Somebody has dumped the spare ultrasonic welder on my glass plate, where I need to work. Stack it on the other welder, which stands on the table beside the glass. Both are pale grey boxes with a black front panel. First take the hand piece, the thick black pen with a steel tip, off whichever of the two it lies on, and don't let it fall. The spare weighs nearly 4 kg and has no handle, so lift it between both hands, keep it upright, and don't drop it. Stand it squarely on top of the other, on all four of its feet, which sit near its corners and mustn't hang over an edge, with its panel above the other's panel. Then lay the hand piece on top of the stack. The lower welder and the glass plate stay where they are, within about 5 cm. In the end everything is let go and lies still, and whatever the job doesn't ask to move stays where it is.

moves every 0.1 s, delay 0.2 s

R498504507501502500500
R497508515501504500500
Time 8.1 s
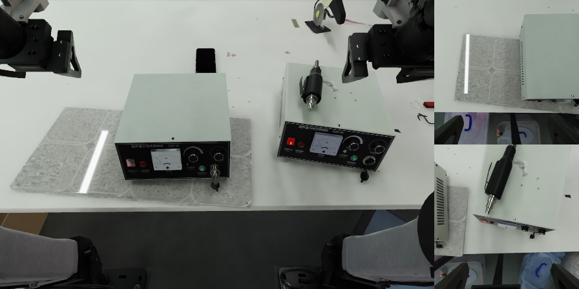C550 R566568344500590544600500499092 L427565344499588548600500502092

R492519535503508500500
R491526553505513499500
R491534569507517498500
R493535578509521498500
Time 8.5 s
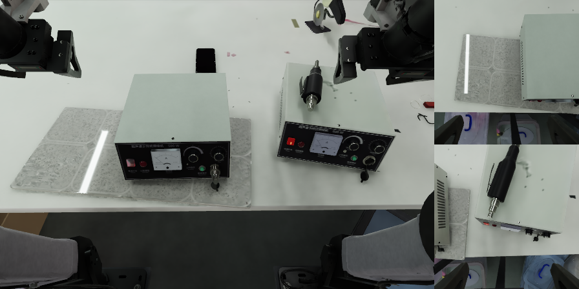C550 R563572348500590543600501497092 L427565344499588548600500502092

R498533580511522497500
R502530578513523497500
R507524566513522497500
R509519556512520497500
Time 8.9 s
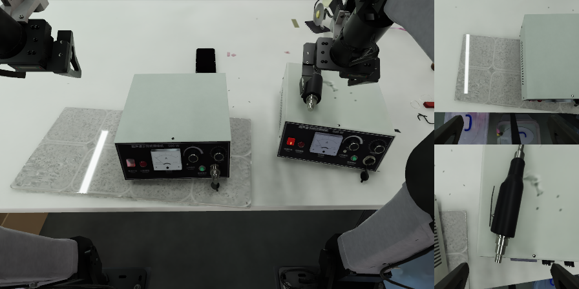C550 R559587369507590543599500484092 L427565344499588548600500502092

R510511541510516497500
R509505531509512498500
R507497521507508498500
R505493515506505498500
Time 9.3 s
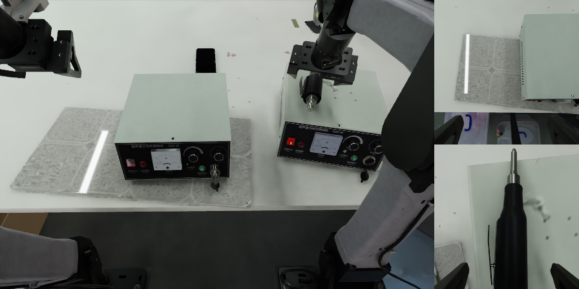C550 R560596383516587546595500468092 L427565344499588548600500502092

R504493511505504498500
R504493510504503498500
R503493509504503498500
R503494508503502498500
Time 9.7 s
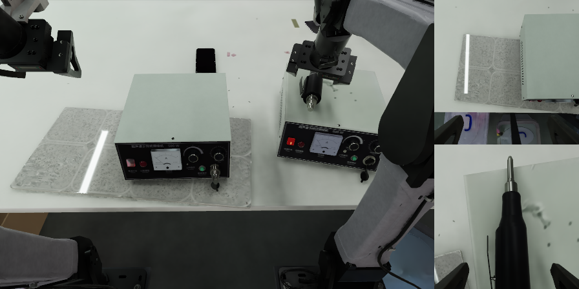C550 R561597385518586548594501465092 L427565344499588548600500502092

R502493508503502498500
R501494506503501499500
R500495504
R500498501
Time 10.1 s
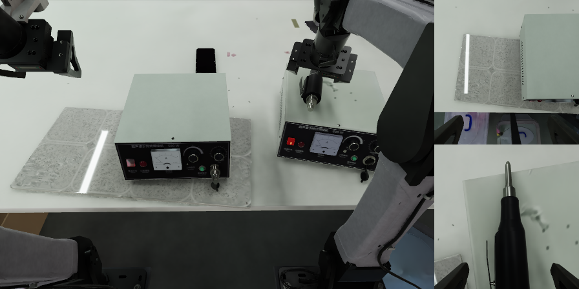C550 R561596387520585549593500463092 L427565344499588548600500502092

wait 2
R500502501
R501504502
R502512505
R503520506
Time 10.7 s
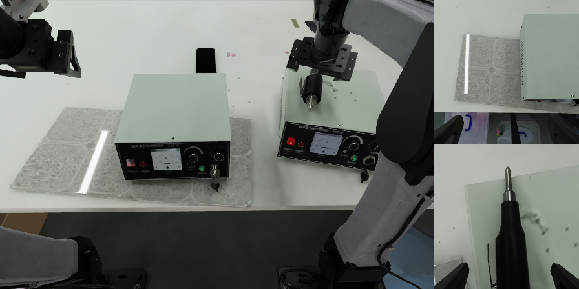C550 R561595388520584551593500463092 L427565344499588548600500502092

R503521504
R503525502
R503525501497499500500
R503526501497499500500
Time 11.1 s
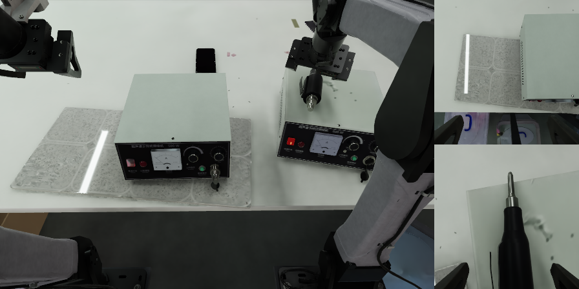C550 R561597390520582553593501463092 L427565344499588548600500502092

R503524500496499500500
R503522499496499500500
R504521498497499500500
R504521498497499500500
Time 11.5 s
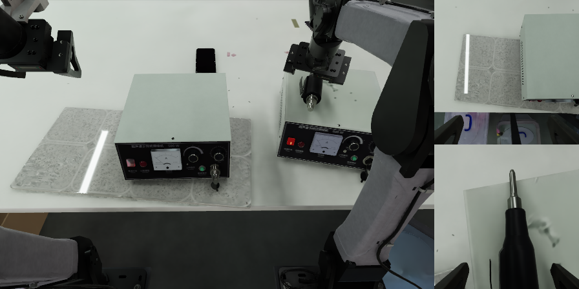C550 R561601392520582553593501463092 L427565344499588548600500502092

R504520497496499500500
R504519497496499500500
R505519496496499500500
R505517495496499500460
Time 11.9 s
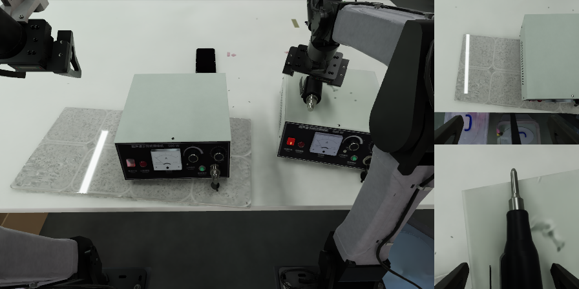C550 R561603393520582553593501463092 L427565344499588548600500502092

R505516494496499500460
R503516494496499500460
R500517494496498501460
R500517493495498501460
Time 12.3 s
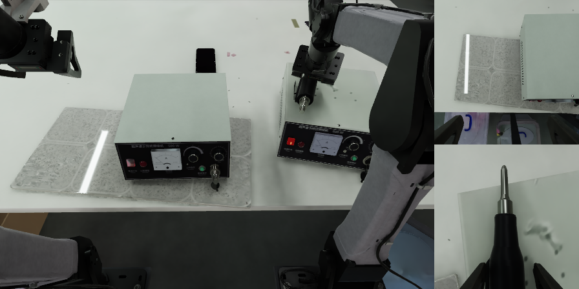C550 R563603394521582554592501462050 L427565344499588548600500502092

R500517493495498501460
R500517493495498501460
R500517493495498501490
R500517493495498501490
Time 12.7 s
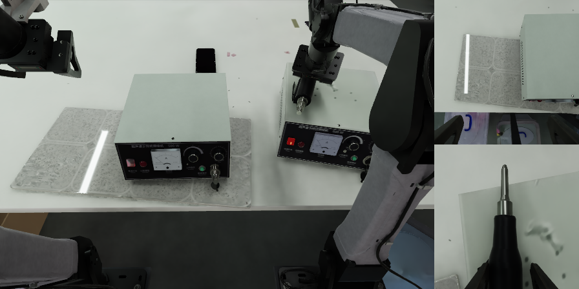C550 R563603394521581554592501462047 L427565344499588548600500502092

R500517493495498501490
R500517493495498501490
R500517493495498501490
R500517493495498501490
R500517493495498501490
R500517493495498501490
R505511491495498501490
R510505489495498501490
R524492483495497501490
R538479478495497500490
R558475468495497499490
R570472460496496498490
R571473458499494499490
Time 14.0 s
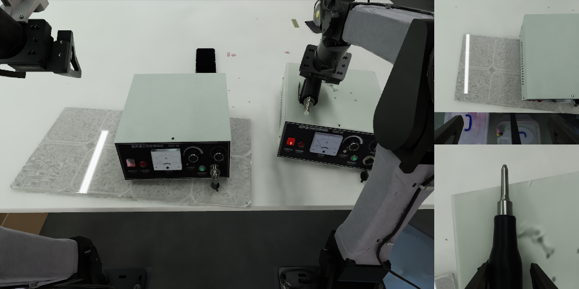C550 R569603392519583552593502462047 L427565344499588548600500502092

R567473459501492499490
R561476461503490499490
R557477465504488499490
R555475469506488499490
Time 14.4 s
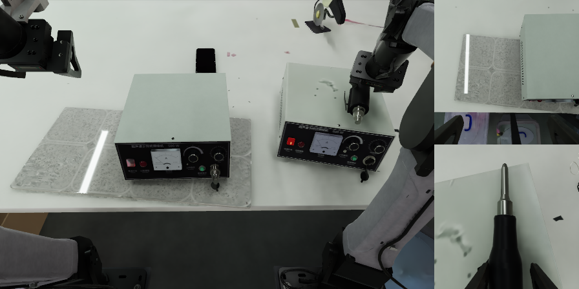C550 R596602380522587545591499458047 L427565344499588548600500502092

R556475471507487499490
R553489476507488499490
R551503483508487498490
R533528494508488498490
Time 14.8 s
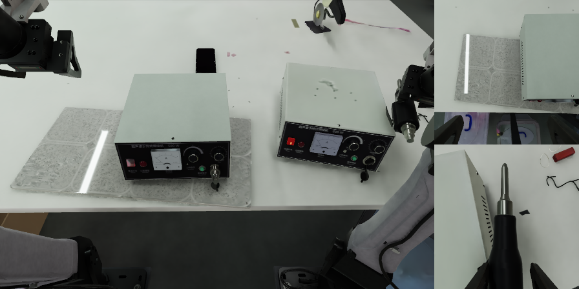C550 R618602367519588544592500460047 L427565344499588548600500502092

R519545504509489498490
R506551511509490497490
R501548516510491497490
R505532519512493495490
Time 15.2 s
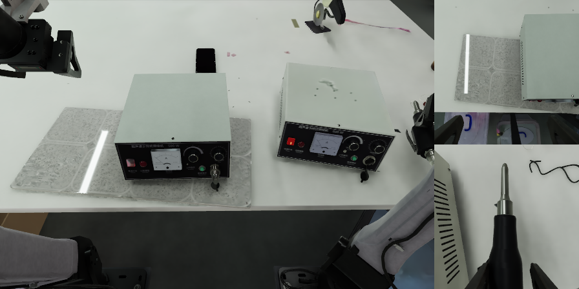C550 R629617359516589542593501463047 L427565344499588548600500502092

R508519521513494493490
R510505522513495493490
R500500500500500500490
R500500500500500500490
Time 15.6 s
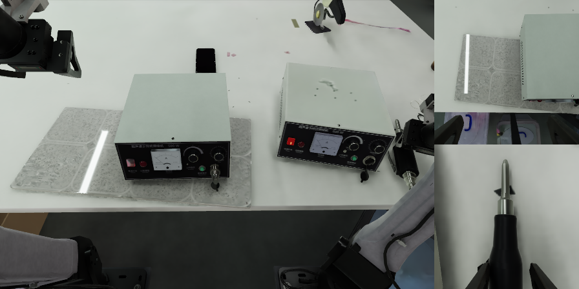C550 R628633359513589543594503466046 L427565344499588548600500502092

R496500496
R496500497
R496500496498500502536
R496500497498500502536
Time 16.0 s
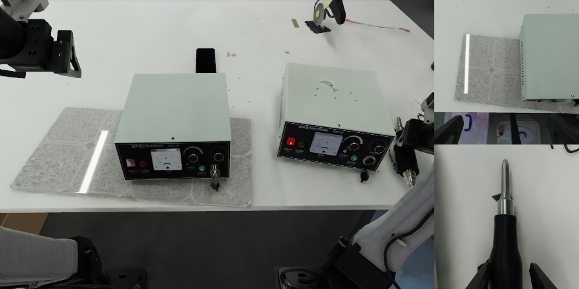C550 R629633360515588545594501466045 L427565344499588548600500502092

R495500497498500502531
R495500497499499503500
R494500498499499503500
R495499499
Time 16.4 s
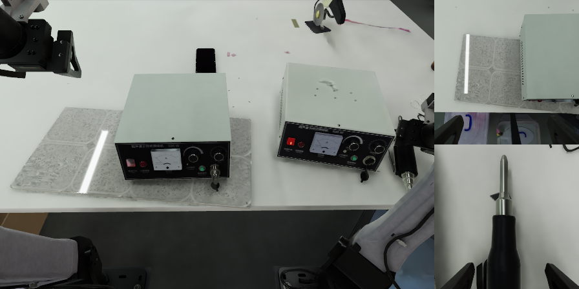C550 R630634359516588544594501465080 L427565344499588548600500502092

R497499499
R499498500
R499498501
R500498501
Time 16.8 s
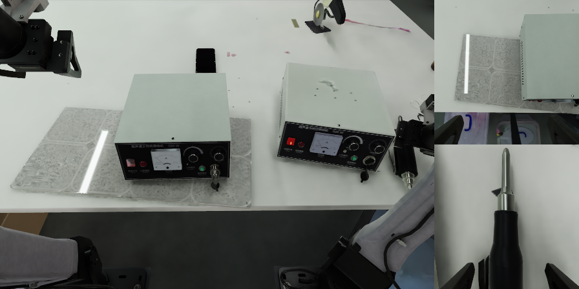C550 R629634359514589543594502465080 L427565344499588548600500502092

R500498501
hold
hold
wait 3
R499490499 L500504503499500497500
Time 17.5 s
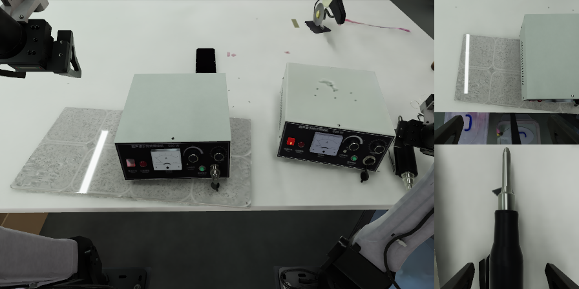C550 R629634359514589542594502465080 L427565344499588548600500502092

R499482497 L499508505499500495500
R497459492501500499492 L498518512497499488485
R496438489501500499492 L498527518495499481485
R494417491501499502487 L498533525495499475478
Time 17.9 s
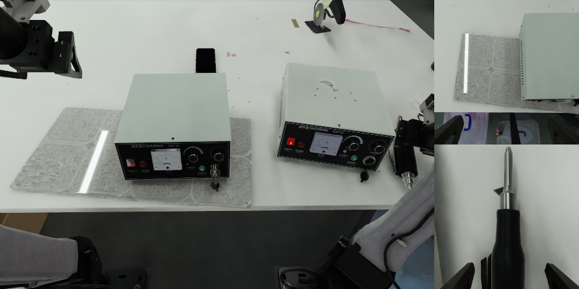C550 R628633358512590542594503466078 L427566344500588547600499502089

R492409493500499507491 L500535529495500472486
R473420494497499517485 L503534529497501470479
R453436492493498525489 L504532530498501470486
R426467491490498530487 L504532529498501469479
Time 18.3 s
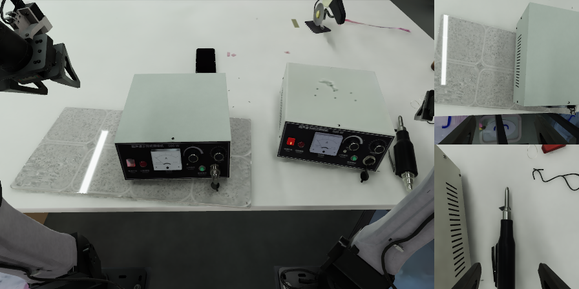C550 R630605360514587547594503467062 L423578350517591538597478509062

R409492494488499532492 L504531529498501469486
R397512495487499532488 L504531528498500468480
R398509495489501529492 L504529528498500468487
R404502495493503525488 L504527527499499468479
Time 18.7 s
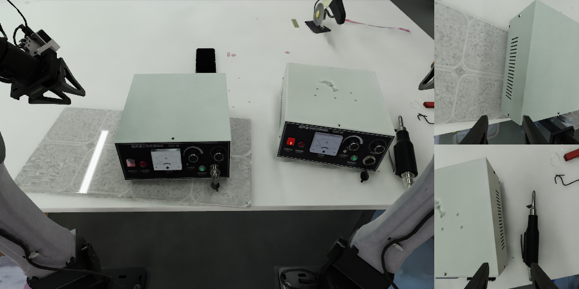C550 R613589363495589545593521470046 L422591359541585532587453515035

R408496496495504523492 L504524528500499469486
R410495499495504522488 L505522527500498469480
R411497501495504522492 L507520525500498470487
R412499502495504522488 L509519521502498477500
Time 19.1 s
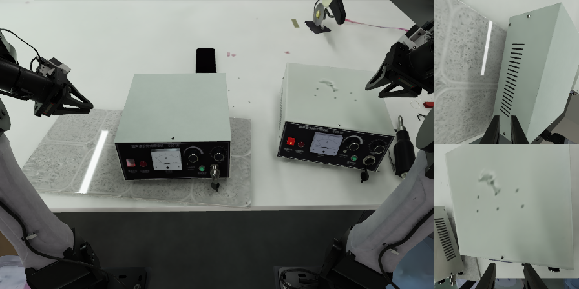C550 R582590364473588539587539472031 L421605367563573527570432522008

R414499503495505522492 L510518516503499484500
R416496507497505521489 L511517514504499490500
R418495510498506521492 L514522513503499492500
R418500512498506522491 L517529510501499493500
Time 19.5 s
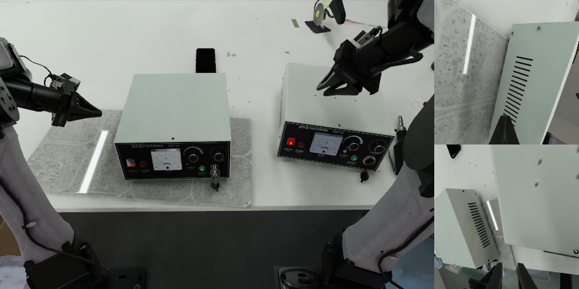C550 R553590364455583532579554470016 L422615373574562527558422523000

R420506513498506523495 L520531510500499493500
R435518513499503517495 L519529509500499493500
R449526514501501511500 L517527510501499493500
R465534515502499506500 L514523508501498494500
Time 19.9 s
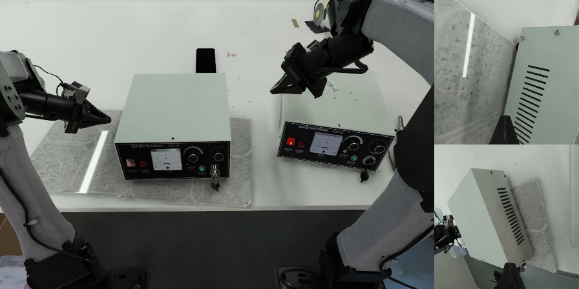C550 R526593365440575528567566466001 L425624375574561528557421522000

R474544515502498503500 L513519507500498494500
R479554513501497501500 L512513505500499494500
R481559510501497501500 L510509504500499493500
R483556509502496500500 L510505501499499493500
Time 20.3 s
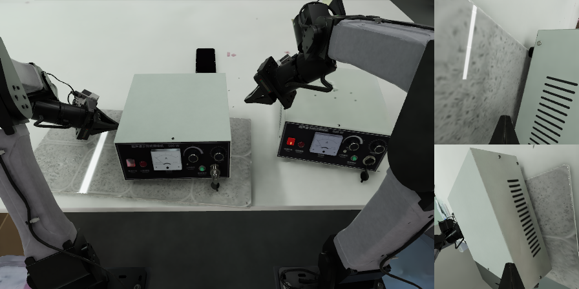C550 R514602367435572526564570468000 L428631377574561529557421522000

R485553510503496500500 L509503499498499493500
R489541509503497500500 L509501498498500493500
R493533506503498500500 L509500497498500493500
R496522504503498500500 L509500497498500493500
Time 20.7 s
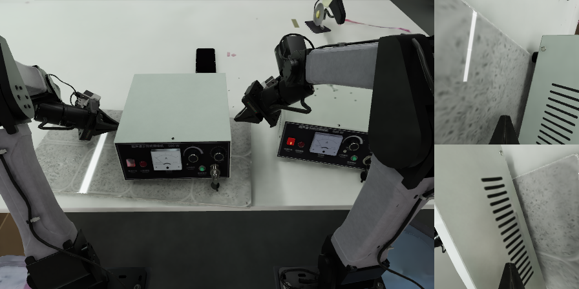C550 R510618368434572522565569469000 L428633378573561530557421521000

R497518502503499500500 L509500497498500493500
R498516500 L508500497498500493500
R498516498 L506500497498500495500
R498514498 L504499497498500497500
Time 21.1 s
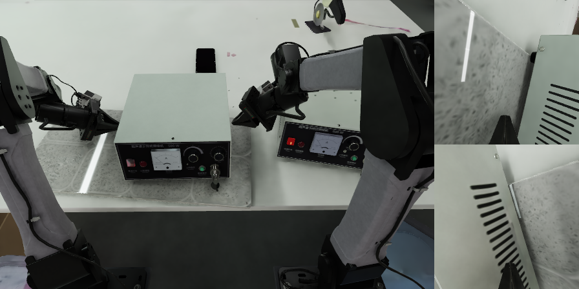C550 R509622370434571523565570471000 L429633378575559530555419521000

R498514497 L502499497
R498514496 L502499497
R498515496 L501500497
R499513496 L501500497
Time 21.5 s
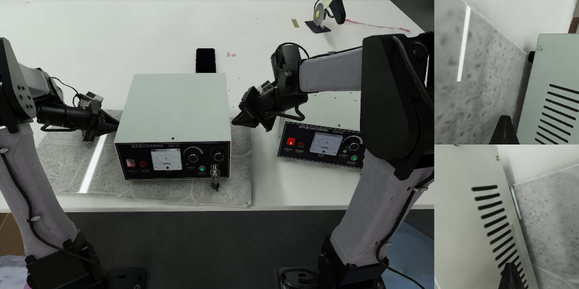C550 R509623370434571524565571472000 L430633378577557530553418521000

R500507499
hold
hold
hold
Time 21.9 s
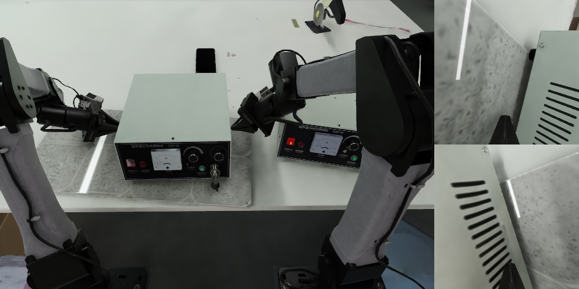C550 R508626369434571523565570471000 L430633378577557529552418522000

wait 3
R491497500501497501500 L498500500
R483494500502495502500 L498500500500499500500
R471486496503491507500 L498500500
R464477495504489512500 L498500500
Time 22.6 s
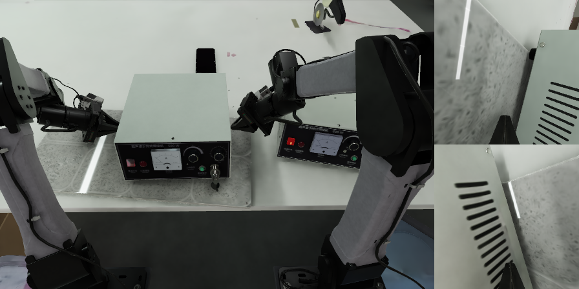C550 R507626369434571522566570473000 L431633377577557529552418523000

R455468491504485517500 L498499501
R444460485505481522500 L498499502
R442460486505481522500 L498499502
R441461486505482522500 L498499502
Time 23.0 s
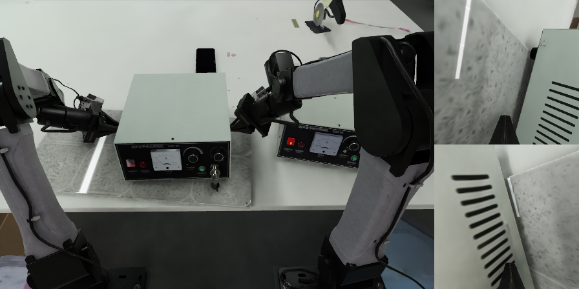C550 R506627368433571521567570474000 L431634377577556529552418523000

R441461487504483521500 L498499502
R444461488504484520500 L499499502
R447462489503486520500 L499499502
R450462491503487519500 L499499502
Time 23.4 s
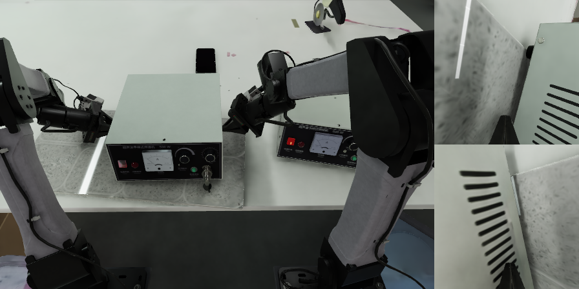C550 R501626367431570520566572479000 L431634377577556529551418524000

R452463492503488518500 L499499502
R452463493503488518500 L500499502
R454464493503488518500 L500499502
R455464493504488518500 L500499502
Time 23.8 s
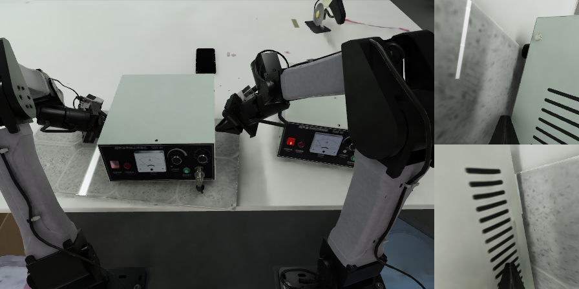C550 R497625366429568518565573480000 L430634377577557529552418524000

R473476500503493511500 L500498502
R490488507502499504500 L501498501
R507499512501504498500 L501498501
R524509516500510492500 L501497501
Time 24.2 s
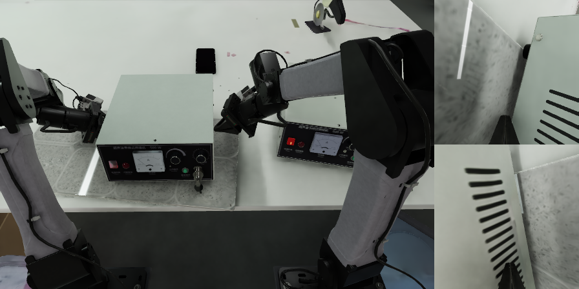C550 R497625366429568518565573479000 L430634377576558529553418524000

R523515516500513494500 L501499502
R519518514501515498500 L500500503
R513521510501516502500 L500501504
R508521509502517504500 L500503505501500498500
R506516514504517505500 L500504506
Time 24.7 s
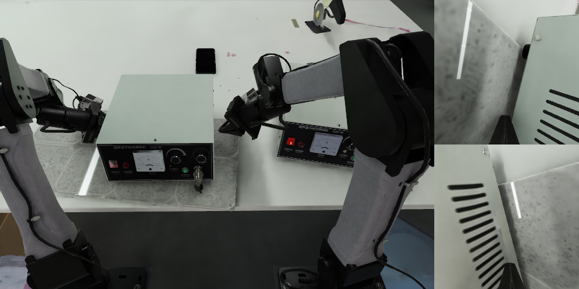C550 R500629367433570523566571475000 L430634377577557529552418524000

R505514518506518506500 L500505506
R504506518505514504500 L500505505
R503500517505510503500 L500505504
R503493516504507502500 L499504503
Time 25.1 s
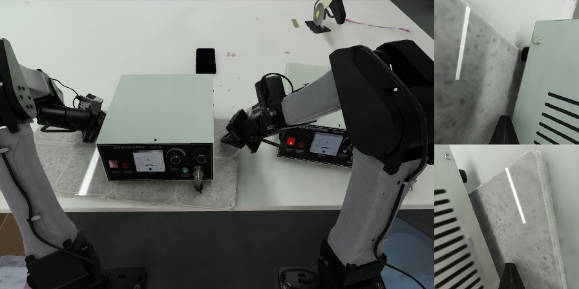C550 R502637367434568531559573467000 L430634378577556530551417523000

R503495512503506501500 L499504503
R504498508501505500500 L499504503
R504498507501505500500 L500504502
R504499505500504500500 L500504500
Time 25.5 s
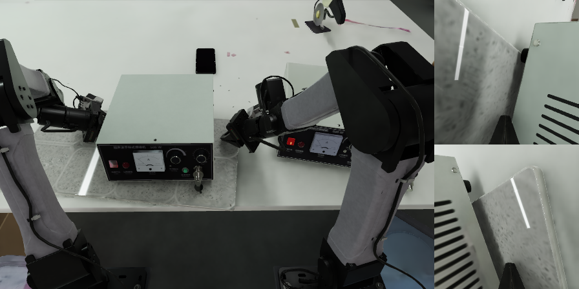C550 R501637369433565536556576467000 L430634379578555530551417523000

R502500503 L499503500
L499503500
L500503500
hold
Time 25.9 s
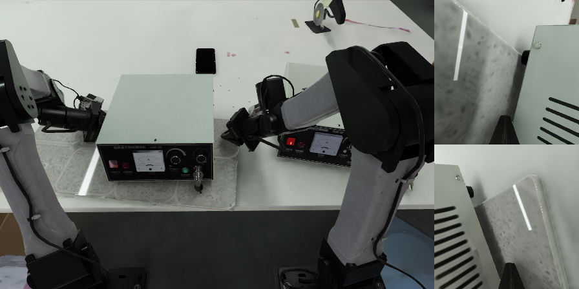C550 R502636371434565539555576466000 L430635379578555530550416523000

hold
hold
hold
R496501496502499503500 L500501497
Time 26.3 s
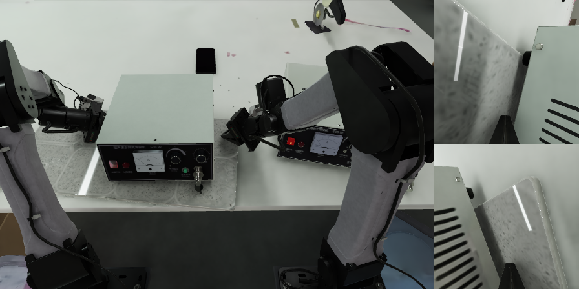C550 R502636371435565539555576465000 L430635379578555530550416523000

R492502493504499506500 L500501495500501501500
R489502494505498508500 L500501493500502501500
R487499499507497511500 L500501492
R480495499506495510500 L500501492
R475494495503493509500 L500502492
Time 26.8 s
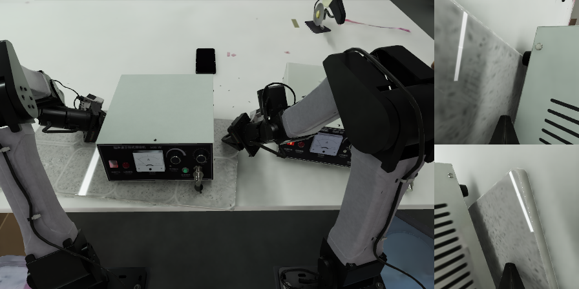C550 R502638369433562541552579467000 L430635379578555530550416522000

R471493491501492507500 L500502492
R470492490501491507500 L500502492
R475489493504492510500 L501502492
R480487496507493513500 L501503492
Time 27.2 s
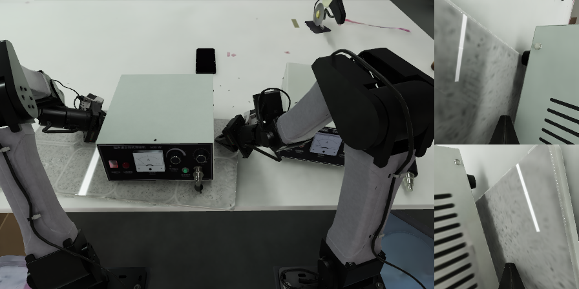C550 R496638368428556541548583471000 L430635379578555530551416521000

R479483496510492516500 L502503492
R477480496511490519500 L502502494
R474470498513488518500 L510499494497502497500
R472460501515487516500 L518497491495503495500
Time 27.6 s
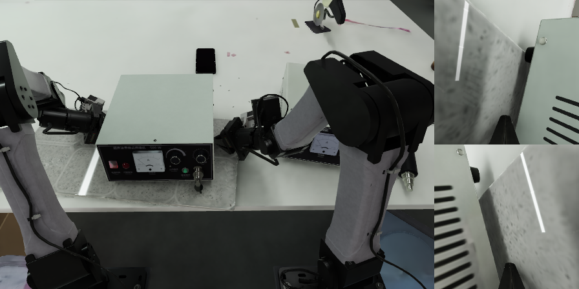C550 R495638368425550543543587475000 L430636378578555529551417521000

R471451502517487514500 L525496489494503493500
R469442504520486515500 L530495487493503491500
R469442504520486515500 L528495488493503491500
R469443504520486515500 L528495488493503492500
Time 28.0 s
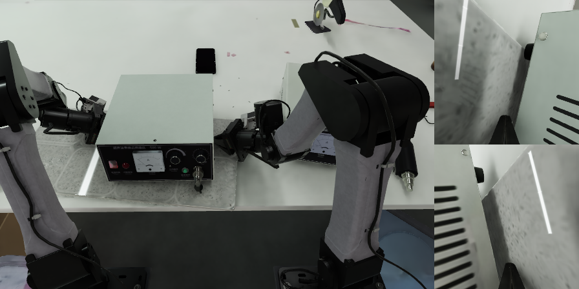C550 R494638368422545544538589477000 L431636378579555528551416521000

R469443504520486515500 L527495488492503492500
R469443504520486514500 L527495488492503492500
R469443504520486514500 L527495488492503492500
R469443504520486514500 L527495488492503492500
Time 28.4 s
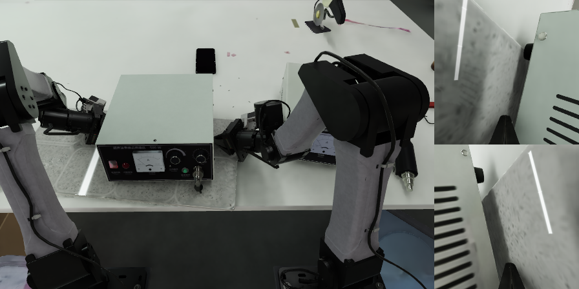C550 R494638368422544544538590477000 L431636378579554529550416520000

R469443504520486514500 L527495488492503492500
R469443504520486514500 L527495488492503492500
R466439500524483516500 L534485488492503487500
R463434496527479518500 L541475487492503483500
R460430492531477519500 L547469486491503479500
R458427489533475519500 L553463485491504476500
R456424485535473520500 L558456484490504472500
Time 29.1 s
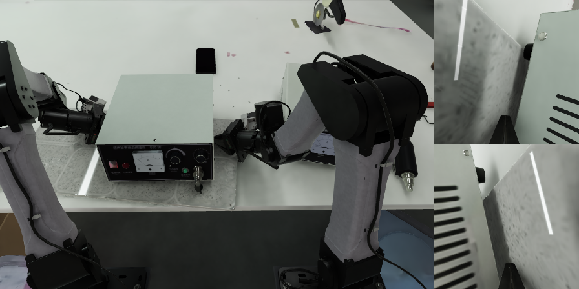C550 R494638369421543545537590479000 L431636378579554529550416520000

R454421482537471520500 L564450483489504469500
R455423483539470518500 L565450483489504469500
R456426484541469516500 L566450483489504469500
R456427482544468516500 L567450483489504469500
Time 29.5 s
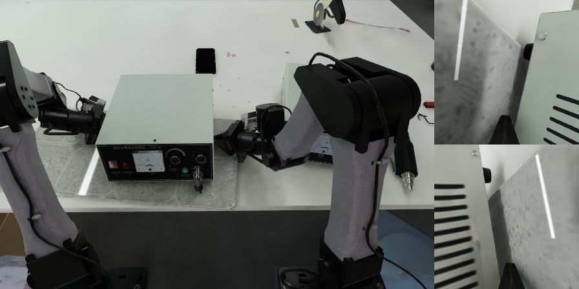C550 R494638369420539547536592484000 L431636378579554529550416520000

R456429482547468515500 L568450483489505468500
R457430481548469514500 L569450484489505468500
R458432481549471513500 L571449484489505468500
R459435484544474512500 L571449484489505468500
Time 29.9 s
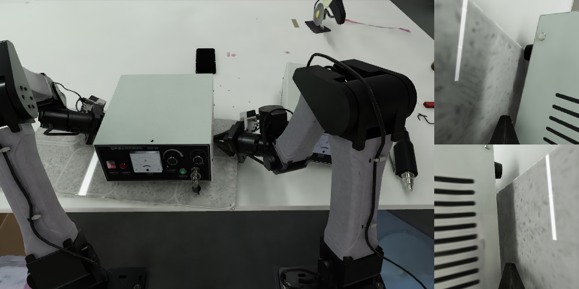C550 R493636367416532544534594495000 L431636378579554529551416520000

R460437486540476511500 L570450484489505468500
R461439488535477511500 L570450484489505468500
R461439488534478511500 L570450484489505468500
R461439488534478511500 L570449484489506468500
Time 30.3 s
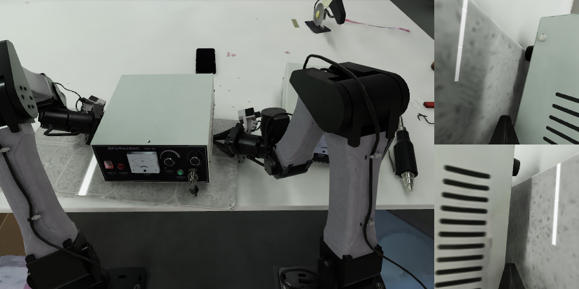C550 R493634366413526543532594507000 L431636378579554530551416520000

R461440488534478510500 L570449484489506468500
R461440488534479510500 L570449484489506468500
R461440488533479510500 L570449484489506468500
R460440488533478511500 L574450483489506468500
R460441488533478511500 L578451483489507468500
R460442489533479511500 L580451482489507468500
R460442490532479512500 L583451481489508468500
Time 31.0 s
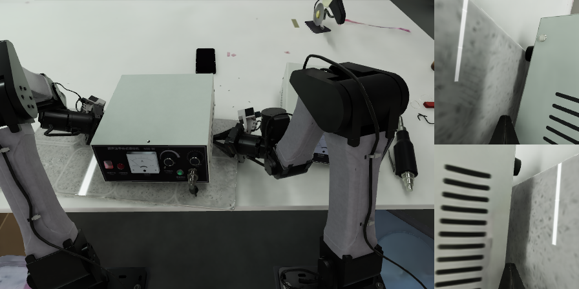C550 R492634366413526542532594508000 L431636378578554530551416520000

R460442490532480512500 L585451481489509468500
R460443491531481512500 L588451480489510468500
R460444491531481511500 L587451480489510467500
R460445491530481510500 L585452479489510467500
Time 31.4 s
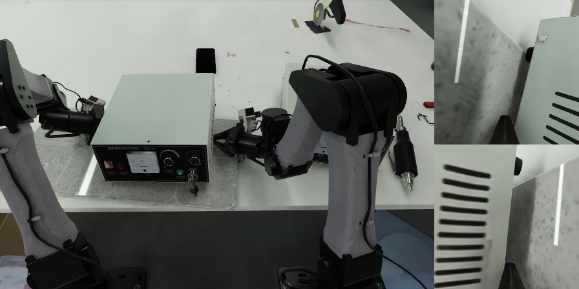C550 R492634366412524542530595509000 L432636378577555532551416520000

R500500500500500500500 L500500500500500500500
R500500500500500500500 L500500500500500500500
hold
R498499499
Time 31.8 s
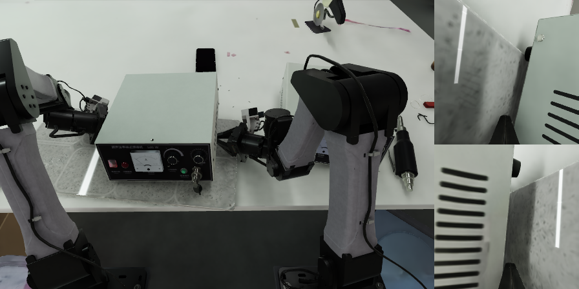C550 R494634367413523544529595507000 L434636378578555531551416519000

R489488495506494503500 L514496497497501495500
R481476491511489505500 L527491494495502491500
R478468492515489506500 L535486491493503487500
R476460493519489507500 L543482489491504483500
R473451493522488509500 L551477487490505479500
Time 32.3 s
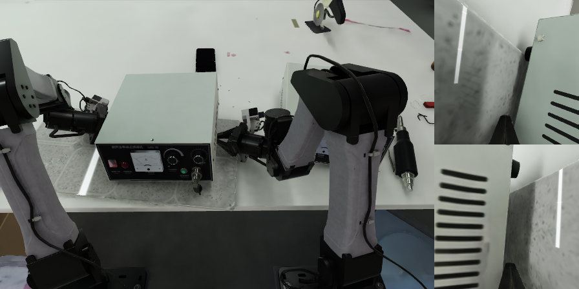C550 R494634367414523545529595507000 L434636378578554531551416519000

R470443493526487510500 L559473485488505475500
R470444493525487510500 L561472484488506475500
R469444492525486510500 L562471484489506474500
R469445492524486510500 L563470484489507474500
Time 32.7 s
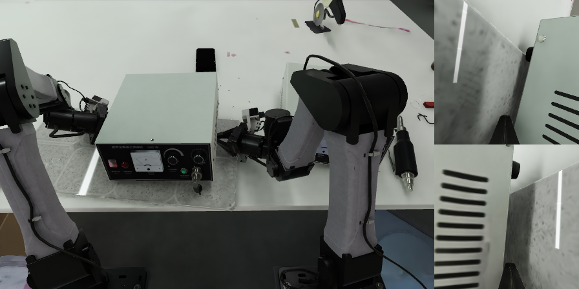C550 R495634367414523546530595507000 L434636378578554532550416521000

R468445492524486510500 L564469483489507473500
R468445491524485511500 L566467482489507473500
R467445491524485511500 L568466482489508472500
R466446491524484511500 L569465482489508472500
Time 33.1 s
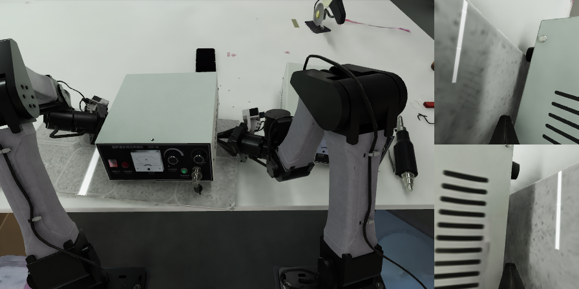C550 R495634367415523546530595507000 L434636378578554532550416522000

R466446490523484511500 L571464481489509471500
R465446490523484511500 L572463481489509471500
R465447490523484511500 L574462480488509470500
R465447490523484511500 L574462480489509470500
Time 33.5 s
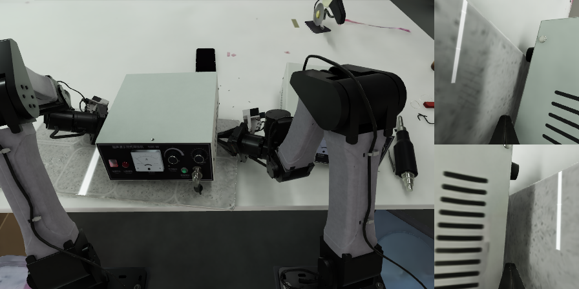C550 R495633368415523547529595506000 L434636378578554532549416522000

R465447490524483510500 L573462480489509471500
R464447489524483510500 L573462480489510471500
R464447489524483510500 L573462480488510471500
R464447489524483510500 L573462480488510471500
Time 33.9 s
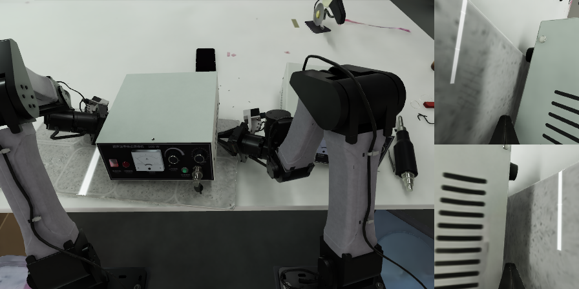C550 R495633368415523547529596506000 L434636379578553533548415522000

R464447489524483510500 L573462480489510471500
R464447489524483510500 L573462480489510471500
R464447489524483510500 L573462480488510471500
R466449490526484509500 L571460481489510471500
R468450491527484509500 L569459483490509471500
R469451492529485509500 L567459484491509472500
R471453493530485508500 L564458485492509472500
R472454494531486507500 L562458487493508473500
R473456495531486506500 L559457488493508473500
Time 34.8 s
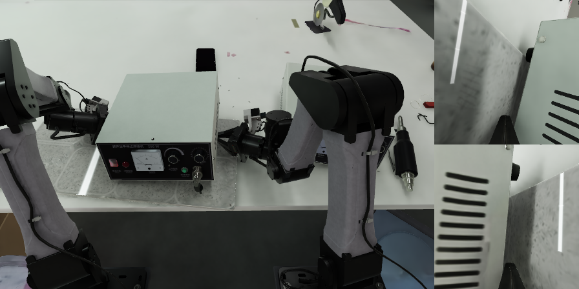C550 R495633368415521548527596508000 L434636379578553533548415522000

R475462495530487505500 L557457489494508474500
R476466496529488504500 L554456490495507474500
R475466495529487503500 L558455490494508473500
R475467495527487502500 L561453489494508472500
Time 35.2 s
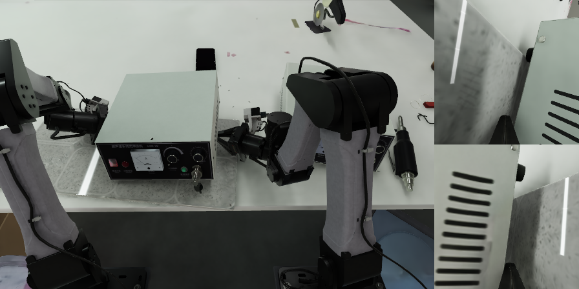C550 R495632368414516548525596512000 L434636379578553533548415522000

R474468494526487502500 L564451488494508471500
R473468493526487502500 L567450487493509470500
R473468493526486502500 L570448486493509468500
R472468492526486502500 L572447485493510467500
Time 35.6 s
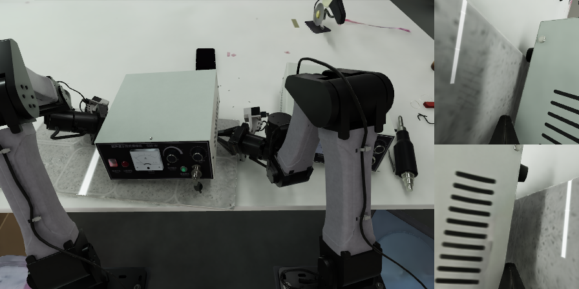C550 R495631368414514548524596514000 L434636379578553533548415522000

R471468492526486502500 L575445484493510466500
R471468491526485502500 L577443483492510465500
R470468491525485502500 L578442482492511464500
R469468490525485502500 L579440481492511463500
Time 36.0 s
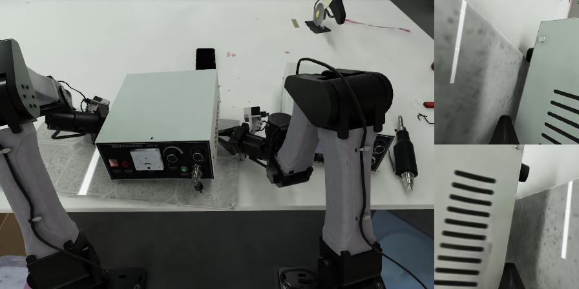C550 R495631368413514548524596515000 L435636379578553533548415522000

R469468490525485502500 L579440481492511463500
R469468490525485502500 L579440481492511463500
R469468490525485502500 L578441481492511463500
R469468491525485502500 L577440481492510463500
R469468490525485502500 L576440481492510463500
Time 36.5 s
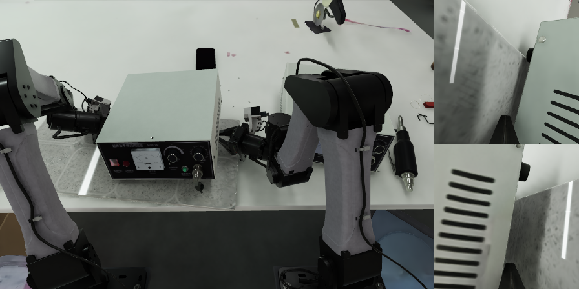C550 R495631368413514548524596515000 L436636379579553532548415522000

R470468490525485502500 L576440481492510463500
R470468490525485502500 L575441481492510464500
R469468490525485502500 L575441481492510464500
R473472491521486502500 L564448485494509470500
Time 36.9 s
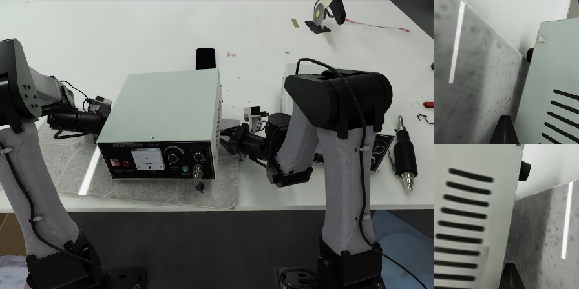C550 R495631368413514548524596516000 L436636379579553532548415522000

R477476491517487503500 L553456490496508476500
R480480490512488503500 L542466494498506482500
R483485490507489503500 L530474499500505488500
R486490489503490503500 L517483503501503495500
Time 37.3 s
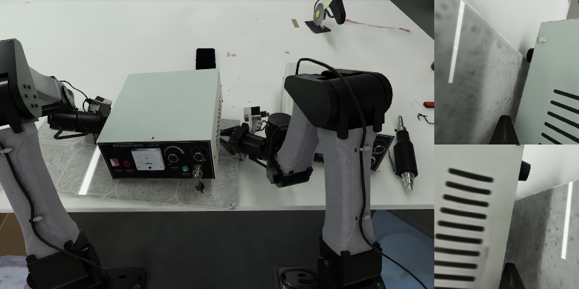C550 R495631368413514548524596515000 L436636379579552532547415522000

R489495487498491504500 L504491507503501501500
R489495487499491503500 L505490504503503500500
R488494487501491502500 L506490500503506499500
R488494487502490502500 L506490497503508499500
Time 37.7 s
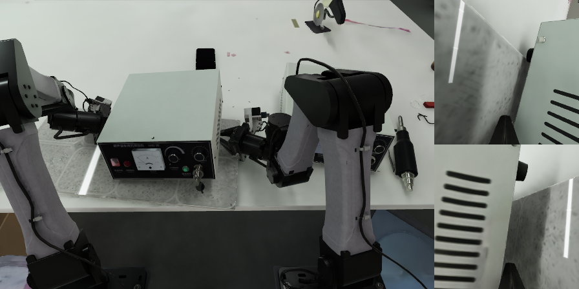C550 R495631368414514548522597512000 L437636379579552532548415522000

R488494487502490502500 L507491493502508497500
R487494486502490502500 L513492491499507494500
R486493485502489502500 L519493489497506492500
R485493485503489502500 L524492489495505490500
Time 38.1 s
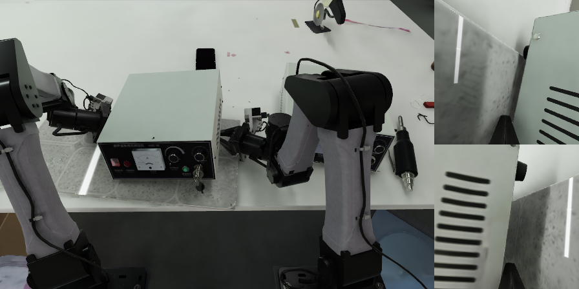C550 R495631368414514548522597512000 L436635378579554529552416516000

R484493484503488502500 L528492489494504489500
R483491484504487500500 L530490488492504487500
R482490484504486497500 L532488487492504486500
R480488484505485495500 L534487486491504485500
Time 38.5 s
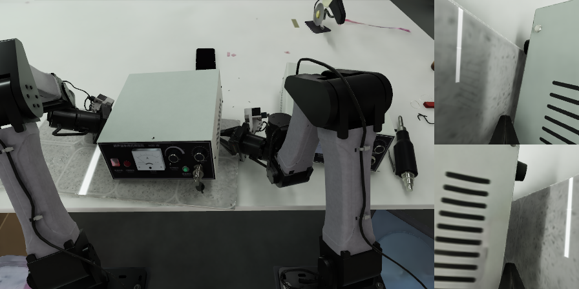C550 R495631368414514548522597512000 L437636377579554528552416514000

R479486484507484493500 L536485486491504484500
R477481485509483494500 L538483485490505483500
R474477486510483495500 L540482484490505482500
R472471487512482496500 L542480483489505480500
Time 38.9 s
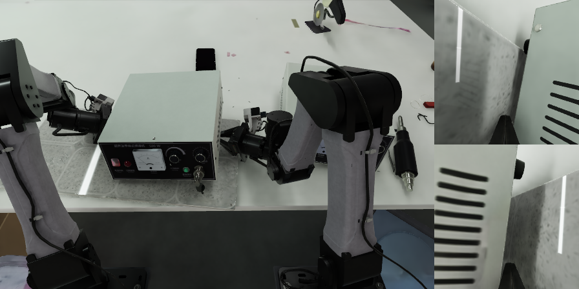C550 R495633368414520547528595510000 L437636377579554528552416514000

R469466488514481496500 L544478483488505479500
R466461489516480498500 L545477482488505478500
R463455491517479499500 L547475482487504477500
R463453491518480503500 L547475482487504477500
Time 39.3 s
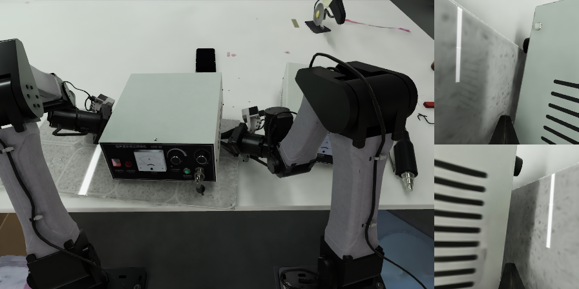C550 R496635367416530545538592509000 L437636377580554527552416513000

R463451492518480505500 L546475482487504477500
R463448492518480508500 L546475482487504477500
R463448492518480509500 L546475482487504477500
R463447492519481509500 L546475482487504477500
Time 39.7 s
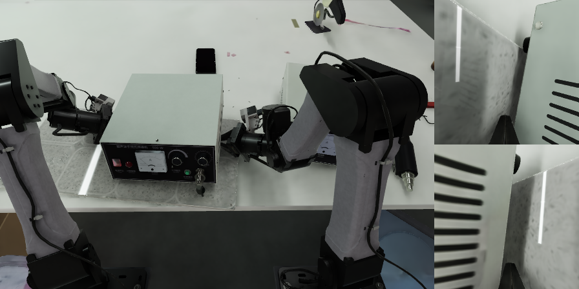C550 R496637367418537543544589508000 L437636377580554527552416513000

R463447492519481510500 L546475482487504477500
R463447492519481510500 L546475482487504477500
R463447492519481510500 L546475482487504477500
R460445491521479508500 L550471478487503472500
R458444491524478507500 L553467474486503466500
R456447488525476506500 L555461472487501462500
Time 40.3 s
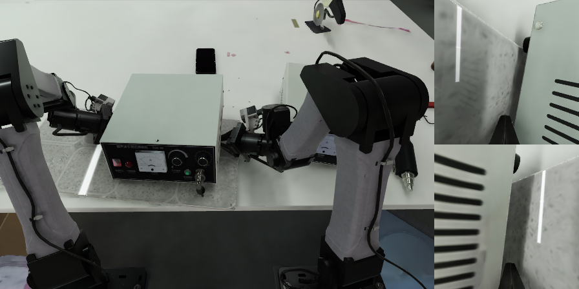C550 R496637367418538543545589508000 L437636377580554527552416513000

R455449485526474507500 L556455471487500458500
R453451482527472507500 L556450470487499455500
R452453479528470507500 L557444469488498451500
R452452479528470508500 L556443469493498452500
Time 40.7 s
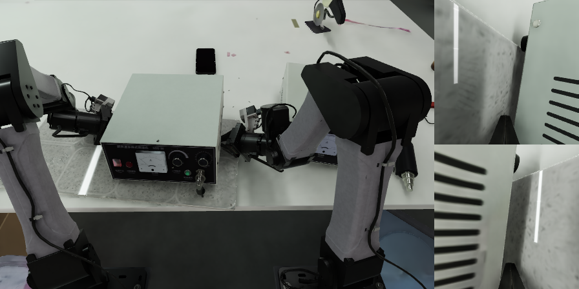C550 R496638367419540543548587509000 L437636377581551528550414510000

R452452480527471509500 L555444469496498454500
R452451481527471509500 L555447467499499457500
R452451481526472510500 L555449467501501459500
R500500500500500500500 L500500500500500500500
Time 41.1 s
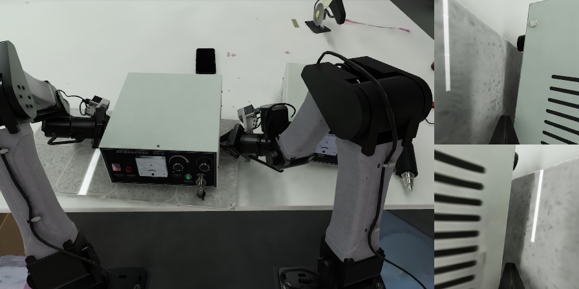C550 R495638366418540541549586514000 L436634374584544533545411506000

L500500500500500500500
R497497498 L503502502493501499500
R495497496503496500500 L508498500497501495500
R495497496503496500500 L508497499497501495500
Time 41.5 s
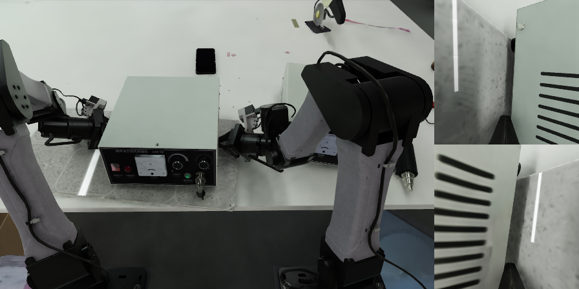C550 R496638366419541542550586512000 L434634374581548534550413504000

R494497496503496500500 L508498499497501495500
R495497496503496500500 L508498499497501495500
R489482499507494504500 L514497498494500493500
R483468502511492507500 L519496496491500492500
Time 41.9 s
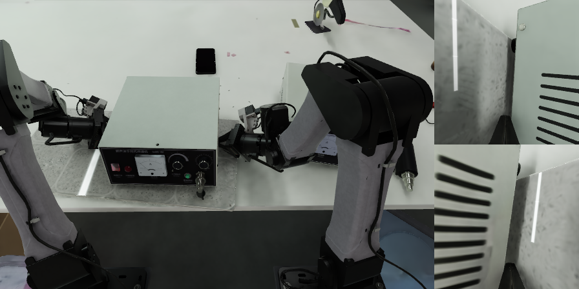C550 R496638366419541542550586512000 L434634374581548533549413505000

R480464501513490508500 L522496496488499491500
R478460501514489509500 L525497495486499490500
R475456500516488510500 L527497494484499489500
R473453500517486511500 L530496493483499488500
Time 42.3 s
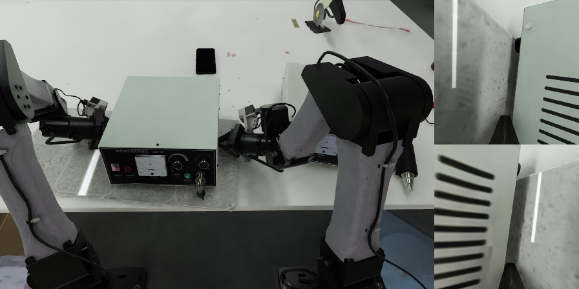C550 R496638366419541542550586512000 L435635374581549532549413510000

R471453498518486511500 L533491491487501485500
R470453497519485510500 L537485489491504482500
R469453496520484510500 L540480487494505478500
R467453495521483510500 L543475485496506475500
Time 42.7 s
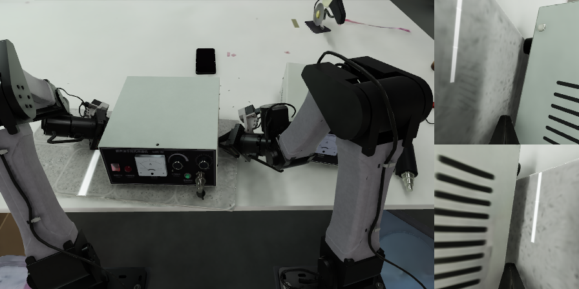C550 R496638366419541542550586512000 L435636374580551531548414518000

R466453493522482509500 L546471484497506473500
R464453492523481509500 L549466482498507470500
R463453491523480509500 L552462482498506466500
R461453489524479509500 L554459481497505463500
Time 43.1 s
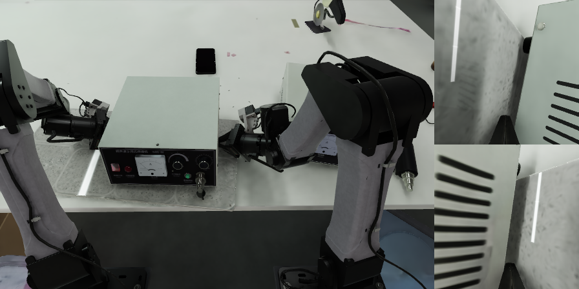C550 R496638366419541542550586512000 L435636374581551529549414516000

R460454488524479509500 L555455481496503461500
R459454487525478508500 L557452480495502458500
R458454487524478509500 L556452480496500458500
R458453487524478509500 L555452480496499459500
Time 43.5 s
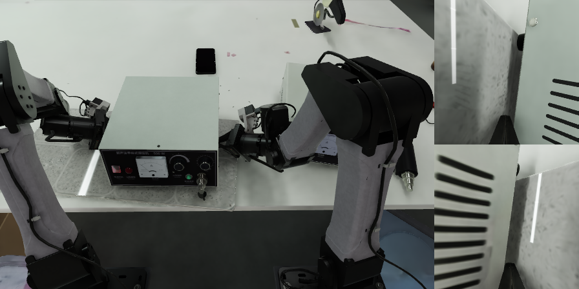C550 R496638366419541542550585514000 L435635372583549528548413508000

R458453486524478509500 L553453481497498460500
R457452486524477510500 L553454480497498461500
R457452486524477510500 L553457479497498463500
R456452486524477510500 L552461477495499465500
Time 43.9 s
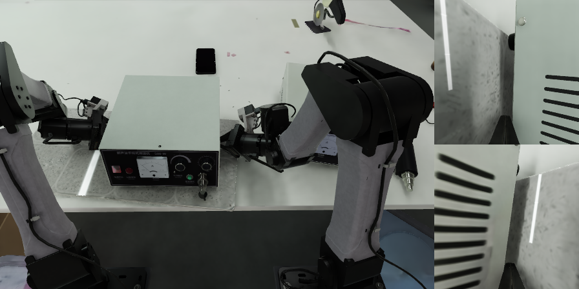C550 R496638366419541542551585515000 L435633372585542531544410500000

R456451486525477510500 L551463476494500467500
R500500500500500500500 L500500500500500500500
R500500500500500500500 L500500500500500500500
R498498499 L503500499497501498500
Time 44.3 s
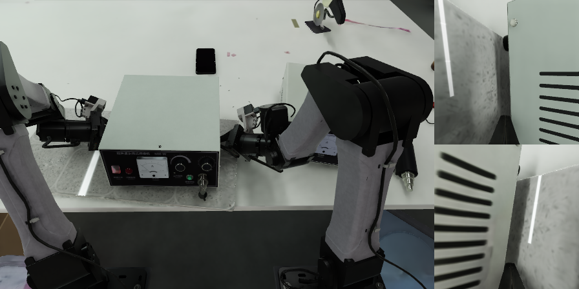C550 R496638366419541542551584516000 L435632371585541534545411494000

R498498498 L505497499499500496500
R498498499 L506495499500500493500
R497498498 L508494499501500491500
R498498498 L508493499501500491500
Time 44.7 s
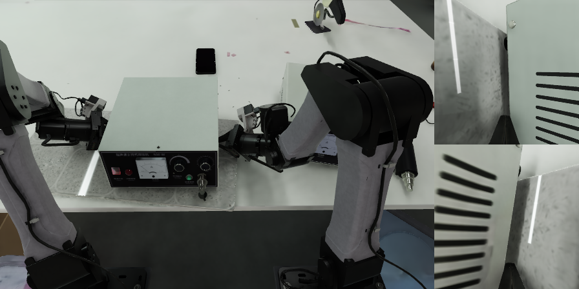C550 R496638366419541542551584516000 L434634371582547533550414496000

R492485499505495504500 L508491498495496489500
R486472500509492507500 L509490496489493487500
R483467501510491508500 L510493495484491487500
R481463501512490509500 L511496494480490488500
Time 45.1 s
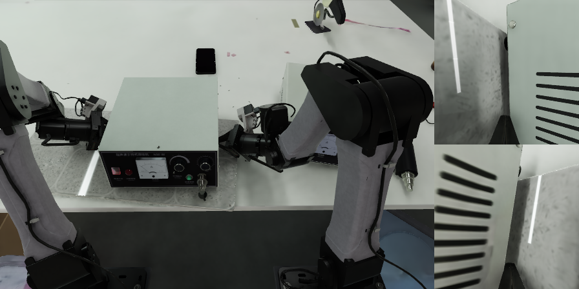C550 R496638366419541542551584516000 L434634371582547532550414497000

R479458501514489510500 L512498492479490489500
R477453502516488511500 L513500491478490491500
R477454502516488511500 L512499492483493493500
R477454502516488510500 L512498492487495494500
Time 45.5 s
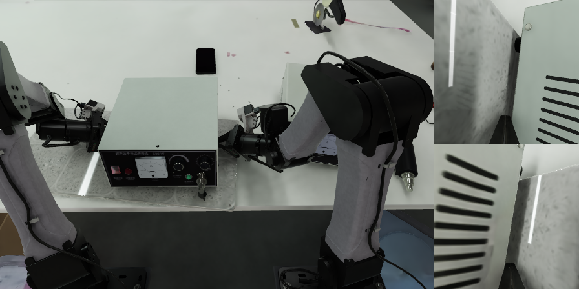C550 R496638366419541542551584516000 L434635372582547533545412513000

R477454502516488510500 L512497493491498496500
R477454502516488510500 L512498493491498496500
R477454502516488510500 L512498492492498496500
R477454502516488510500 L512497492492499496500
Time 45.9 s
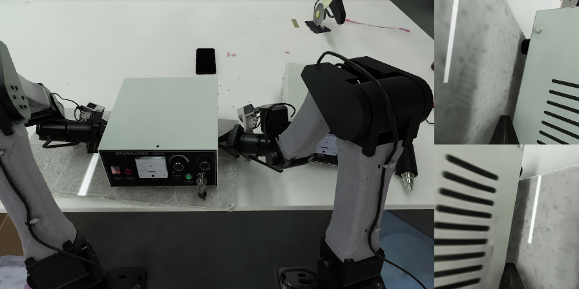C550 R496638366419541542551584516000 L434635372581547534543412520000

R477454502516488510500 L512498492492499496500
R477454502516488510500 L512498492492499496500
R477454502516488510500 L512497492492499496500
R478451502516488511500 L512499492492500502500
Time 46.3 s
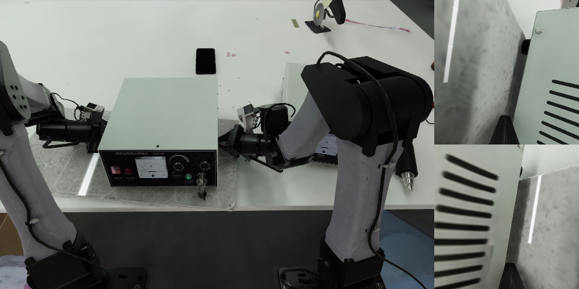C550 R496638366419541542551584516000 L434635372581548534543412520000

R479447503516489512500 L512501492493501508500
R479446503517488512500 L512502491492501509500
R479445503517488512500 L510501491492501507500
R480444503517488512500 L509501491492501505500
R480443503518488512500 L508501489491501505500
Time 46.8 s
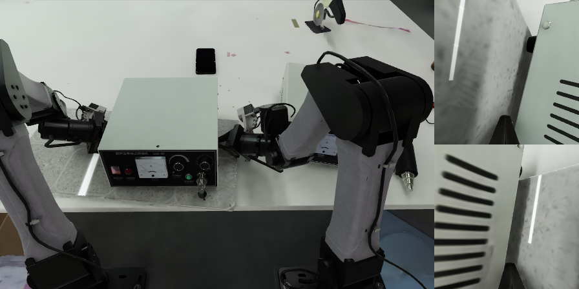C550 R496638366419541542551584516000 L434636371579552532548415522000

R480443503518488512500 L508502489491501505500
R480443503518488512500 L509501489491501505500
R480443503518488512500 L509501489491500505500
R480443503518488512500 L508501489491500504500
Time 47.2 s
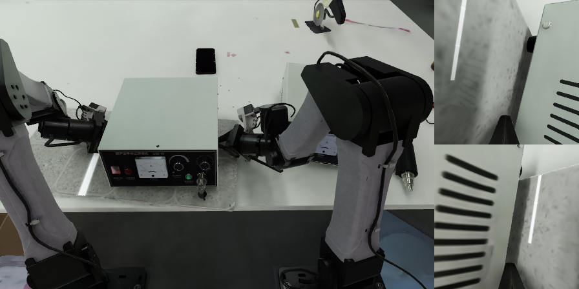C550 R496638366419541542551584516000 L434636371578553532548415522000

R480443503518488512500 L509501489491500504500
R480443503518488512500 L509501489491500503500
R480443503518488512500 L509501489491500503500
R480443503518488512500 L509501489491500503500
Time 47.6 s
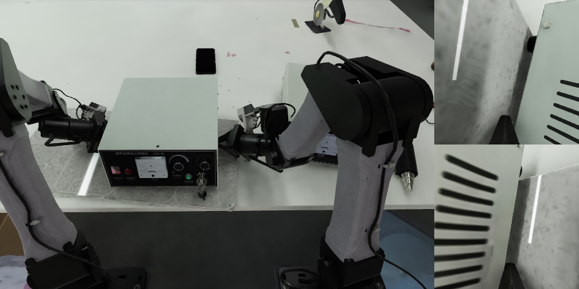C550 R496638366419541542551584516000 L434636371578554532550416522000

R480441504519488512500 L515493489497502498500
R480439505521489512500 L521485489502505493500
R480437505523489512500 L523480488505506490500
R479436506525489512500 L526476487506506487500
R478434506526488512500 L528472487507506483500
R477432505528487512500 L529468487507505480500
R476431505529487512500 L531461486508504477500
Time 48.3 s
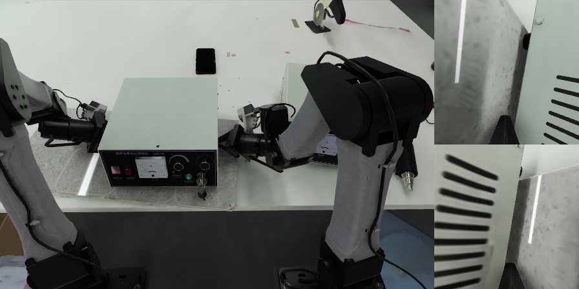C550 R496638366419541542551584516000 L435636371578553532552416515000

R475430504530486512500 L532455486508503474500
R474429503531485512500 L534450485509503471500
R472428503532484512500 L536446484510503469500
R471428502532483513500 L535446486510501469500
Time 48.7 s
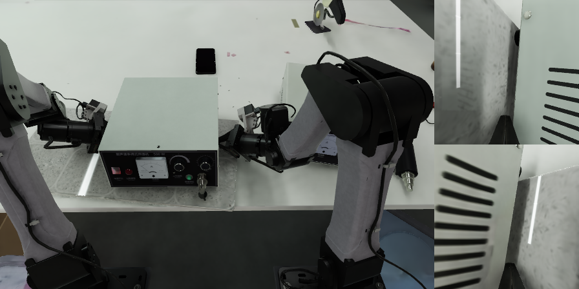C550 R496638366419541543551584517000 L435635370580550533552414505000

R470427501532483513500 L534446487509500469500
R468427500532482513500 L533446488508498469500
R467427499533481513500 L534446487506498468500
R466426498533481513500 L534446485506498467500
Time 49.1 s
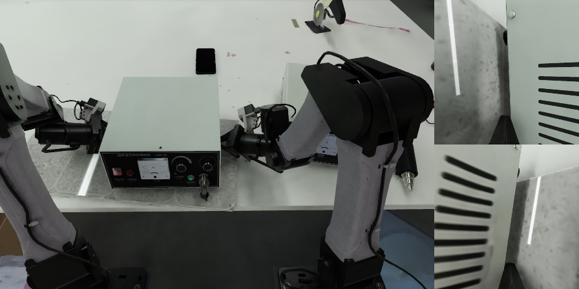C550 R496638366420541543552584517000 L435633369582545536550413495000

R465426497533480513500 L535445485506500467500
R465426497533480513500 L535446487505501468500
R466426498532481513500 L535447489505502469500
R466426498532481513500 L535448489504503470500
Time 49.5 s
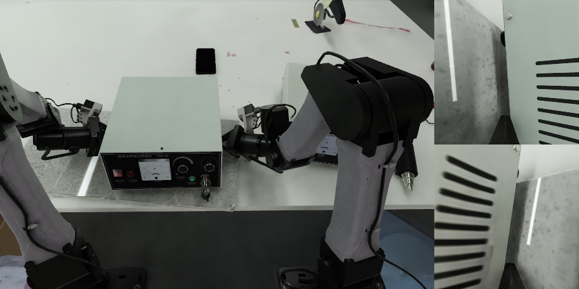C550 R496637366419540543552583518000 L435632367582541541547412494000

R466426498532481513500 L535448489504503470500
R466427498532481513500 L535448489504503470500
R466426498532481513500 L535449488504503470500
R466427498532481513500 L535448490504503470500
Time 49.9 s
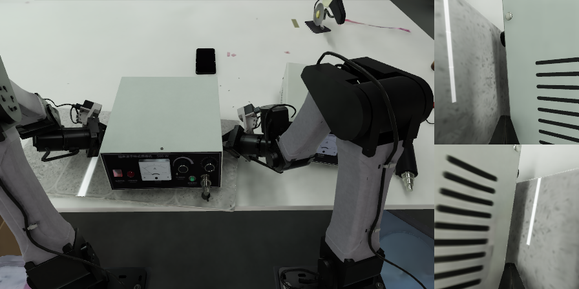C550 R496637366419540543552583519000 L435632367581541541547412494000

R466426498532481513500 L535448490504503470500
R466426498532481513500 L535448490504504470500
R466427498532481513500 L535448490504504470500
R466426498532481513500 L535449488503504470500
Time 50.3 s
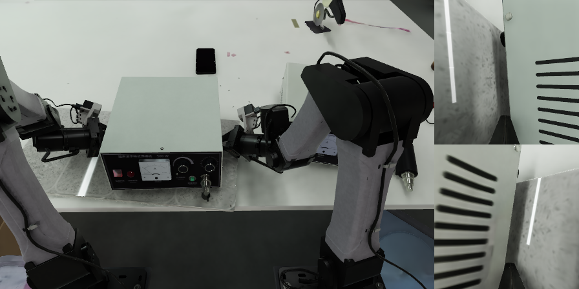C550 R496637366419540543552583519000 L435632367581541542547412494000

R466426498532481513500 L535449488503504469500
R462425494530480514500 L534450486504503470500
R459423490528478514500 L532451484505502470500
R457421490528478514500 L531452481506501470500
R456420489527477515500 L530454480506501470500
R454418488527477516500 L530457480506501472500
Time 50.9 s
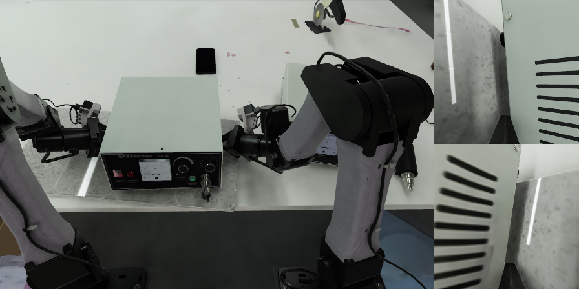C550 R496637366420541543552583519000 L435632367581540543547412493000

R453416487525476517500 L529459480505501473500
R452414486525476517500 L529462480505501474500
R451412486524476518500 L529464479505502474500
R500500500500500500500 L500500500500500500500
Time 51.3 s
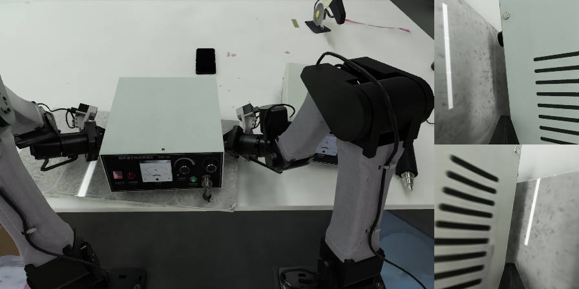C550 R495638366420541543553582521000 L435631364580537547545411492000

R500500500 L500500500500500500500
R497497499 L502500500497501499500
R496496499 L504497499500501497500
R496496499 L505496499502501496500
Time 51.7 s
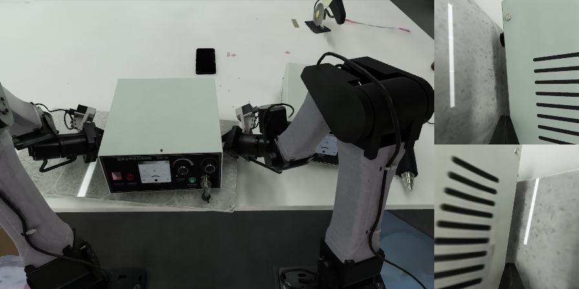C550 R495638365420542543554581520000 L434632364578540548548412496000

R496496499 L505495499502501496500
R496496499 L505495499502501495500
R491483503505497505500 L510486499505502491500
R485469506509495508500 L515477499507503487500
R482466506511493510500 L518470499508504485500
R479462506513492511500 L522464498509505482500
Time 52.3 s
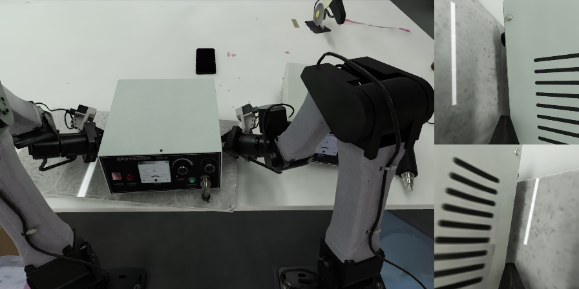C550 R495638365420542543554582520000 L433632364578541547548413497000

R476457506516490512500 L525457498510506480500
R473452506518488513500 L529450497511507477500
R472452506518488512500 L528451496511506476500
R470451505518488512500 L526451495512505475500
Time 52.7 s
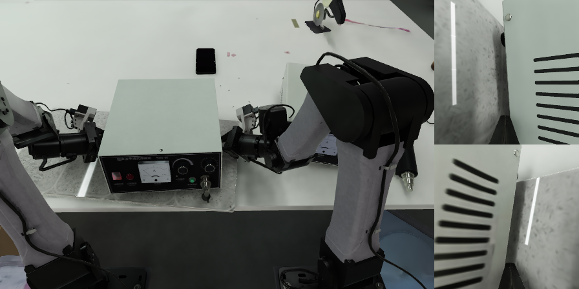C550 R495638365420542544553582519000 L434632364578541547549413496000

R469451505519487512500 L526452493512504475500
R467450504519487512500 L526453492512504475500
R466449504520487512500 L527455490513504475500
R465448504520487512500 L527456489512504474500
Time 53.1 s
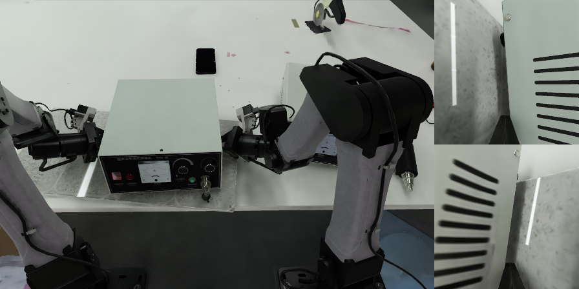C550 R495638365420541544553583519000 L433632364578541548549413496000

R464447503520486512500 L527457488512504474500
R463447503521486512500 L528458487511505474500
R462446502521485513500 L528460485510505474500
R461445502521485513500 L529462484509506474500
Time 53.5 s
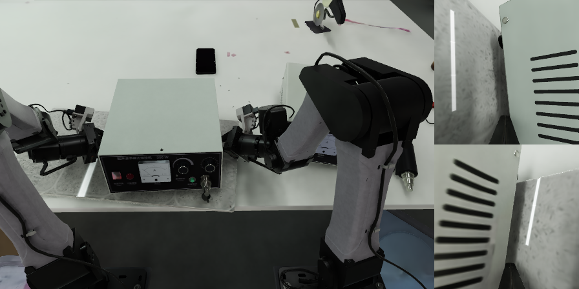C550 R495638366420541544553583519000 L433631364577538551548413493000

R460444501522484513500 L530464482509507475500
R459443501522484513500 L530467481508507475500
R458443500521484514500 L530467481508508476500
R458443500520484515500 L530467482508508477500
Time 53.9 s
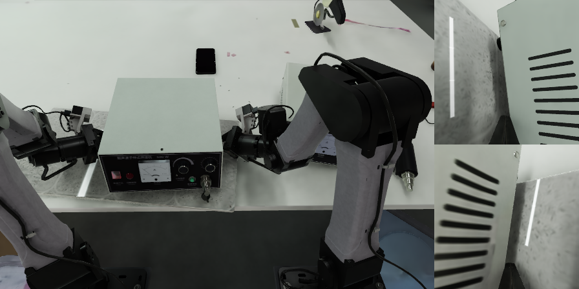C550 R495637366420541544553582520000 L433630364576535555547412491000

R458443499519483515500 L531466482508509478500
R457443498519483516500 L531466482509509479500
R457443498518483516500 L531466482510511480500
R456443497517483516500 L531465482511512481500
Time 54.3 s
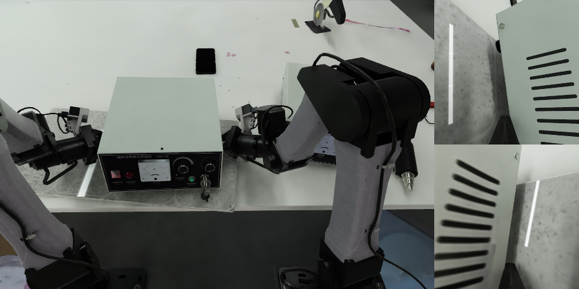C550 R494637366421541545554582520000 L433630364574532560547412489000

R456443496518482516500 L532465482511513482500
R455443496518482516500 L532465481512514483500
R455444495517482517500 L533467481512515483500
R455443495518481517500 L533468480511516483500
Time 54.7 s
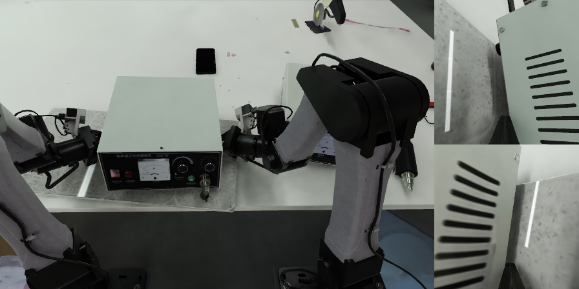C550 R494637366421541546554582519000 L432629364571529565546412489000

R455443495518481517500 L534469480510517484500
R455444494518481517500 L535472479510519484500
R455444494518481516500 L535473479509520485500
R454444493518481516500 L536471478512521487500
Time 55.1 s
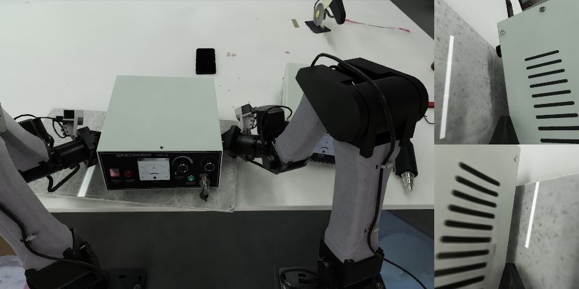C550 R494637366421541546553582519000 L432628364568526568544411490000

R455444493517480516500 L536471478511521487500
R454444493517480516500 L537469478513521488500
R454444493517480516500 L537470478512522488500
R454444493517480516500 L537471478512522489500
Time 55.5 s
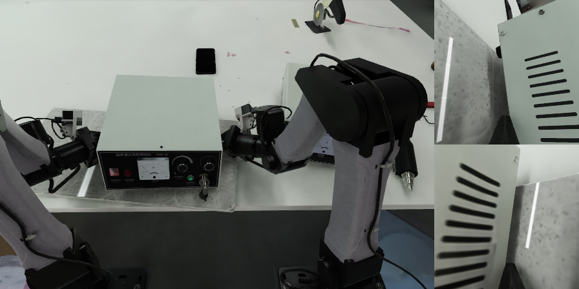C550 R494637367421540546553582519000 L432628364567524570543410490000

R454444493517480516500 L537471478511523489500
R454444493517480516500 L537472478511523490500
R454444493518480516500 L537472478511523490500
R454444492517480516500 L537472478511523490500
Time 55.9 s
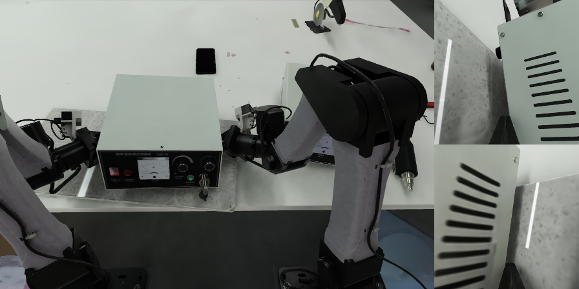C550 R494637367421540547553582519000 L432627364566522571542410490000

R454444493517480516500 L537472478511524490500
R454444492517480516500 L537472478511524490500
R454444492518480516500 L537472478511524490500
R454444492518480516500 L537472478511524490500
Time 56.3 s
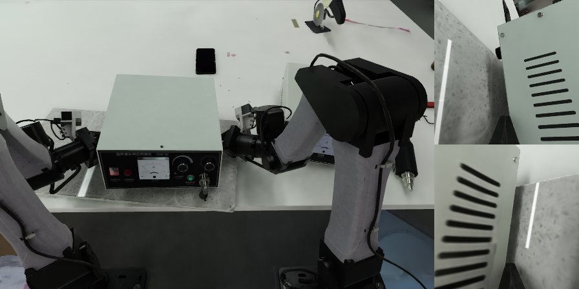C550 R494637367421540547553582519000 L432627364566522571541410490000

R454444492517480516500 L537472478511524490500
R454444493517480516500 L537472478511524490500
R454444492518480516500 L537472478511524490500
R500500500500500500500 L500500500500500500500
hold
R498498499 L502498499
R497497498 L502497499
R497497498 L502495499
R497497498 L501495498
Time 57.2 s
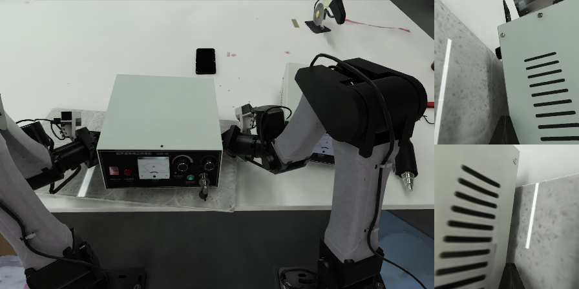C550 R494637367422540547553583518000 L431627364566522571541409490000

R497497498 L501494498
R497497498 L501493498
R497497498 L501492498
R497497498 L500491497
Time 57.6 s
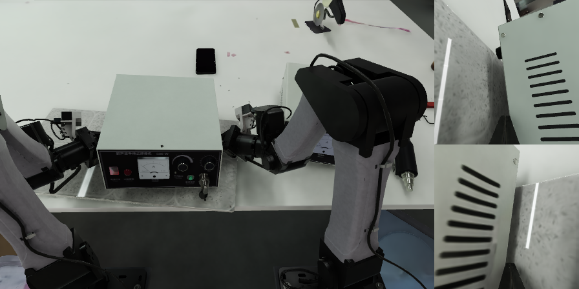C550 R494637367422540547553583518000 L431628364567523571541409491000

R497497498 L500490497503501500500
R497497498 L500489498503501500500
R497497498 L500489498503502500500
R498497498 L500489498503502500500
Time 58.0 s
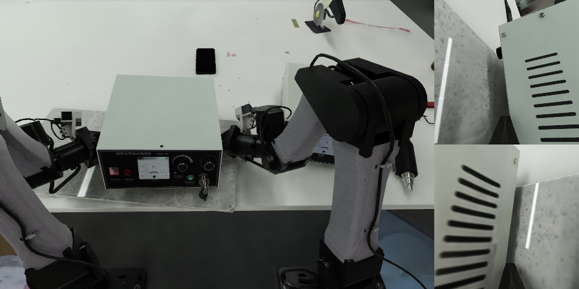C550 R494637367422540547554582518000 L431628364566523571541409491000

R497497498 L500488497504502500500
R498498498 L501488497504502500500
R498498499 L501488497505502501500
R498498499 L501488498505502500500
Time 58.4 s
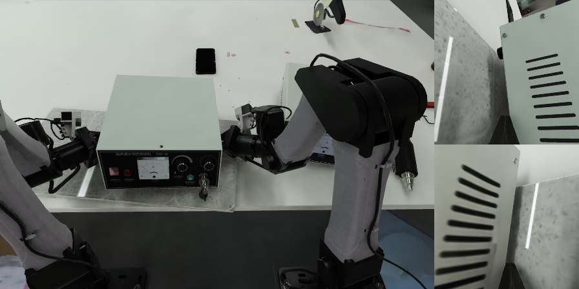C550 R494637367421540547554582519000 L431628364566524571541409493000

R498498499 L502488497505502500500
R498498499 L502488497505502500500
R495495498501497502500 L512482493507508496500
R492491497501496502500 L522476489509514493500
R489488496503495503500 L528472485510518490500
R486485496504493504500 L533469481510521488500
R483481495506492504500 L537467478511523487500
R480478495507490505500 L541464476511525486500
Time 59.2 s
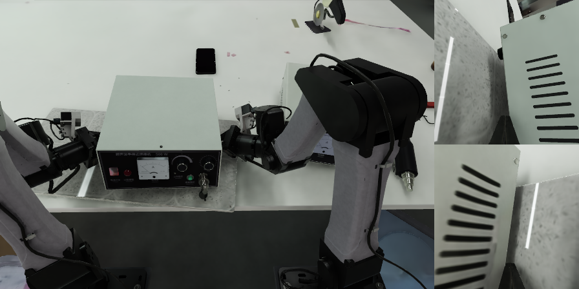C550 R494637367421540547554582519000 L431628364566524571541409493000

R481478495507490505500 L540467476511525486500
R481479496507491505500 L539469475511525486500
R481479496506491505500 L539470475511525487500
R481480496506492505500 L538471475511525488500
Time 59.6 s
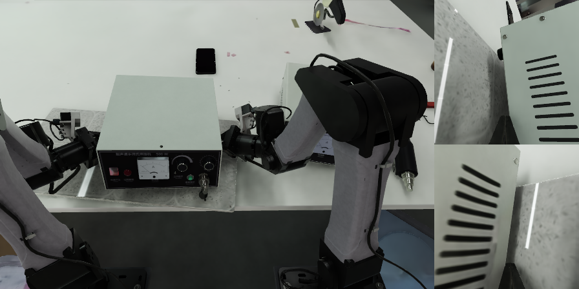C550 R494637367422540547554582519000 L431628364566523572540408493000

R482481497506492505500 L537473475512524489500
R482481497505492505500 L537474475512524489500
R481480498505493506500 L536475479510524489500
R481478499504493507500 L534477482507524490500
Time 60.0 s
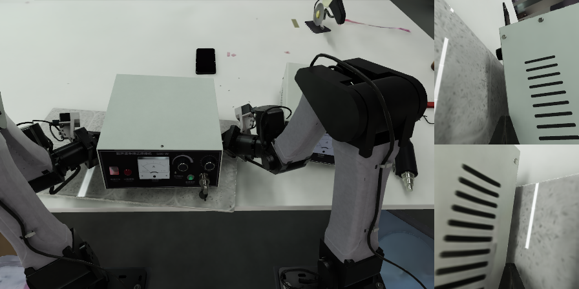C550 R494637367422541547554582519000 L431627364567519572536407491000

R481477500504494507500 L534479484505523491500
R481476501505494508500 L534480486505523492500
R480475501505494508500 L534480487505523492500
R480473502505494508500 L533480489505523492500
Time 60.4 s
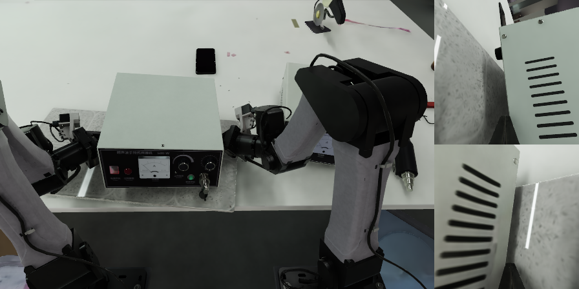C550 R494637367422541547554582518000 L431626364568515572530405491000

R480474502506494508500 L536478489510524496500
R480474502506494508500 L538476490515524500500
R481474502506494508500 L539475490518524503500
R481474502506494507500 L540473490520524505500
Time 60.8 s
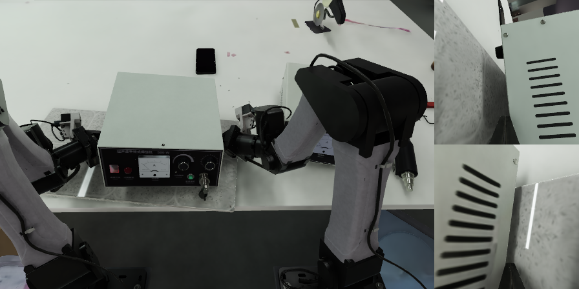C550 R494637367422541547554582518000 L431626365570514570526404492000

R481474502507494507500 L542472490522525506500
R481475502507494507500 L543471492524525508500
R482475502507494507500 L544470493526525509500
R481475502507493507500 L543470492524525508500
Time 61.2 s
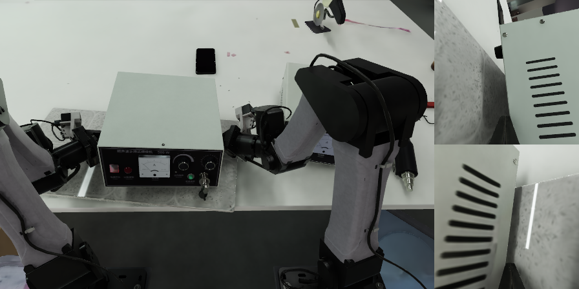C550 R494637367422541548554582518000 L431625365571513570527404491000

R500500500500500500500 L500500500500500500500
L500500500500500500500
R500498500 L502499499
R500497500 L502497499
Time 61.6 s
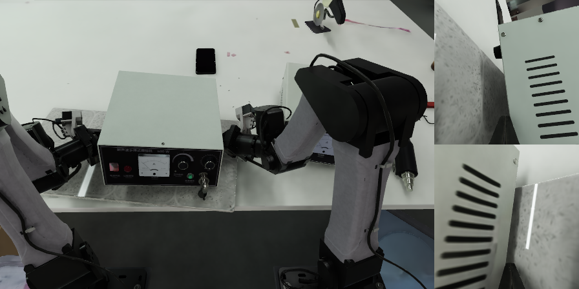C550 R494638367422541548554583517000 L432625366571513569528405489000

R500497500 L501496499
R500497500 L501495499
R500497500 L501494498
R500497500 L501493498502501501500
R500497500 L501492498503501501500
R500497500 L501492498503501501500
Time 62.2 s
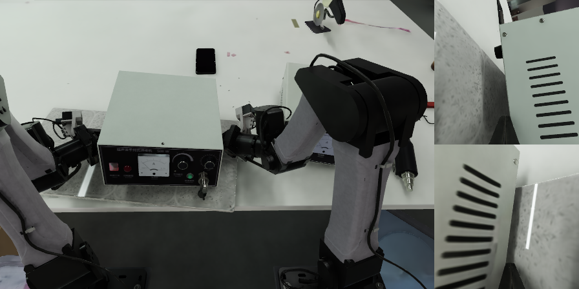C550 R494638367422541548554583517000 L432626366571514569528404491000

R495499493497497502500 L507487496506506502500
R490502486494494503500 L513482494510510502500
R486499484495492504500 L518481491510513501500
R483496483496491505500 L523481488510515499500
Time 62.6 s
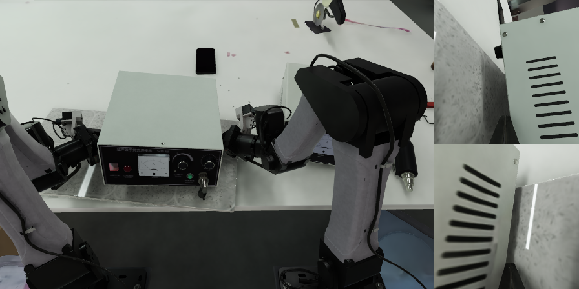C550 R494638367422541548554583517000 L432626366571514569528404491000

R480494481496489506500 L527480485509517498500
R477491479497487508500 L531480482509520497500
R476480483501486511500 L530479482510519498500
R474470488504485515500 L529479483511519499500
R473458491509484518500 L529479483512519499500
R471446495514482521500 L528478483512519499500
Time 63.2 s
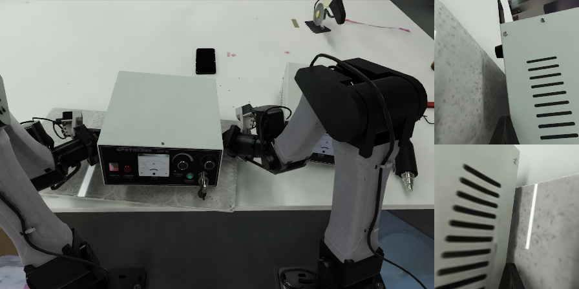C550 R494638367422541548554583517000 L432626366571514569528404491000

R470434497519481523500 L527478484512519499500
R468423499524480525500 L527477484513518500500
R468412500529479525500 L526477485513518500500
R467402501535478526500 L526476485514518501500
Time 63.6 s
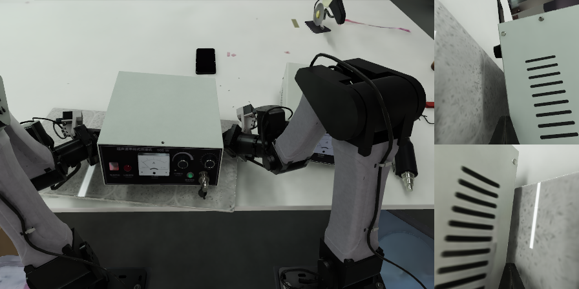C550 R494637367421539547550585515000 L432626366571514568528404491000

R468406499534479525500 L526475485515518501500
R470410496532480525500 L527474485516518502500
R471413494532480525500 L528473485517519503500
R472415492531481524500 L528473485518519503500
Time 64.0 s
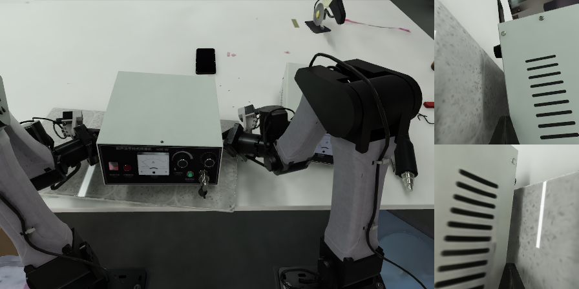C550 R494636367418534546544589513000 L432626366572514568528404491000

R473417491530481523500 L528473486518518503500
R474420490528481522500 L528473486517518503500
R475422489527481522500 L529474487517518503500
R475424488526481522500 L529474487516517503500
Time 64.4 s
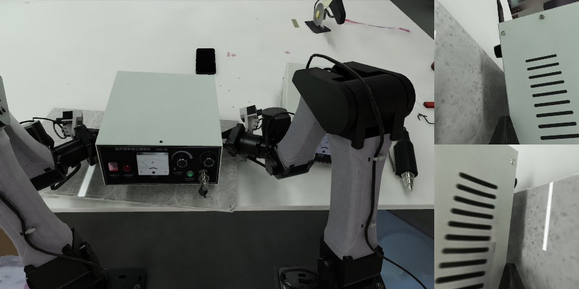C550 R494634367416528547539591514000 L432626366572514568528405490000

R475425489527481520500 L529474487516517503500
R475426489527481518500 L529474487516517503500
R475427489528481517500 L529474487516517503500
R475427489528482516500 L529474487516517503500
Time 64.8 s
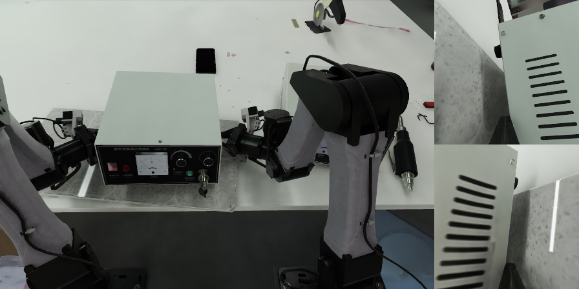C550 R494633367415524547533593513000 L432626366572514568529405490000

R475428489528482516500 L529474487516517503500
R475428489528482515500 L529474487516517503500
R475428489528482515500 L529474487516517503500
R475428489528482515500 L529474487516517503500
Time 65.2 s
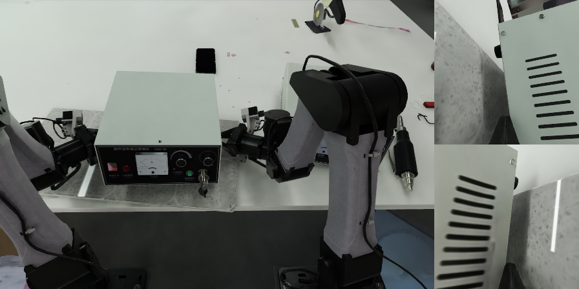C550 R494633367414523546532594513000 L432626366571514568529405490000

R477418491530482516500 L528474486516518502500
R479408492532482517500 L528474485515519501500
R479400492532482518500 L527473486517519503500
R480391493532482520500 L527472487519519504500
R480388494532483521500 L526472487520519505500
R481384494532484521500 L526471487521519505500
R481384495534484520500 L526471487521519506500
R481384494535484519500 L526471487521519506500
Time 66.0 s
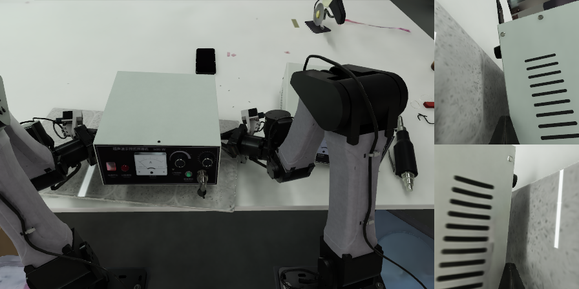C550 R494633366413523544530595508000 L432626366571514568529405490000

R481384494536484519500 L526471487521519506500
R480384493537483519500 L525471487521519506500
R479384493537483519500 L525471488521519506500
R479383492538483519500 L525472488521519505500
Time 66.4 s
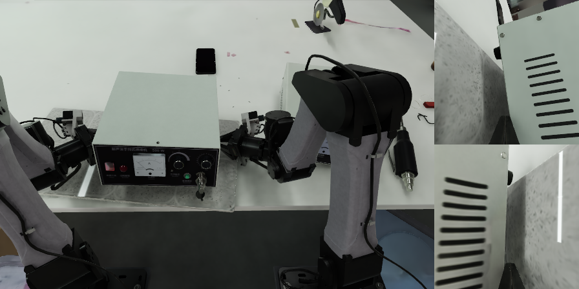C550 R494634364413525542528596502000 L432626365572515568530405489000

R477383491537482519500 L524471488521518505500
R476384490538482519500 L524471488521518505500
R476385491537483519500 L524471488522518506500
R475387490537483519500 L524471488522518506500
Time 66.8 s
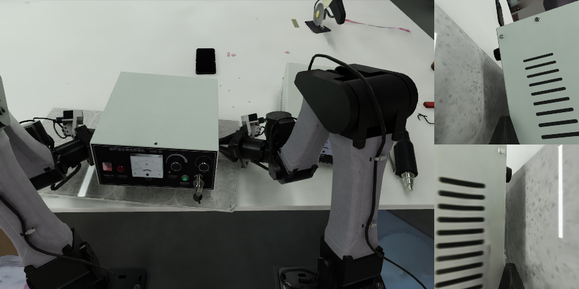C550 R494634361412526540528596499000 L432626365572515568531406488000

R475388491537483519500 L524471488523518507500
R475388493537483519500 L524471488523518507500
R476387496538484520500 L524471488523518507500
R477385499539484520500 L524471488524518507500
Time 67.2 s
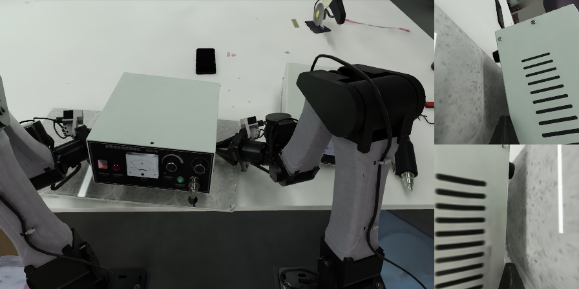C550 R493634357411528537528596495000 L432626365572515568531406488000

R478384501540485521500 L524471488524518507500
R478385502540485521500 L524471488524518508500
R478386502541485521500 L524471488524518508500
R478386503541485520500 L524471488524519507500
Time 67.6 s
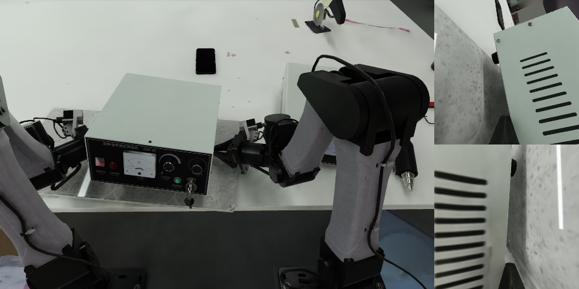C550 R493634356411529536528596493000 L432626365572515568531406487000

R478386503541485520500 L524471488523518507500
R478386504542485520500 L524471488523518507500
R478386504542485520500 L524471488523518507500
R478386505542486521500 L524471488523518507500
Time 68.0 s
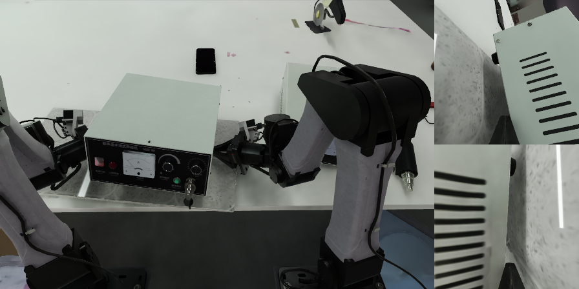C550 R493634355411529535528596492000 L432626365572515568532406487000

R479386505542486521500 L524471488523518507500
R479386505542486520500 L524471488523518507500
R480384507548485519500 L525469488520518504500
R481382510554484518500 L527467487517518501500
R481380512555484518500 L527462488519518502500
R482378515556485518500 L527456488521519504500
R483377516557486518500 L528450489523520505500
R484376518558486518500 L528445489524520505500
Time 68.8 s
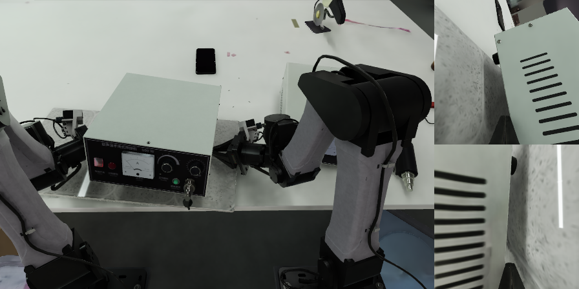C550 R493634355411529535528596493000 L432626365571515568532406487000

R485374520559486518500 L528441489525520506500
R486372522559486518500 L529438489526520506500
R485371523560487518500 L529434488528520507500
R485369524560487518500 L528430488530521508500
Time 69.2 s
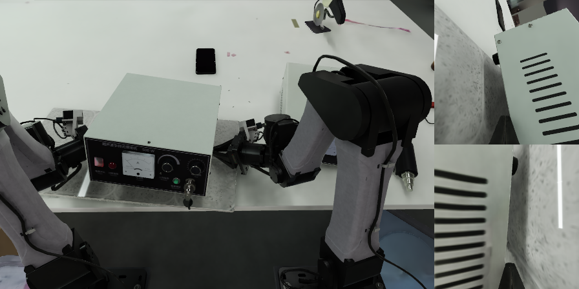C550 R493634355411529535528596494000 L433626365571515569532406488000

R484368525560487518500 L528427488532522509500
R484367526561487518500 L529424488534522510500
R484367526561488518500 L529421488536523512500
R485367525561488518500 L530420486538524513500
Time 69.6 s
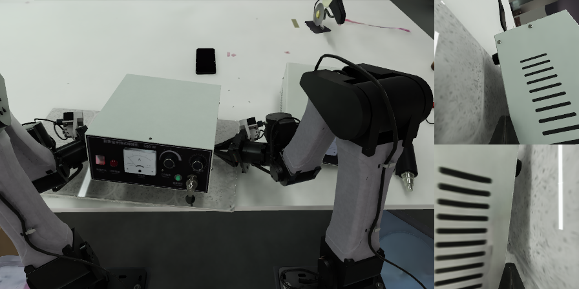C550 R493633356411528535528596496000 L433626365570515570529405492000

R485370522560488518500 L531421486538525514500
R485371521559488518500 L531423485538525514500
R485372520559488518500 L531425484538525514500
R485372520559488518500 L531426484537525515500
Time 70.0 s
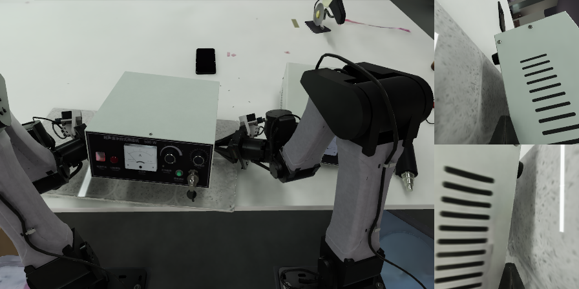C550 R493632358410526536527596498000 L432624366569514571528404493000

R485372520559488518500 L531427484537525515500
R485372519559488518500 L531429484537525515500
R485372519559488518500 L531430484537525515500
R485372519559488518500 L531431484536525515500
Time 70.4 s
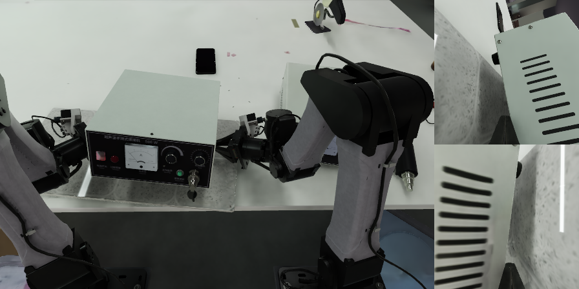C550 R493631358410526536527596498000 L433623366568514572528404492000

R485372519559488518500 L531431484536525515500
R487372520557489517500 L529431485537525515500
R489372521555491517500 L527432487537525516500
R490369522555491516500 L526430489539525517500
R490367522556491515500 L525428491541525519500
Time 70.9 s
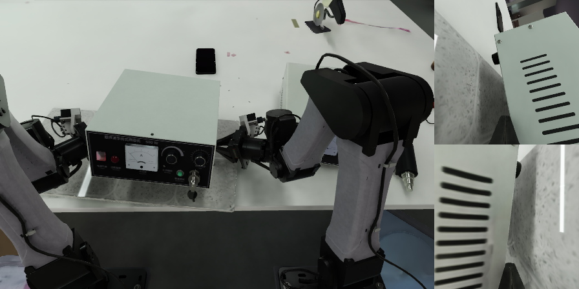C550 R493631358410526536527596498000 L433623366568514572529405491000

R489363522557492515500 L523424494543525520500
R489358523559492514500 L522421496546525522500
R489355523560492514500 L521418497546525522500
R488354523560492514500 L521417497547525522500
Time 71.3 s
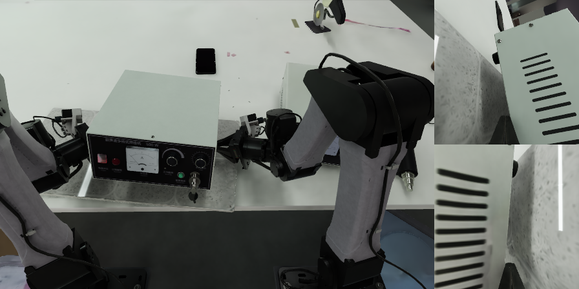C550 R494631358411528536529596496000 L433624366569515571532406489000

R488355522559492515500 L522418495545524521500
R488357522558492515500 L523419494543524519500
R488357520555491516500 L524418493540524517500
R488356519554491517500 L525416493538524514500
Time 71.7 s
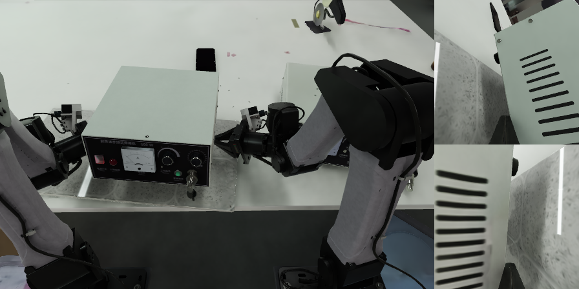C550 R494626359411527537530595501000 L433623367570514570537409482000

R489355518553490518500 L527411493537524514500
R490353517553490519500 L529407493537525513500
R491351517554490519500 L531402492538525513500
R492348516555490520500 L532400491538526513500
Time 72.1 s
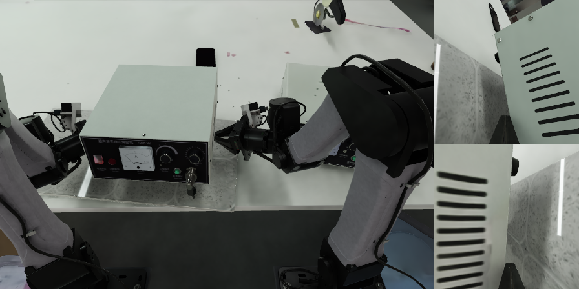C550 R494623359411527538530595502000 L433622367570514570538410481000

R492347515555490520500 L533399489537526513500
R493345513557490520500 L533396487538526514500
R493346512556490520500 L534397486538526514500
R494348512556490520500 L535399485538526514500
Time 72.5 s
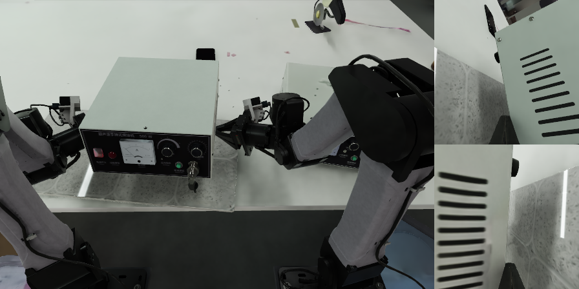C550 R495619361411524538527596504000 L434617368570513570536409481000

R493351511556491519500 L535405484538526514500
R493353510555491519500 L535408483538526515500
R492355509556491518500 L534412483539526516500
R492355509556491518500 L533413483539526516500
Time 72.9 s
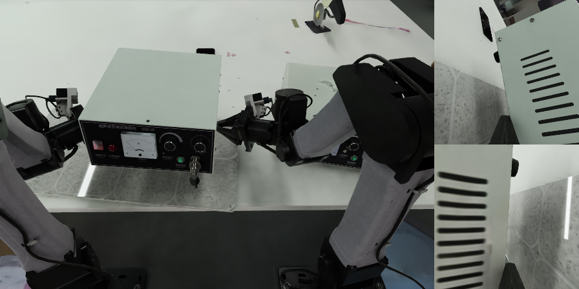C550 R495616362410521538525597504000 L434611369571512570535408481000

R492355509557492517500 L533414483540526516500
R492356509557492517500 L533414483540526516500
R492357509557492517500 L533414483541526517500
R492357509557492516500 L533414483541526517500
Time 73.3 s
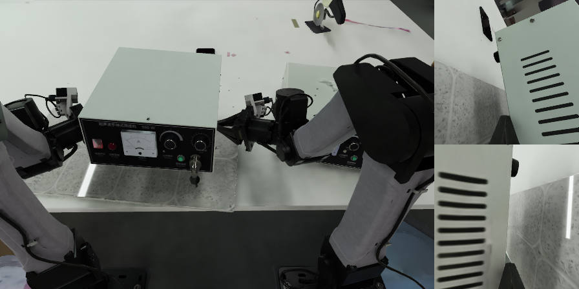C550 R495616362410521538524597503000 L434611369571512570534408482000

R492357509558492516500 L533414483542526517500
R492357509557492516500 L533414483541526517500
R492357509557492516500 L533414483542526518500
R492357508557492516500 L533415483542526518500
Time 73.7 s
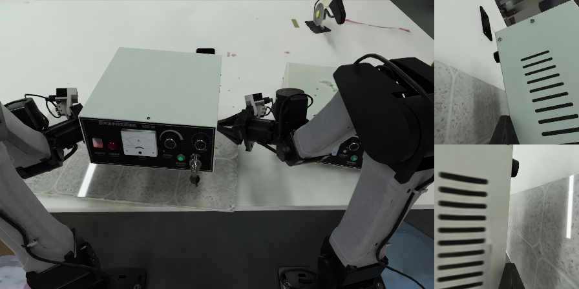C550 R495616362410521538523597503000 L434611369571512570533407483000

R492357508557492516500 L533415483542526518500
R492359509556492516500 L533413482542526518500
R493361509554491516500 L533411482543526519500
R494361509552491516500 L534408482543526519500
R495361509550491515500 L535405481543526518500
R495358509550491515500 L536402482543527517500
R496357508549491515500 L536400481542527517500
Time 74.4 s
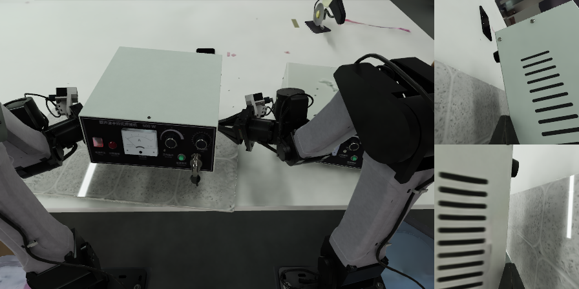C550 R496616362410520538523597503000 L435610369571512570533407483000

R496356508549491516500 L537397481543527517500
R496355507549491515500 L537395479543527517500
R497355506548492515500 L538395478542527517500
R498355505548492515500 L539395477542527517500
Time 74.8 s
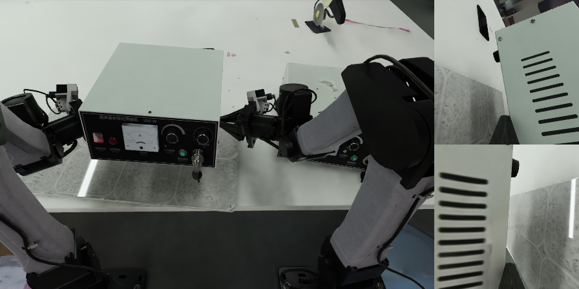C550 R497613363409519538522598502000 L435607370571511569530406484000

R499355504548492515500 L540395476542528517500
R499355504548492514500 L541397476541528516500
R501356503548493514500 L542398475540528515500
R502356502548494513500 L544398473540529515500
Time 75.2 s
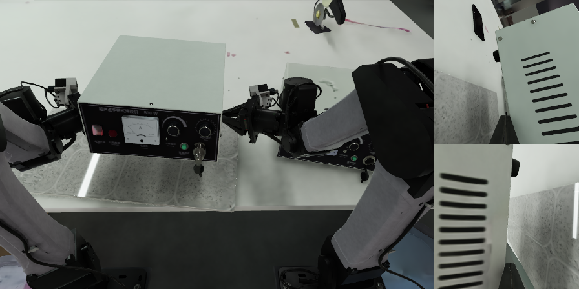C550 R498608363409517538519598502000 L437603370572510568528405484000

R505356502550494512500 L547394471541530516500
R507355501551495511500 L550388470544530517500
R510353501553495511500 L551383470545529517500
R512353500553496510500 L552381470546528516500
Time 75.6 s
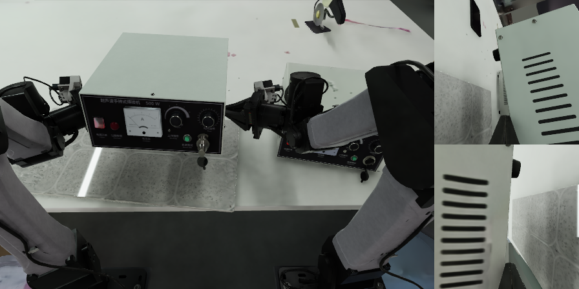C550 R500604364409516539517599499000 L439601371574509566522403489000

R513355500552496509500 L553381470546527515500
R513358499551497508500 L552382470546526514500
R512361497551497507500 L551381468547525514500
R511364494550497505500 L549379468549523514500
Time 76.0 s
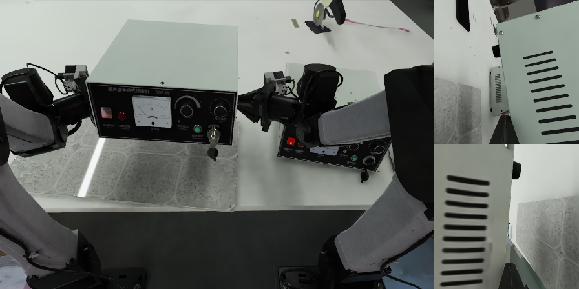C550 R505597366410512542514599503000 L445594372578507562518402488000

R509366492550496504500 L546377467551521515500
R507367491551495503500 L544376466553520515500
R504370490550495503500 L540379466553519515500
R501374490550494502500 L537383466553518514500
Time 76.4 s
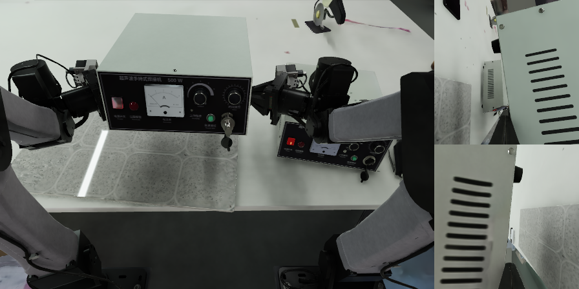C550 R511593367412510546513599503000 L451590372582506557514401491000

R499377489549494502500 L534388466552517514500
R497379489548494502500 L532391465552517515500
R496379488549494502500 L531391465553516515500
R496379488549494502500 L530391465554516515500
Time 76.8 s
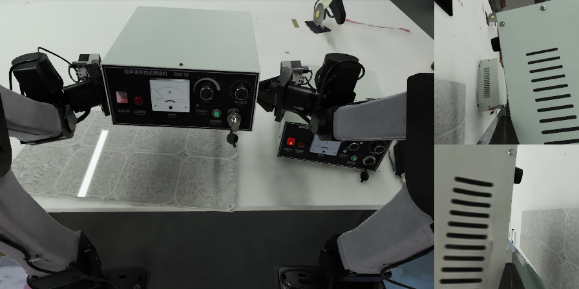C550 R513591368412509547512599504000 L453587372583505556512401491000

R496379488549494501500 L530391465554516515500
R495379488549494501500 L530391465554516515500
R495379488550494501500 L530391465555516516500
R496378488550494501500 L530391465555516516500
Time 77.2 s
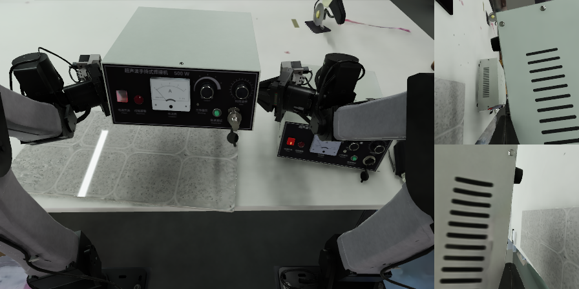C550 R513591368412509547512599503000 L453587372583505556512401492000

R496378489551494501500 L530391465556516516500
R496378489551494501500 L530391465556516516500
R497380489551494501500 L531393467556516517500
R498382489552494500500 L531395469556517517500
R501382489553494499500 L533400472556518517500
R504382490555495497500 L535405475556518516500
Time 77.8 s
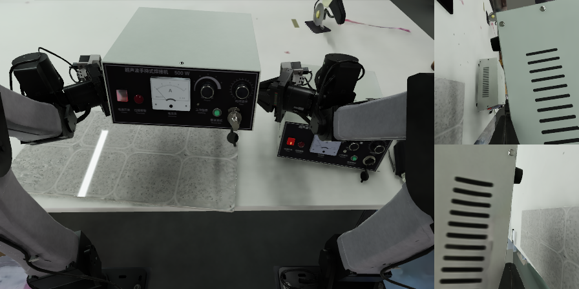C550 R513591368412509547512599503000 L453587372583505556511401493000

R507383490556495496500 L538407476556519516500
R509383491557496495500 L540409478556520515500
R509384491556496495500 L540408479556519515500
R509385490555496494500 L539407479556519514500
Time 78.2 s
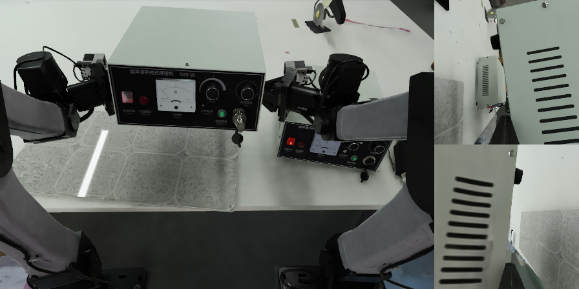C550 R515591368413509548513599505000 L456587372585505553512401491000

R509388489553495494500 L539404478555518512500
R510391488551495494500 L540403479554518511500
R513395489548496494500 L543403480553519509500
R515398490547497493500 L546403481552519507500
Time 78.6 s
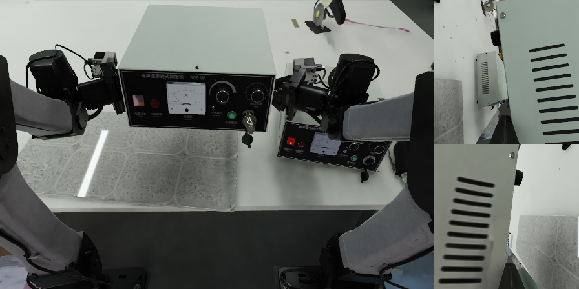C550 R520591369414508551515598510000 L461588373587505548513402487000

R518401492545497493500 L549403482551519506500
R520405493543498492500 L550401482551518504500
R522409495542497491500 L551398483550518502500
R523414497540498490500 L552396483550518501500
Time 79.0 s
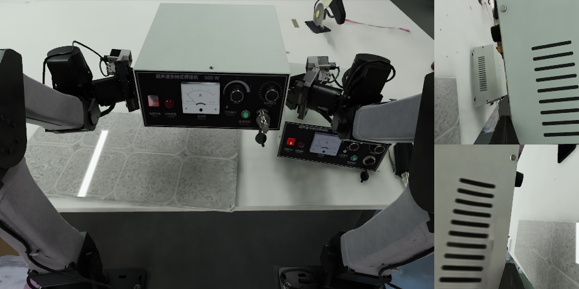C550 R528589370416507554516598513000 L469588374591506542512402486000

R524420500537498490500 L552394483550517499500
R524426502535497489500 L551392482551517498500
R523427502534496489500 L550390482551516497500
R522429502533496488500 L549387481552516495500
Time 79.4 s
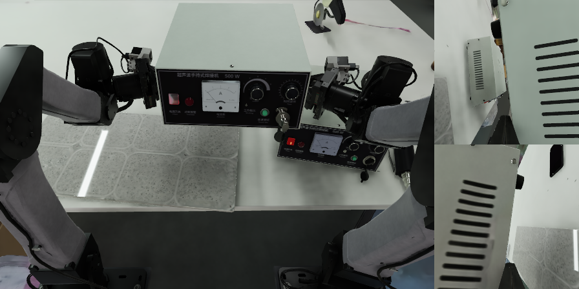C550 R538589371420506560517598514000 L479589376594506534511402487000

R519431501532496488500 L546385481553515494500
R517431500532495487500 L544382480553515493500
R513431500531494487500 L540380478554514492500
R511431500531493487500 L537378477554514491500
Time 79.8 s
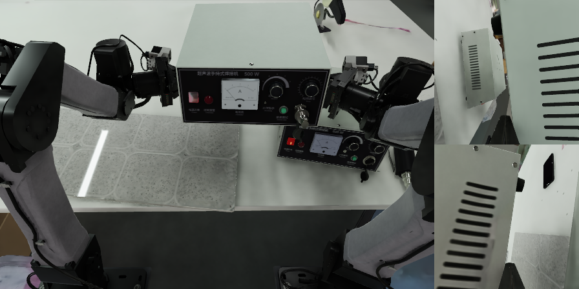C550 R547589372424505565519597514000 L489590377596507528511401488000

R506432499531493486500 L532377476555513491500
R503432498530492486500 L528376475555513490500
R499432498530492486500 L524375474555512490500
R496431498530491486500 L522375474556511490500
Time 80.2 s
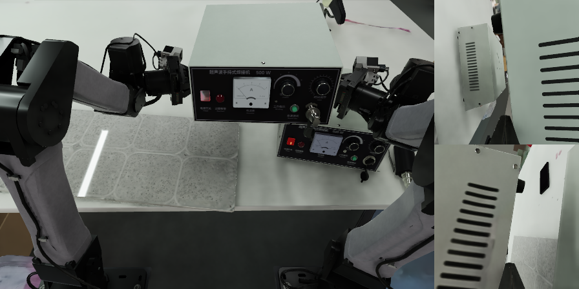C550 R552589373427505568519597514000 L494591379597508525511401489000

R495432497530491486500 L520375473555511490500
R495432497530491486500 L520375473555511490500
R495432497530491486500 L520375473555511490500
R495432497530491486500 L520374473556511490500
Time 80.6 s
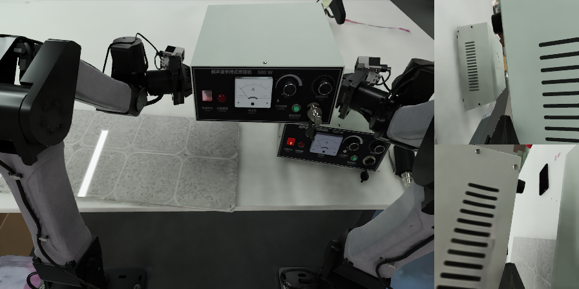C550 R553589373427505568519597514000 L495591379597508524511401489000

R495432497530491486500 L520374473556511489500
R495432497530491486500 L520374473556511489500
R495432497530491486500 L520374473556511489500
R498432499530492486500 L522373473558512490500
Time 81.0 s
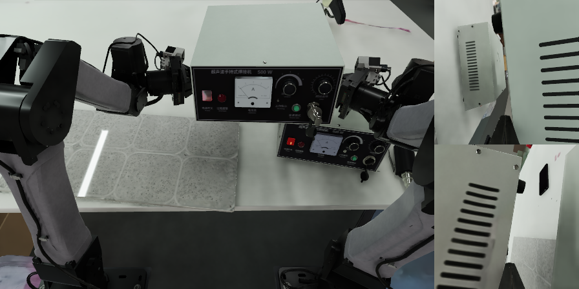C550 R553589373427505568519597514000 L495592379597508524511401490000

R501432500529493486500 L524373473559513490500
R506433501530494485500 L529373473559515490500
R510433502531494483500 L533374472559517490500
R513435503532494482500 L536375471559519490500
R514437503531494482500 L537375470557519490500
R515438503530495483500 L537374470556519489500
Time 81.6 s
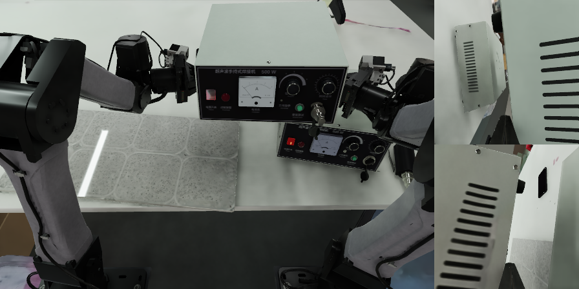C550 R556588373428505569521597515000 L498591380597508522511401488000

R515438502529495483500 L538373470555519487500
R517437503529495483500 L540372471554520486500
R519435504529495482500 L542371471553520485500
R521434504530496481500 L544368469552520484500
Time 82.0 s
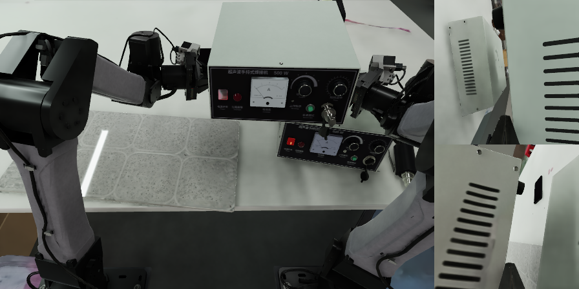C550 R562589375431505572524596517000 L504592382598509517511402487000

R522433503531496480500 L545365468552520483500
R524434503529497481500 L546363468552520482500
R525434504529497480500 L546361468552520481500
R525433504528497480500 L547359467552520480500
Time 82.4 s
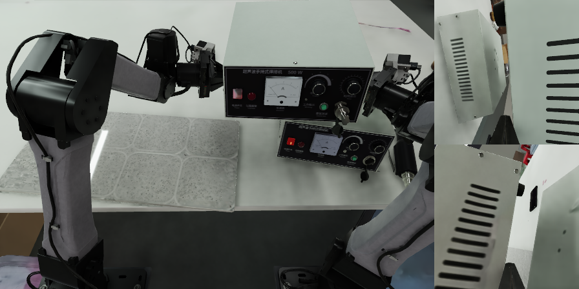C550 R570589377434504575527595518000 L513593385599509510510401487000

R526432505528498480500 L546357465552520479500
R525432505528498479500 L546355464552520479500
R525432504527498479500 L545353462551520478500
R524431504526498479500 L543350460551519477500
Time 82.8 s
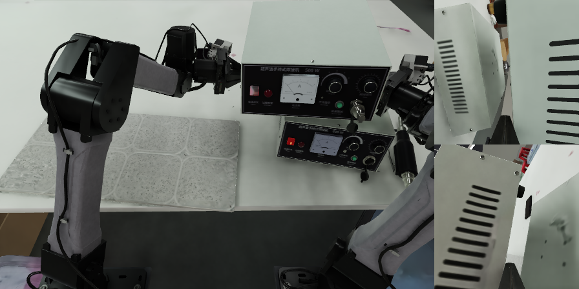C550 R580590379439503579529594518000 L523594388600508504509401488000

R523430504526498479500 L541349459551519476500
R521430504525498479500 L539348457550519475500
R520430504525498479500 L537346456550518475500
R517430503524497478500 L533345454550517475500
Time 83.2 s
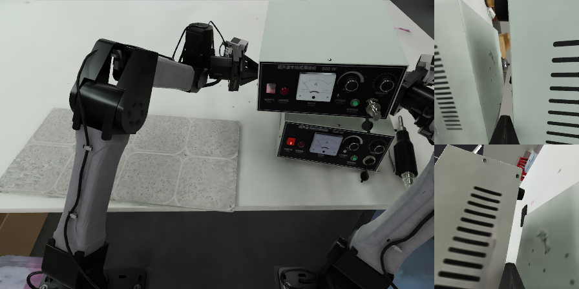C550 R590590380444502583531593518000 L532595391600508497508401488000

R515430503524497478500 L530343451550516474500
R513431502524497477500 L528342451551516473500
R511433501523497477500 L526341452551515473500
R511436501523497478500 L525341452551515472500
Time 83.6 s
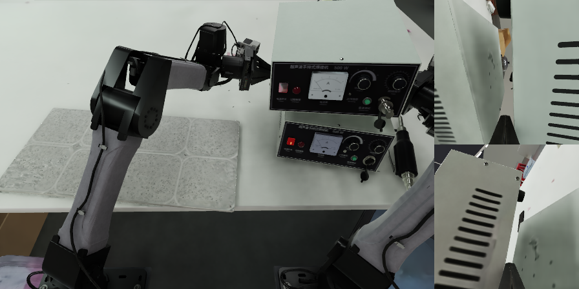C550 R597590382447502585532593518000 L540597392599508493507401490000

R511437502523497477500 L524340452551514472500
R512439502523497477500 L524341452551514471500
R512439502522497477500 L523341451551514471500
R512438501523497476500 L523340451551514471500
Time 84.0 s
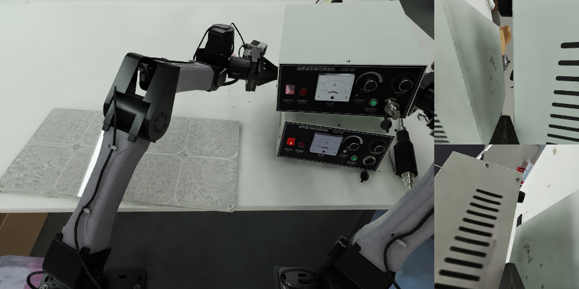C550 R601592382449501586533593518000 L544599393599508490507401491000

R512438502523497476500 L522339451551513470500
R512438502523497475500 L521337452551513470500
R511438501522497475500 L519335452551513469500
R509437501522497476500 L517333453552512469500
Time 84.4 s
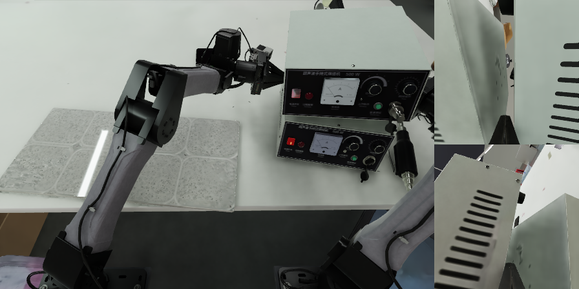C550 R605595383451501587533593518000 L548602394599508487508401492000

R508437501522497475500 L516331453552512469500
R506437502522497475500 L513329453552512469500
R505435501522497475500 L512327454552511468500
R503433501522497475500 L510326454553511468500
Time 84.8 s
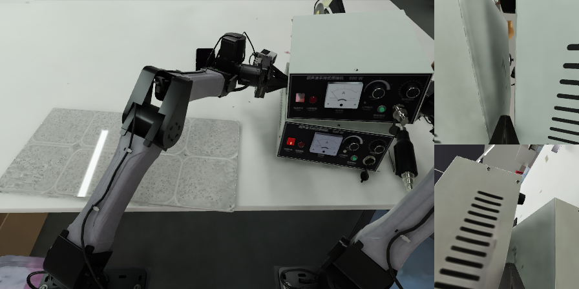C550 R608597383452501588534593517000 L551605394599509486508401493000

R502432502522496475500 L509325454553511468500
R502431502522496475500 L509324454553511467500
R502432501522496475500 L509323453553510467500
R501432501522496475500 L508323453553510468500
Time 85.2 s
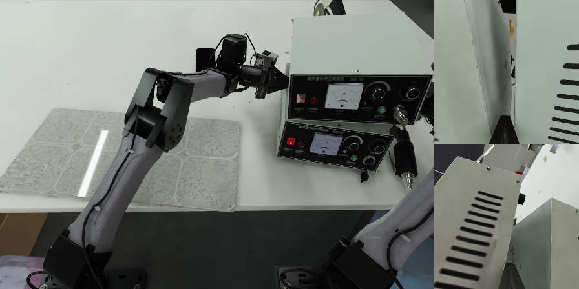C550 R609598383452501588533593517000 L552606394598509485508401494000

R501432501522496475500 L508324453553510468500
R501432501522496475500 L508324453553510468500
R501432501522496475500 L508324453553510468500
R502438502520497478500 L507329455553510468500
R503443503517497481500 L505334456554509468500
R503445503517497481500 L505337456553509469500
R503445503517497481500 L504339456551509469500
R503445503517496480500 L502334455552509469500
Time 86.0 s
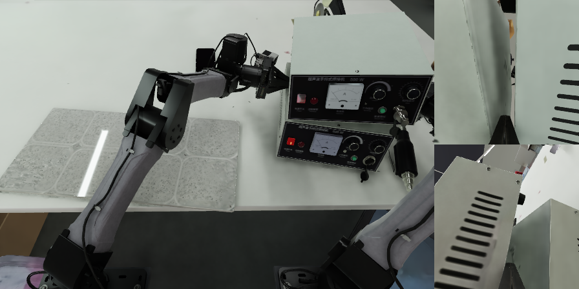C550 R609598383452501588534593517000 L552606394598509485508401494000

R503445504517496480500 L501330454552508469500
R503445504517496480500 L499325452553508469500
R503446504517495480500 L498320451553508469500
R502446505517495479500 L497320451553508469500
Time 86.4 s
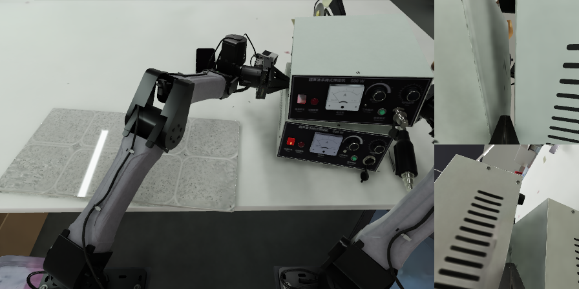C550 R609599383452501588535592517000 L552606394599508485507400493000

R502446505518495479500 L497321452552508469500
R502444505518495479500 L497322452552508469500
R502443505518494479500 L498323454552508469500
R502441505519494479500 L498323454553508469500
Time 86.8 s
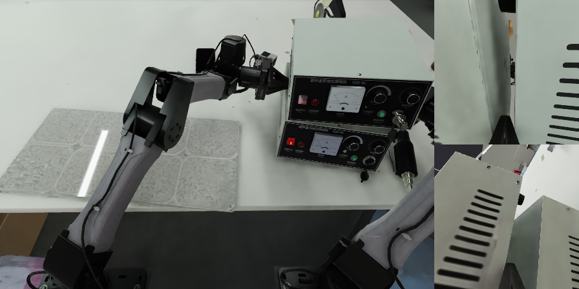C550 R609602383452502588535592517000 L551606393599508486507400495000

R502439505519494479500 L498324455553508470500
R501437504519494479500 L498324455553508470500
R501435504519494479500 L498324455553508470500
R501435504519494479500 L498324455553508470500
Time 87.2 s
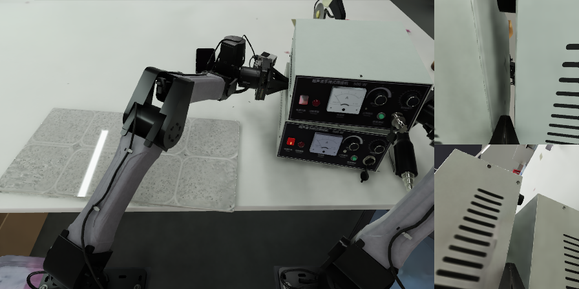C550 R609604383452503587535592516000 L551606393599507486507400495000

R501434504519494479500 L498324455553508470500
R501434504519494479500 L498324455553508470500
R501434504519494479500 L498324455553508470500
R501434504519494480500 L498324455553508470500
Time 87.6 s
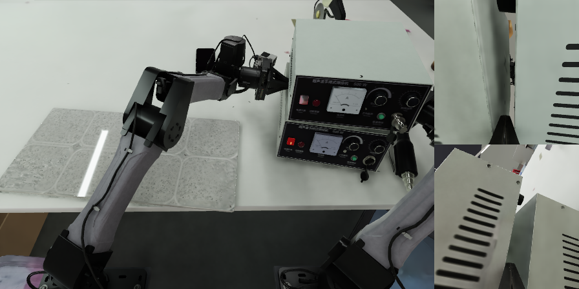C550 R609604383452503587535592516000 L551606393599507486507400495000

R501433504519494480500 L498324454553508470500
R501433504519494480500 L498324455553508470500
R501435504519495480500 L498324455553508469500
R501440502518496481500 L498324455553508469500
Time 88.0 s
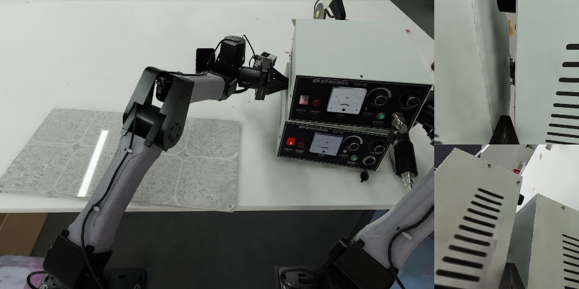C550 R609604384451503587536592517000 L551606393599507486507400495000

R501449501516498483500 L498324455553508469500
R502458499513500486500 L499324455553508470500
R503467499509502489500 L499324455553508470500
R505479500506504493500 L498324456552507470500
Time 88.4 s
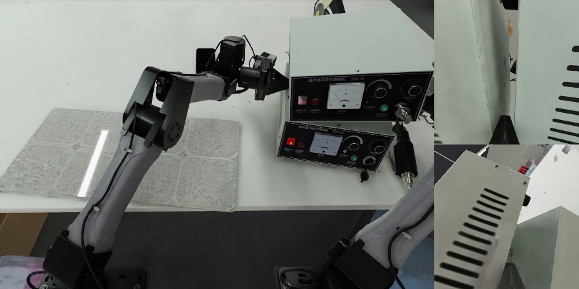C550 R608595385445499584542586528000 L551606393599507485506400495000

R508494503502506497500 L498325458551506470500
R511509505499507502500 L496326461551505470500
R512520506495507506500 L493327465550504470500
R511523506494507508500 L492328468550503470500
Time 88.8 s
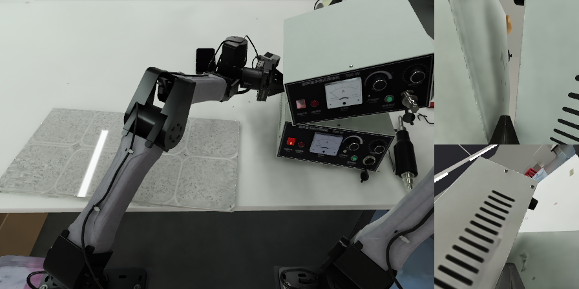C550 R607582383442497581552575540000 L553606390598506482505400493000

R510524507493506508500 L491329469549502470500
R508523506493505508500 L490329470549502470500
R507523505493504508500 L489329471549501470500
R502521503494501507500 L489329472550501470500
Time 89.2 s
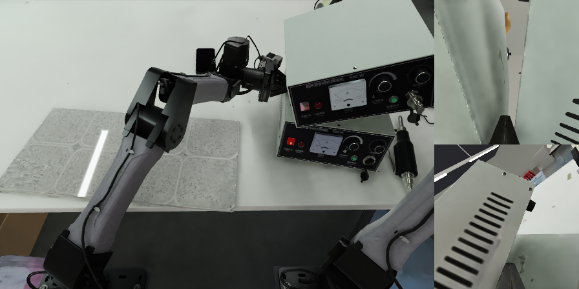C550 R608582384445497583554575539000 L553605389598506480505400493000

R492520501495496506500 L489329472550501470500
R488530500491494510500 L491332473551500470500
R476538501488489513500 L492325473555499468500
R487546499485492517500 L489333479554496468500
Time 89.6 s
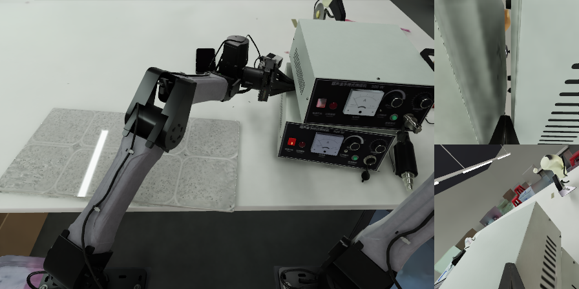C550 R615576385454494588563568538000 L553604388597505477505400497000

R493554499482494520500 L487342483552496469500
R495557500481495522500 L486350483549495471500
R498558501480496523500 L485358484547495472500
R503557501480499523500 L482369488544494474500
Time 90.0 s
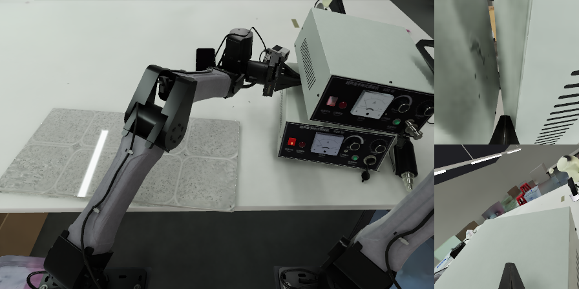C550 R609572385448493585565561545000 L555597385597503475500400490000

R502558501480498523500 L479381493542494475500
R500556502480497523500 L479393495539493477500
R501554503481498522500 L481411497533493479500
R502555503480498523500 L486469506515493490500
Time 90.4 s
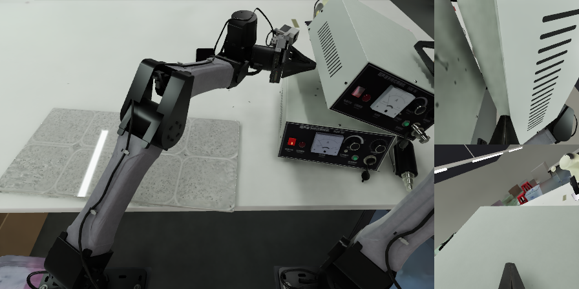C550 R609572384447493585566560546000 L556577381596497473489405472000

R506575504473499531500 L504556529489495504500
R517587505469502535500 L521614555470495515500
R517574504473503531500 L524620559465495518500
R517574504473503531500 L519598546470496516500
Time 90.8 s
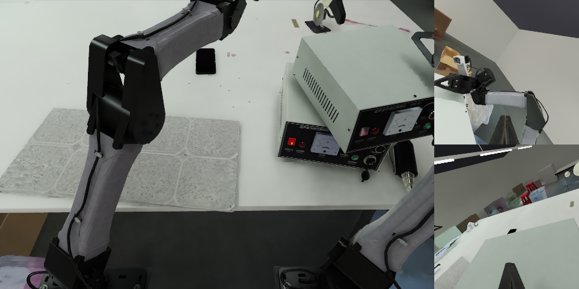C550 R605567384442493581568552553000 L547532367593483468464438430000

R517574505473503531500 L512566529478498511500
R517574505473503531500 L508540515486499507500
R517574504473503531500 L506525507491500505500
R517574504473503531500 L504517504494501503500
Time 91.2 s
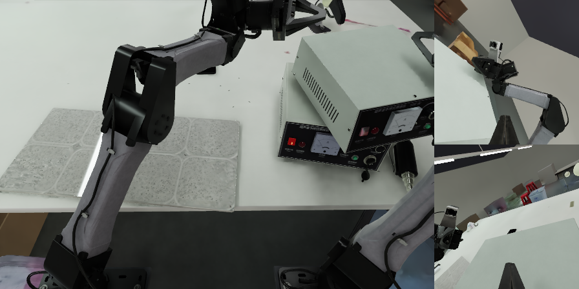C550 R605567384442493581568552553000 L551555379596487475475420445000

R517574504473503531500 L503511501497501502500
R517574505473503531500 L502507500
R517574504473503531500 L501501498
R517574504473503531500 L500498497
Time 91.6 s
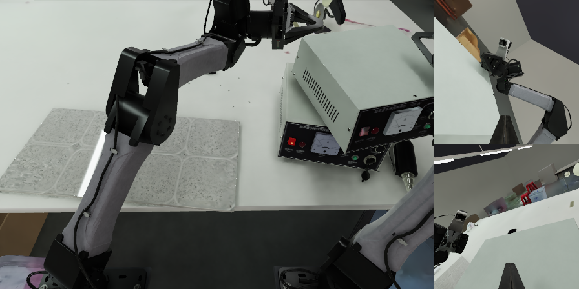C550 R605567384442493581568552553000 L552560381597489477478416451000

R517574504473503531500 L500498497
R517574504473503531500 L500498497
R517574505473503531500 L500498498
R517574504473503531500 L500498497
R517574504473503531500 L500498498
R517574504473503531500 L500498497
R517568504474503530500 L492499498499500500514
R517561504474503530500 L484501497498498500507
R516544503477504527500 L464504495493495501516
R515528502479505525500 L443492494492492500509
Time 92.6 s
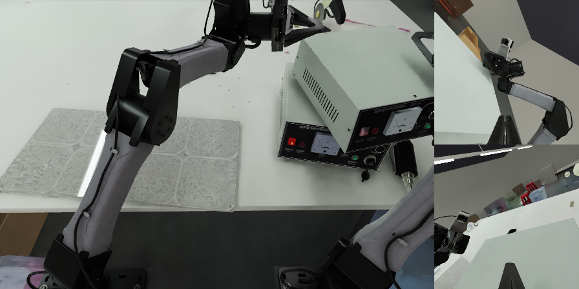C550 R605567384442493581568552553000 L552563381597490477480414453006

R515508501482505522500 L425479492493489499525
R514488500486506517500 L418472492495487497517
R512472495491507510514 L428485489494487498525
R510459490497508503506 L442502488493488499516
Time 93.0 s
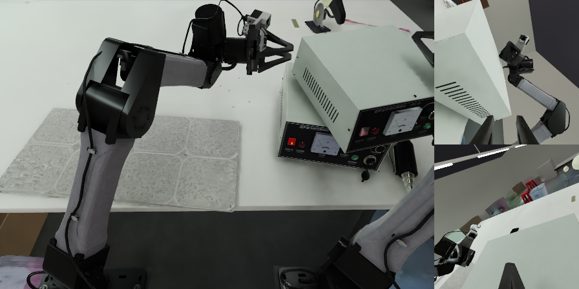C550 R605567384443494582564559549000 L536575381599494487490405471030

R506471479502512489508 L459519489491489500522
R506490472505515479500 L470526492491489500514
R506511465506517472514 L478528495493489500519
R505528461505519468510 L482527497495489499512
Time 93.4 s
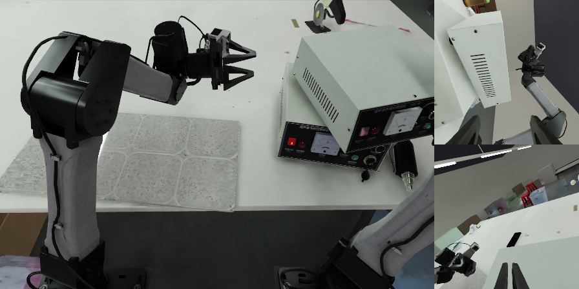C550 R601550379443494582571548552008 L518584378600496500497401486059

R504540460504519468514 L486524499497489499516
R503544459504519467510 L487525501497489499510
R502542458505519465515 L489525503497490500512
R500538457506518464510 L490526504496491500507
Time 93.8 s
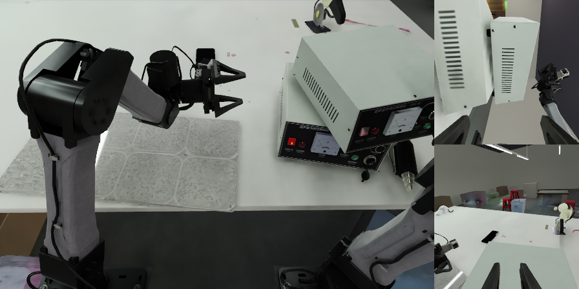C550 R596544365453499588588504547026 L514597375600500509500400498080

R499535458506518464514 L491519505498493500506
R499533458506517464510 L492511505500494499500
R501537462507517464515 L494502505502495499500
R503540465507517465510 L495498505503496498500
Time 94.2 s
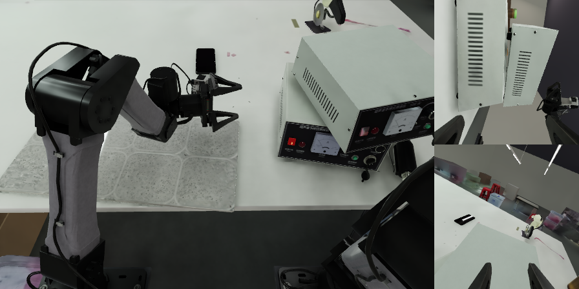C550 R590546351467502594584456530044 L512606374599503515502400505091

R504549471506514465516 L495496505503497498500
R505552474506512463512 L496496504502498498500
R506560482504508465517 L496497503
R507568489502506467511 L496497503
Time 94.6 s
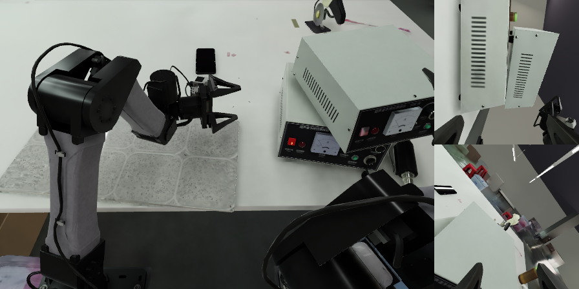C550 R586553339481500598558420512064 L512607375598503517502400505091

R507568495500504471513 L496497503
R508566497500504474508 L497498502
R508558497500504479510
R509552498499505484506
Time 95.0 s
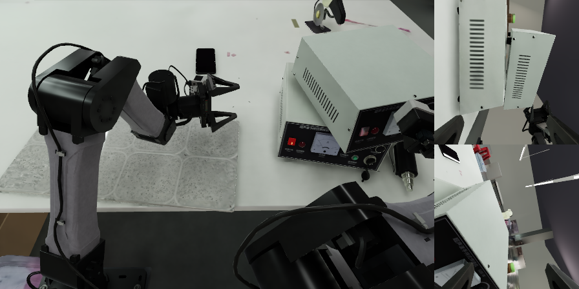C550 R584569335484501599523403505083 L511606376598501519501400504091

R509541498498505490505
R510536498497505496500
R511530498497505502500
R511528498496505507500
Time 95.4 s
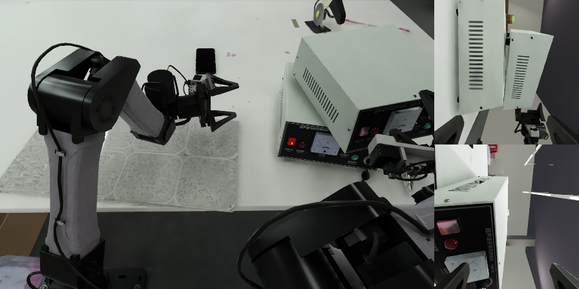C550 R583578335484501599496400500091 L510606376598501519500400503091

R511526498495505511500
R510524498495505513500
R510525498495505514500
R510525498494505514500
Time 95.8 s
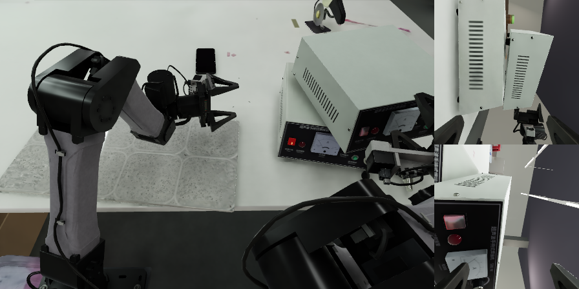C550 R583579335485501599488401499092 L510606376598501519500400503091

R509522498495504513500
R506515499496503511500
R503512500497502509500
R501508500497502507500
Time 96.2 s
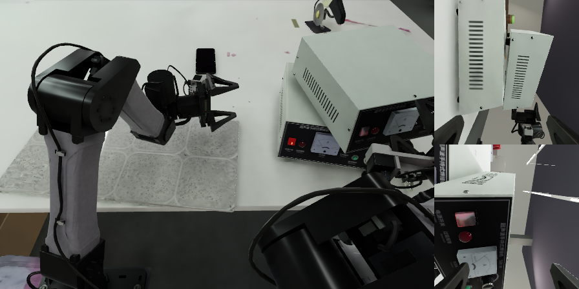C550 R585582334486502599493400501092 L510606376598501519500400503091

R501505500498501505500
R501502500499501503500
hold
R500498500
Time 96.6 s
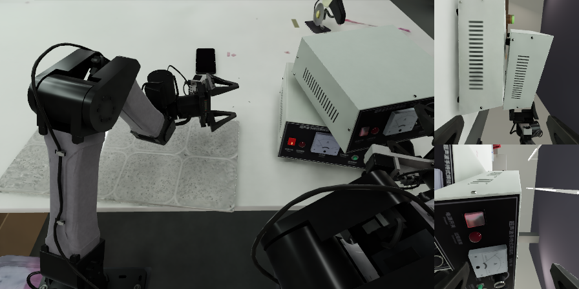C550 R585585334488504599501400504092 L510606376598501519500400503091

R499498500
hold
R499502501
R499505501
R499507502
R499506502
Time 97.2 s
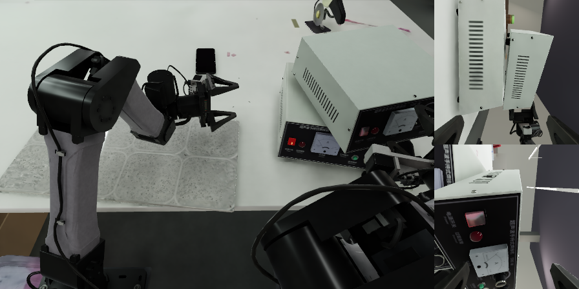C550 R586586334489504599502400504092 L510606376598501519500400503091

R499506503502499498500
R498506503502499497500
R497504503502498496500
R497502503502498495500
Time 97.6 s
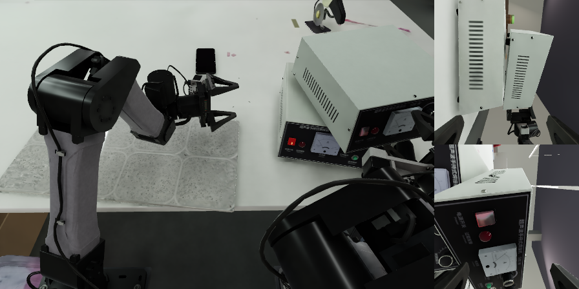C550 R586589334489504599504400505092 L510606376598501519500400503091

R497502503503498495500
R497504504502498496500
R497504503502499496500
R497502503503499495500
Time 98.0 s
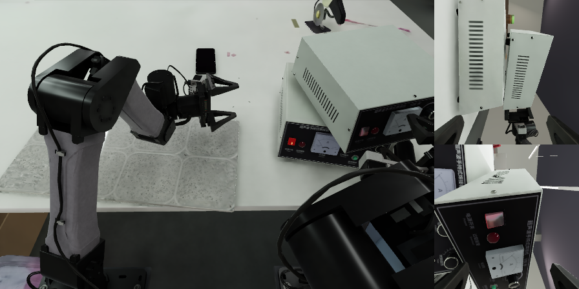C550 R586592335489504599504400504092 L510606376598501519500400503091

R497503503503499496500
R497503504503499496500
R498501504502499496500
R497500503503499495500
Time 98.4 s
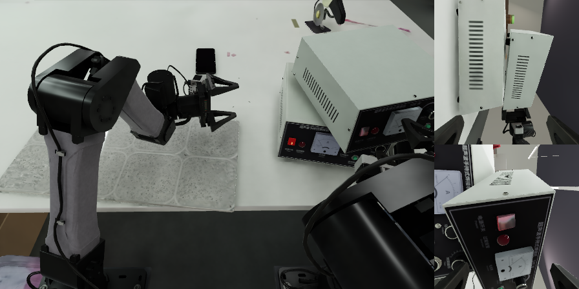C550 R585595335488504599505400504092 L510606376598501519500400503091

R497500503503499494500
R496504503503499495500
R497503503502499495500
R497500505503499495500
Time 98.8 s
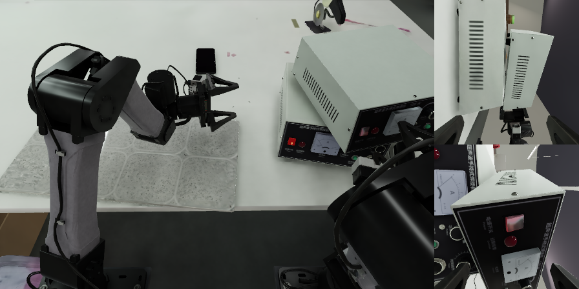C550 R585598336488503599505400504092 L510606376598501519500400504091

R496498506503499494500
R496499506503499495500
R497496506502499495500
R498494507502499495500
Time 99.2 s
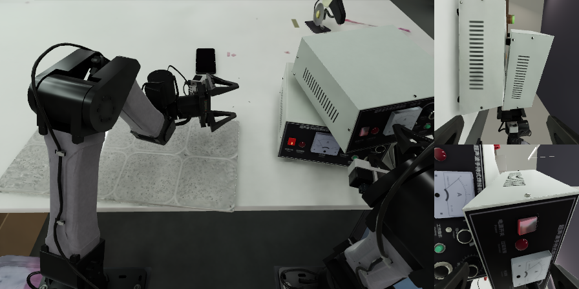C550 R584601337487503599506400504092 L510606376598501519500400504091

R497494508502499496500
R498493509502500496500
R499493509502500496500
R500493510502501496500
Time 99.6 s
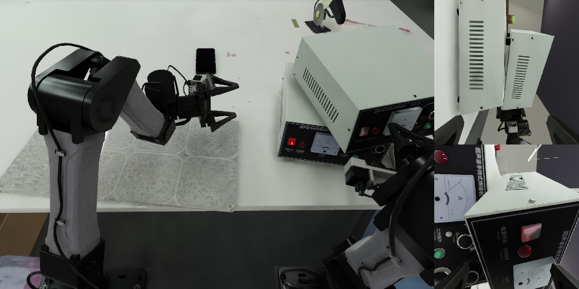C550 R583601339486503599505400504092 L510606376598501519500400504091

R501492510503501496500
R501492510503500496500
R502491508503500496500
R502489506503500495500
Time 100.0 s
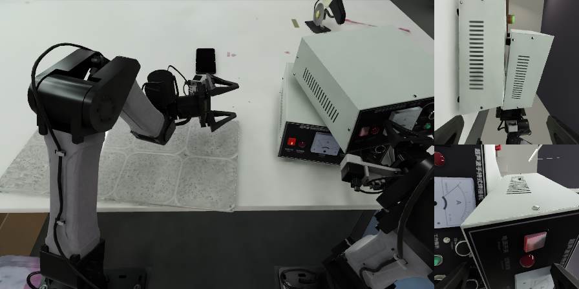C550 R582602341486504599505400504092 L510606376598501519500400504091

R502489505503500495500
R502489505503500495500
R502489504503500495500
R502489504503500495500
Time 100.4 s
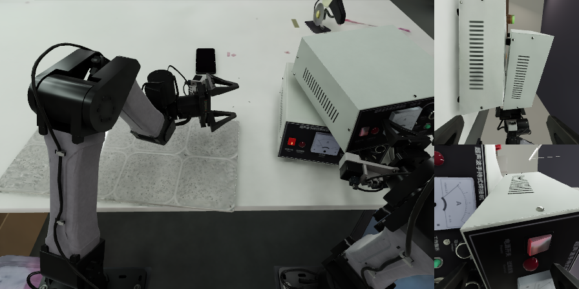C550 R582602342487504599506400505092 L510606376598501519500400504091

R502489503503500495500
R501491502503500496500
R500493501502500497500
R500496500
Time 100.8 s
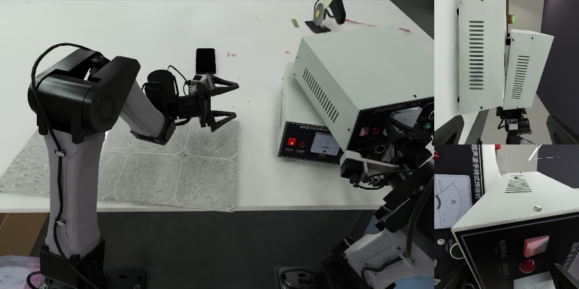C550 R583601343487503599504400504092 L510606376598501519500400504091

hold
hold
hold
hold
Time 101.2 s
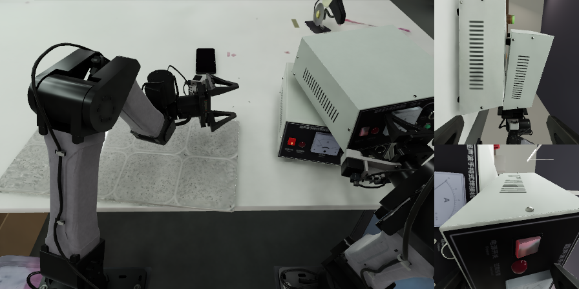C550 R583599343487502599501400502092 L510606376598501519500400504091

R500497500500500499500
R500492500501499498500
R502476501506500490500
R503462501511499482500
R502445501517499472500
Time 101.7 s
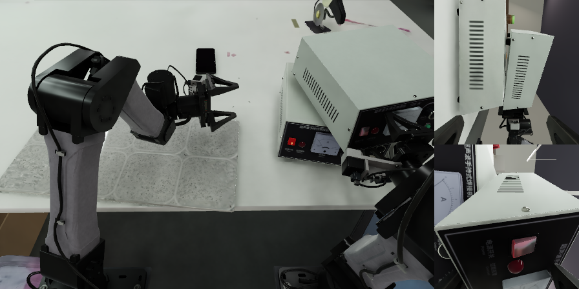C550 R583598343487501599501400502092 L510606376598501519500400504091

R501428500522499463500
R501427500522499464500
R501426500522499464500
R501426500521499464500
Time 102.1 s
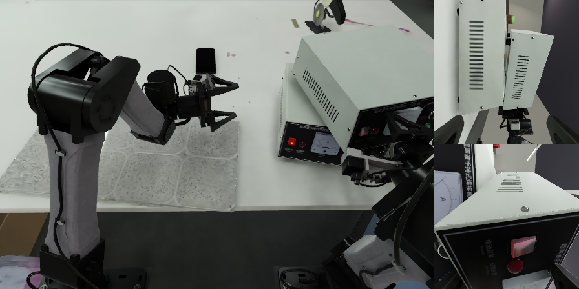C550 R583598343488501599501400502093 L510606376598501519500400504091

R501426500521499465500
R501429500520499466500
R501432500520499466500
R502433500520499466500
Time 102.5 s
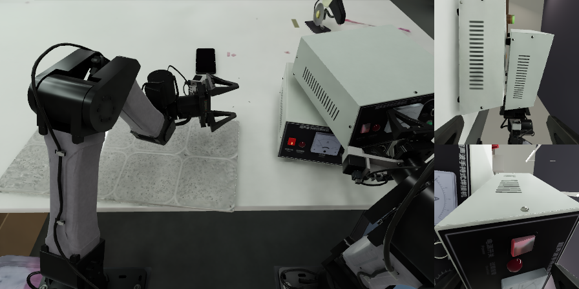C550 R583596343487500599499400500093 L510606376598501519500400504091

R501434500520499466500
R501434500520499466500
R501434500520499466500
R501434500520499466500
R501434500520499466500
R495438499518496470500
R490442497516492473500
R486447496515489475500
R481453495514486477500
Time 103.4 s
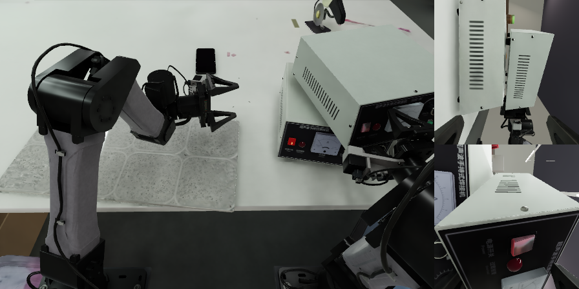C550 R583595343487500599499400500093 L510606376598501519500400504091

R476456495513484477500
R472458494512482478500
R469460493511480478500
R465462492511478479500
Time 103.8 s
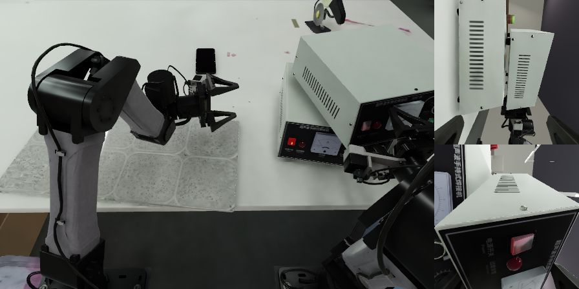C550 R583594343487500599499400500093 L510606376598501519500400504091

R461464491510476479500
R458466490510474480500
R459466490510474479500
R461466491510476480500
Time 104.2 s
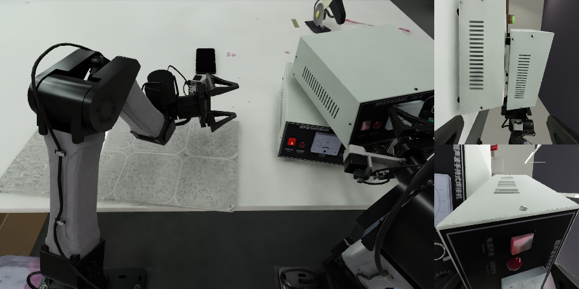C550 R582594343485500599499400500093 L510606376598501519500400504091

R463466491511477480500
R465466491511478480500
R465466491511478480500
R466466492511478479500
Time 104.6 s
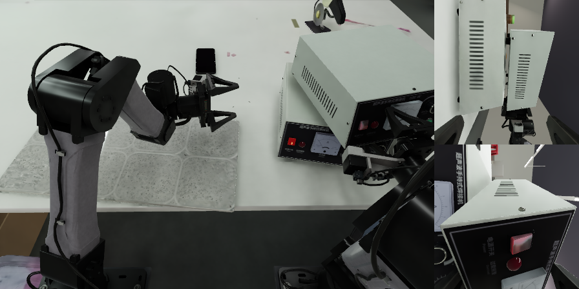C550 R580594343483500598499400500093 L510606376598501519500400504091

R466466492511478479500
R466466491511478479500
R462467491511477479500
R459468491511476480500
R456468491511475480500
R454469490511474480500
R454469489511474480500
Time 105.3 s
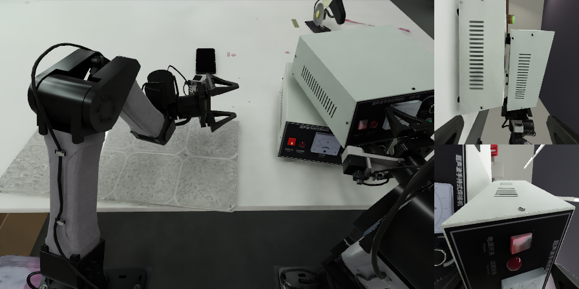C550 R580594343481500598500400500093 L510606376598501519500400504091

R454470488511474480500
R453470487511474480500
R452471487511474481500
R454471487511475481500
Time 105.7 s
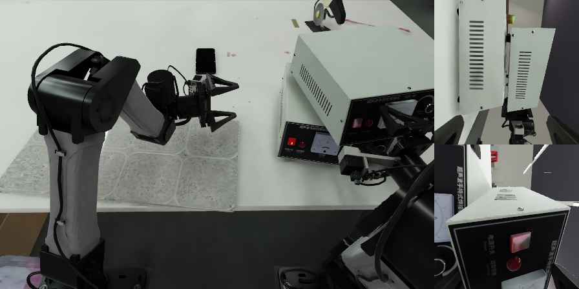C550 R577594343477499597500400499093 L510606376598501519500400504091

R457472486511477481500
R461472486511478481500
R462473486511479481500
R462474486510479482500
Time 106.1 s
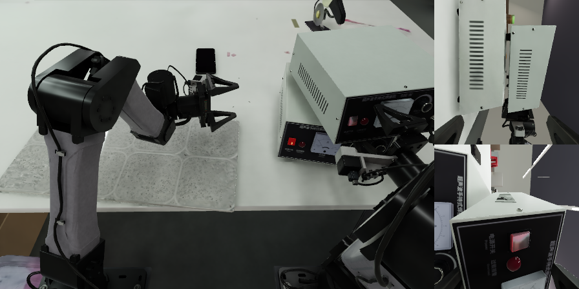C550 R575593344474499596499400499093 L510606376598501519500400504091

R462474486510479482500
R463474486511479482500
R464474486511479482500
R465474487511479482500
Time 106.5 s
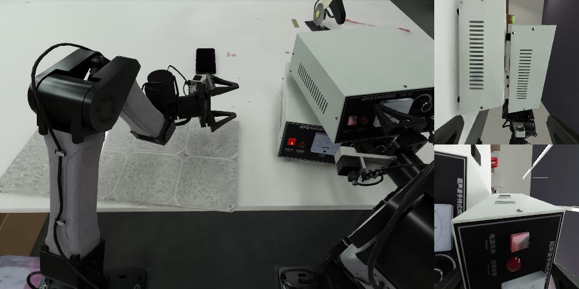C550 R574593343473499596499400499093 L510606376598501519500400504091

R465475487510479482500
R465475487510480481500
R462472487511478481500
R460469488512477481500
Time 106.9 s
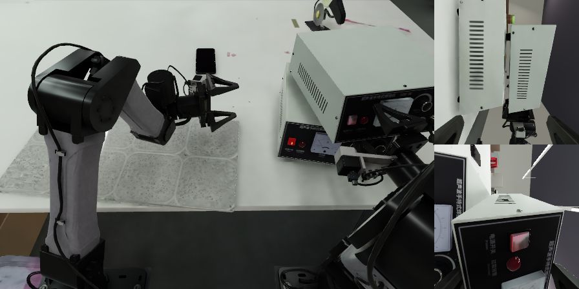C550 R574593343473499596499400499093 L510606376598501519500400504091

R458466489512475482500
R456465489512474482500
R456463489512474482500
R456462489512474482500
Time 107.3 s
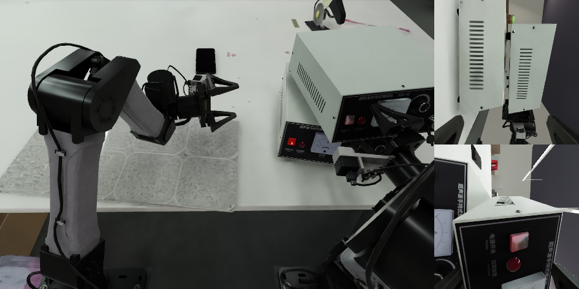C550 R572593344470499596500400499093 L510606376598501519500400504091

R460454493515477480500
R465447498517481479500
R470439501520484477500
R476433504523489476500
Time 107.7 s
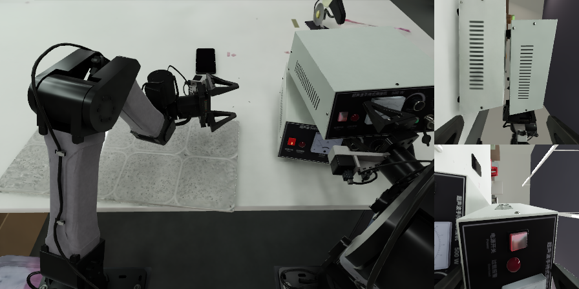C550 R568592345465499594501400499093 L510606376598501519500400504091

R475434504524489476500
R473435504526490476500
R472435504527491477500
R472433504529491477500
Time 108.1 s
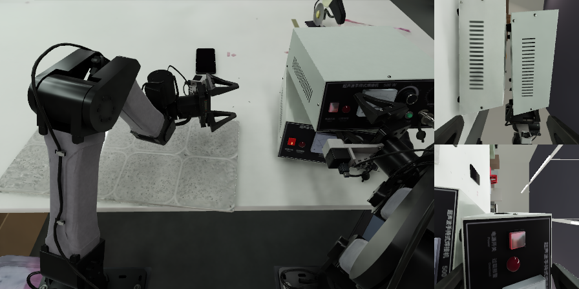C550 R564589347459499591501400499093 L510606376598501519500400504091

R473431504530491477500
R473429504532491478500
R472427505533490478500
R472426504534490479500
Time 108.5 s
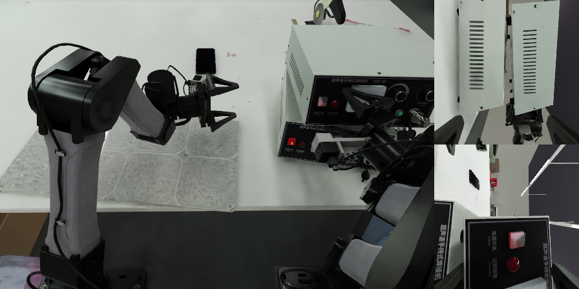C550 R559588351457498590502400499093 L510606376598501519500400504091

R475422502536491478500
R478420499537492478500
R482420496537493478500
R485421493537493478500
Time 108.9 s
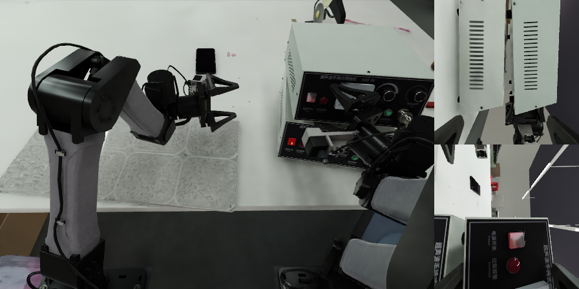C550 R554589354454499589503400501093 L510606376598501519500400504091

R486421492537493478500
R486421492537493478500
R486421492537493478500
R486421492537493478500
R487423492537494478500
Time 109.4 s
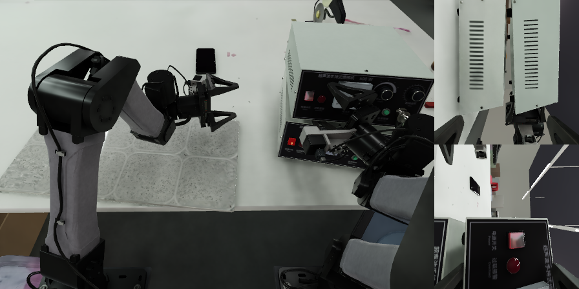C550 R553589355454499589503400500093 L510606376598501519500400504091

R489429490535495479500
R491438489532497481500
R492448488529499484500
R493458487525500486500
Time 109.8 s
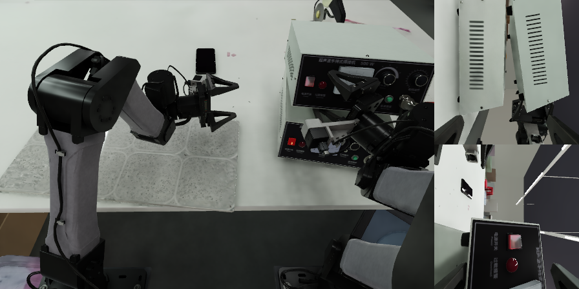C550 R552581356449494586498400492093 L510606376598501519500400504091

R494467488522500488500
R495472489519501490500
R496474490518501490500
R497475491517501491500
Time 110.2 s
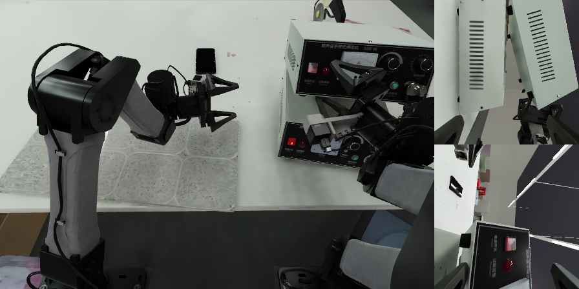C550 R551576356447489584493402483093 L510606376598501519500400504091

R497476491517501491500
R497476491517501491500
R497476491516501491500
R497477491516501492500
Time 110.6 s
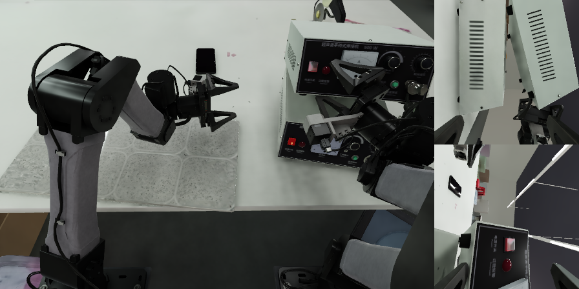C550 R551575355447489584493402482093 L510606376598501519500400504091

R498479492514502493500
R498480493514502493500
R499482493513502494500
R499483494512502494500
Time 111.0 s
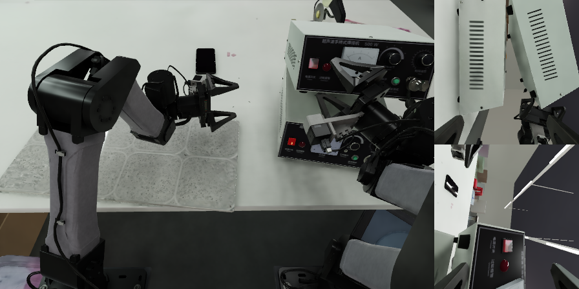C550 R550574355446487583491403479093 L510606376598501519500400504091

R500485495511502495500
R501488496509503496500
R502492498507503498500
R512530511488505509500
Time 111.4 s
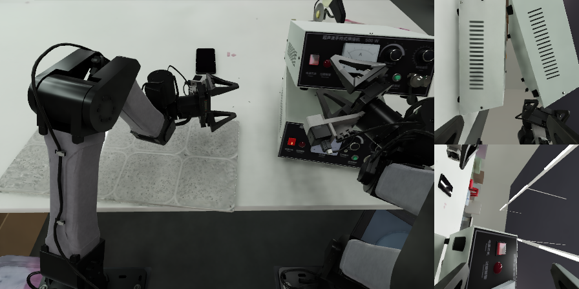C550 R547566352442480579483408465093 L510606376598501519500400504091

R518554522475505516500
R518554523473505517500
R515546519476504515500
R512534515480503512500
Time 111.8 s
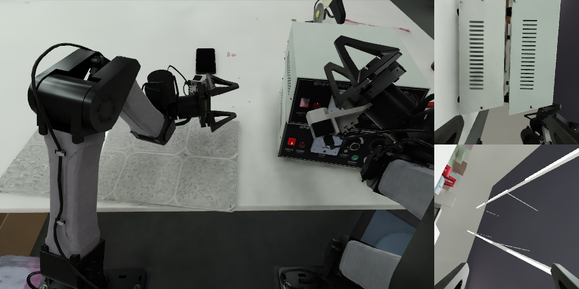C550 R546558348440472575475417449093 L510606376598501519500400504091

R509527513483502510500
R507523511485501508500
R505520508487501507500
R504516506490500505500
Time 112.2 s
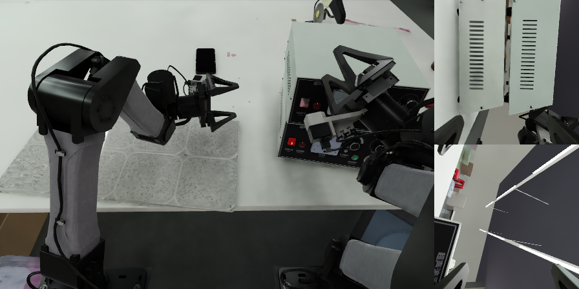C550 R548564351444475579480412458093 L510606376598501519500400504091

R503513504492500504500
R501508503495499502500
R501506502496499501500
R500503501
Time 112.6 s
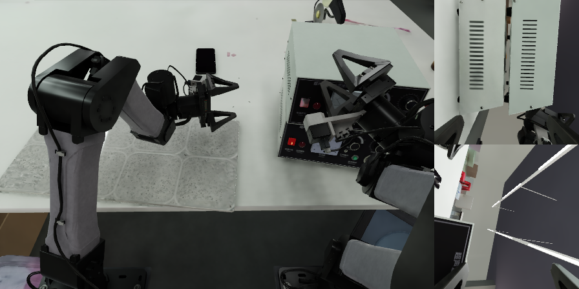C550 R549567352445479581484408465093 L510606376598501519500400504091

hold
R498499499
R498498499
R498497499
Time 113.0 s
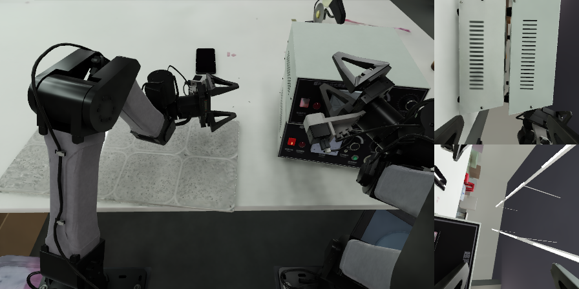C550 R549569353446481582485406468093 L510606376598501519500400504091

R498497498
R497500499498502503490
R497503499495506508490
R496506500492510513482
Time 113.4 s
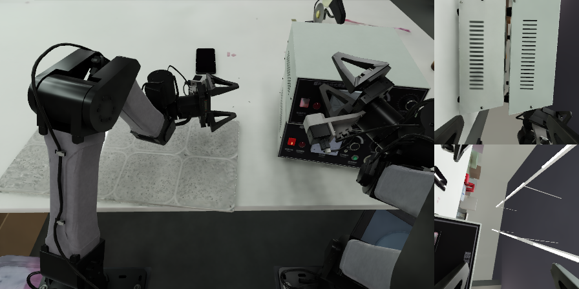C550 R549569353446481582485406469091 L510606376598501519500400504091

R497511501488514518488
R501516505485516521481
R505519507483518523487
R507522508481519524481
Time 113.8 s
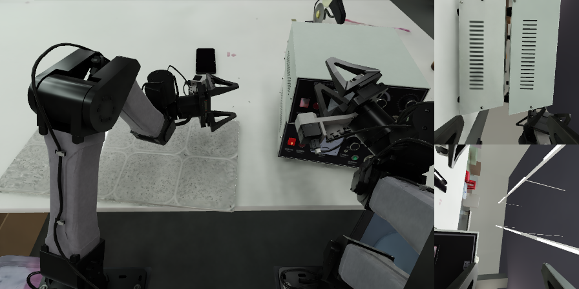C550 R546569352452481585491404473069 L510606376598501519500400504091

R508523507481520525487
R509523506481521525481
R510524505481521525487
R512524505481521524481
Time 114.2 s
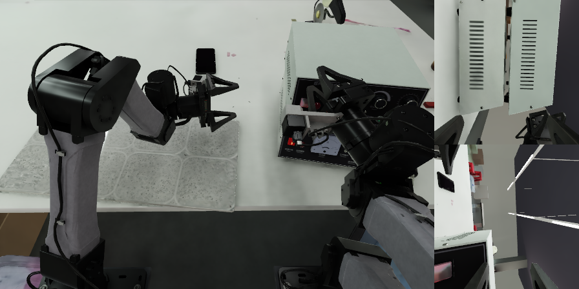C550 R544572353466486593507401487044 L510606376598501519500400504091

R512521504483522524487
R511516503485522523481
R510508502487522523487
R512499501490522522483
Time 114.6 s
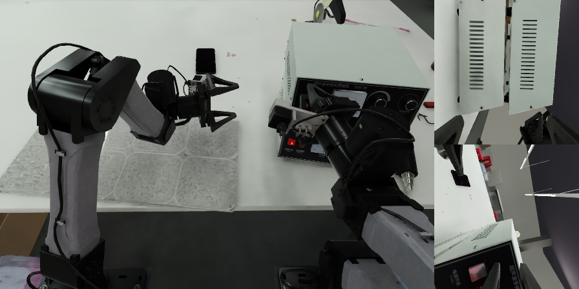C550 R542581354482501598526404506020 L510606376598501519500400504091

R512494501493521521490
R512493505497516516500
R511492510500512511500
R509490514502508507500
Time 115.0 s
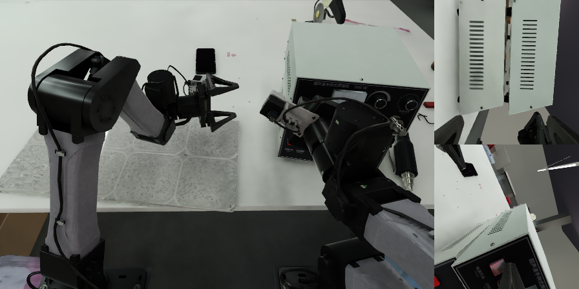C550 R543585354496513599542410513000 L510606376598501519500400504091

R505485515504505506500
R504478514508503506500
R503472514511503506500
R503470514511502506500
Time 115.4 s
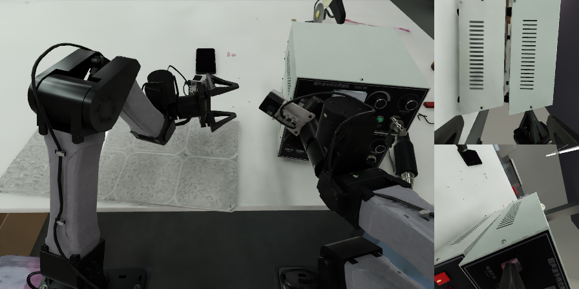C550 R544591356502522598545413519000 L510606376598501519500400504091

R503470516512503506500
R504471518511503505500
R505472518511503505500
R500500500500500500500
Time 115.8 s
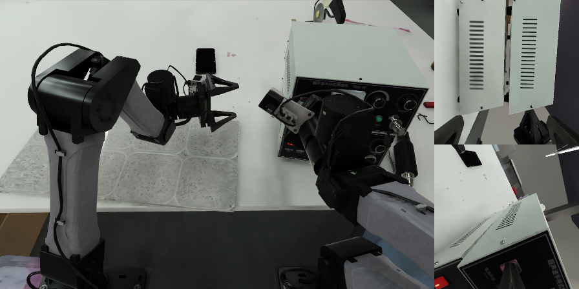C550 R544591358501521598546413518000 L510606376598501519500400504091

R500500500
R501501495
R500500496
R500499496
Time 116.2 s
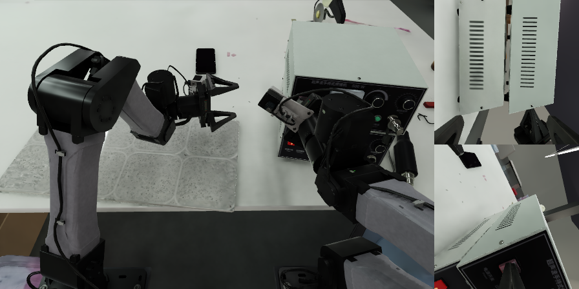C550 R544591358501521598546413518000 L510606376598501519500400504091

R500495498
R501492499504501501500
R501490499505501501500
R501489500505501501500
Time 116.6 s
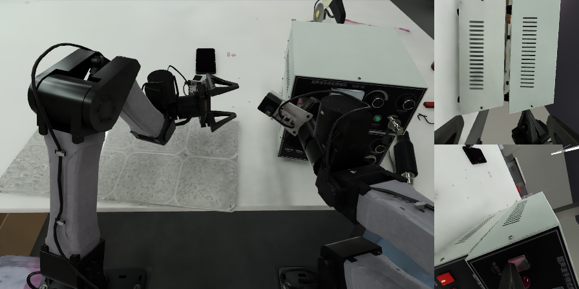C550 R544593357501525597545414522000 L510606376598501519500400504091

R501490500505501501500
R501493500504501501500
R500494500503500501500
R499495501
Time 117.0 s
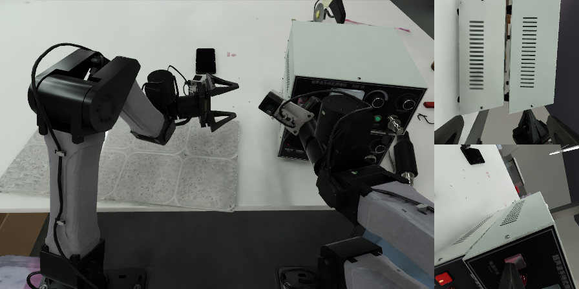C550 R544592357502524597545413520000 L510606376598501519500400504091

R499495501
R499497501
hold
hold
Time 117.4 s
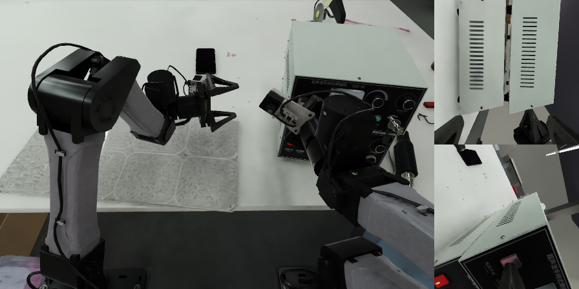C550 R544591357502522598546413518000 L510606376598501519500400504091

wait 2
R500498498499503501500
R501496496499506503500
R503493497498509504500
R507491499497511505500
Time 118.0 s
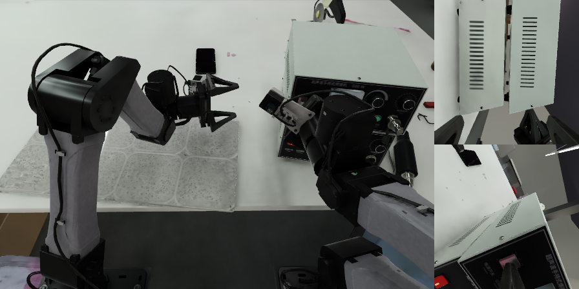C550 R544591357502521598546413518000 L510606376598501519500400504091

R509492500497510504500
R508494501498507503500
R506501500497505501500
R503501500497503500500
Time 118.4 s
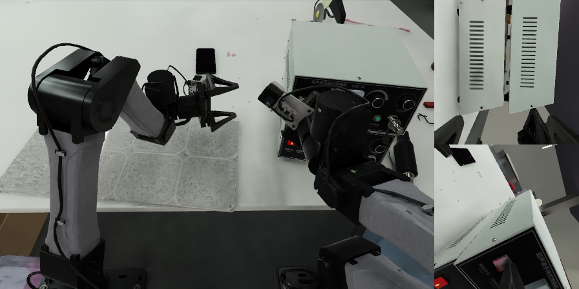C550 R544588356508521598550415514000 L510606376598501519500400504091

R502501500497502500500
R501501500497502500500
hold
hold
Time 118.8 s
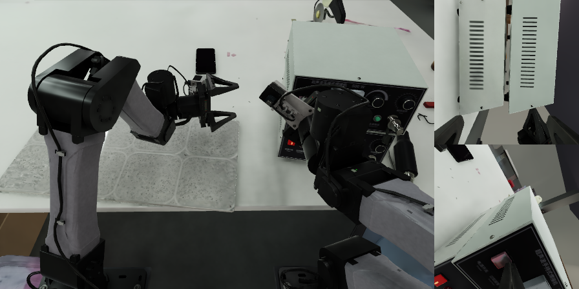C550 R545588356510522597551415514000 L510606376598501519500400504091

hold
hold
hold
hold
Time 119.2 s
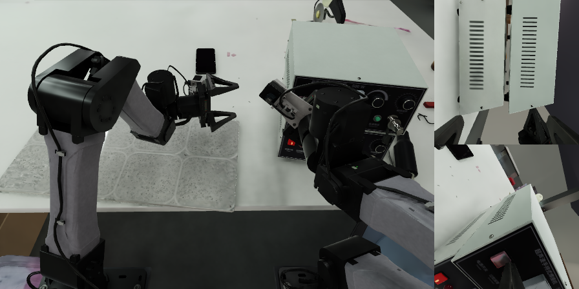C550 R546588356511523597551415514000 L510606376598501519500400504091

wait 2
R500498503
R501497505
R501496505
R501496505
R501497504
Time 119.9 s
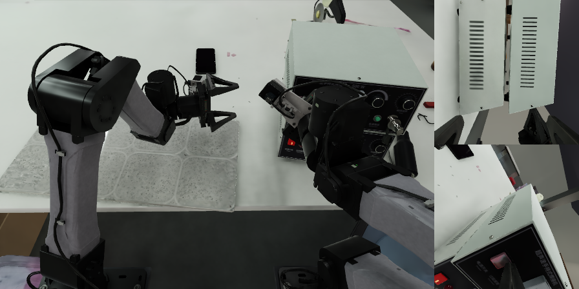C550 R545588357511524597551415515000 L510606376598501519500400504091

R501497504
R501495504
R501495505502499501500
R500494505503498501500
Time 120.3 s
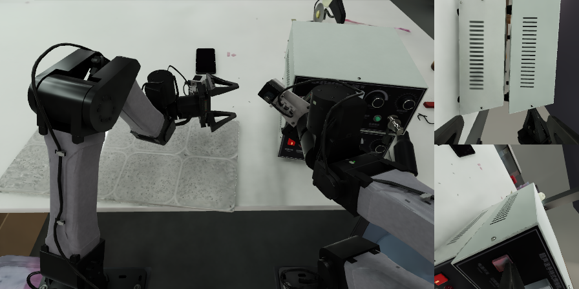C550 R545589358512525596550415516000 L510606376598501519500400504091

R500493505503498501500
R500493504503498501500
R499492504504498501500
R500500500500500500500
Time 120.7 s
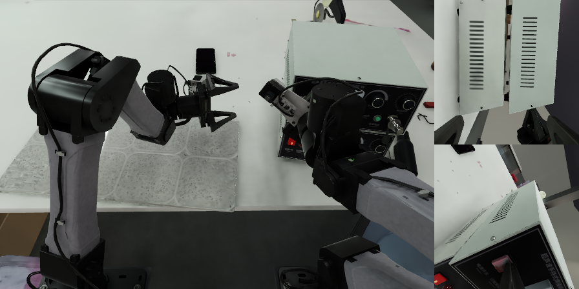C550 R546590358513526596550415517000 L510606376598501519500400504091

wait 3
R499500497
R498500494
R498500492
R498500489
R500502490
R502505492
R503507494
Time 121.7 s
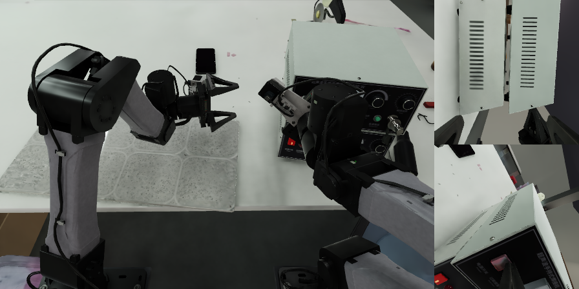C550 R545588357511525596551415516000 L510606376598501519500400504091

R503508495
R503507495
R503506496
R502506497
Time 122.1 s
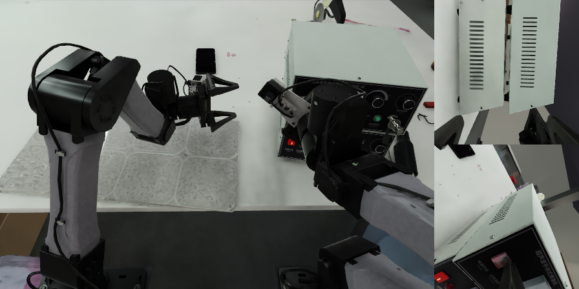C550 R545588356512525596551415516000 L510606376598501519500400504091

R501507498
R500507499
R500506499
R500503500
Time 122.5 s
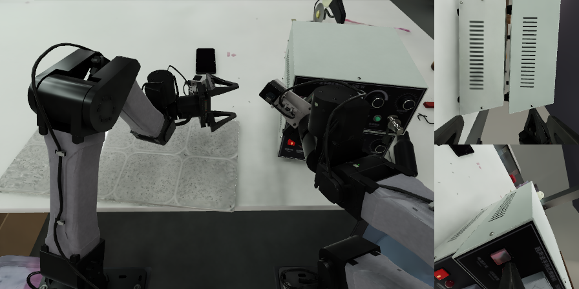C550 R546588356513525596551415516000 L510606376598501519500400504091

hold
hold
hold
hold
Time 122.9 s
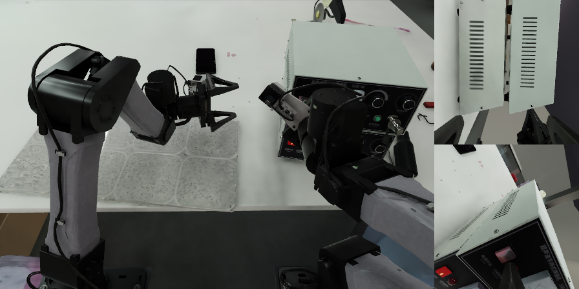C550 R546590355513527596550415517000 L510606376598501519500400504091

R500497502
R500494503
R500493503
R500491505
R500489506
R499488508
R500487509
R499487509
R499487508
R498486508502498501500
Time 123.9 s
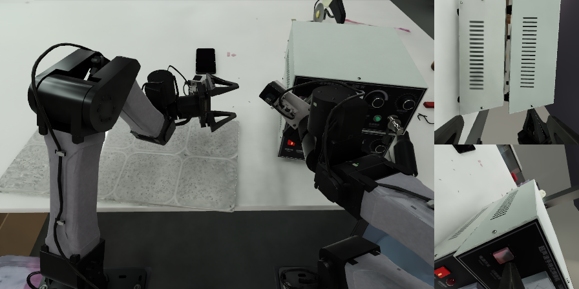C550 R546589356514527595550415517000 L510606376598501519500400504091

R498485508503498501500
R498484508503498501500
R498485508503498501500
R498484509503498501500
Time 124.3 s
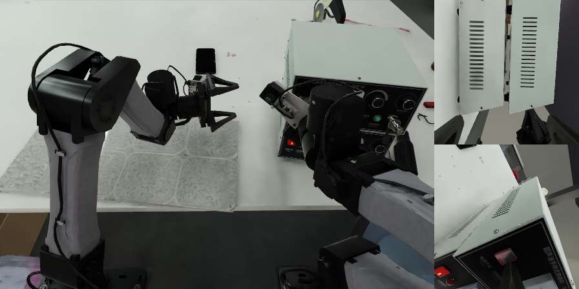C550 R547591357515529595550415518000 L510606376598501519500400504091

R498484508504498501500
R497484508504498501500
R497483508504498501500
R496482505504498501500
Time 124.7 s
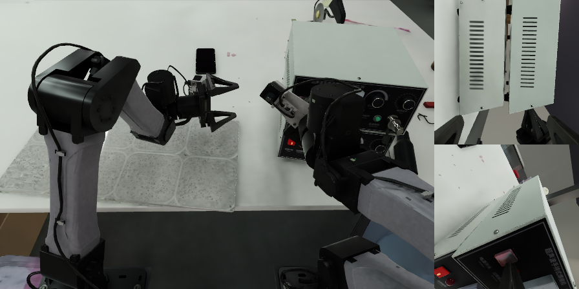C550 R547591357515529594550416519000 L510606376598501519500400504091

R496481502504498501500
R496482498504498501500
R496486495503498500500
R496487493
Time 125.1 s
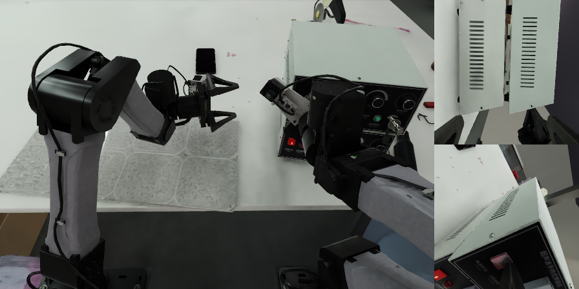C550 R547589358515528595551416518000 L510606376598501519500400504091

R495491495
R497494497
R499495498
R500495499
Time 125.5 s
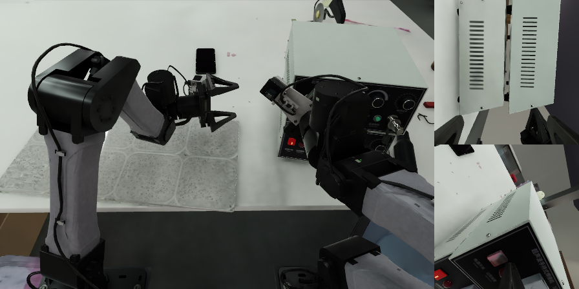C550 R546587356513526596551416517000 L510606376598501519500400504091

R499494499
R499493499
R499493499
R501493500
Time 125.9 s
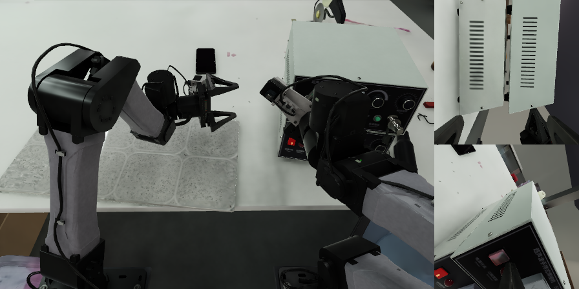C550 R546588356513527595551416517000 L510606376598501519500400504091

R501496500
hold
hold
hold
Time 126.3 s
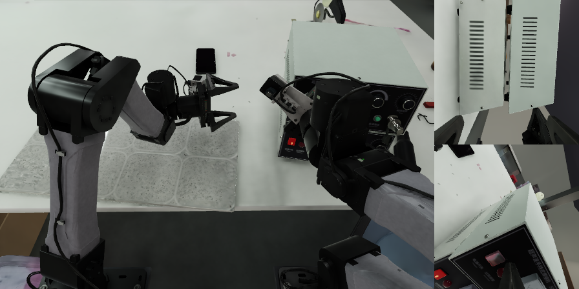C550 R546586356512526596551415517000 L510606376598501519500400504091

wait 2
R498501502
R496503504
R495504506
R496504506
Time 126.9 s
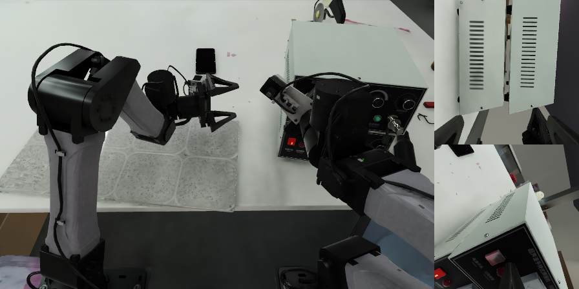C550 R546586356513526596551415517000 L510606376598501519500400504091

R498501507
R499499508
R499497508503500501500
R500496508503500502500
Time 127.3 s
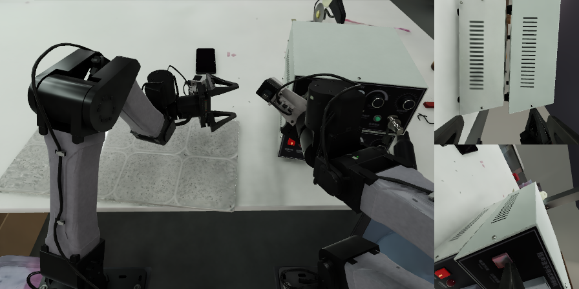C550 R545588357513529595549415519000 L510606376598501519500400504091

R500496507503500502500
R500496507503500502500
R500496507503500502500
R500496506503500501500
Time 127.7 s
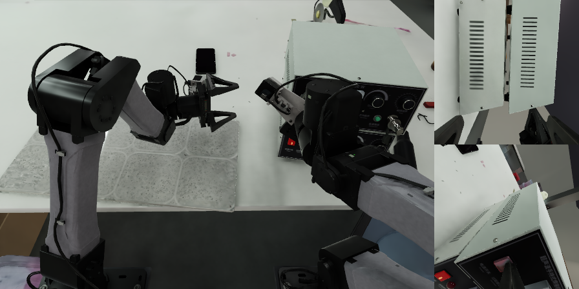C550 R544589358513529595549415519000 L510606376598501519500400504091

R500495506503500502500
R500495505504500502500
R500495505503500502500
R500496505503500501500
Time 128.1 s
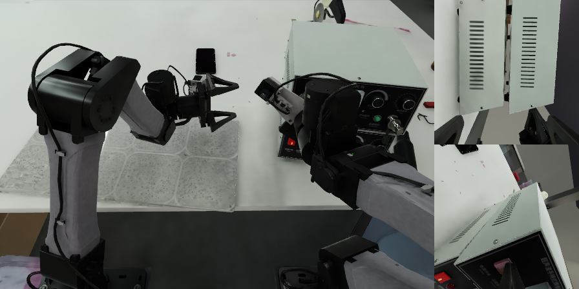C550 R544589358513529595549415519000 L510606376598501519500400504091

R500497504
R500498502
hold
hold
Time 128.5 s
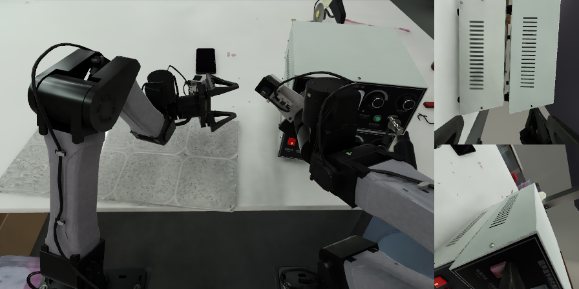C550 R545588359513527595550415517000 L510606376598501519500400504091

R498502500
R499502499
R499503499
R499503499
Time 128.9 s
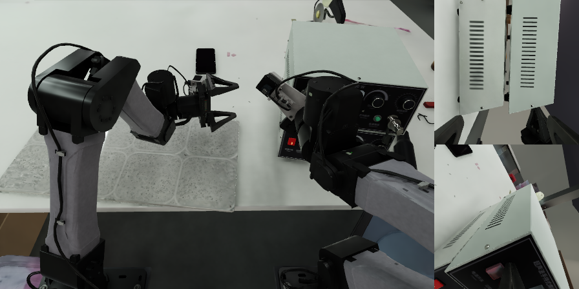C550 R545587359513525596551415515000 L510606376598501519500400504091

R499503499
R499503499
R499503499
R499503499
R500503499
R500503499
R500503499
R500503499
R500502499
R500502500
R500502499
R501504498
R500505497
R500506498
R501505499
R501503501
R501503502
R500503502
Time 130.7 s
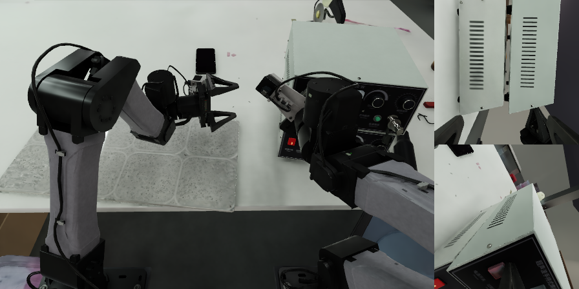C550 R545588359513526596550415516000 L510606376598501519500400504091

R500503502
R500503503
R500502503
R500502500
R499501496
R499500493
R499500490
R499499488
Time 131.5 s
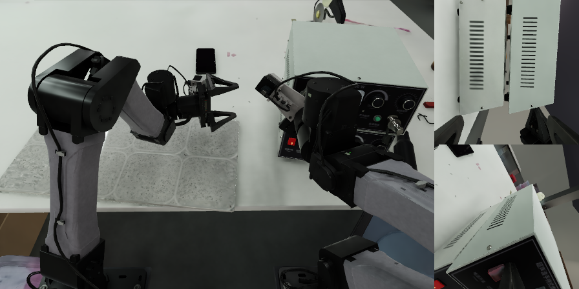C550 R545588360513526596550415516000 L510606376598501519500400504091

R500501490
R502503493
R503505495
R503505496
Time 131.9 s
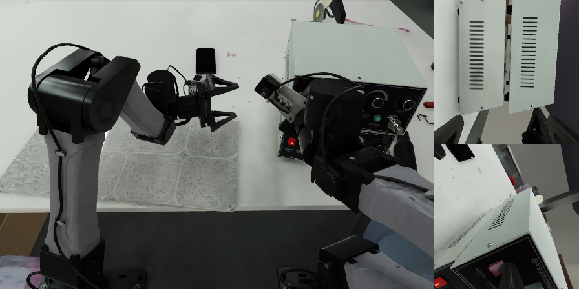C550 R543586358511525596550415516000 L510606376598501519500400504091

R504504496
R504503496
R504502497
R503501498
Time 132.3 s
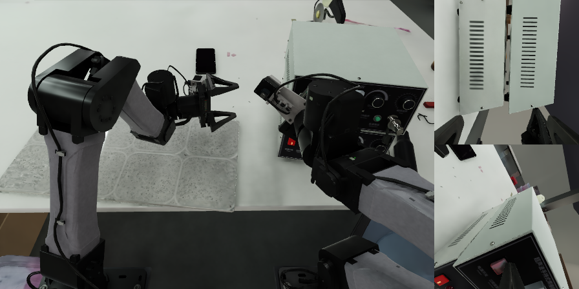C550 R543587357511526596550415517000 L510606376598501519500400504091

R502501499
hold
hold
hold
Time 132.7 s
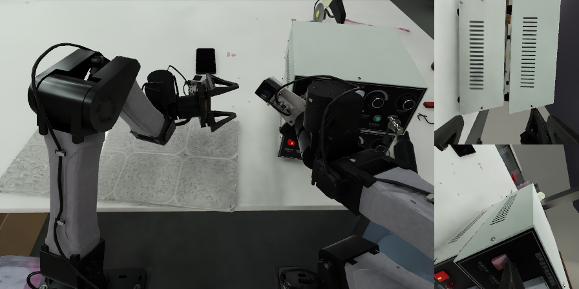C550 R544588356513526596550415517000 L510606376598501519500400504091

hold
R503496492499502504514
R506493485498504507506
R516486468495511516507
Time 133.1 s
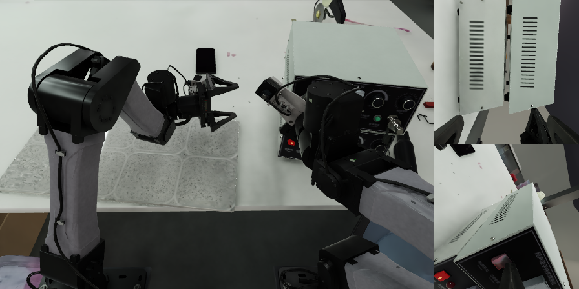C550 R544588356513527595551415516001 L510606376598501519500400504091

R525480456493517523500
R541479452490523530513
R555488452487526533510
R570506460482527535513
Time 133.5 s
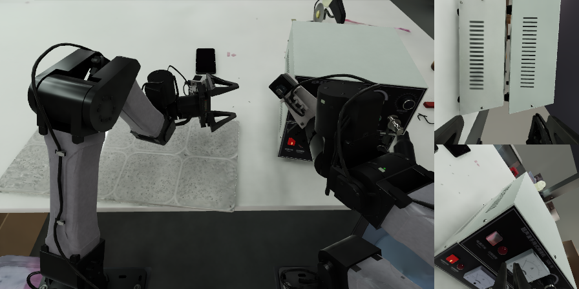C550 R549582347517530594565425512011 L510606376598501519500400504091

R571518467480523538509
R563520473482517541513
R551517482487510543509
R543515493491505544513
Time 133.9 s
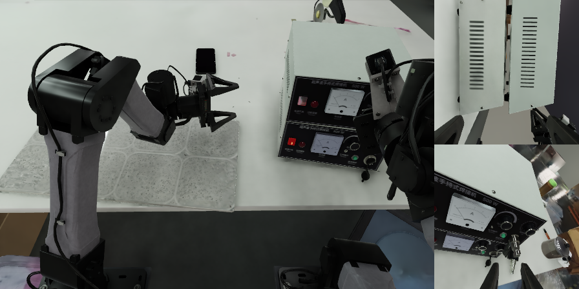C550 R579579332543548577585450483028 L510606376598501519500400504091

R542512500495504542509
R542518511496501533519
R545524519497500524514
R543537529496497515522
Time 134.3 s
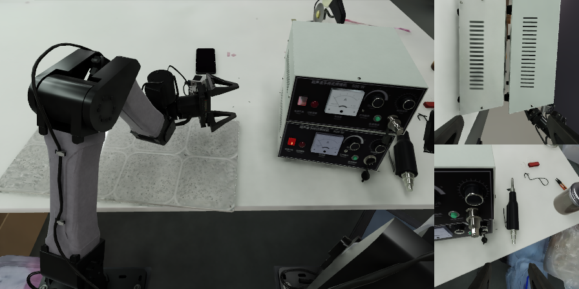C550 R602586326533574558593486465045 L510606376598501519500400504091

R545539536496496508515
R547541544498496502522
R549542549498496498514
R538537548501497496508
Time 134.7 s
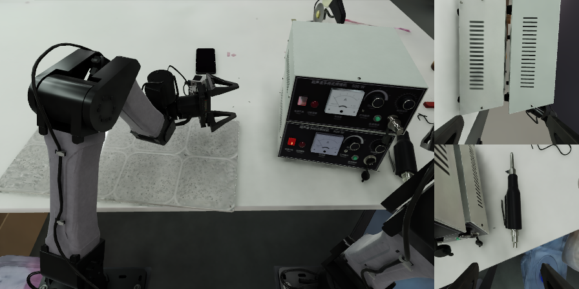C550 R615603332516586549593504463073 L510606376598501519500400504091

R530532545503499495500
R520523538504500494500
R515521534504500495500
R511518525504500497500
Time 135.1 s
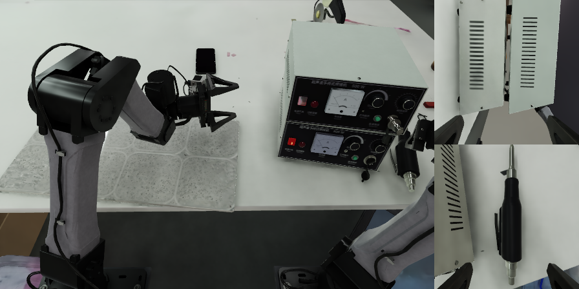C550 R623617344513588546594504466084 L510606376598501519500400504091

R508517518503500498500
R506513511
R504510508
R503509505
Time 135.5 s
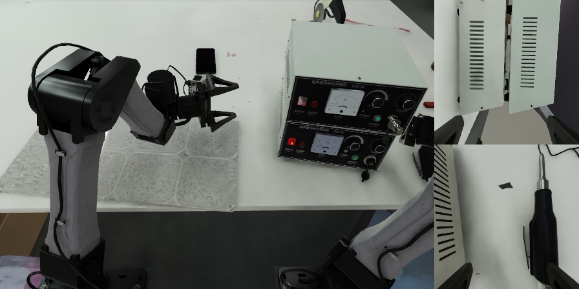C550 R625621350517586548594501466084 L510606376598501519500400504091

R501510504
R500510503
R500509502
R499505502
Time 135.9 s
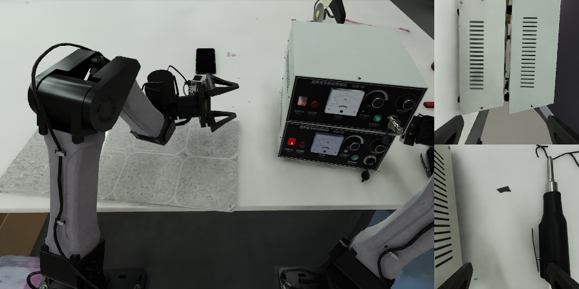C550 R626622352518585549594500465084 L510606376598501519500400504091

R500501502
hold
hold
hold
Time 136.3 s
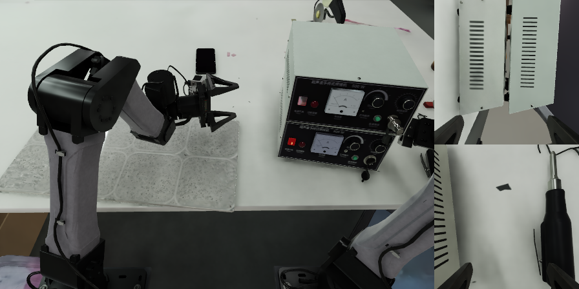C550 R626624352517586548594500465084 L510606376598501519500400504091

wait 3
R504499500
R510499500
R524499498500500500500
R538495498
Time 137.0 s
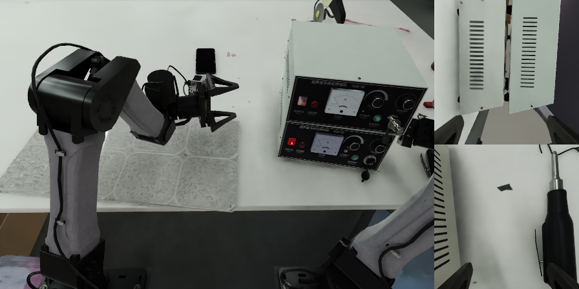C550 R626624352516586549594502466084 L510606376598501519500400504091

R548492496
R547493494500501499500
R534496493
R525503497
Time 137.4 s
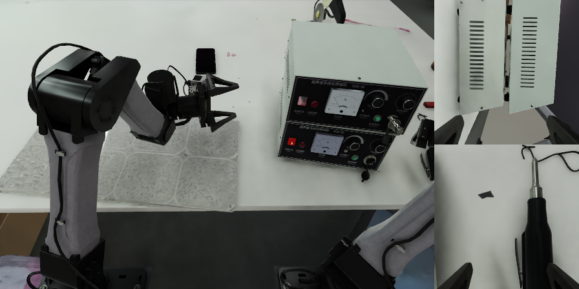C550 R637625352518585549593501464084 L510606376598501519500400504091

R519509501498499502500
R512507502498499502500
R508510503499499502496
R506508503
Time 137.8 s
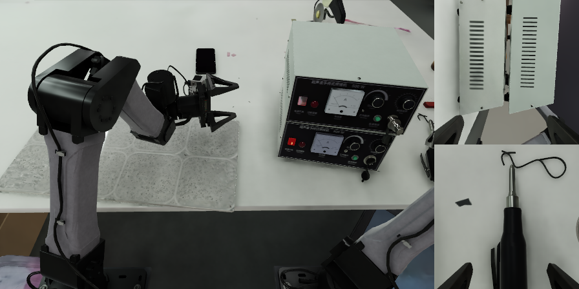C550 R646627353518585549593501464084 L510606376598501519500400504091

R506506504
R508505506
R509502508
R510500509
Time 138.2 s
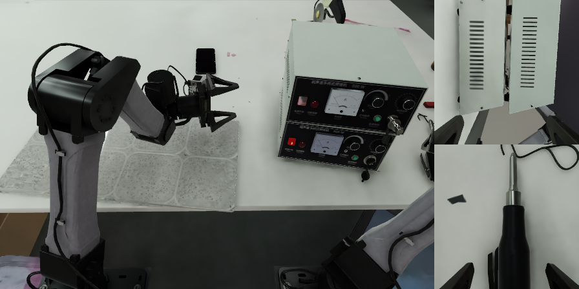C550 R646632353515587548593503465081 L510606376598501519500400504091

R510498507501500497500
R510498508
R509498509502500497500
R509498509
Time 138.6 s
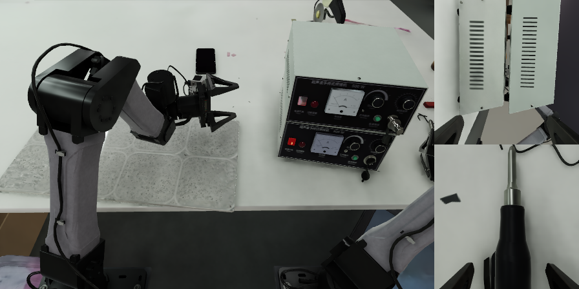C550 R647635354515587547593503465081 L510606376598501519500400504091

R508498508
R507498508
R506496507501501498460
R506495506501501498460
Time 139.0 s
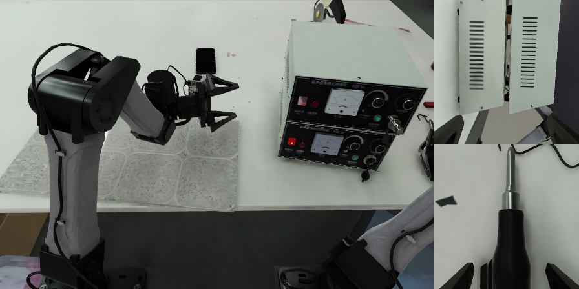C550 R648637355515586548594503465081 L510606376598501519500400504091

R505494505501501499460
R505494505501501499460
R505494505501501499460
R505494504501501499460
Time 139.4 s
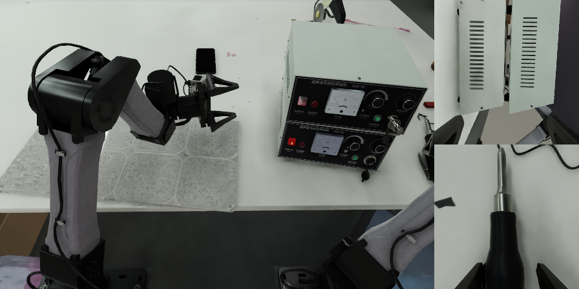C550 R649637355516586548594502465060 L510606376598501519500400504091

R505494504
R504494503
R503494503
R502494502
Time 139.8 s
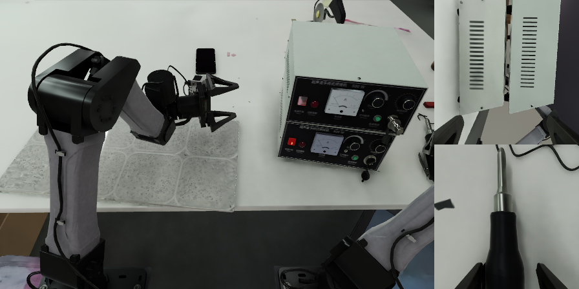C550 R649637356516586548594502465060 L510606376598501519500400504091

R502495501
R502495501
R503495501
R503495500
R503491500
R502487500
R502481500
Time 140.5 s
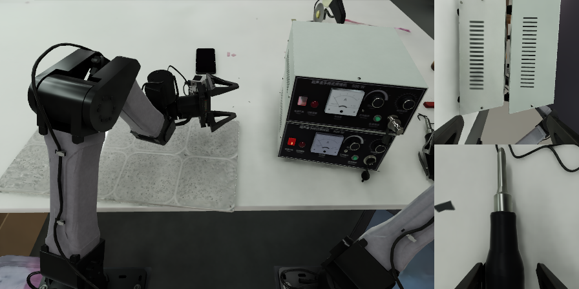C550 R649637357516586548593503464060 L510607376598501519500400504091

R502475500
R502477500
R502480500
R501484500
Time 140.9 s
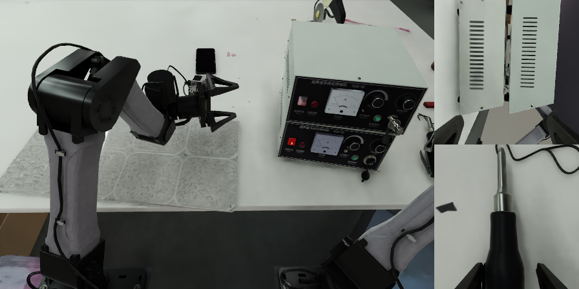C550 R649635357515587547593503464060 L510607376598501519500400504091

R500485499
R501484500501500497490
R502484500501500497490
R502484500502500497490
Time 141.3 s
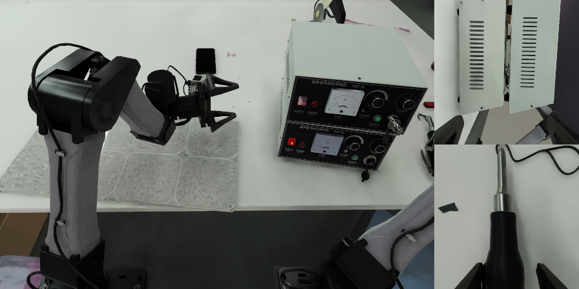C550 R649634356514587547593504464060 L510607376598501519500400504091

R502484501502500497490
R503485502502500497490
R502489501
R501496501
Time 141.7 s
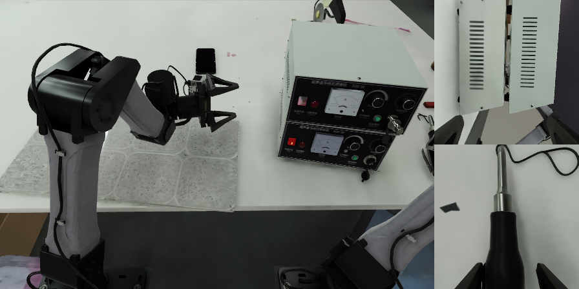C550 R649633356515587547593503464060 L510607376598501519500400504091

hold
R500503500
R500502500
R497494499
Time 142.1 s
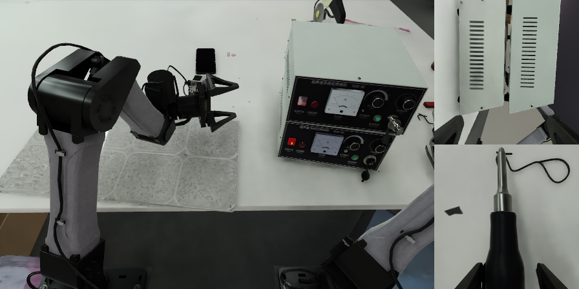C550 R650630357517586548593502464060 L510607376598501519500400504091

R495486499
R490465498500502500490
R486444498501503499490
R481426498501504499490
R479418497501505499490
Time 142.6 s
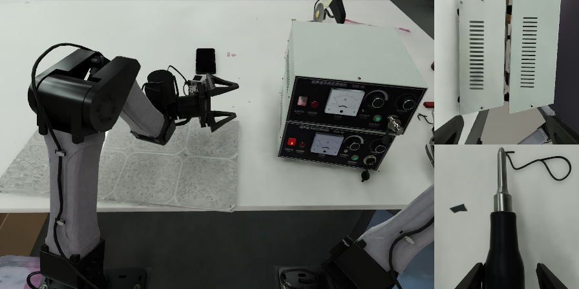C550 R648626356516587547593502464060 L510607376598501519500400504091

R476421494500505501490
R473429490498506503490
R470436488496506505490
R469439488495507506490
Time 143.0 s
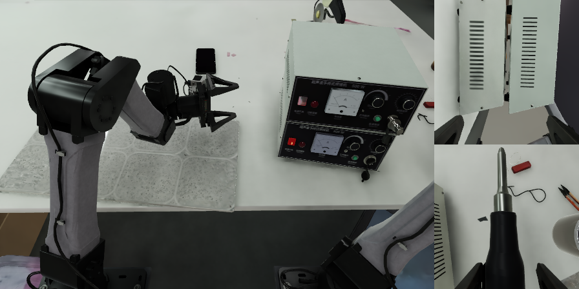C550 R643597357523583551592499461060 L510607376598501519500400504091

R460445495495507506490
R453452501495507506490
R443475511495507507490
R439492518494508507490
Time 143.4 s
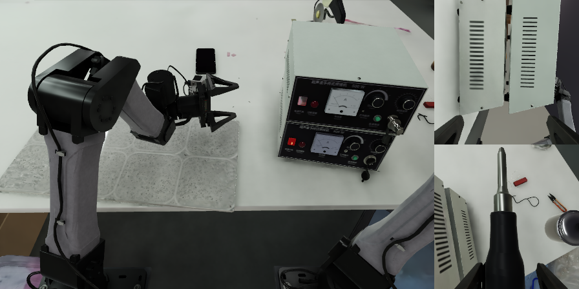C550 R634572358526582551590498457060 L510607376598501519500400504091

R441508523494509506490
R446512527495511504490
R452510529497512501490
R454510529497513500490
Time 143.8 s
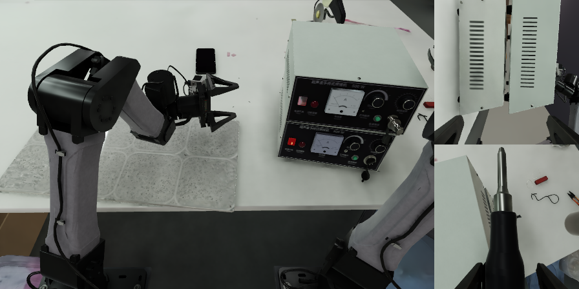C550 R612565366521585549590502457060 L510607376598501519500400504091

R455511530497513499490
R457511533497513498490
R461516538497514498490
R464525541496514498490
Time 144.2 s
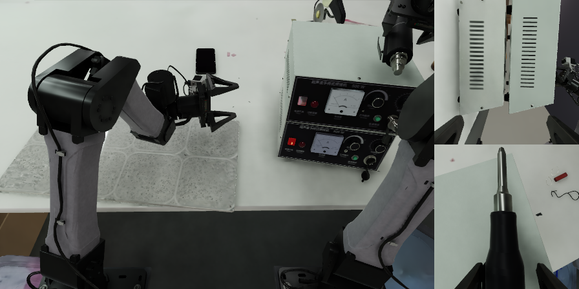C550 R590564376521585548589503454060 L510607376598501519500400504091

R481537532493513498490
R497542522493511498490
R510537512494509497490
R518534509495508495490
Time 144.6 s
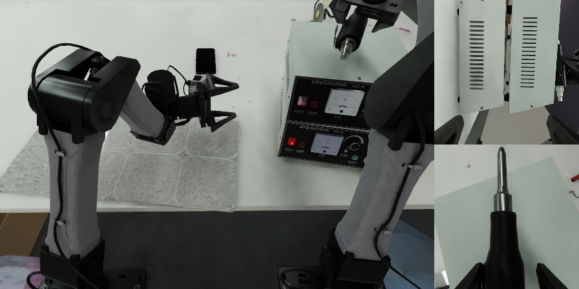C550 R573565386522585548587505451060 L510607376598501519500400504091

R516526510498506495490
R516518510501506495490
R515511509503505495490
R515507507503505495490
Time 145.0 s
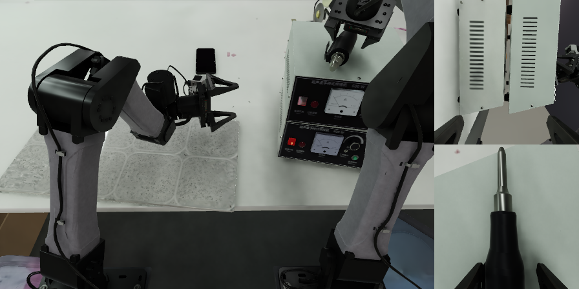C550 R573574386523588541585502448060 L510607376598501519500400504091

R515506506502505495490
R515506506502504495490
R514506505501504495490
R514506504501504495490
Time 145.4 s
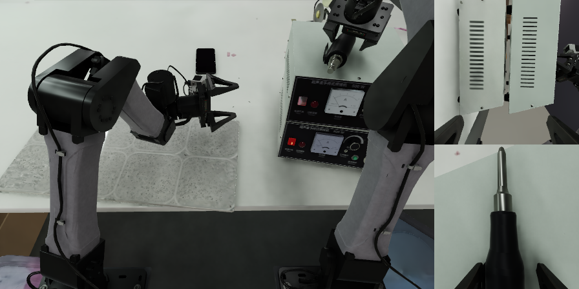C550 R573575387523588542585503447060 L510607376598501519500400504091

R514506504500504495490
R514506504500504495490
R513506503500504496490
R510506502500503497490
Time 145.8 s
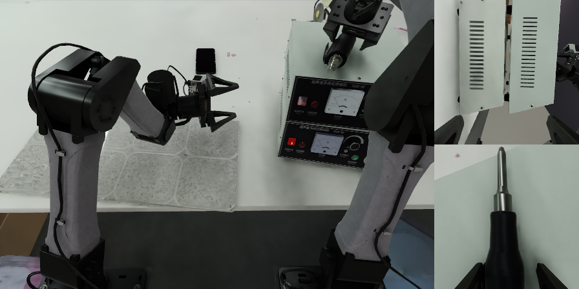C550 R574575388525587543585502447060 L510607376598501519500400504091

R506506501
R505506501
R504506501
R503506501
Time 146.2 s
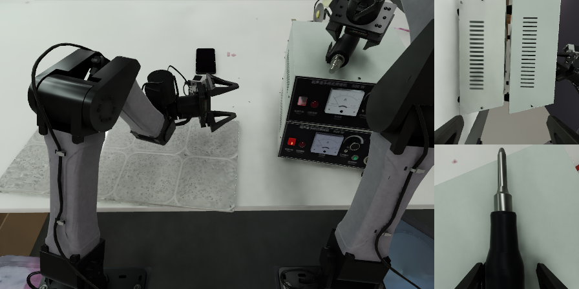C550 R576575388528585544583502445060 L510607376598501519500400504091

R501506501
R499506501
R499506501
R499506501
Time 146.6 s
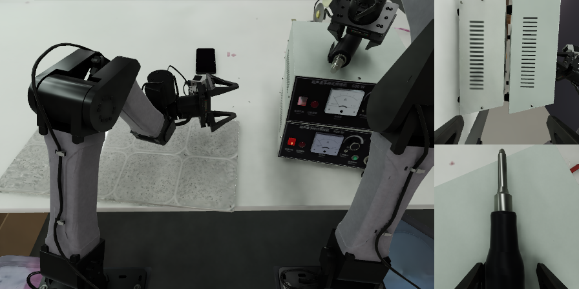C550 R577575388529585544583501444060 L510607376598501519500400504091

R499506501
R499505501
R499505501
R499505501
R499505501
R499505501
R499505501
R499505501
R499504501
R499504501498500500533
R499504501498500500533
R499504501498500500529
R497497498
R497497497
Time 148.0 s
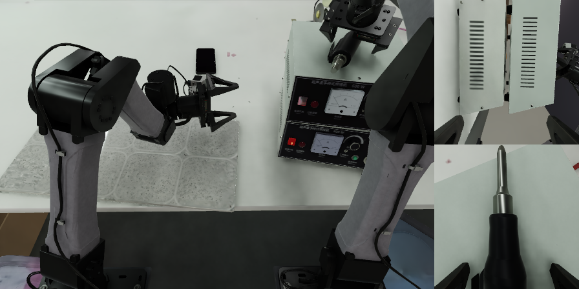C550 R578577389530585542582499443091 L510607376598501519500400504091

R497497497
R497497497
R497498496
R498498496
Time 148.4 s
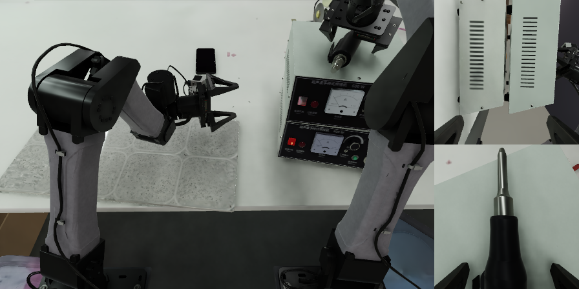C550 R578577389530585543582499443092 L510607376598501519500400504091

R498499496
R498499496
R498499497
R499499498
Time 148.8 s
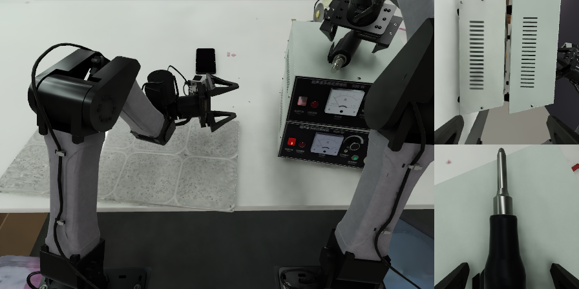C550 R578576389530585542582499443092 L510607376598501519500400504091

hold
hold
hold
hold
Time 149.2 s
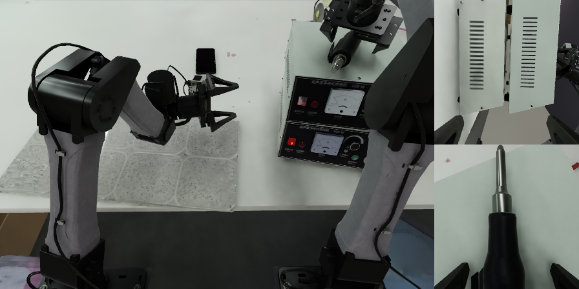C550 R578577388530586542582499443092 L510607376598501519500400504091

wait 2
R497495497502499500500
R495490494
R491479487504500498500
R487468480506500497500
R484459469508499495500
R487456460509499494500
R497464445508495493500
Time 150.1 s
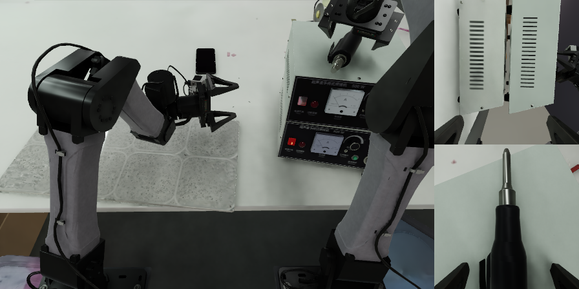C550 R574572386529584545584501445092 L510607376598501519500400504091

R505471435508491493500
R509478435508488493500
R510476444511485494500
R508480459510485495500
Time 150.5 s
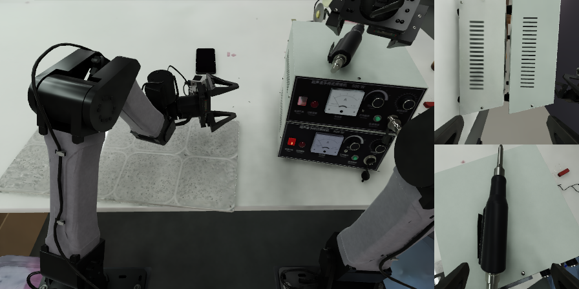C550 R571562366529580552587501450092 L510607376598501519500400504091

R504486470508485495500
R501492485506487496500
R499495493505489497500
R499496502504492498500
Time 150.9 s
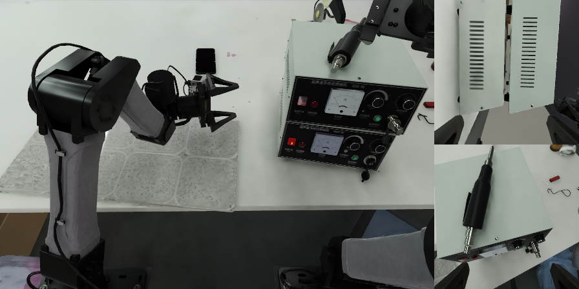C550 R575555348526575561591501459092 L510607376598501519500400504091

R500497506504494498500
R500497508504496498500
R501497507504497498500
R501495507504498498500
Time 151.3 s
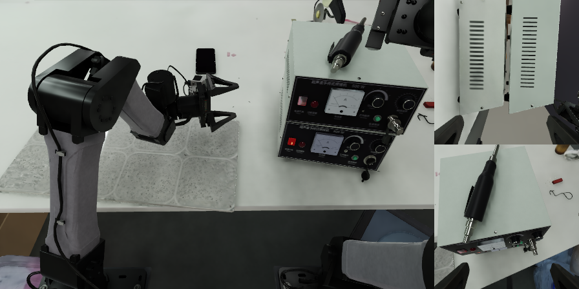C550 R574555346523575563594500465092 L510607376598501519500400504092

R502495507504498498500
R502495506504499499500
R501496504503499499500
R500498503
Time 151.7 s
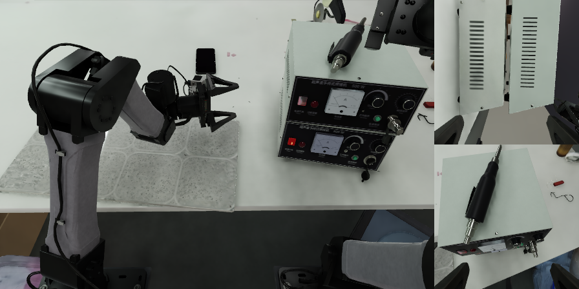C550 R574555347523574564594500467092 L510607376598501519500400504092

R500499501
hold
hold
hold
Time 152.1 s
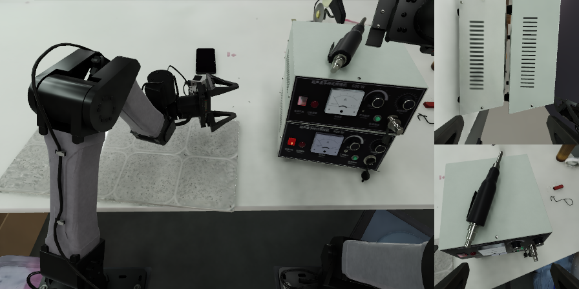C550 R575554348523572566595500467092 L510607376598501519500400504092

hold
hold
hold
hold
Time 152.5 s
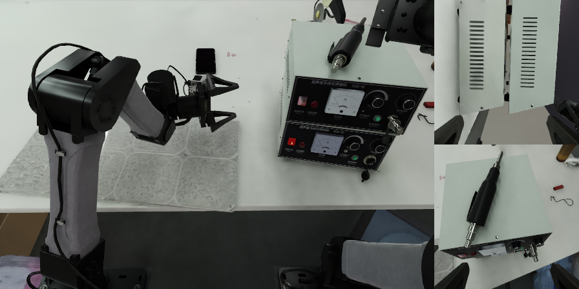C550 R575554348523572566595500468092 L510607376598501519500400504092

hold
hold
hold
hold
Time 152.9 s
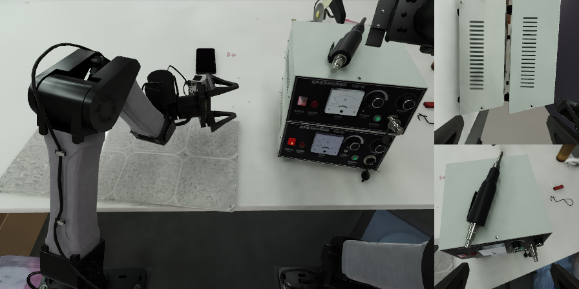C550 R575554348523572566595500468092 L510607376598501519500400504092

hold
hold
hold
hold
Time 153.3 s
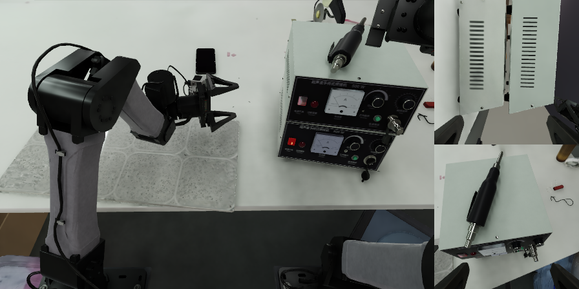C550 R575554348523572566595500468092 L510607376598501519500400504092

done
